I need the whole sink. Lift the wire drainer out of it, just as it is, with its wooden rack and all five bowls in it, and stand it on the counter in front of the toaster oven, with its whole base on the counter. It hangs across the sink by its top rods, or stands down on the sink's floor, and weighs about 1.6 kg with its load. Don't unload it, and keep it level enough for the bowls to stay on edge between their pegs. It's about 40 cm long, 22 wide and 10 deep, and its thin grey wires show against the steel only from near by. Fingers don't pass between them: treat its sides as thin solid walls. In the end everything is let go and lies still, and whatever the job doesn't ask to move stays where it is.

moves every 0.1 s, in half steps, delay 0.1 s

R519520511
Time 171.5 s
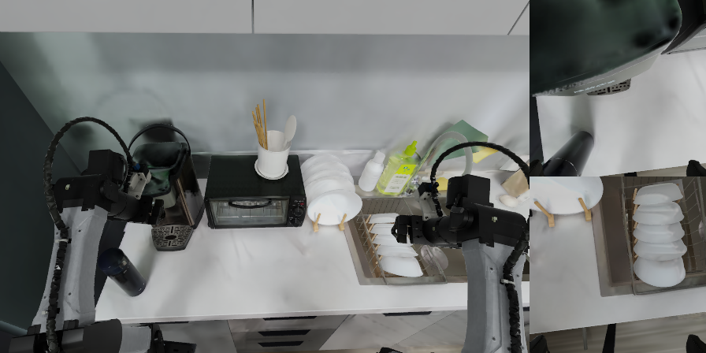C546 R599642338503588548600501492093 L423644351504589545600500492093

R537540525496498500500
R535538524
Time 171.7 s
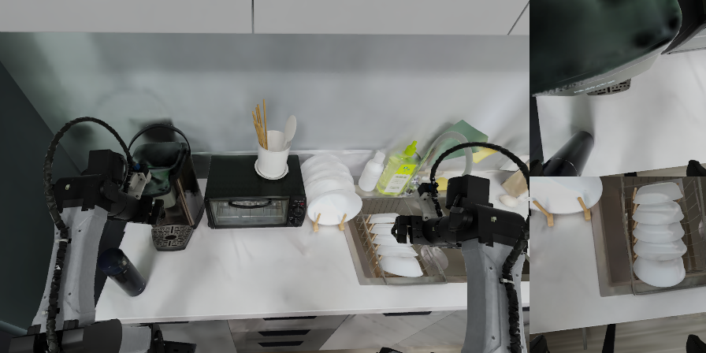C546 R600644339503588547600501492093 L423644351504589545600500492093

R538538536498494499490
R541540540503492499490
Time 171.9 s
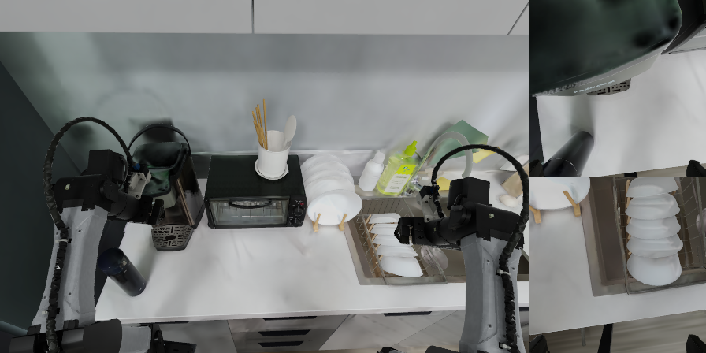C546 R604648340504589544600501491091 L423644351504589545600500492093

R550550544502492501495
R539540539502494501500
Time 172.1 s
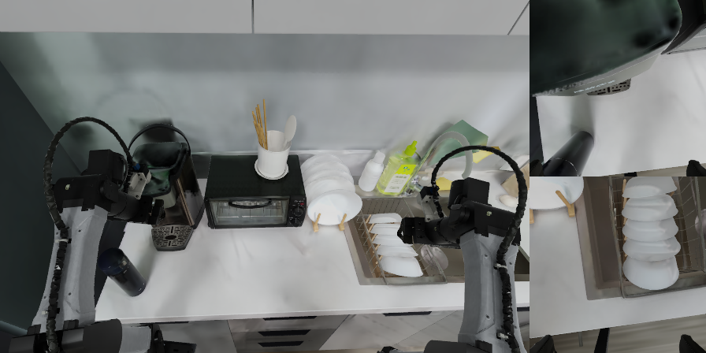C546 R608651342504590544600500491084 L423644351504589545600500492093

R538538541502492501494
R541540543503492499494
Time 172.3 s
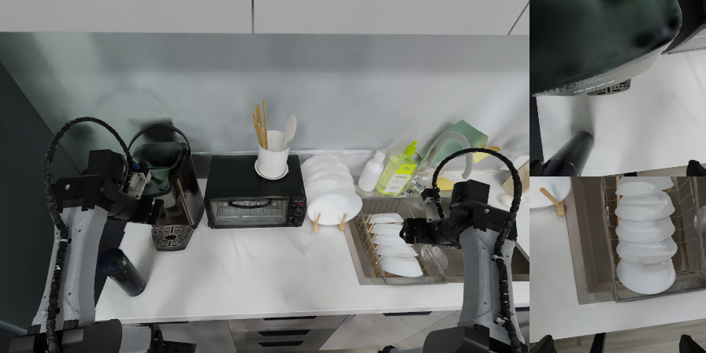C546 R611656345503591542600500491083 L423644351504589545600500492093

R551550545500492500500
R540542537500494500500
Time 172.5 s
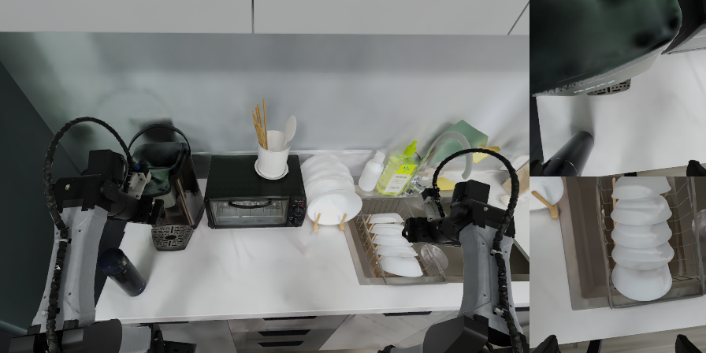C546 R615659347504591542600500492078 L423644351504589545600500492093

R539544539500492500493
R541542538502492501493
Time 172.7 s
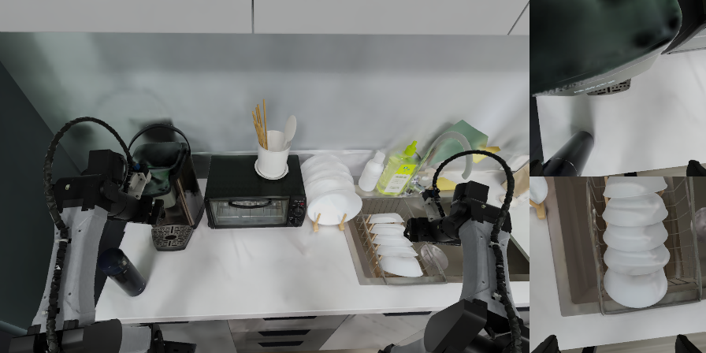C546 R619663350503592540600500492077 L423644351504589545600500492093

R552552543500494500500
R541544535499494502500
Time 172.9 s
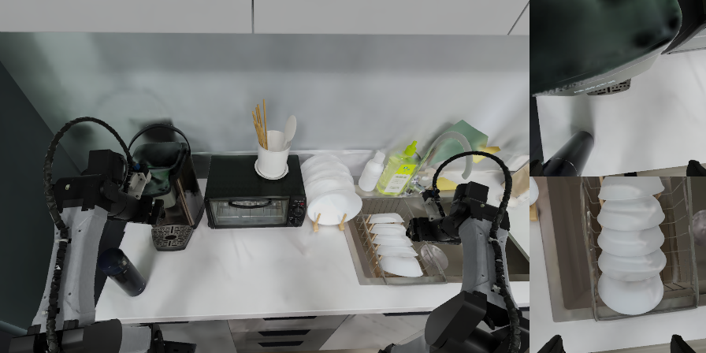C546 R622667352503592539600499493072 L423644351504589545600500492093

R540542537502494501494
R543538539503492499494
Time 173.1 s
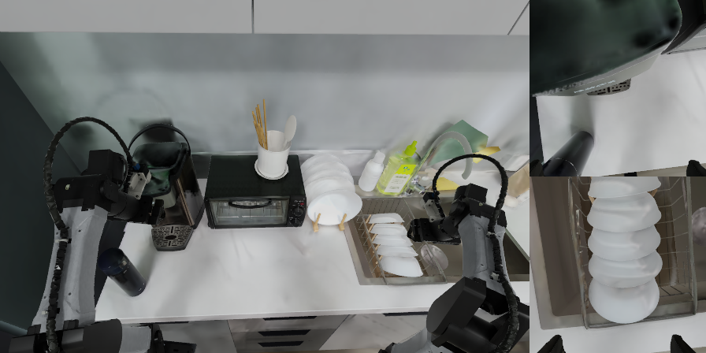C546 R626672354503593537600500494071 L423644351504589545600500492093

R553546546503494499500
R543536539502494501500
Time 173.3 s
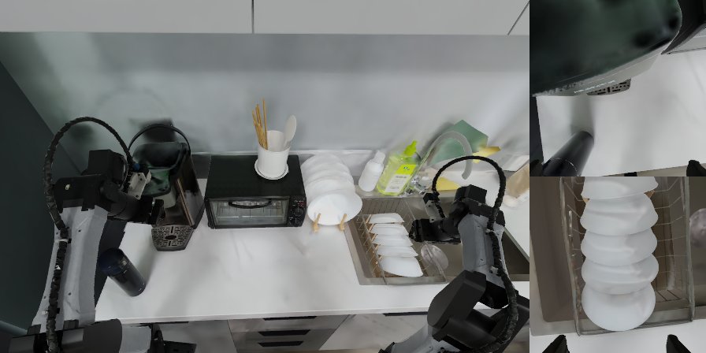C546 R629676356503593536600499494067 L423644351504589545600500492093

R544532542503494499493
R548528543504494500493
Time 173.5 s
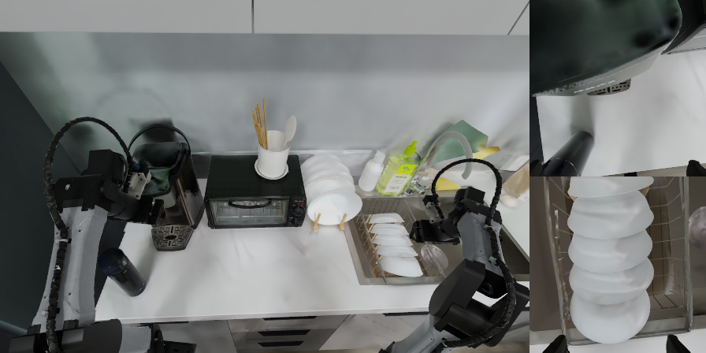C546 R633681358502594534600500495065 L423644351504589545600500492093

R556538550503494499500
R543534539
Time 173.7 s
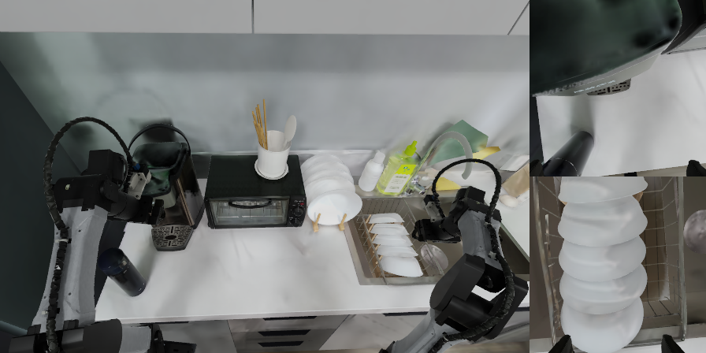C546 R637684361503594534600499496060 L423644351504589545600500492093

R542538536502494501494
R546536538503494499494
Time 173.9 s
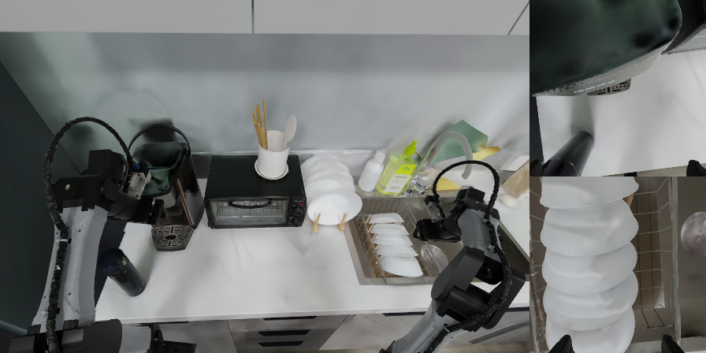C546 R640688364502594533600499496059 L423644351504589545600500492093

R558542546503494499500
R545538535
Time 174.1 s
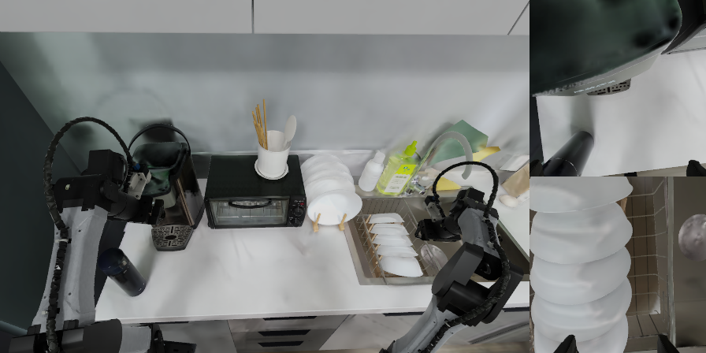C546 R644691367502594533600499497055 L423644351504589545600500492093

R544542533499496502493
R542538532499496502493
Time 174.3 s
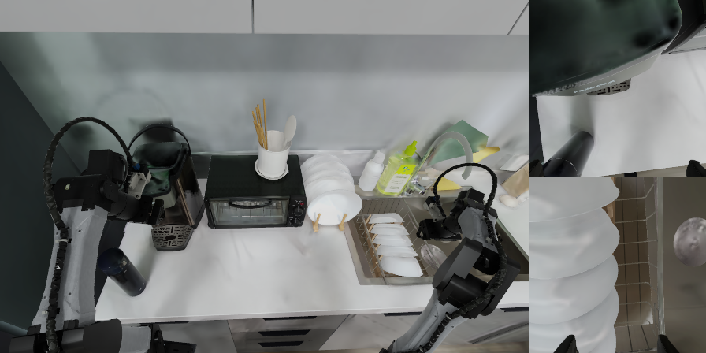C546 R648696369502595532600498497053 L423644351504589545600500492093

R547538536500496500500
R539542526496496503500
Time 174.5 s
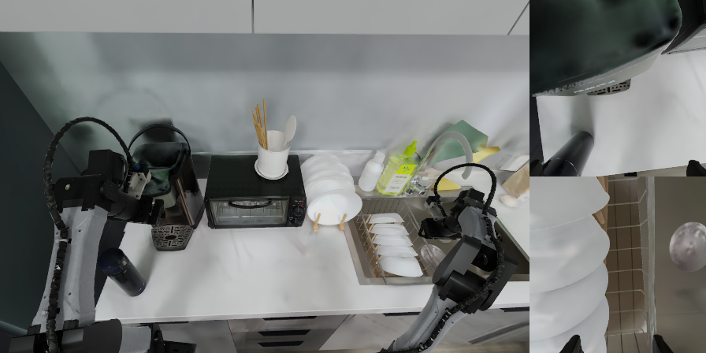C546 R652698372503595532600498498048 L423644351504589545600500492093

R523532516496496503500
R519524511
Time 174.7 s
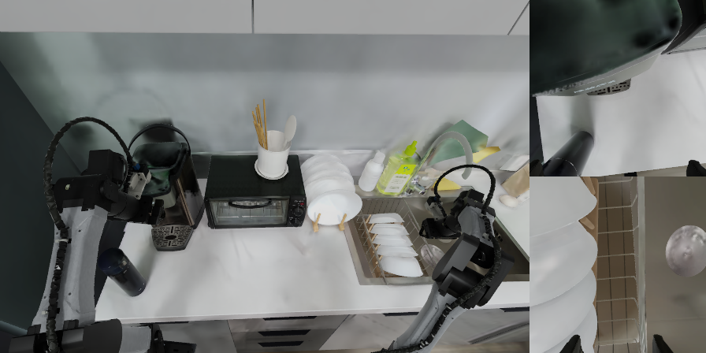C546 R655702374503595532600498498048 L423644351504589545600500492093

R516518508
R518518509496498503500
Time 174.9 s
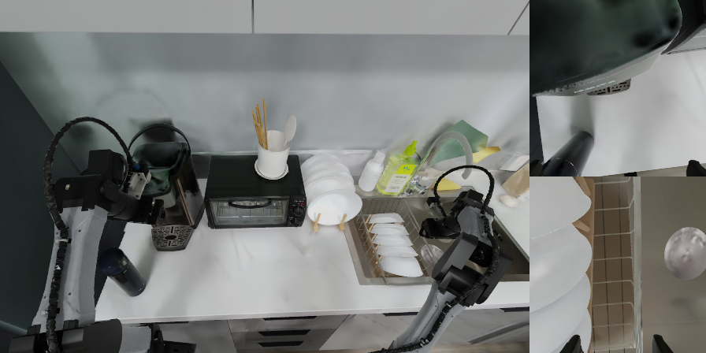C546 R656703376503595532600497499048 L423644351504589545600500492093

R517522506496498503500
R513524502494498504500
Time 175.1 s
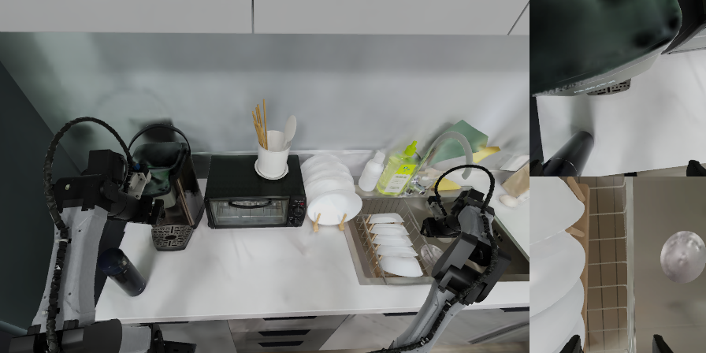C546 R658704377503595532600497499048 L423644351504589545600500492093

R509522500494498504500
R511520501494498504500
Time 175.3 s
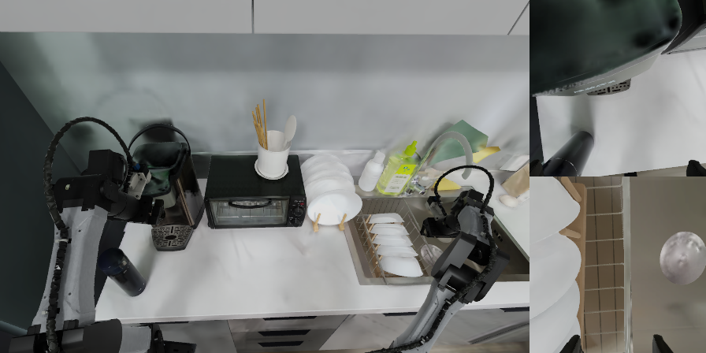C546 R659705378503595532600497500048 L423644351504589545600500492093

R512520499494498504500
R508518497496498505500
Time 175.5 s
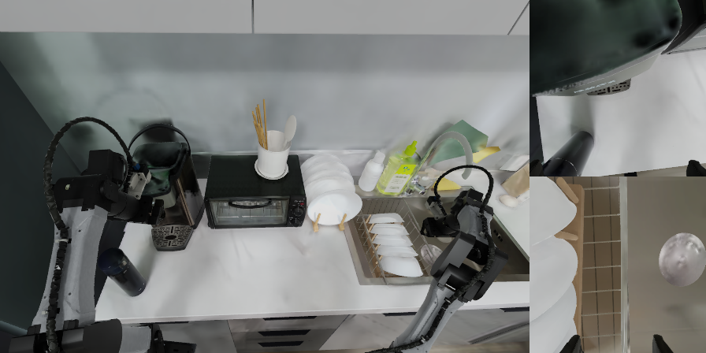C546 R660706379503595532600497500048 L423644351504589545600500492093

R505516494496500505500
R502512492496500505500
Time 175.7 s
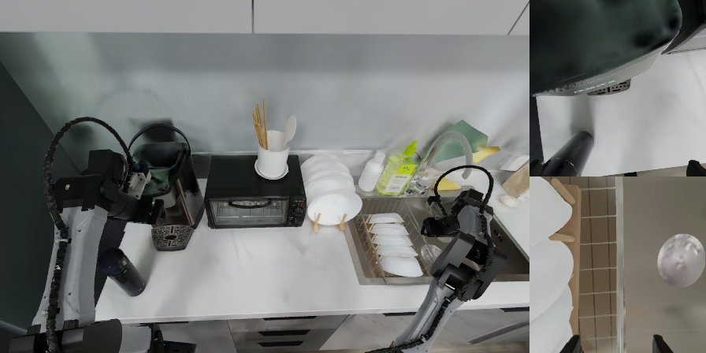C546 R660707379503595531600497500048 L423644351504589545600500492093

R501510494
R500510496
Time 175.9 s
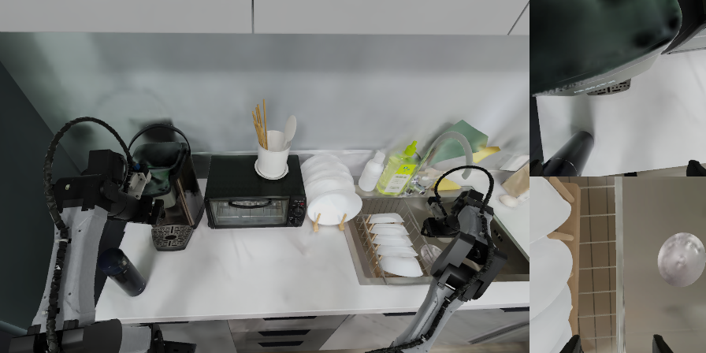C546 R660707379503595531600497500048 L423644351504589545600500492093

R500510496
R498510495
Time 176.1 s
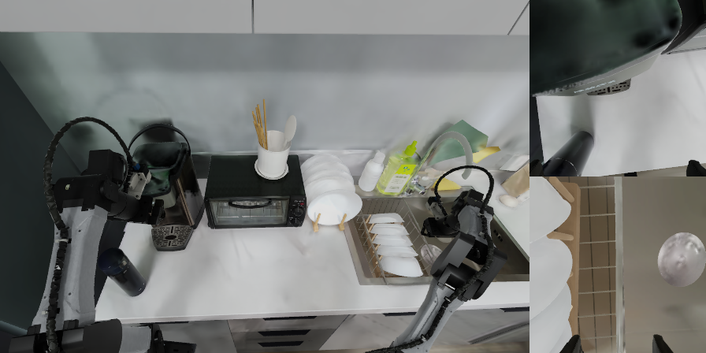C546 R661707379503595531600497500048 L423644351504589545600500492093

R498506495
hold
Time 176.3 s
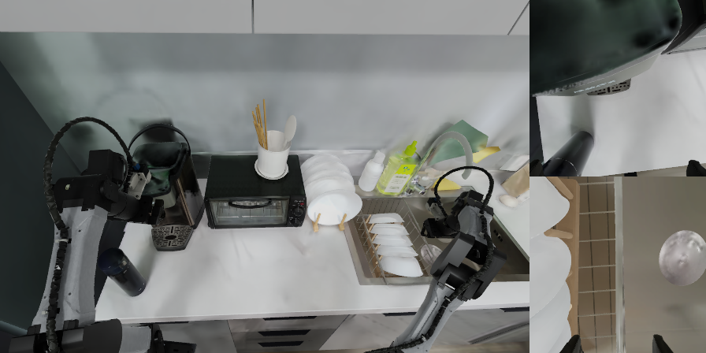C546 R661708378502595530600498500048 L423644351504589545600500492093

hold
hold
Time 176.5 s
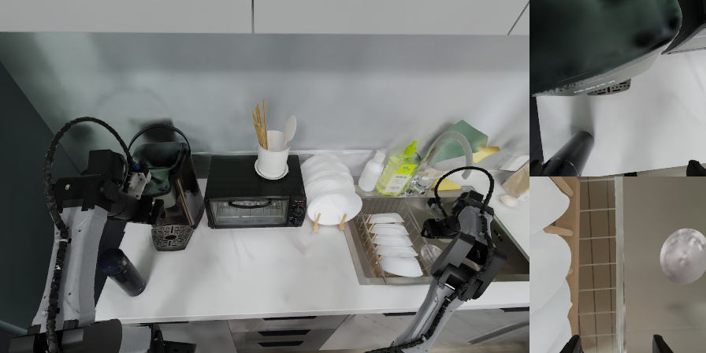C546 R661708378502596529600498500048 L423644351504589545600500492093

hold
R504528511
R506558519500496500500
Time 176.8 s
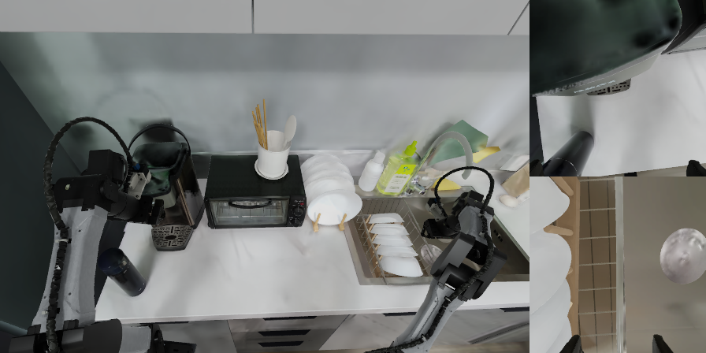C546 R661708378501596529600499500048 L423644351504589545600500492093

R506556519
R506566521
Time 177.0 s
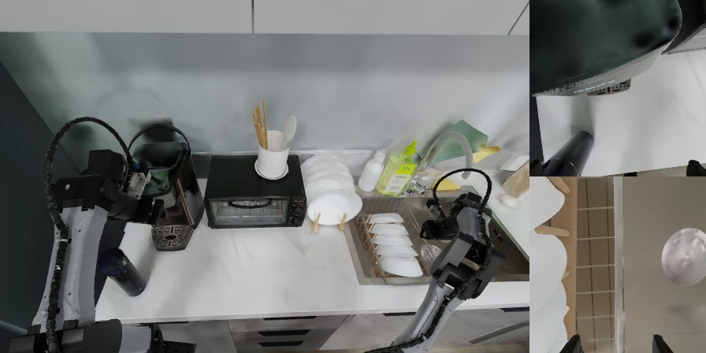C546 R661713378500596528600499500048 L423644351504589545600500492093

R505564522506498496500
R506560525507498495500
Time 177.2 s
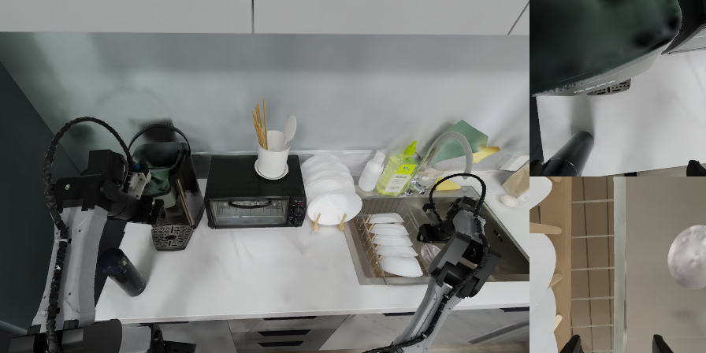C546 R661718379500596527600500501048 L423644351504589545600500492093

R501572521
R497574519
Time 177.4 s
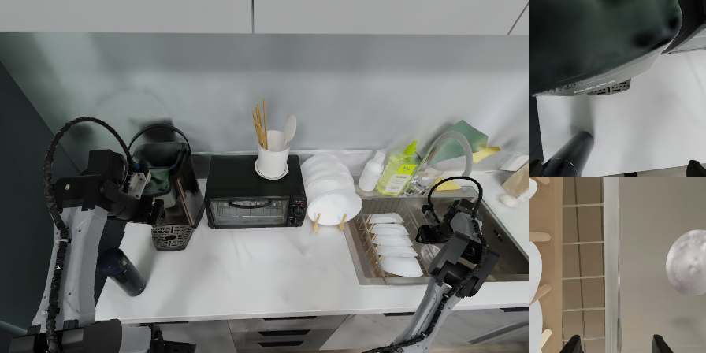C546 R662723380501596528600499501048 L423644351504589545600500492093

R497566514
R497540512
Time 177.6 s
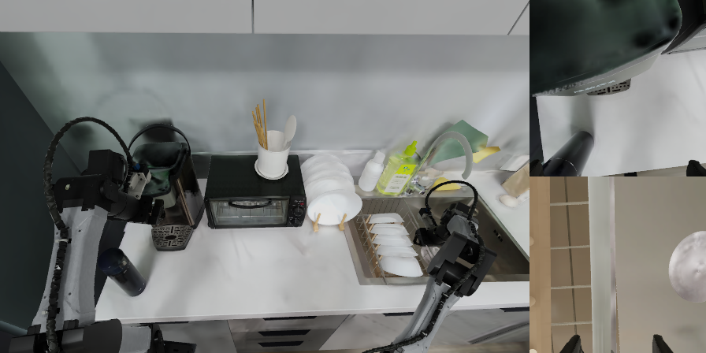C546 R663728380501596528600499501048 L423644351504589545600500492093

R495516511
R494504508503500499478
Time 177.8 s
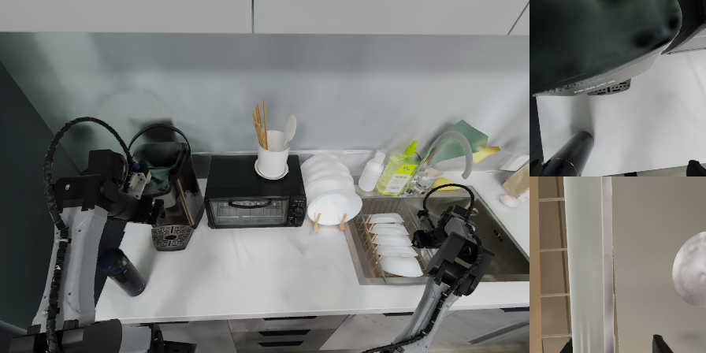C546 R663731381501596528600499501048 L423644351504589545600500492093

R493504505503500499478
R491504505502500501489
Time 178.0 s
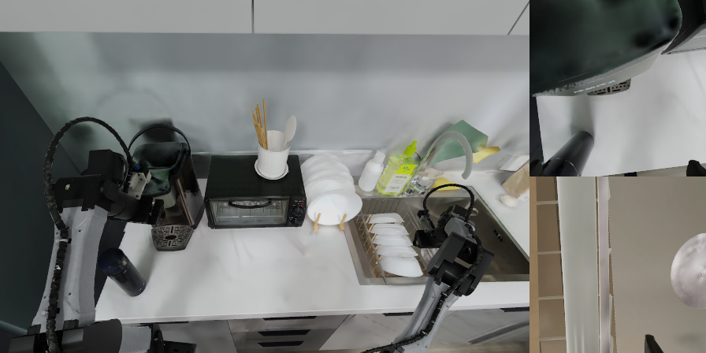C546 R663731381501596529600498501032 L423644351504589545600500492093

R491504505
R491502505
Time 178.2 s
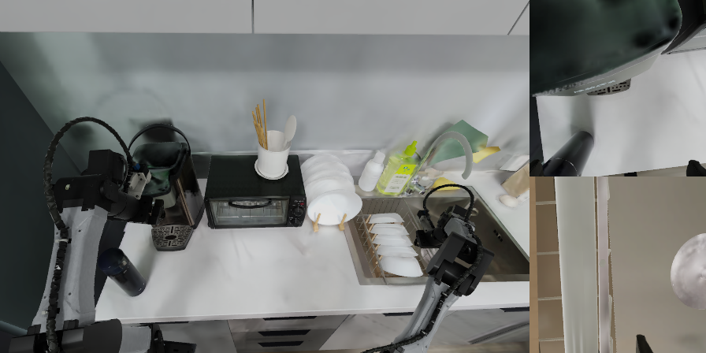C546 R663732381501596529600498501027 L423644351504589545600500492093

R491502505
R492500503500500500474
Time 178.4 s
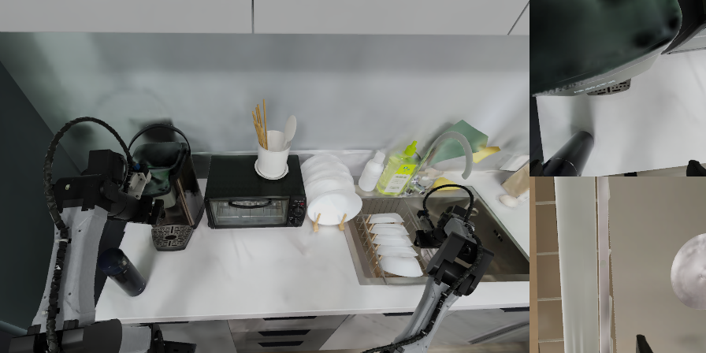C546 R663732381501596529600498501027 L423644351504589545600500492093

R492500503500500500474
R496506498500502500489
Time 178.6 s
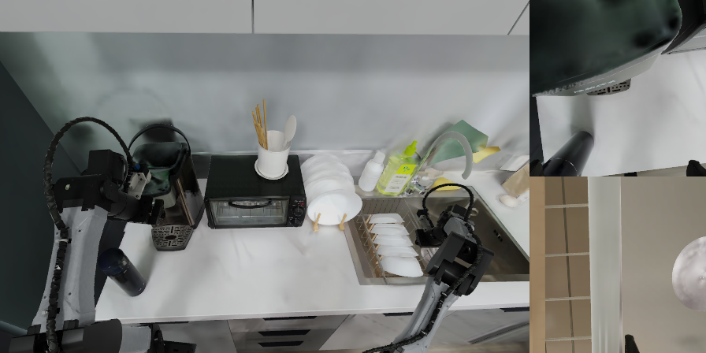C546 R662731382502595530600497502009 L423644351504589545600500492093

R496512494
R498512495
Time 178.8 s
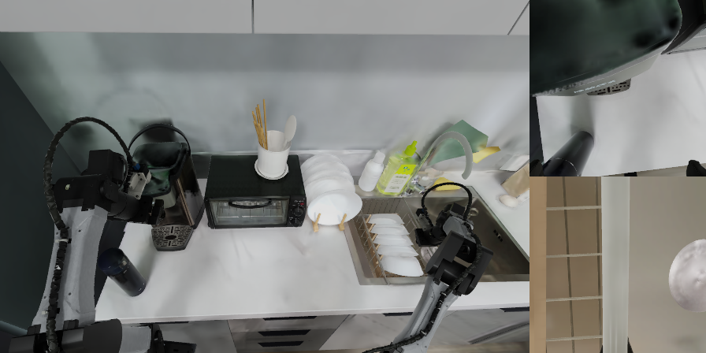C546 R662730382503595530600496502005 L423644351504589545600500492093

R496512494497502505500
R496506494499502506496
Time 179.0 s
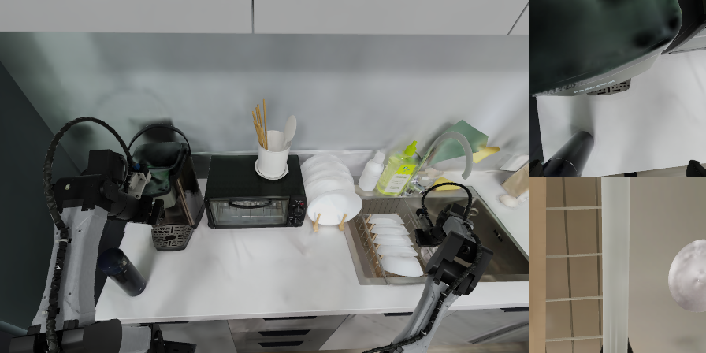C546 R663730382503595530600496502005 L423644351504589545600500492093

R497500496501502507496
R496488500505502509496
R492474503506502510496
R490466506510502512496
R488456510512502512496
R487456509512502512496
R487456509512502512496
R487456509512502512496
R487456509512502512496
R487456509512502512496
R488458510512502512496
R489458513513502511496
R489458513513502511496
R489458513513502511496
R489460513513500511496
R488460514511500510496
R488462516512498508496
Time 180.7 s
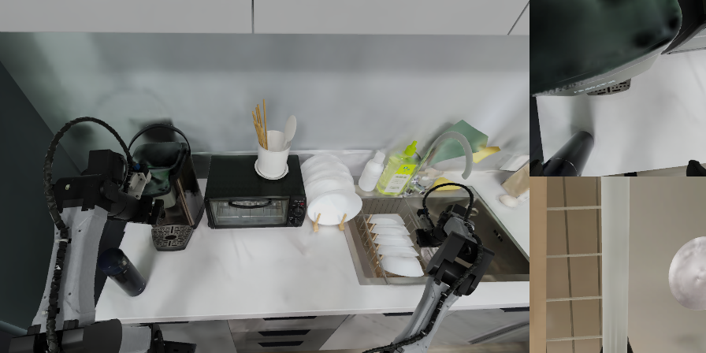C546 R663730381502595530600497501005 L423644351504589545600500492093

R488462521511498505496
R489462523512496503496
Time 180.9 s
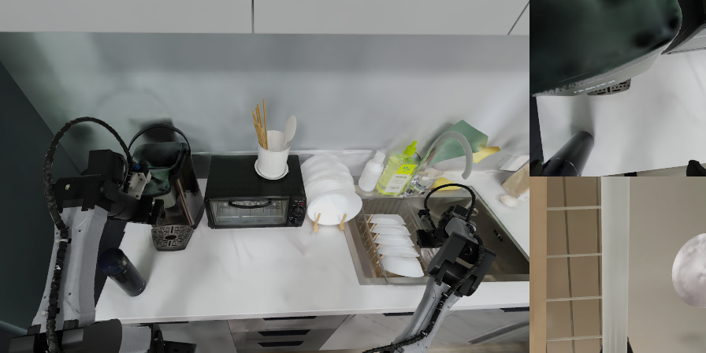C546 R662730381500595530600500500005 L423644351504589545600500492093

R493464523511496501496
R495464524512496499496
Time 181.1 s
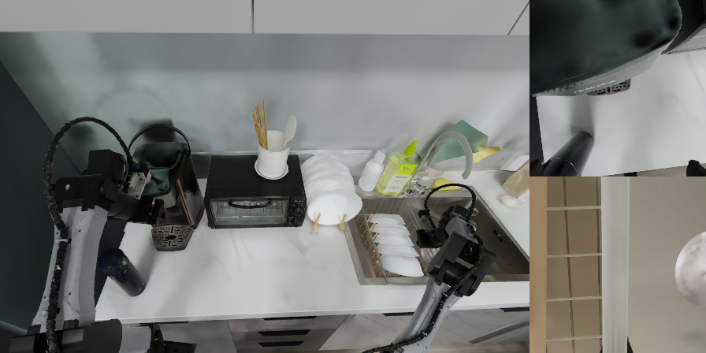C546 R662730380499596530600501499005 L423644351504589545600500492093

R499468524512496499496
R500472522512496499496
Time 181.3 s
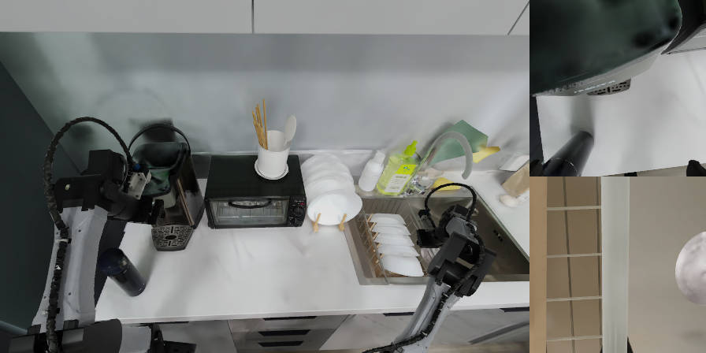C546 R662729380499595530600501499005 L423644351504589545600500492093

R501478521512496499496
R501484521511496501496
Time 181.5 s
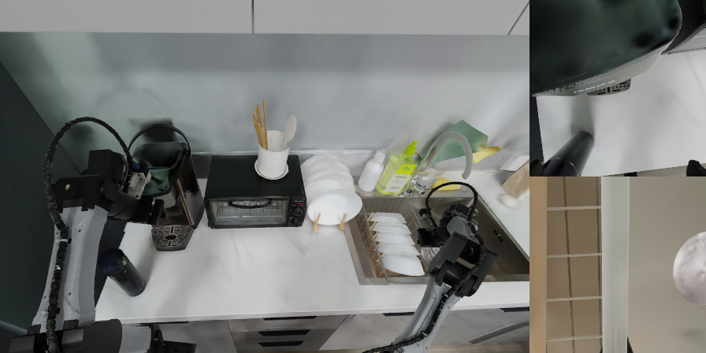C546 R662727381500595530600501499005 L423644351504589545600500492093

R499490520509496500496
R498494517508496502496
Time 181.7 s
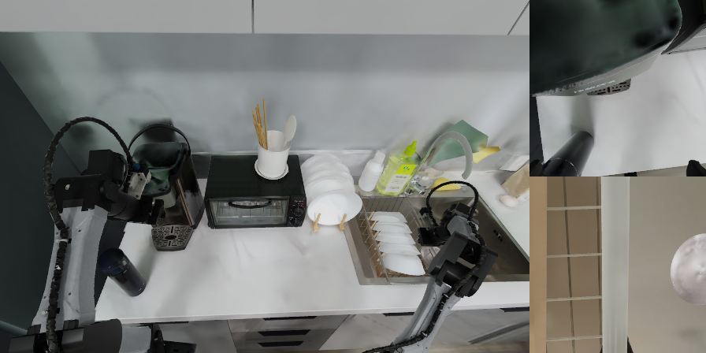C546 R662726381500595531600500499005 L423644351504589545600500492093

R494500513507496504496
R491502509505496504496
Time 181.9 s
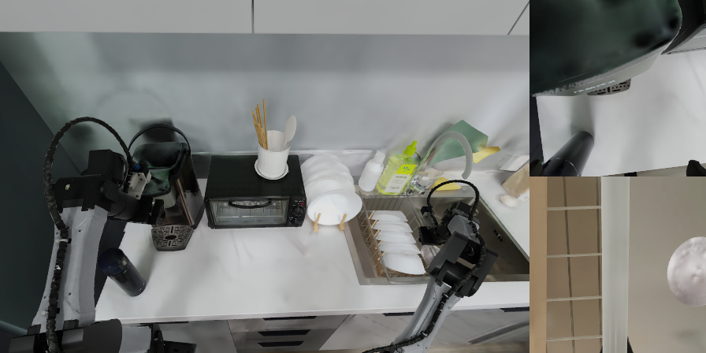C546 R663726382501595532600499499005 L423644351504589545600500492093

R491504509505496504496
R489504508505496504496
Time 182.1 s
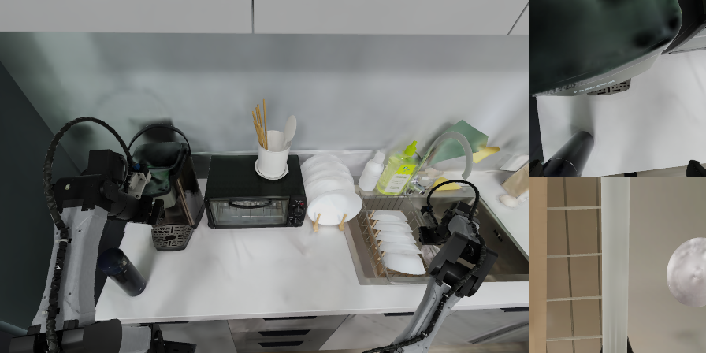C546 R663725382501595532600499500005 L423644351504589545600500492093

R489504508504498506496
R490504506504498506496
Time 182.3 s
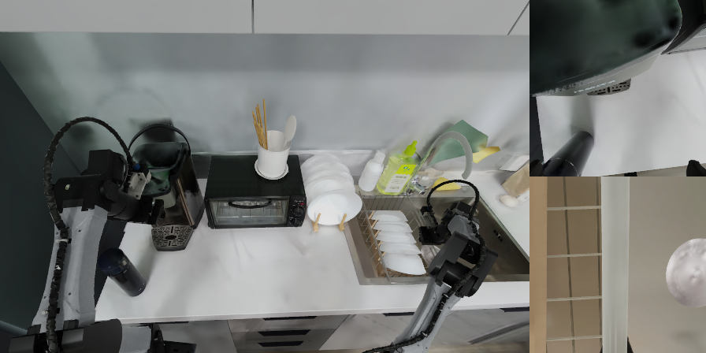C546 R663725382501595532600499500005 L423644351504589545600500492093

R488504505504498506496
R488504505504498506496
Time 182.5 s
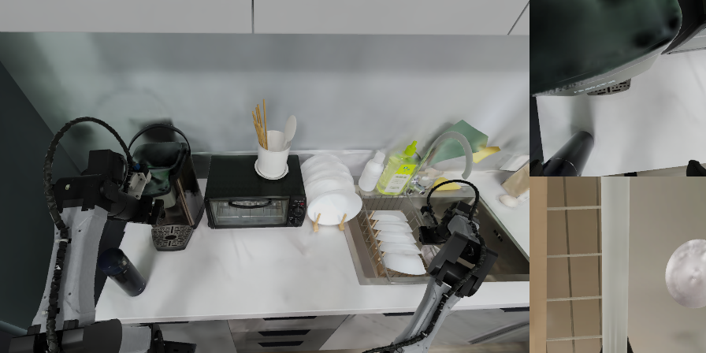C546 R663725382501595532600498500005 L423644351504589545600500492093

R488504505504498506496
R489504504504498506496
R489504504504498506496
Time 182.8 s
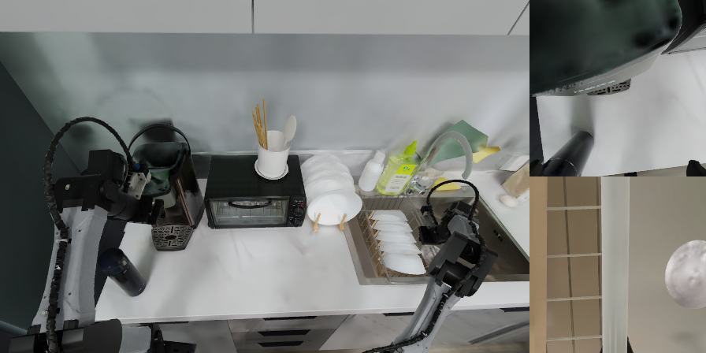C546 R663725382502594533600498500005 L423644351504589545600500492093

R489504504503498508496
R489504504503498508496
R489504504503498508496
R489504504503498508496
R489504504503498508496
R489504504503498508496
R489502504504498506496
R491502505504498506496
R491502505504498506496
R489502504504498506496
R490480506504498506496
R490456506504498506496
R490416506505498509496
R488384505504498511496
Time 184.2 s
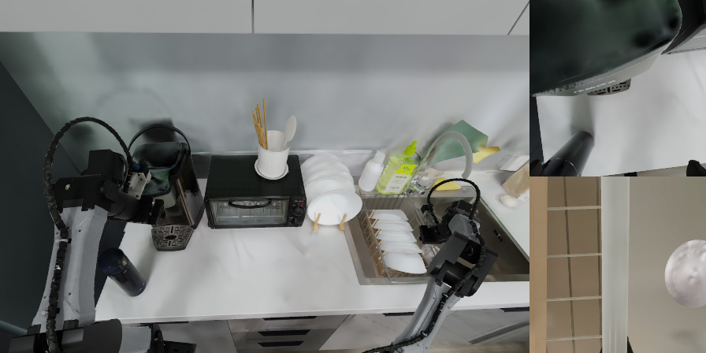C546 R663723382501595532600499500005 L423644351504589545600500492093

R485374504504498511496
R479380498502498514496
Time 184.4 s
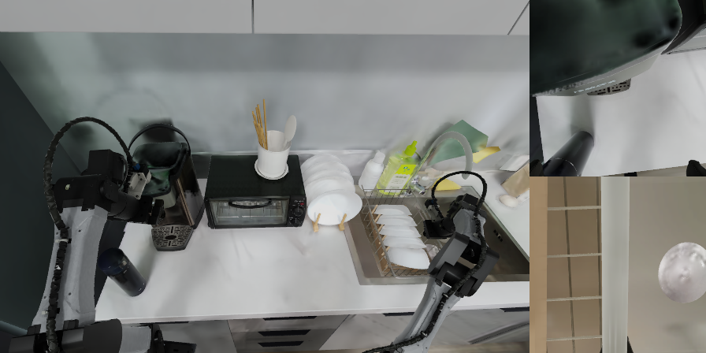C546 R664713384502594533600498501005 L423644351504589545600500492093

R471420481497498519496
R465460467491498522496
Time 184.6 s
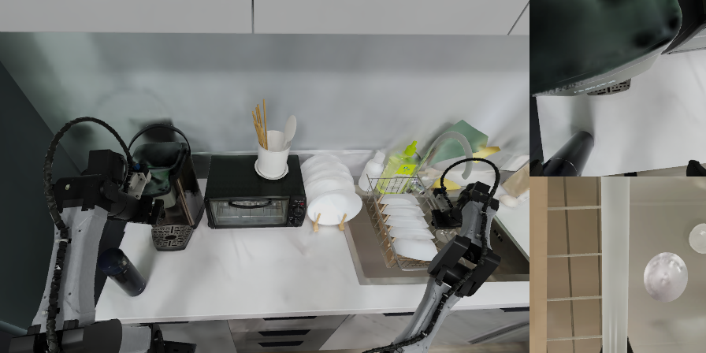C546 R666698386505592538600494501005 L423644351504589545600500492093

R463510439483502525496
R472536422480508522496
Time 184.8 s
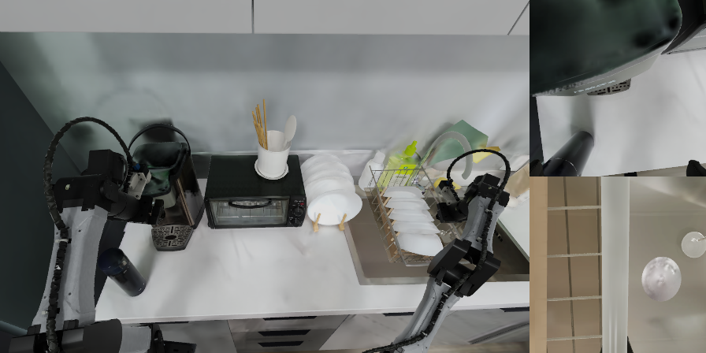C546 R664691385502592539600497501005 L423644351504589545600500492093

R484538405484516514496
R498498403495522502496
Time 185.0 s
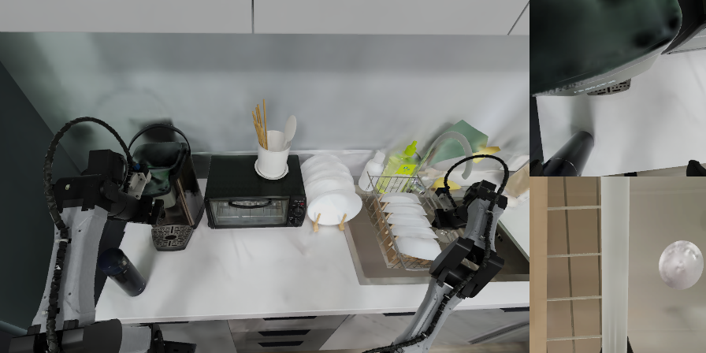C546 R660699378495595531600505500005 L423644351504589545600500492093

R511458423505524489496
R515440429512532484496
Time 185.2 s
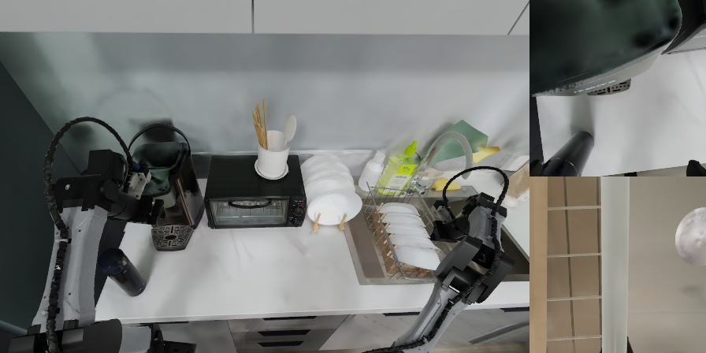C546 R659703369493596526600508495005 L423644351504589545600500492093

R508450428512538486496
R500474445506530492496
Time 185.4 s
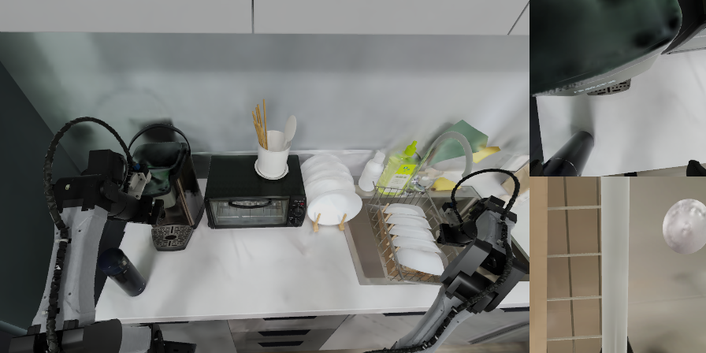C546 R660697364499595530599504488005 L423644351504589545600500492093

R497494452503534495496
R496504458501540494496
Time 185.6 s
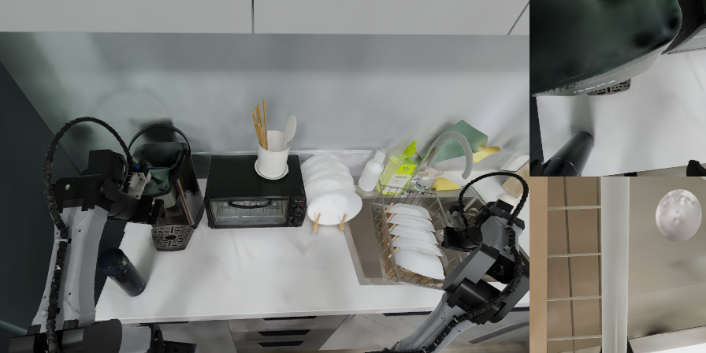C546 R659694359502595531598504482005 L423644351504589545600500492093

R496504458504550491496
R500492460505554489496
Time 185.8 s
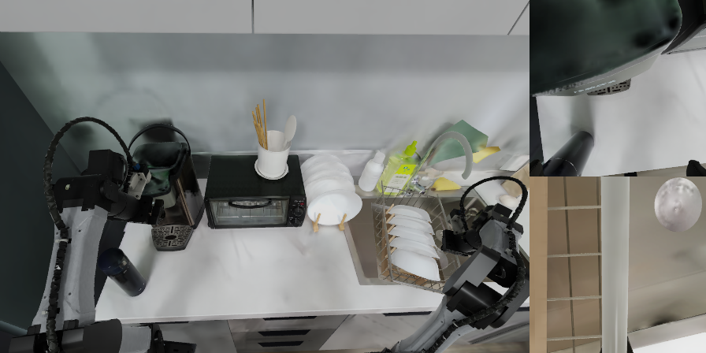C546 R657696355504595529596504473005 L423644351504589545600500492093

R504480469512556486496
R509474478515558483496
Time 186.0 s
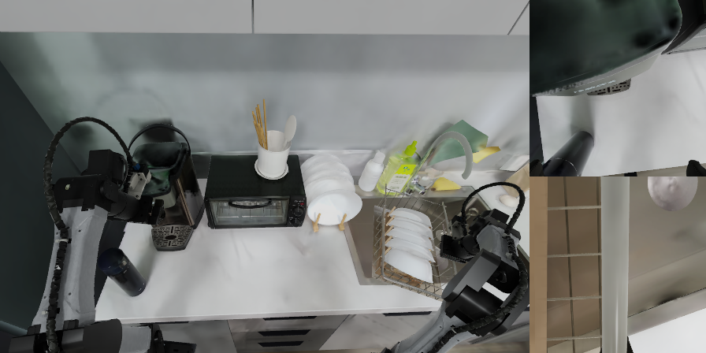C546 R655696350508596526592503462005 L423644351504589545600500492093

R511474481519560480496
R512476486519560480496
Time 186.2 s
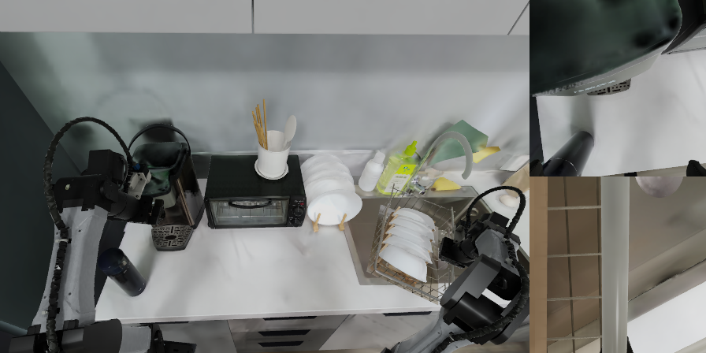C546 R653695346512596525586502450005 L423644351504589545600500492093

R511476492520560478496
R513474497522560477496
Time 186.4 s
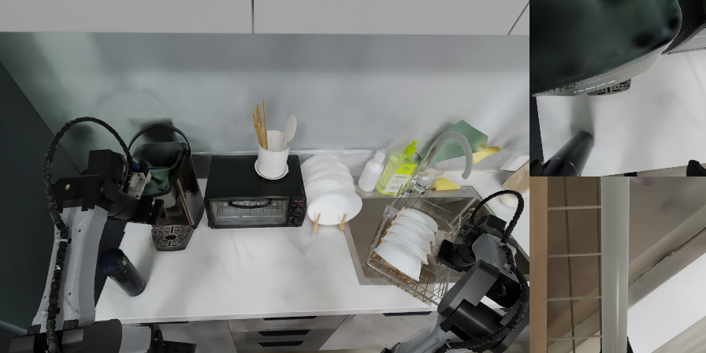C546 R650695342516596523579502439005 L423644351504589545600500492093

R512470503525560472496
R512466508527562468496
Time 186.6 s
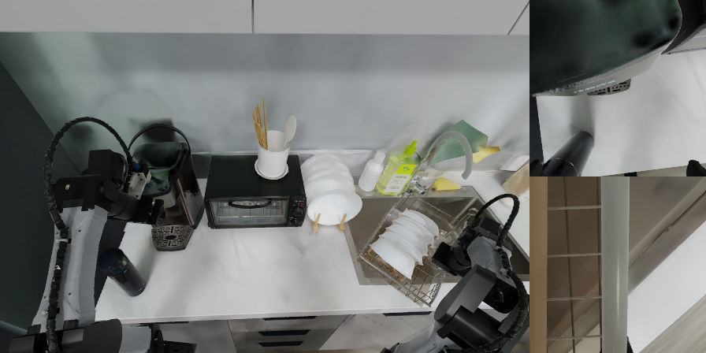C546 R646695338518596520570501429005 L423644351504589545600500492093

R511462514529562468496
R510460520531564464496
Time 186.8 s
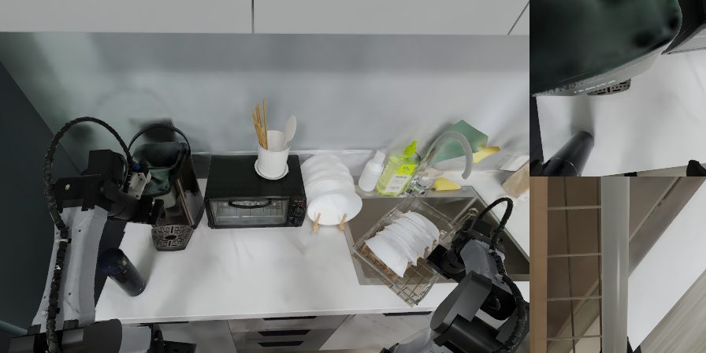C546 R642695335521596516561500421005 L423644351504589545600500492093

R507460521531566464496
R506460521532568462496
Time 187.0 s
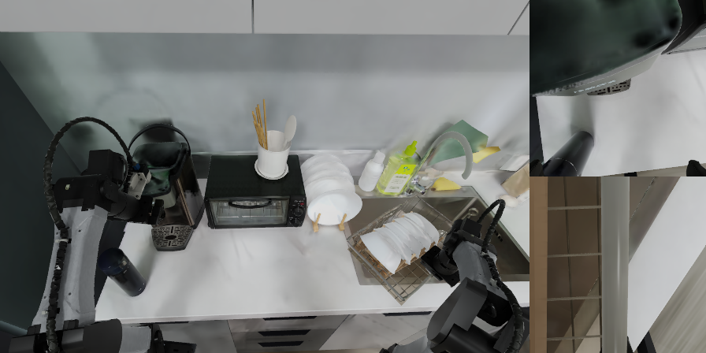C546 R637694333524596514551500414005 L423644351504589545600500492093

R503462521533570460496
R505462522534570459496
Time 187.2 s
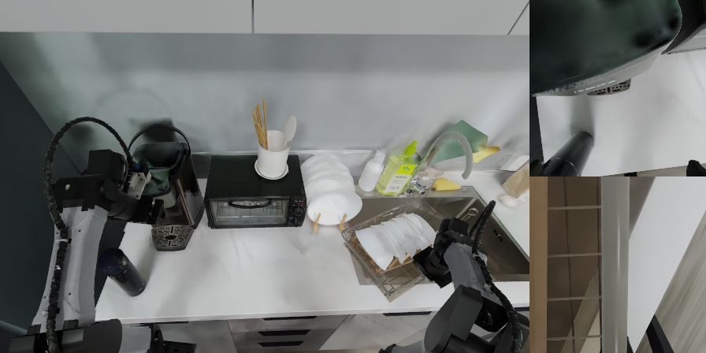C546 R630694331526596510540499409005 L423644351504589545600500492093

R502462528535564455496
R501462534536558453496
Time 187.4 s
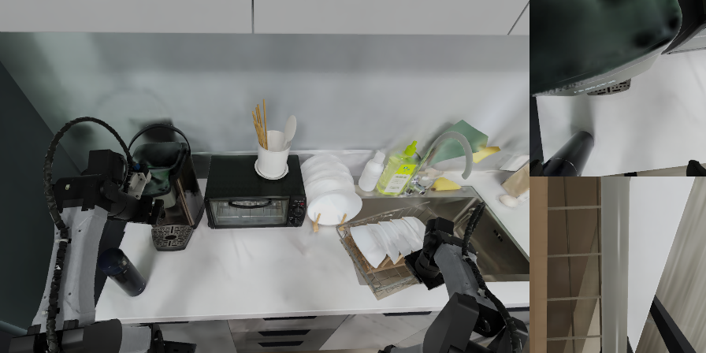C546 R623694329526596506529498404005 L423644351504589545600500492093

R517460542535548451496
R517460551538538450496
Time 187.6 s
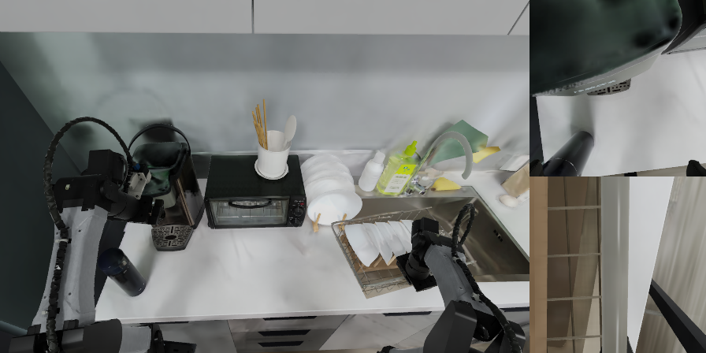C546 R616694327527596503521497402006 L423644351504589545600500492093

R515462556539530448496
R507464559540526446496
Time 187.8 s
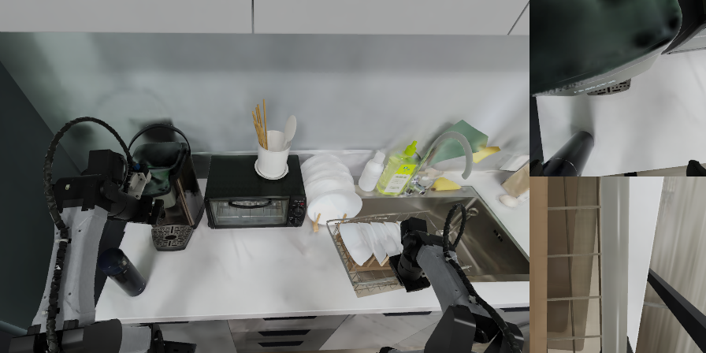C546 R610694326526596501516497401006 L423644351504589545600500492093

R525464563538522445496
R525466568540520446496
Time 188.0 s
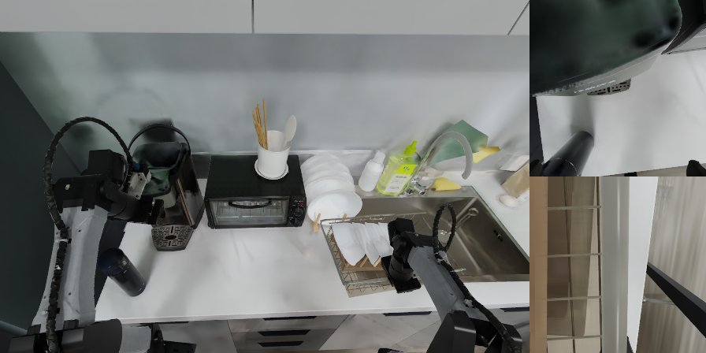C546 R604694325526596501514497401006 L423644351504589545600500492093

R519466570543518445496
R510468571543520443496
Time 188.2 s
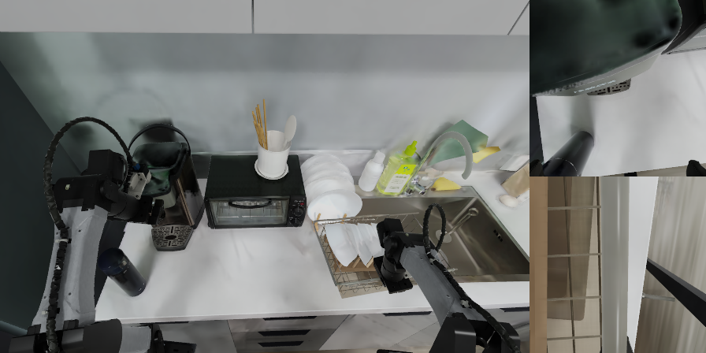C546 R599694324526597500514496401006 L423644351504589545600500492093

R522468573543516443496
R518468576545514444496
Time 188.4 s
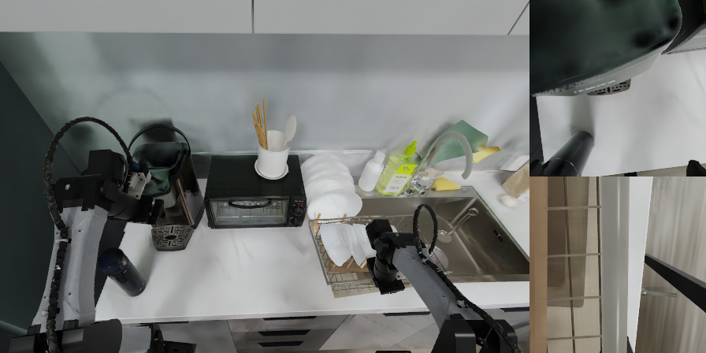C546 R593694323526596500512496401006 L423644351504589545600500492093

R512470580548514443496
R502472581548514443496
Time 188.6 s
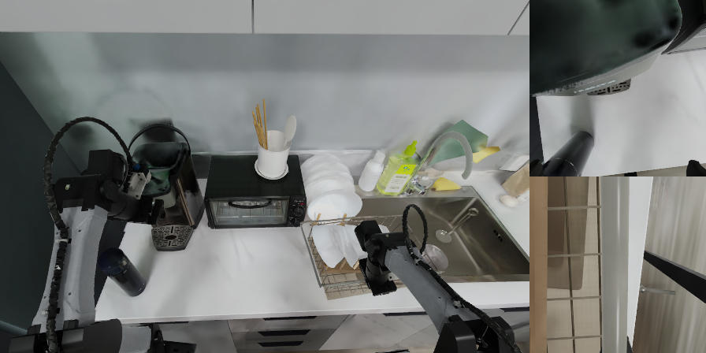C546 R588694322526597500513496401006 L423644351504589545600500492093

R518472587548512443496
R512478593550510444496
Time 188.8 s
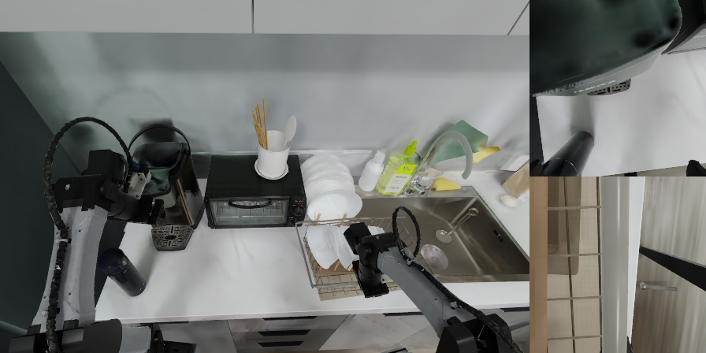C546 R582694321527596499512496401006 L423644351504589545600500492093

R503482597551508445496
R495482602554510444496
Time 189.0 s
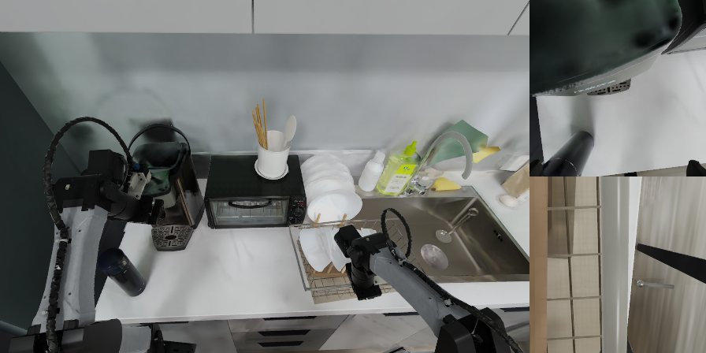C546 R577695319527596498511494401006 L423644351504589545600500492093

R504504605553504446496
R518528609554502449496
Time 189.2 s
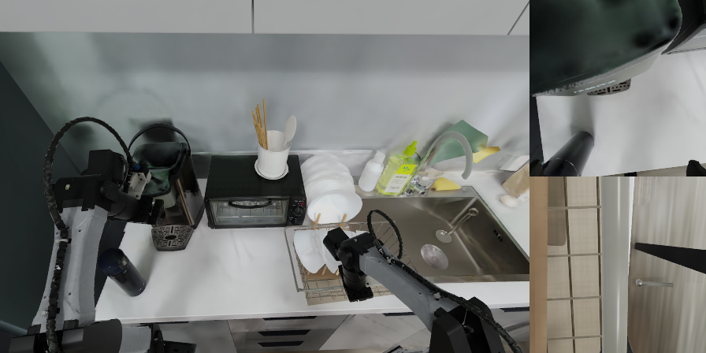C546 R572697318529596496510493401006 L423644351504589545600500492093

R542522610557502448496
R560526605553504446496
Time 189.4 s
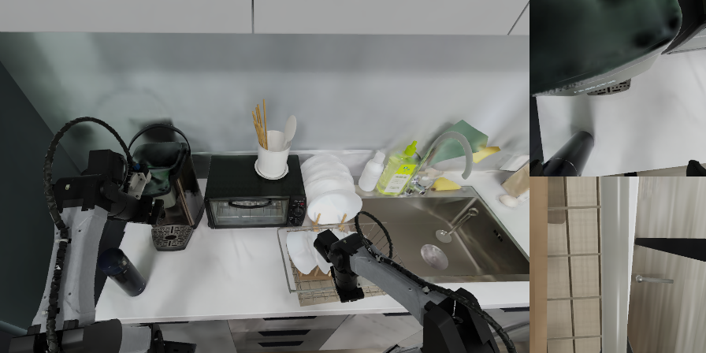C546 R568699319527596496511493401006 L423644351504589545600500492093

R571528595551502442496
R574528576539496443496
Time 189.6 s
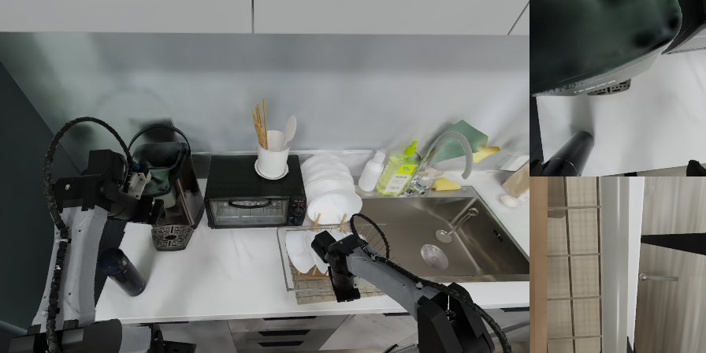C546 R567702320527596497508494400006 L423644351504589545600500492093

R573526565532492444496
R575518557527490444496
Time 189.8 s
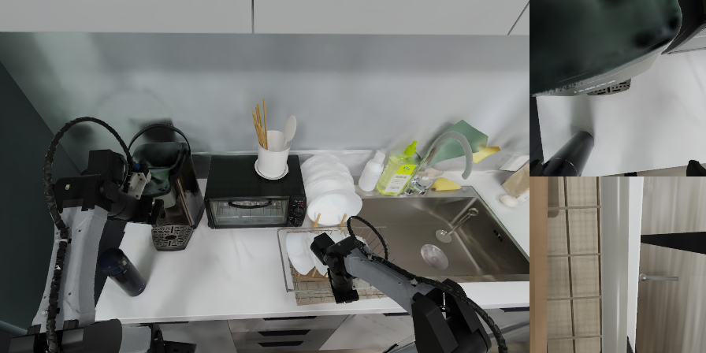C546 R567705320527596496507494400006 L423644351504589545600500492093

R574514558527488444496
R576516550523488444496
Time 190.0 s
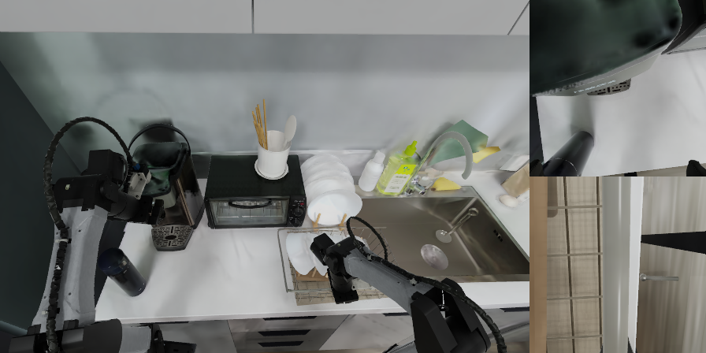C546 R567705320527596496507494400005 L423644351504589545600500492093

R577520542518486444496
R577522538516486445496
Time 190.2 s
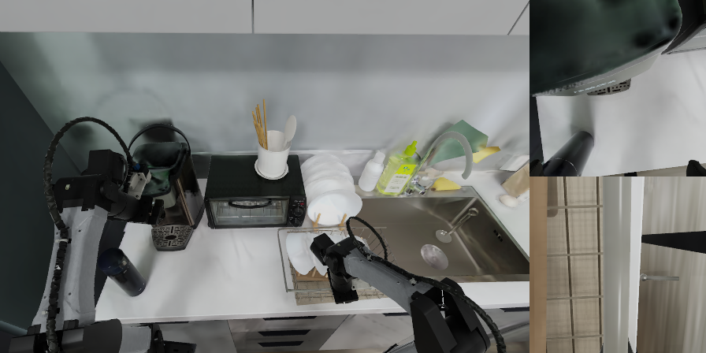C546 R567705320527596496507494400005 L423644351504589545600500492093

R576524531513486446496
R576524526509484446496
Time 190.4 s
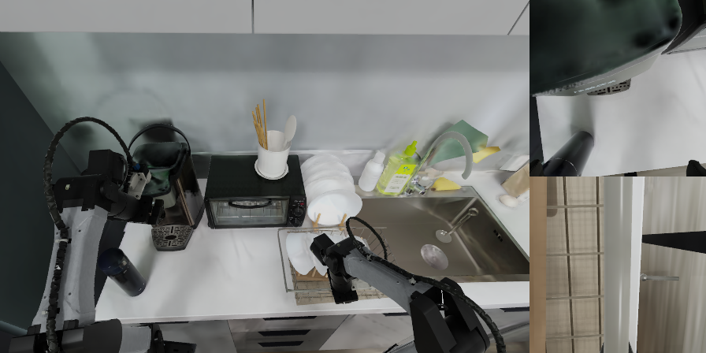C546 R567706320527596496507494400005 L423644351504589545600500492093

R579526521506484447496
R578526518504484446496
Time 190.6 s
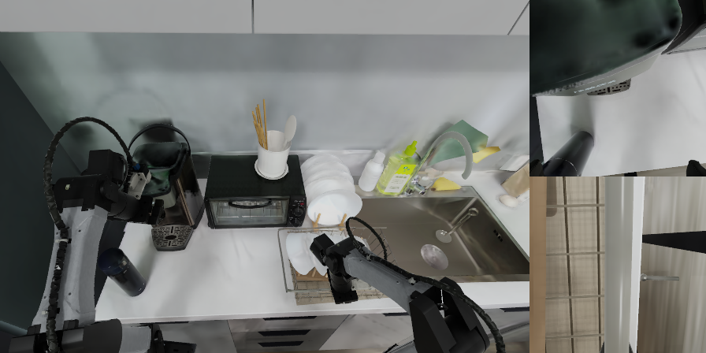C546 R567706320527596496507494400005 L423644351504589545600500492093

R577526520506484447496
R576524522506484447496
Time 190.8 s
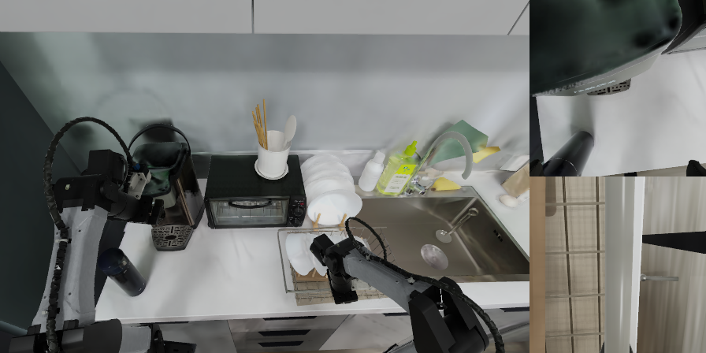C546 R567706320527596496507493400005 L423644351504589545600500492093

R576524522508484448496
R576524522508484448496
R576524522508484448496
R576524522508484448496
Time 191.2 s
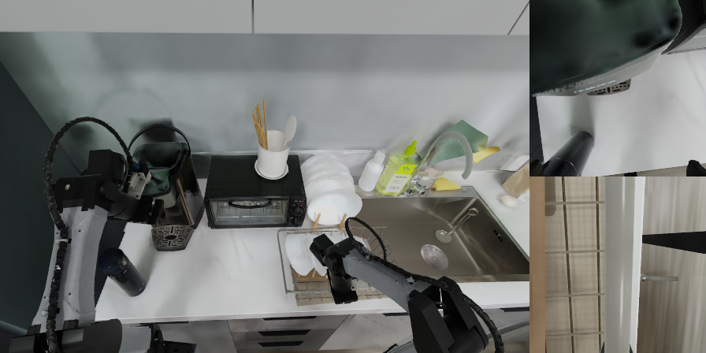C546 R567707320527596496507494400005 L423644351504589545600500492093

R577518520506484447496
R576514517506484447496
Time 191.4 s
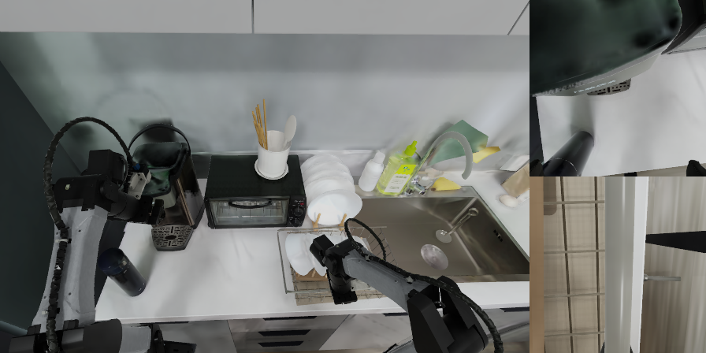C546 R567707320527596496507494400005 L423644351504589545600500492093

R577514516504486446496
R571506510501486452540
R564498505501488456540
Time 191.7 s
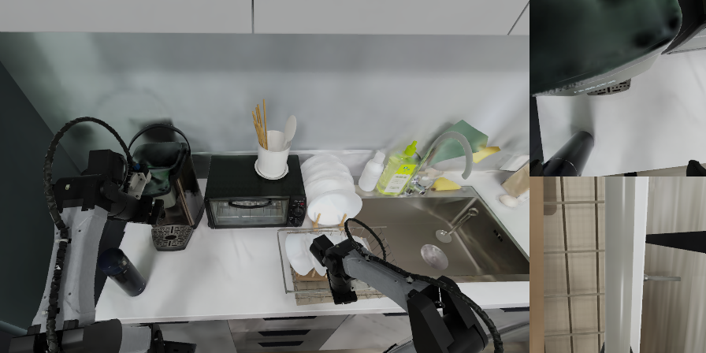C546 R567708320527596497507495400011 L423644351504589545600500492093

R561488503500486460526
R559478498497484465500
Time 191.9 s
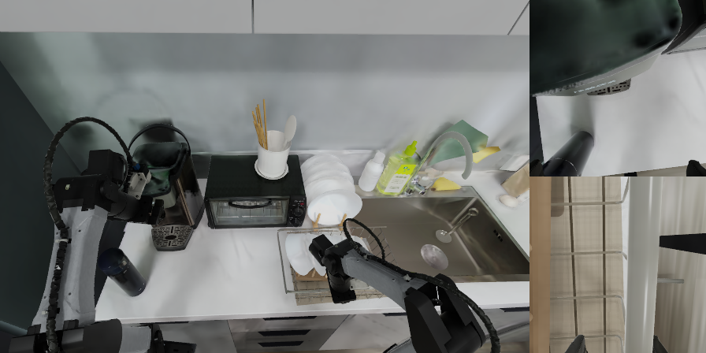C546 R567708321528596498507496400043 L423644351504589545600500492093

R556460499494482475500
R555444498494478486500
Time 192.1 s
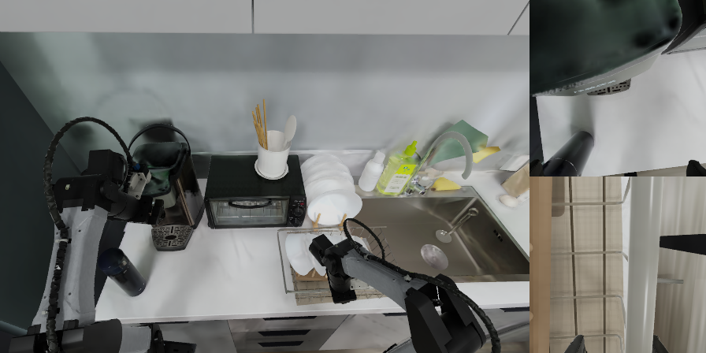C546 R567707321527596498508496400043 L423644351504589545600500492093

R549434495492478494500
R544436488489476499500
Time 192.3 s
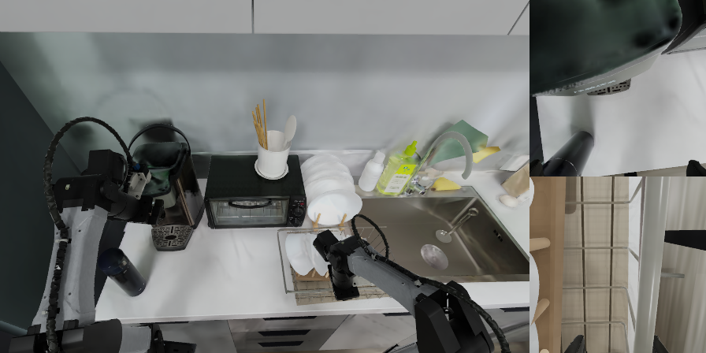C546 R566703323521598500510498401043 L423644351504589545600500492093

R537446483486474502500
R532454480484474505500
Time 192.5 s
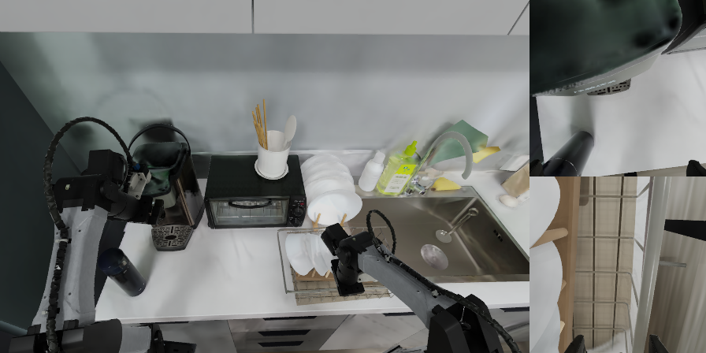C546 R566697324512599502513500401043 L423644351504589545600500492093

R528464480486476506500
R522472482487476509500
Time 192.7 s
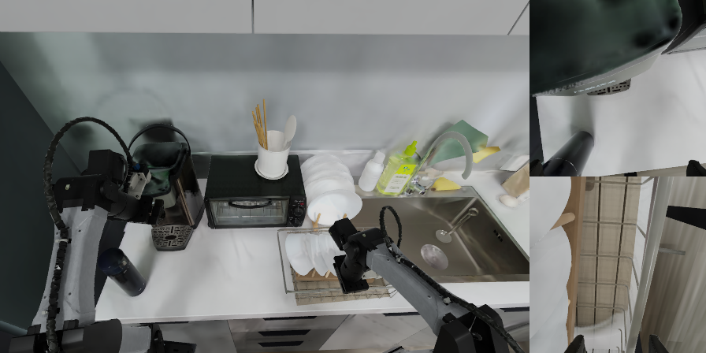C546 R564692324502600501516501401043 L423644351504589545600500492093

R518482482490478511500
R514490485492478512500
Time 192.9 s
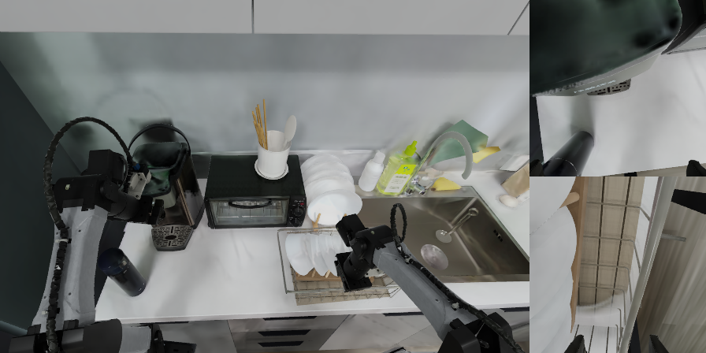C546 R563689323491600500520502402043 L423644351504589545600500492093

R522500486500434500500
R530508488508392488500
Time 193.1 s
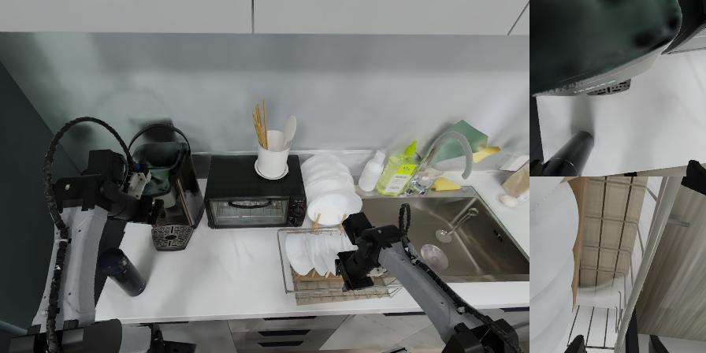C546 R561687323481598500524504403043 L423644351504589545600500492093

R538514490517356479500
R545518491523340476500
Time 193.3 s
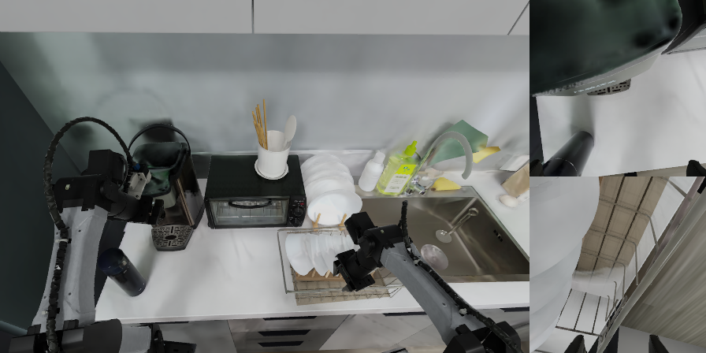C546 R559686323476597499546510412043 L423644351504589545600500492093

R548518492526332475500
R548520492528328474500
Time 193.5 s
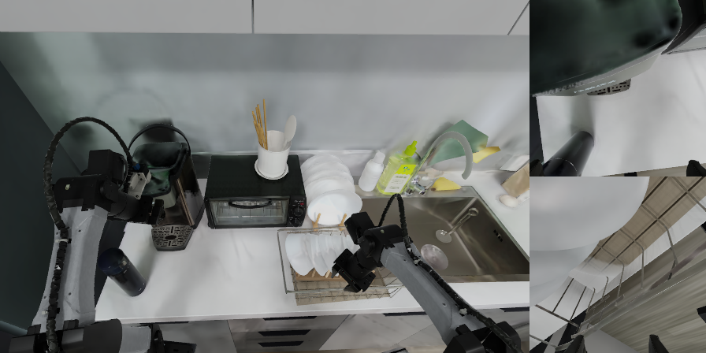C546 R559686323475597499574518435043 L423644351504589545600500492093

R550520493528326474500
R549520495528326474500
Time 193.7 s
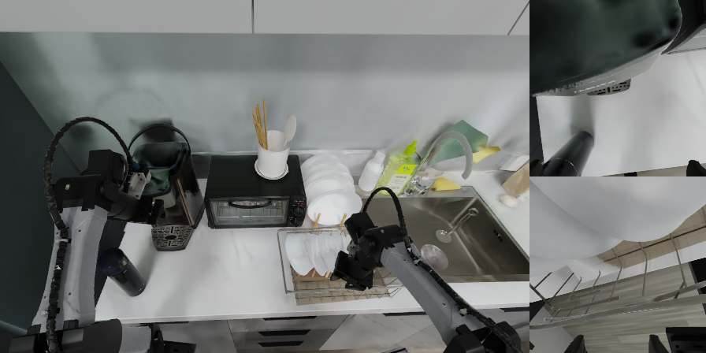C546 R559686322475597499593523471043 L423644351504589545600500492093

R549520495528324474500
R549520495530324475500
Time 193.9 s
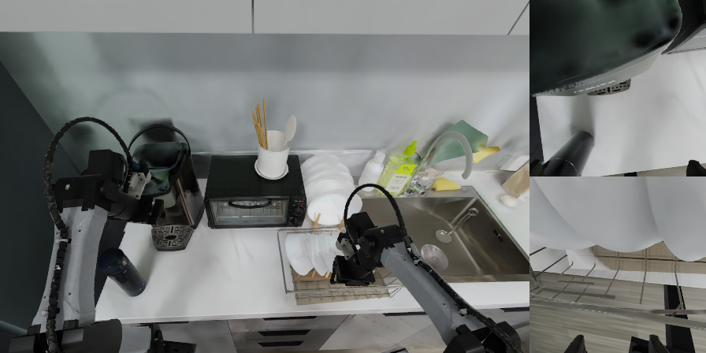C546 R558686322475597498596525511043 L423644351504589545600500492093

R549520495530324475500
R549520495530324475500
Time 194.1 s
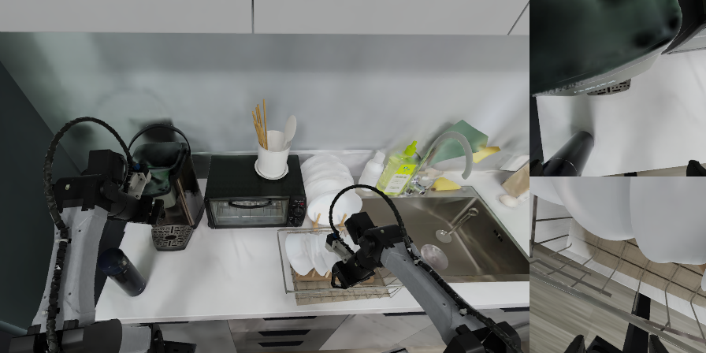C546 R558686322475597498583523551043 L423644351504589545600500492093

R549520495530324475500
R549520495530324475500
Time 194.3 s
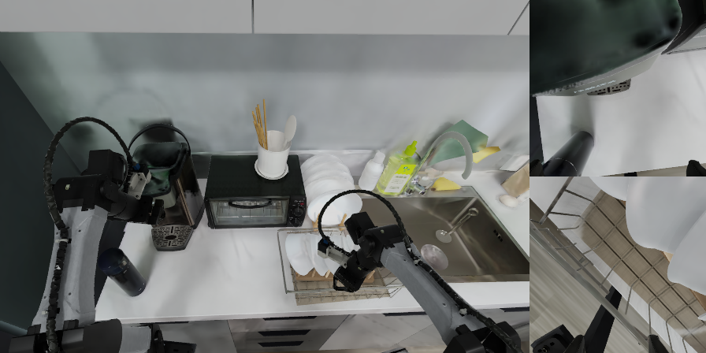C546 R558686322475597498556517581043 L423644351504589545600500492093

R549520495520370472500
R549520495512418470500
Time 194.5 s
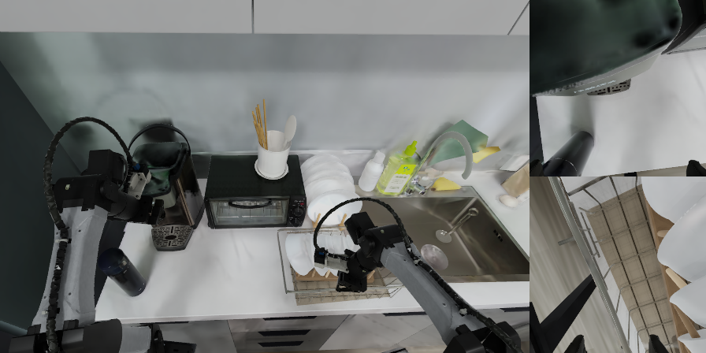C546 R558686322475597498521508597043 L423644351504589545600500492093

R549520495504456469500
R549520495500476469500
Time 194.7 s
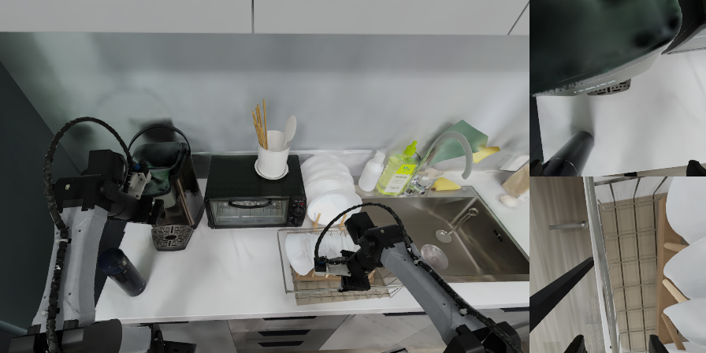C546 R558686322475597498503503600043 L423644351504589545600500492093

R549520495498486468500
R549520495498490468500
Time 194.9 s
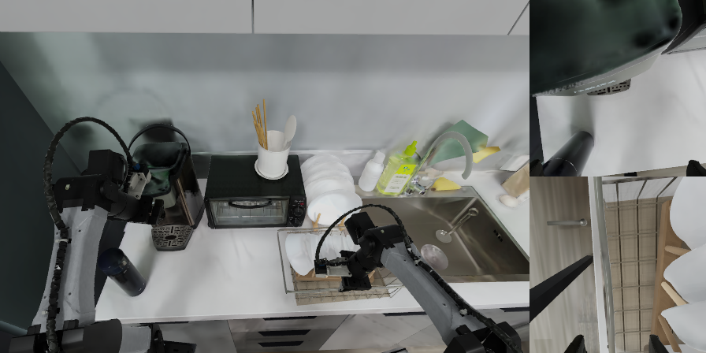C546 R559686322475597498498502600043 L423644351504589545600500492093

R547520494497494470500
R542518496495496473500
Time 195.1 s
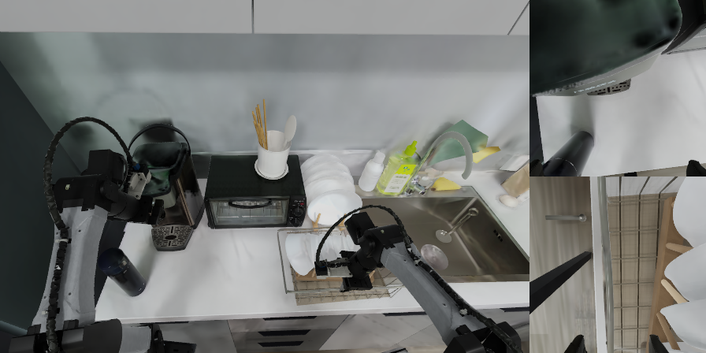C546 R560686322477597498495501600043 L423644351504589545600500492093

R535516497496500476500
R530514499496502480500
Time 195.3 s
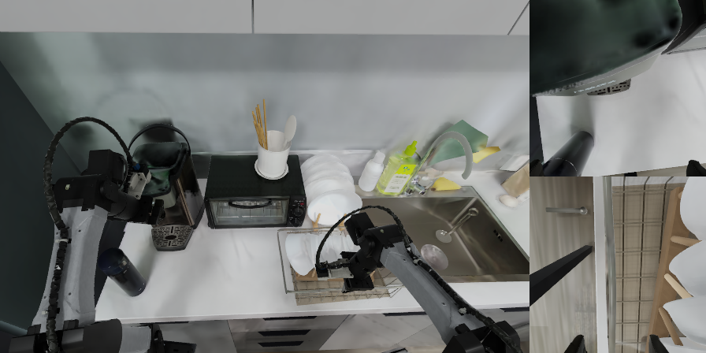C546 R561687321481598496494503600043 L423644351504589545600500492093

R522508500500502487500
R515504501500502491500
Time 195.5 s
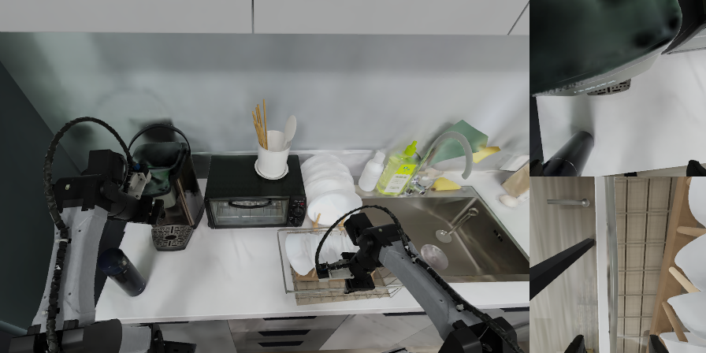C546 R563688321485599495493504600043 L423644351504589545600500492093

R509502500
R504502500
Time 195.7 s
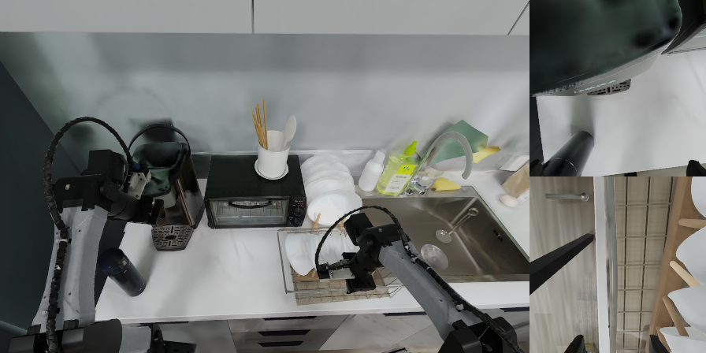C546 R564688321488599496494503600043 L423644351504589545600500492093

hold
hold
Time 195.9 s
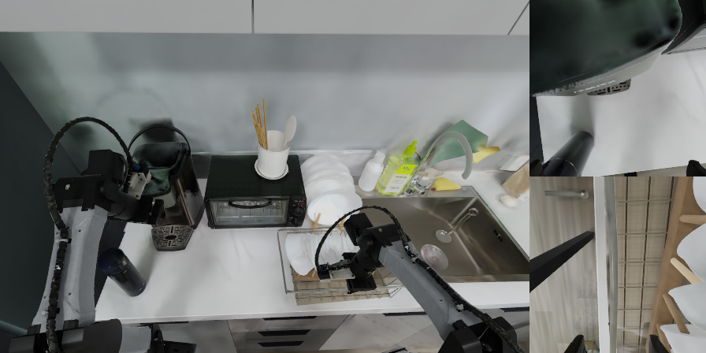C546 R565688321489599496494503600043 L423644351504589545600500492093

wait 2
R504524493
R511548487
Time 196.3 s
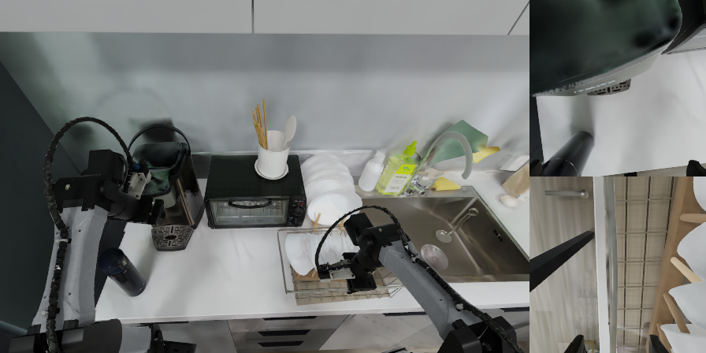C546 R565688321489599495494504600043 L423644351504589545600500492093

R509572491
R500578504507498504500
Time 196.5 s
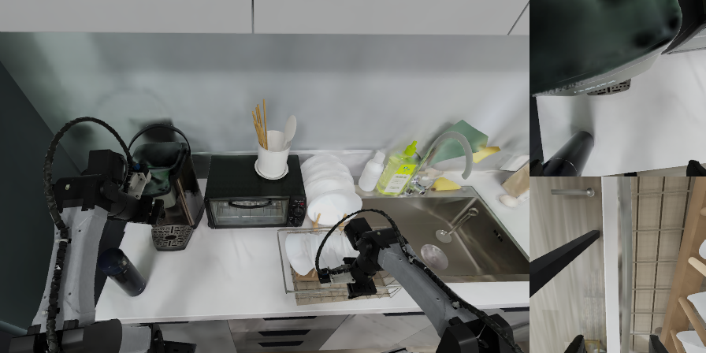C546 R567694318490599491496508600043 L423644351504589545600500492093

R493566519513496504500
R491564527513496504500
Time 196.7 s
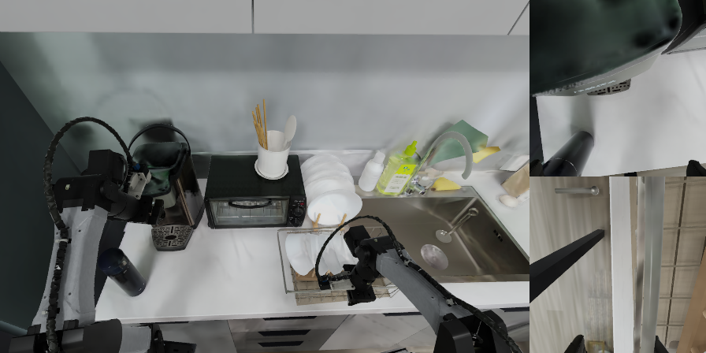C546 R567700316490599490496510599043 L423644351504589545600500492093

R490564529513496504500
R492542525512496503500
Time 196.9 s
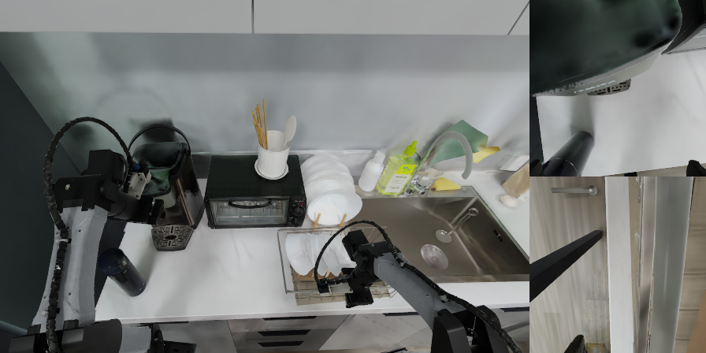C546 R567705316490599491496509600043 L423644351504589545600500492093

R491514522512496503500
R494498522512496503483
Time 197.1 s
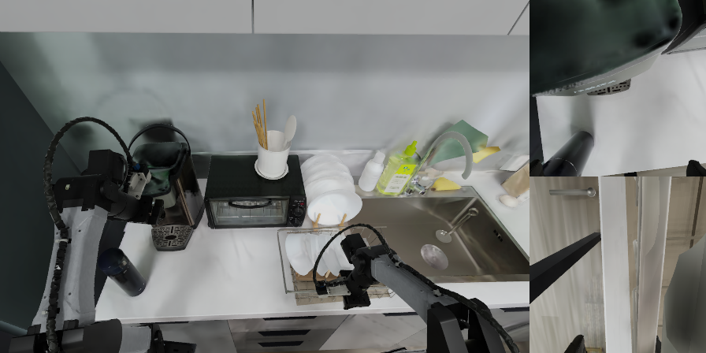C546 R567709317489599492496508600043 L423644351504589545600500492093

R497498514508498502483
R497498510506496501490
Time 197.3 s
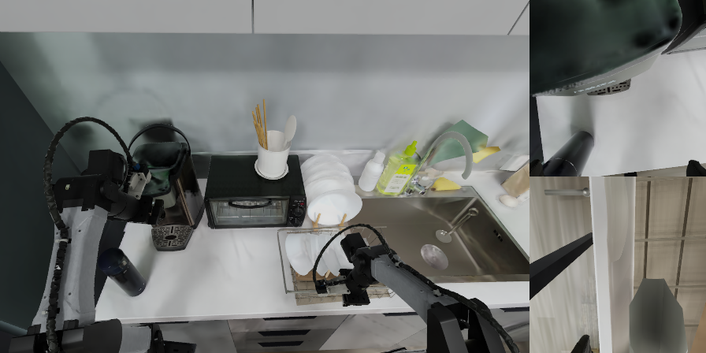C546 R567709318488599493496506600032 L423644351504589545600500492093

R497498510506498501500
R498498508506498501500
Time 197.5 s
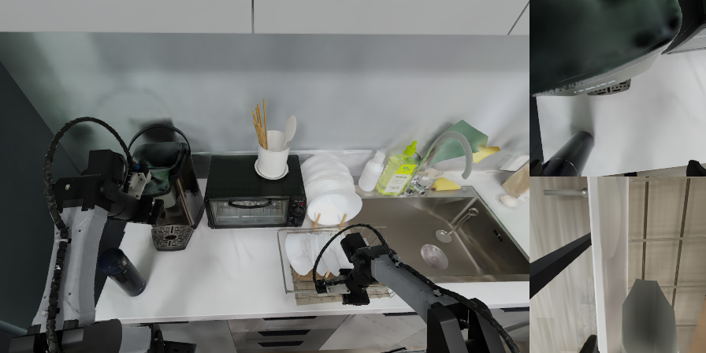C546 R566709318488599493496506600027 L423644351504589545600500492093

R498498508506498501500
R499498506504498500474
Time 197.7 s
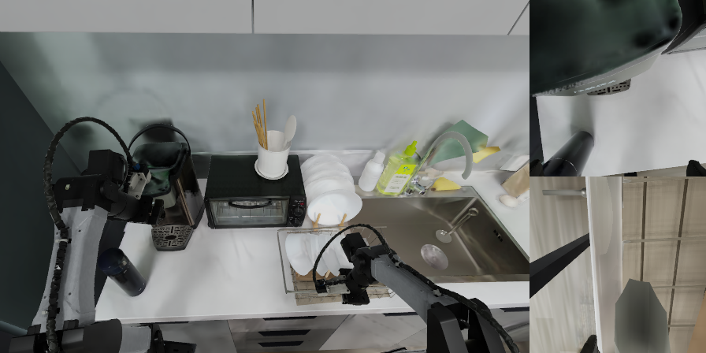C546 R566709319488599494496505600027 L423644351504589545600500492093

R498498504504498500474
R498498504502498501491
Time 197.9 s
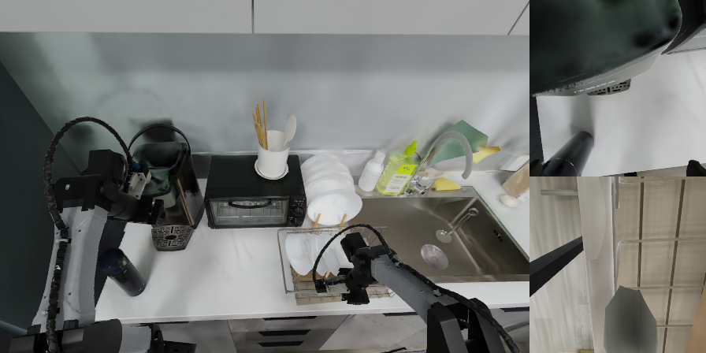C546 R566709319488599494495505600007 L423644351504589545600500492093

R498498504
R500498504
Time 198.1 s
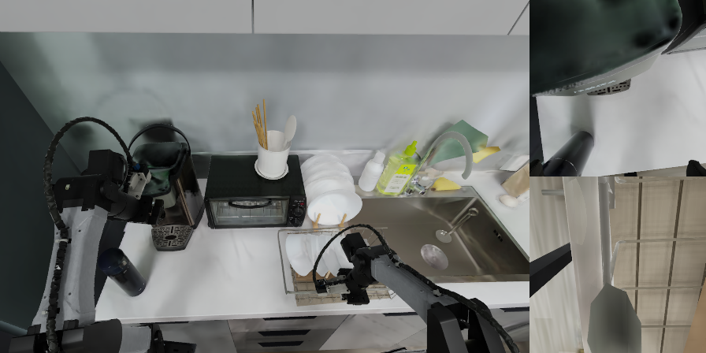C546 R566709319488599494495505600004 L423644351504589545600500492093

R498498504
R498492504
R498486504
R500464504
R500444504
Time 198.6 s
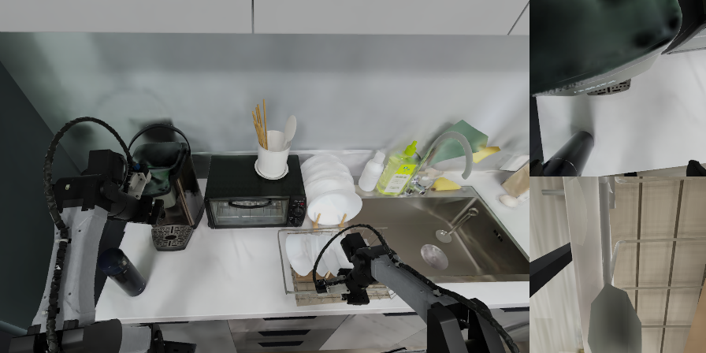C546 R566709319488599494495505600004 L423644351504589545600500492093

R499422506506498496497
R499404511512498495497
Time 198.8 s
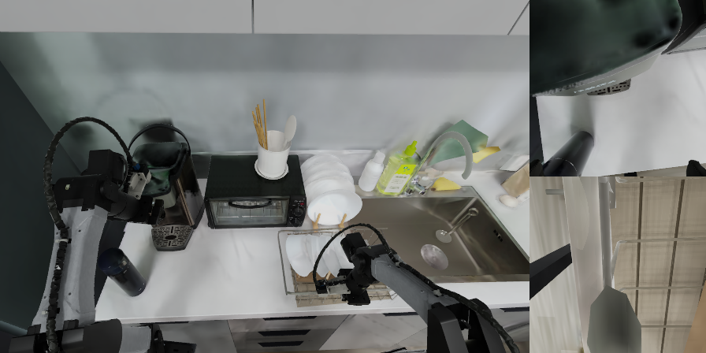C546 R567708317489599491495508600004 L423644351504589545600500492093

R498416521515500496497
R497432534521500497497
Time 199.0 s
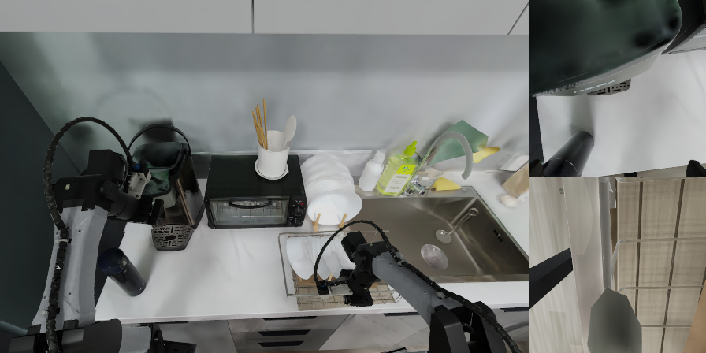C546 R567704313490598485495514599004 L423644351504589545600500492093

R493446550529500501497
R494452557532500502497
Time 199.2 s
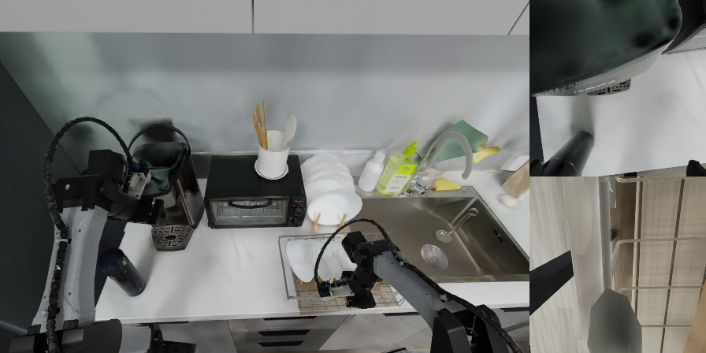C546 R567702312491598482495517598004 L423644351504589545600500492093

R493452559532500502497
R493452559532500502497
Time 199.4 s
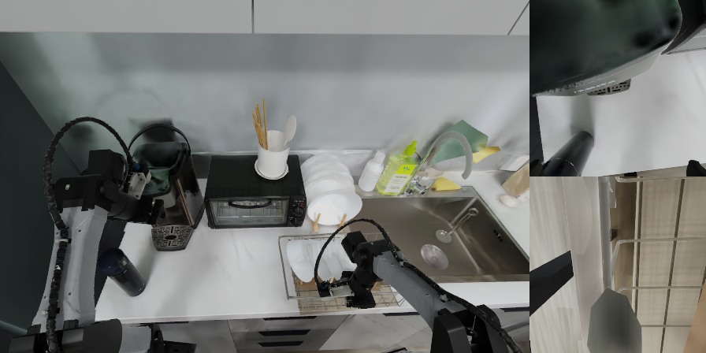C546 R567702311491598482495517598004 L423644351504589545600500492093

R492454558532500502497
R488462561531502504497
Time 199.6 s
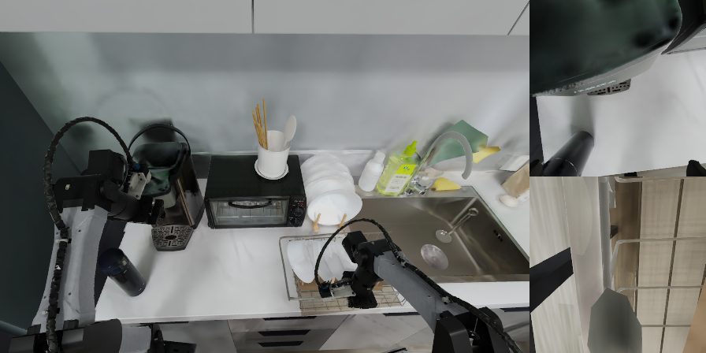C546 R569701311494598482495517598004 L423644351504589545600500492093

R482470560530500508497
R481480553524500510497
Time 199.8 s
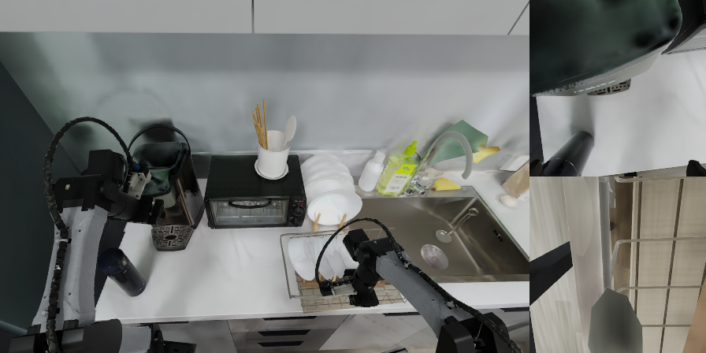C546 R569698313495599486495513599004 L423644351504589545600500492093

R485492539518500509497
R489500526513500506497
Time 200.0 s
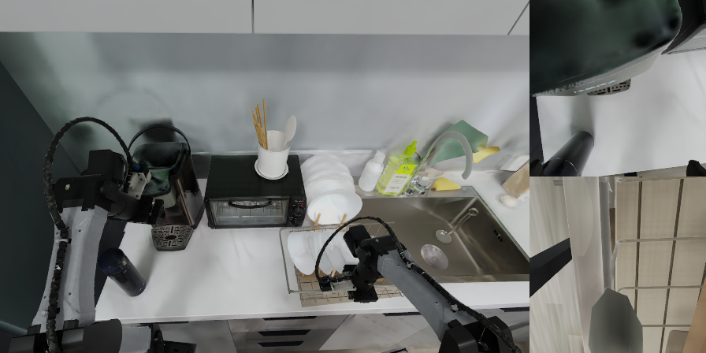C546 R568696316494599491495508600004 L423644351504589545600500492093

R491502518508500506497
R491502513506500505497
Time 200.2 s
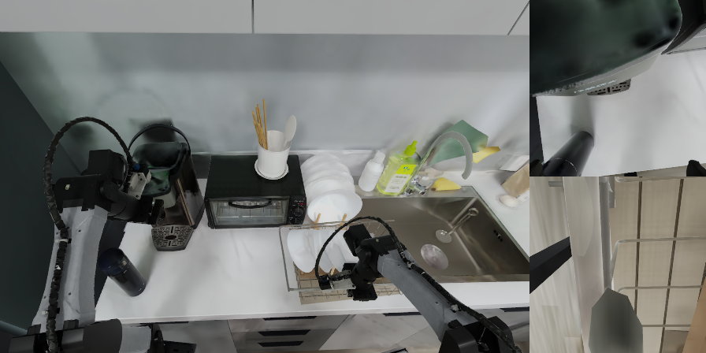C546 R568696317493600493495506600004 L423644351504589545600500492093

R495502511505500504497
R496502509
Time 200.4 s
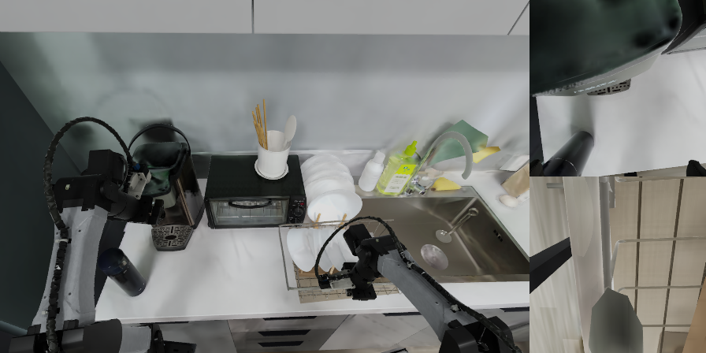C546 R567696318492599494495505600004 L423644351504589545600500492093

R497502505
hold
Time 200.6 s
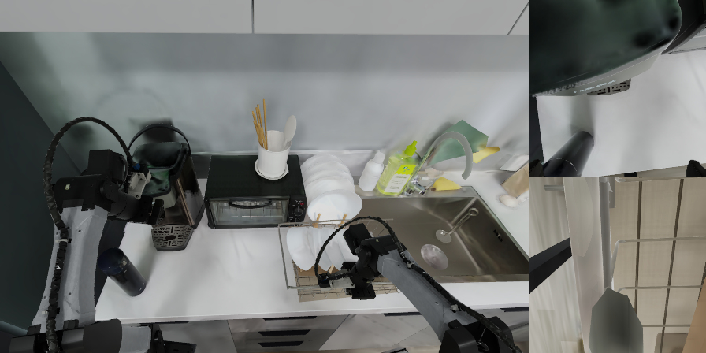C546 R567696318491599495495504600004 L423644351504589545600500492093

hold
hold
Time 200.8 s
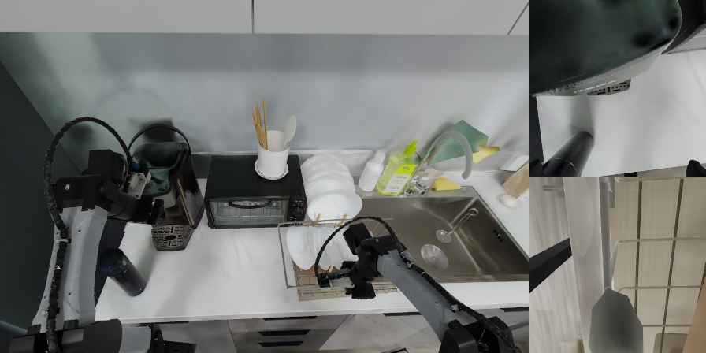C546 R567696319491599496495504600004 L423644351504589545600500492093

hold
R487502498501500498497
R472504498
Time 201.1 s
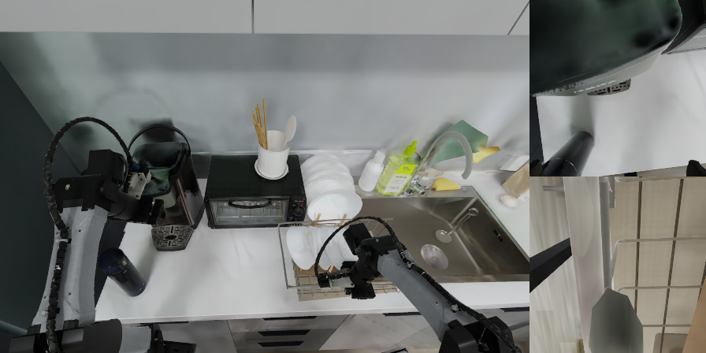C546 R567696319491599496495504600004 L423644351504589545600500492093

R446504500501500494497
R426506501502502492497
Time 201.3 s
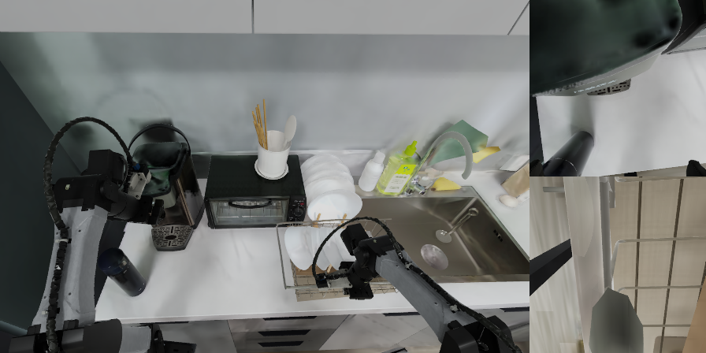C546 R564696318491599496494504600004 L423644351504589545600500492093

R441506507502504492497
R440506513504508491497
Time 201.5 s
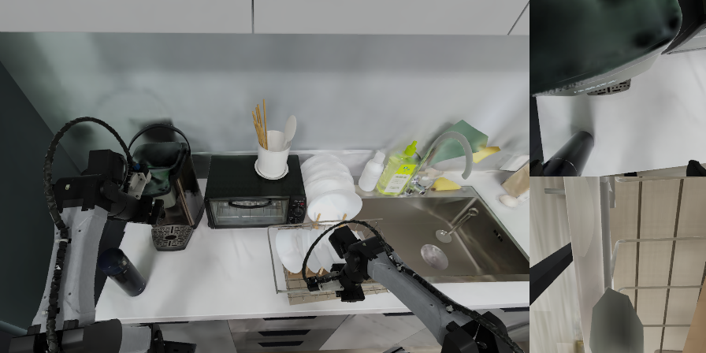C546 R557697317491600495491504599004 L423644351504589545600500492093

R438504521508512488497
R443502525510516485497
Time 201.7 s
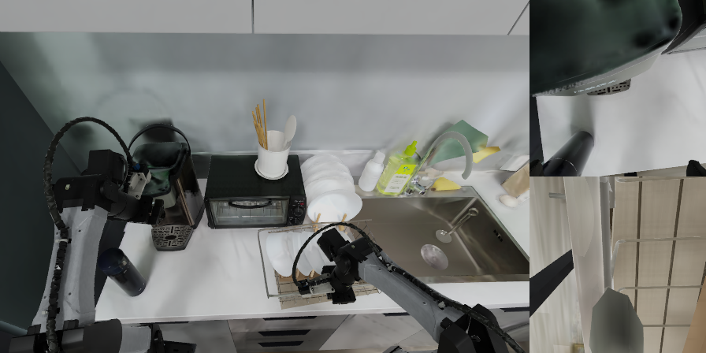C546 R551697316491599494489505599004 L423644351504589545600500492093

R435502528510514485497
R430502528512512486497
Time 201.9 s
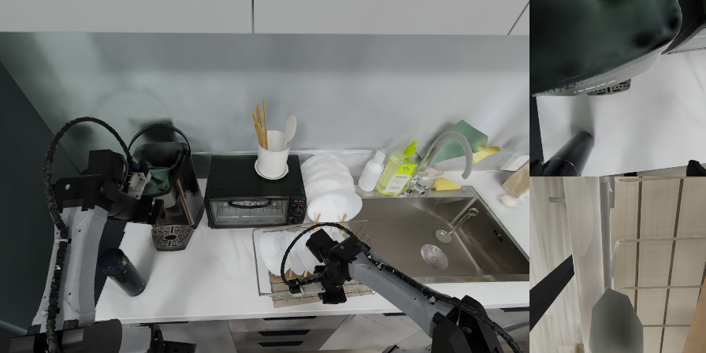C546 R545697316492599494491505599004 L423644351504589545600500492093

R439504528512512484497
R440504526515512483497
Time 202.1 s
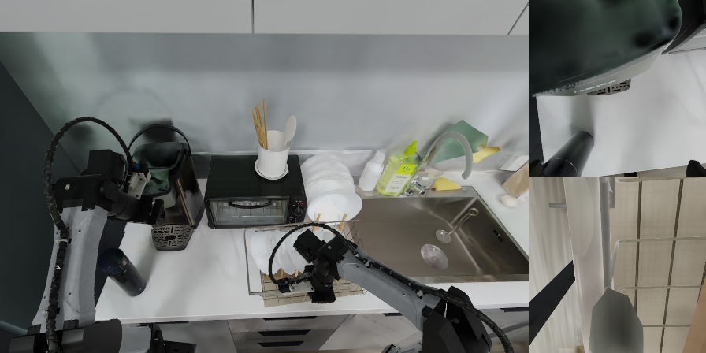C546 R538697316491599494491505599004 L423644351504589545600500492093

R442504527515512483497
R449504526514512480497
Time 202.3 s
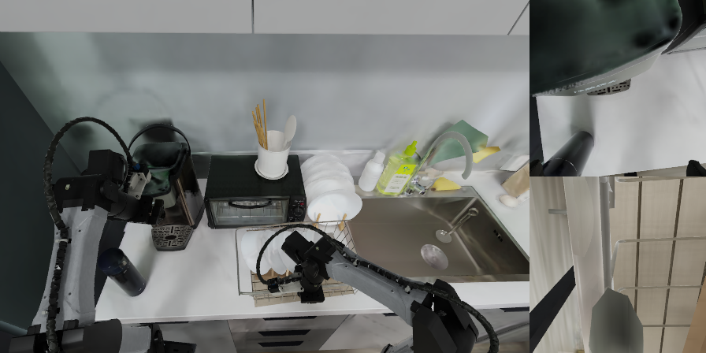C546 R531698316491599495491504600004 L423644351504589545600500492093

R447504530517510479497
R445504531517510479497
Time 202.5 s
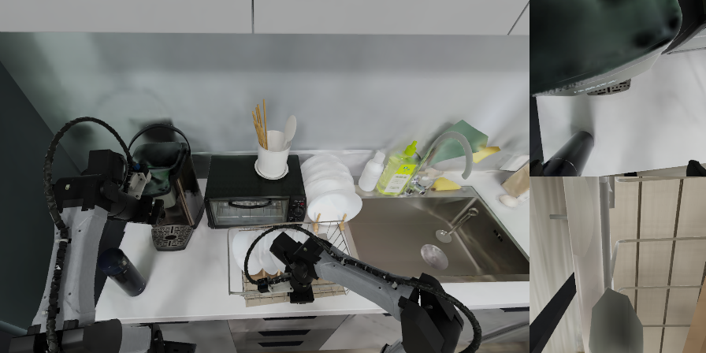C546 R524698316491599495492505600004 L423644351504589545600500492093

R452504530520510478497
R452504530520510478497
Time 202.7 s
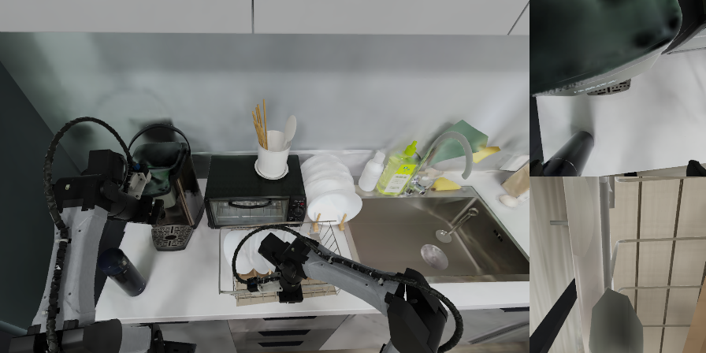C546 R517698316490599495493505600004 L423644351504589545600500492093

R453504528520510477497
R463506531521510475497
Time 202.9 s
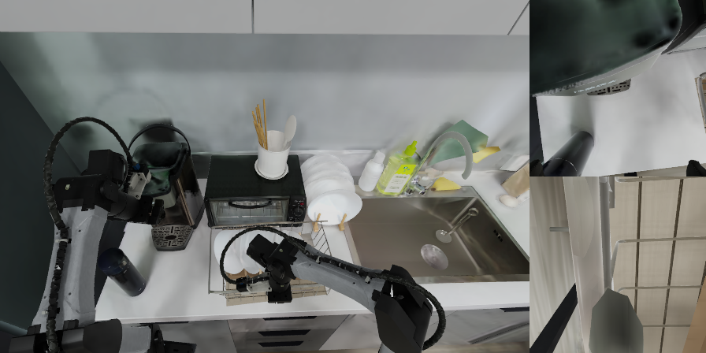C546 R509698316489599495493504600004 L423644351504589545600500492093

R483532530518508473497
R509552527516508472497
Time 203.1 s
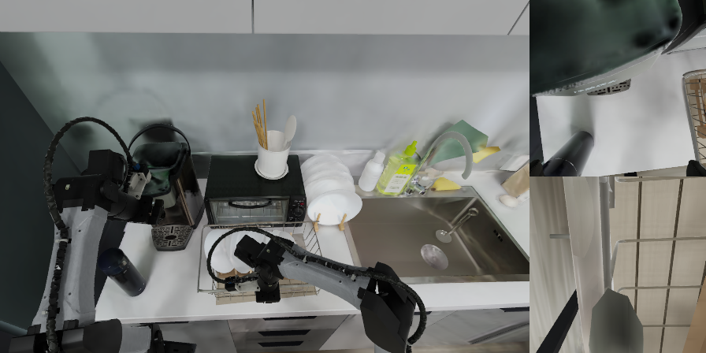C546 R502698316488599495493504600004 L423644351504589545600500492093

R531552528517508470497
R541550529517508470497
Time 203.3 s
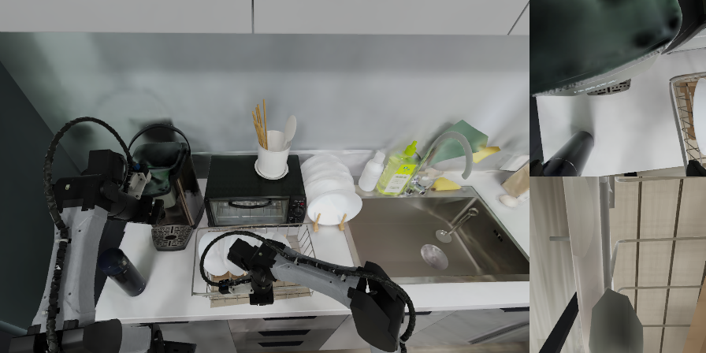C546 R499702315489599495492504600004 L423644351504589545600500492093

R545548531518508473497
R549546522515506474497
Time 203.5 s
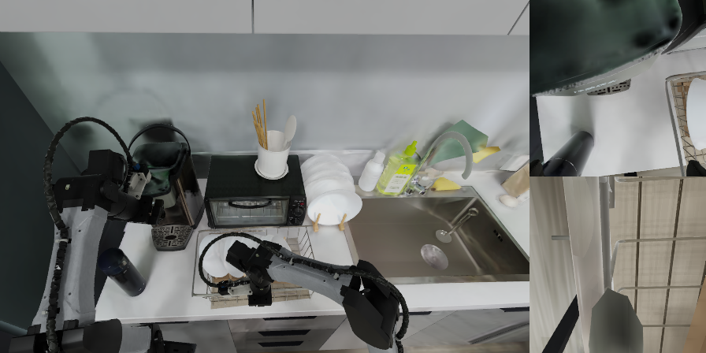C546 R498704315490599494494506600004 L423644351504589545600500492093

R557546515511506472497
R563544508506504470497
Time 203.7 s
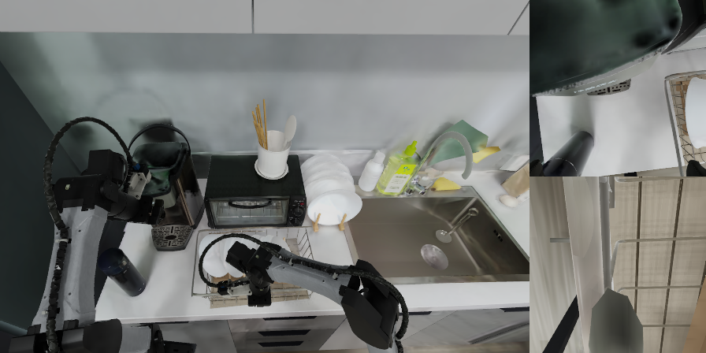C546 R498706316489599494494505600004 L423644351504589545600500492093

R566540506505504467497
R566538506505504467497
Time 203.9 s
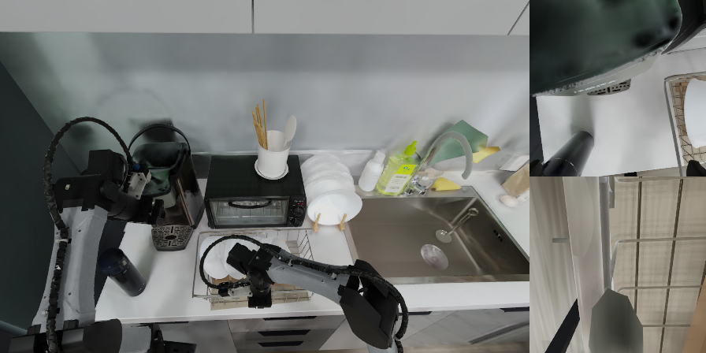C546 R498707315489599493494507600005 L423644351504589545600500492093

R569536505507504468497
R572538502503504466497
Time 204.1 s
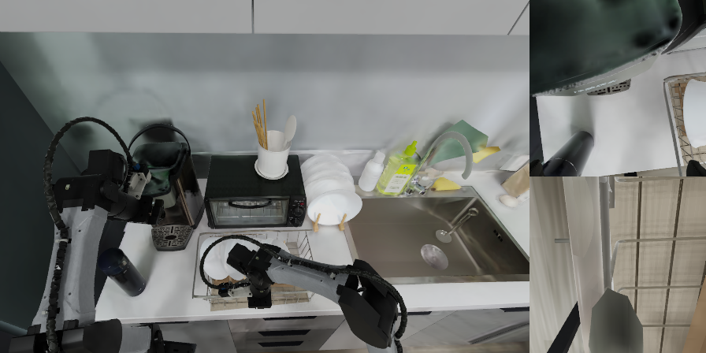C546 R498707314489599492494508600005 L423644351504589545600500492093

R577542498502504465497
R576538495502504465497
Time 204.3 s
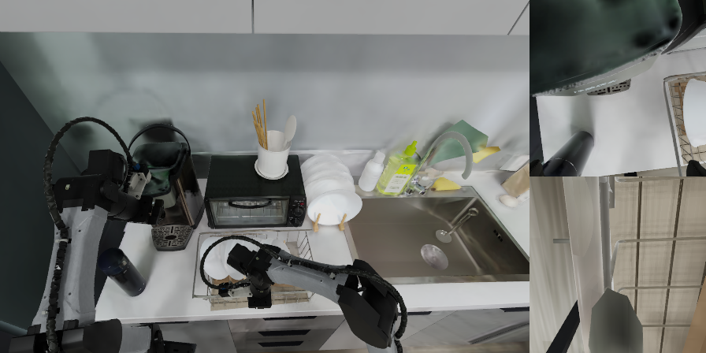C546 R498708315489599493494507600005 L423644351504589545600500492093

R576538495502504465497
R575536492499504466497
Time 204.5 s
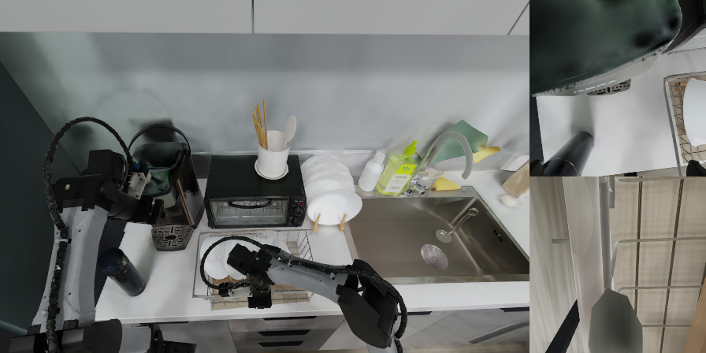C546 R498708315489599493494506600004 L423644351504589545600500492093

R575534492499504466497
R575534492499504466497
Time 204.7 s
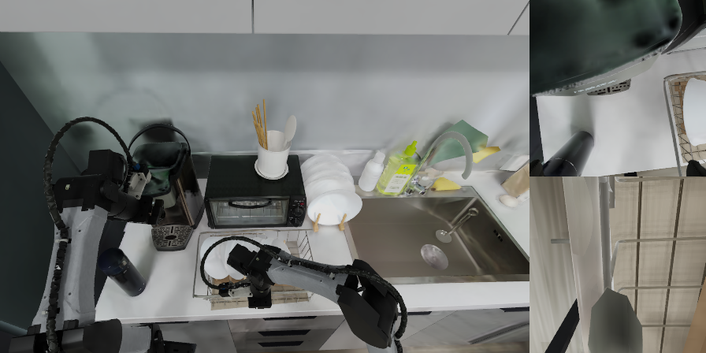C546 R498708315489599494494506600004 L423644351504589545600500492093

R575534492499504466497
R574530490497504465497
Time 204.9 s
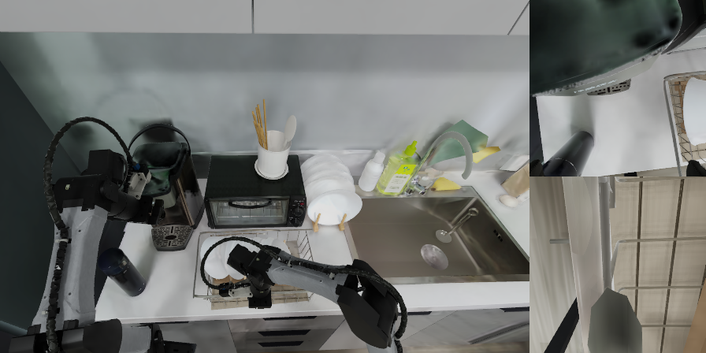C546 R498709315489599494494505600004 L423644351504589545600500492093

R574528490497504465497
R570528490496504467497
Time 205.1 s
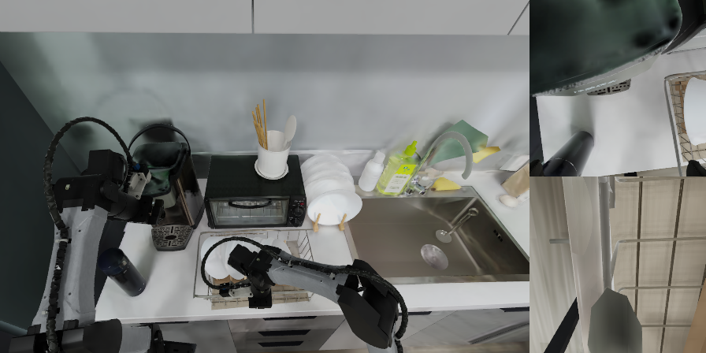C546 R498709315489599494495505600004 L423644351504589545600500492093

R567528491496502467497
R565528490496502467497
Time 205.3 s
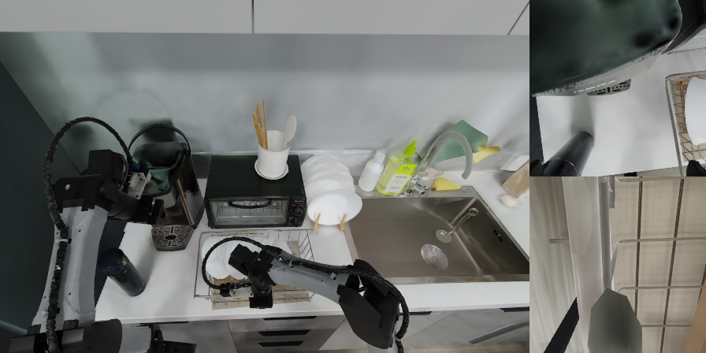C546 R499709315489599494495505600004 L423644351504589545600500492093

R560526491497502470497
R560526491497502470497
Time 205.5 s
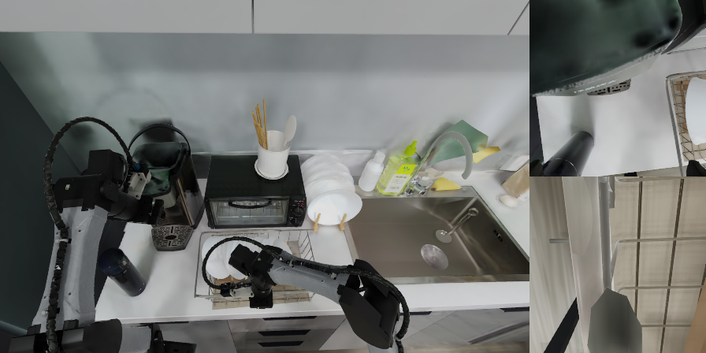C546 R499709315489599494495505600004 L423644351504589545600500492093

R558520491497502470540
R558514491497502470540
R554504482492502471527
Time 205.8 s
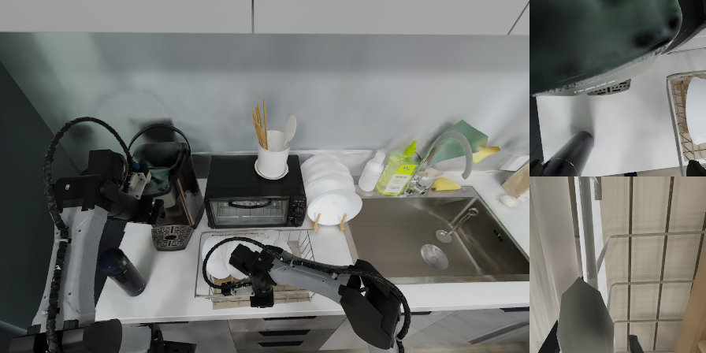C546 R501708318491600500495500600030 L423644351504589545600500492093

R542498465480502477500
R533464456476500495500
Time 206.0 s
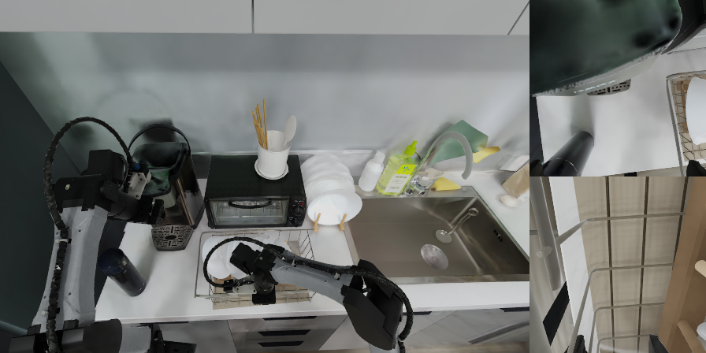C546 R503707320495600505496495600044 L423644351504589545600500492093

R524430452474500512500
R502386450473498527500
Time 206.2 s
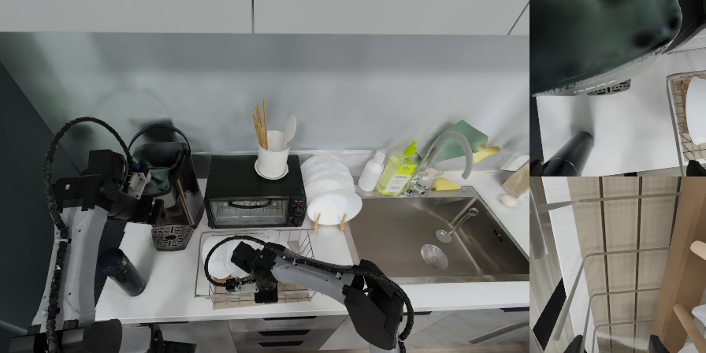C546 R506705321499600506497494600044 L423644351504589545600500492093

R476354453475496541500
R438356454476492548500
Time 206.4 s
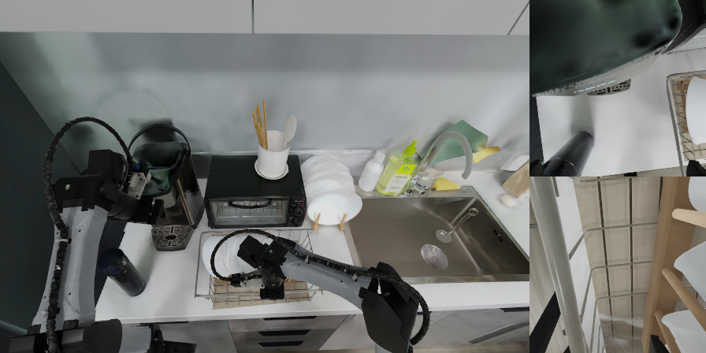C546 R509697321495600507499493600044 L423644351504589545600500492093

R408368455474488554500
R423420444469486540500
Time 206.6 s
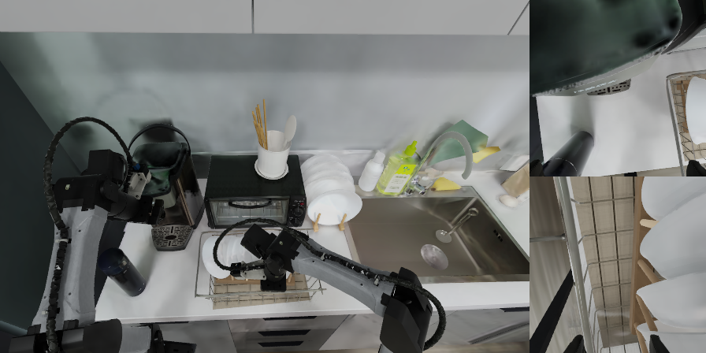C546 R506685324485598511501489599044 L423644351504589545600500492093

R447466436465486525500
R466496432463486515500
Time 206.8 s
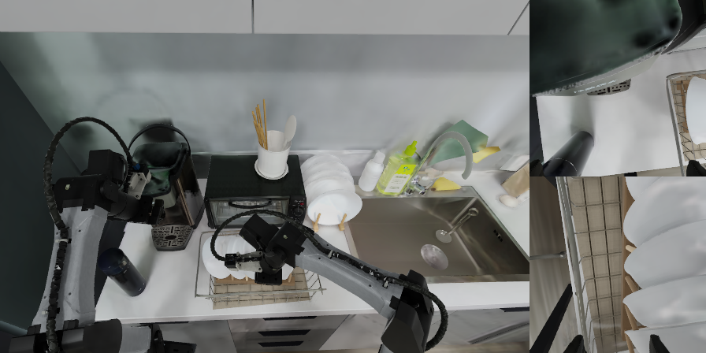C546 R501678324477597512501488599044 L423644351504589545600500492093

R470498434464486514500
R468498438466486515500
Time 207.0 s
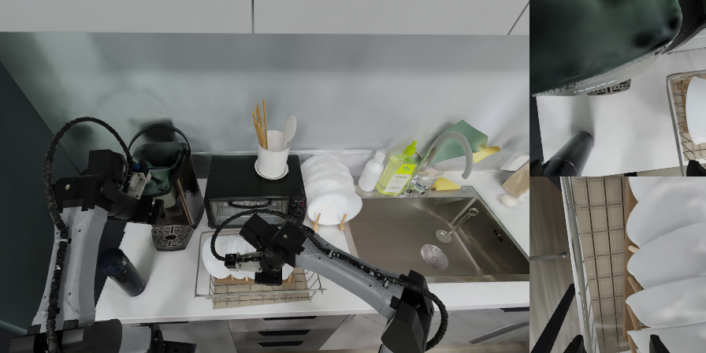C546 R501678324477597511501489599044 L423644351504589545600500492093

R467498439467486513500
R467496444471488515500
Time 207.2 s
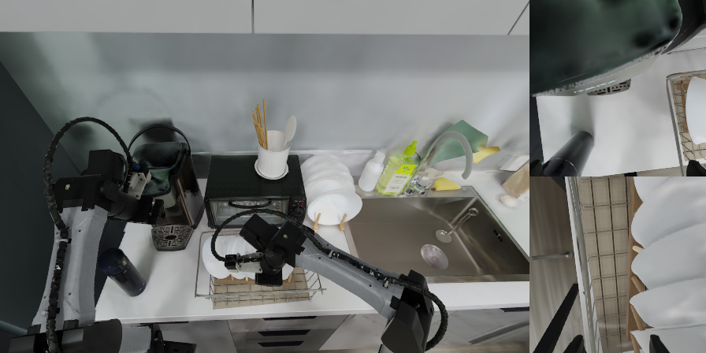C546 R501678323476597508500491600044 L423644351504589545600500492093

R471498455473490514500
R474502458477492511500
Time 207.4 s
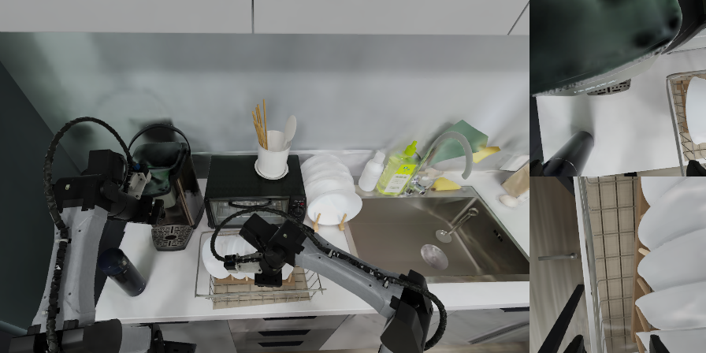C546 R501677321475597505500494600044 L423644351504589545600500492093

R478500467481494511500
R481498475486494511500
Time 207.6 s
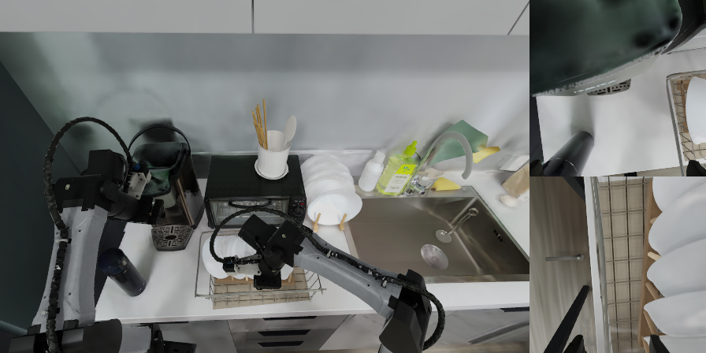C546 R500678319474597501498498600044 L423644351504589545600500492093

R486496482489496508500
R492496489493498505500
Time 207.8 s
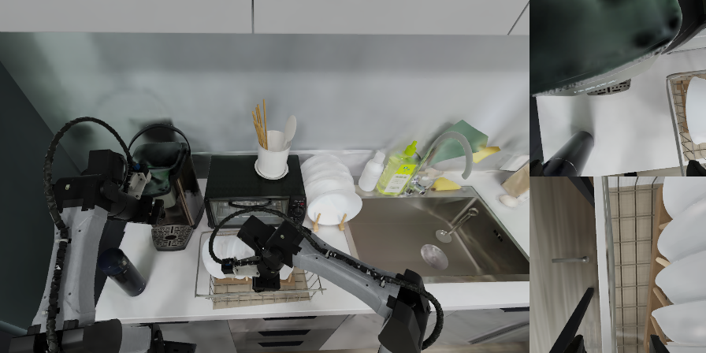C546 R499678318473596498497501600044 L423644351504589545600500492093

R494498495
hold
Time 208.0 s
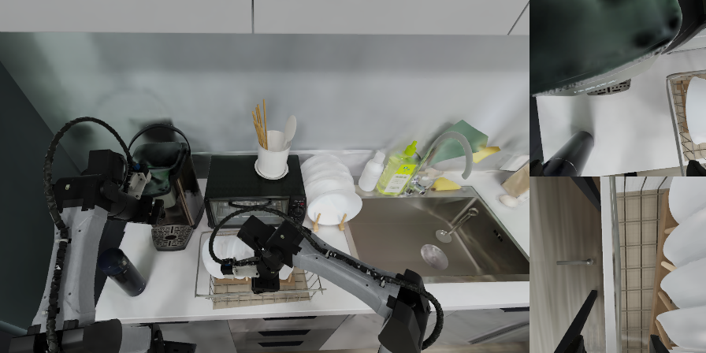C546 R498678317471596496496503600044 L423644351504589545600500492093

hold
hold
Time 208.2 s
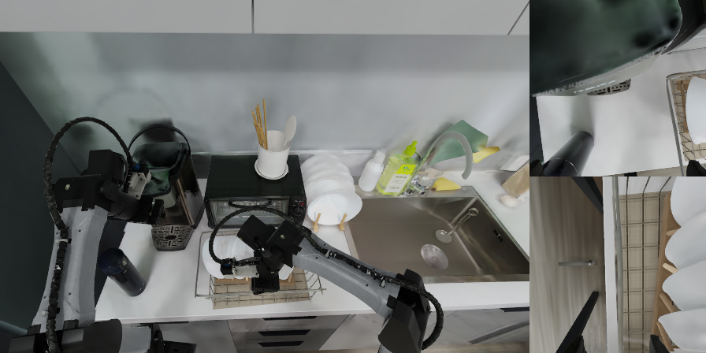C546 R498677316471595495496504600044 L423644351504589545600500492093

hold
hold
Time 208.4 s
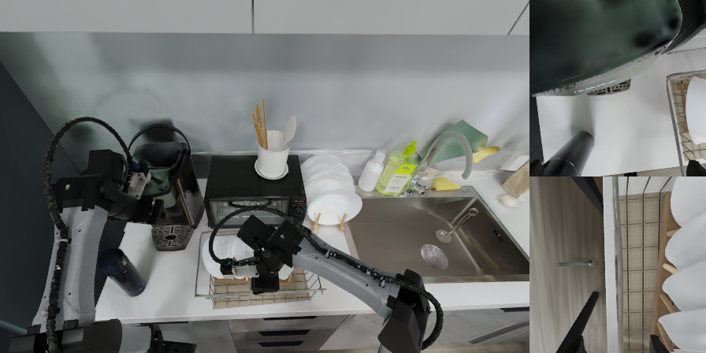C546 R498677316470595495496504600044 L423644351504589545600500492093

hold
hold
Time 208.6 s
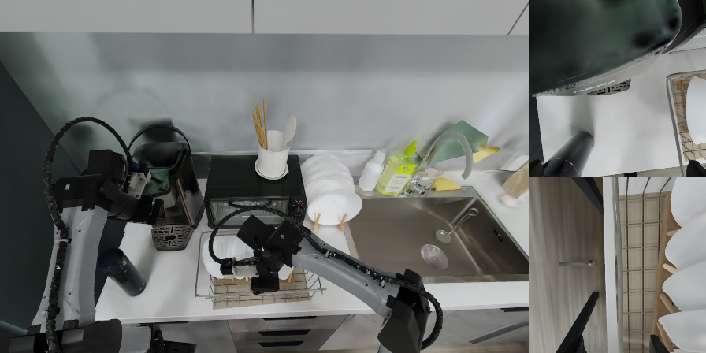C546 R498677316471595495496504600044 L423644351504589545600500492093

hold
hold
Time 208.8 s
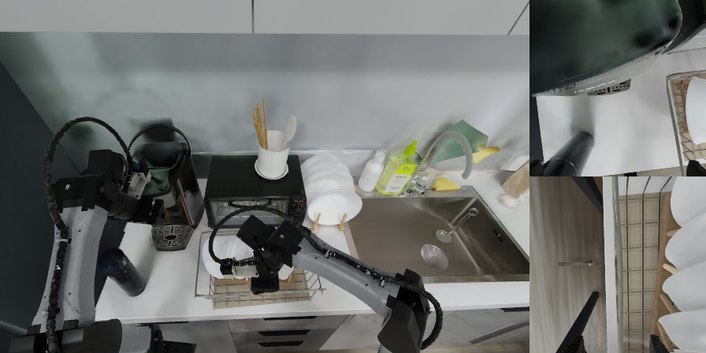C546 R498677316471595495496504600044 L423644351504589545600500492093

hold
hold
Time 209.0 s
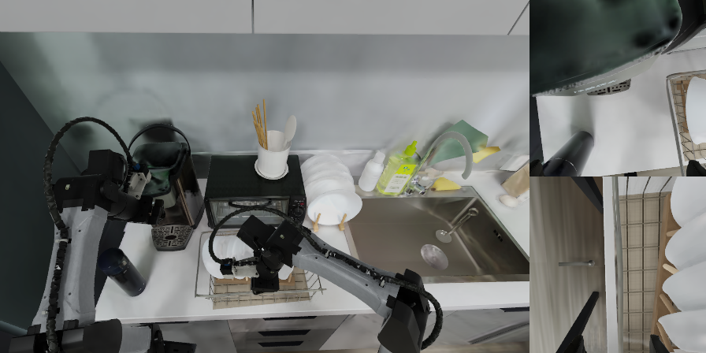C546 R497677316471595495496504600044 L423644351504589545600500492093

hold
hold
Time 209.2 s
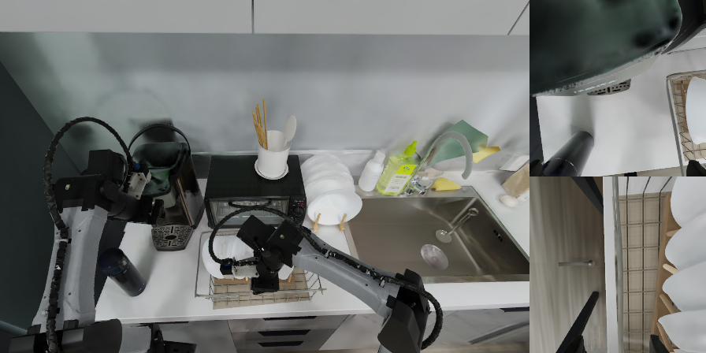C546 R497677316471595495496504600044 L423644351504589545600500492093

hold
hold
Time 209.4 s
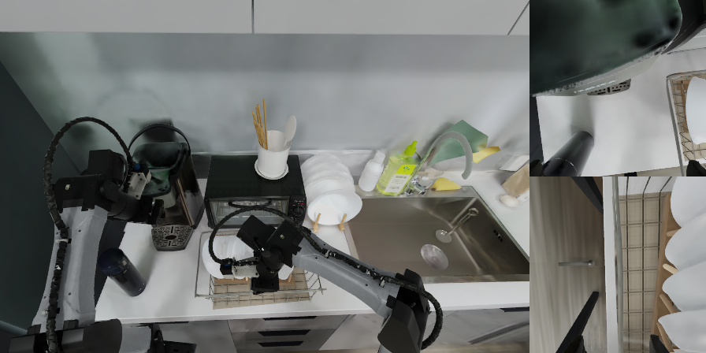C546 R497677316471595495496504600044 L423644351504589545600500492093

done
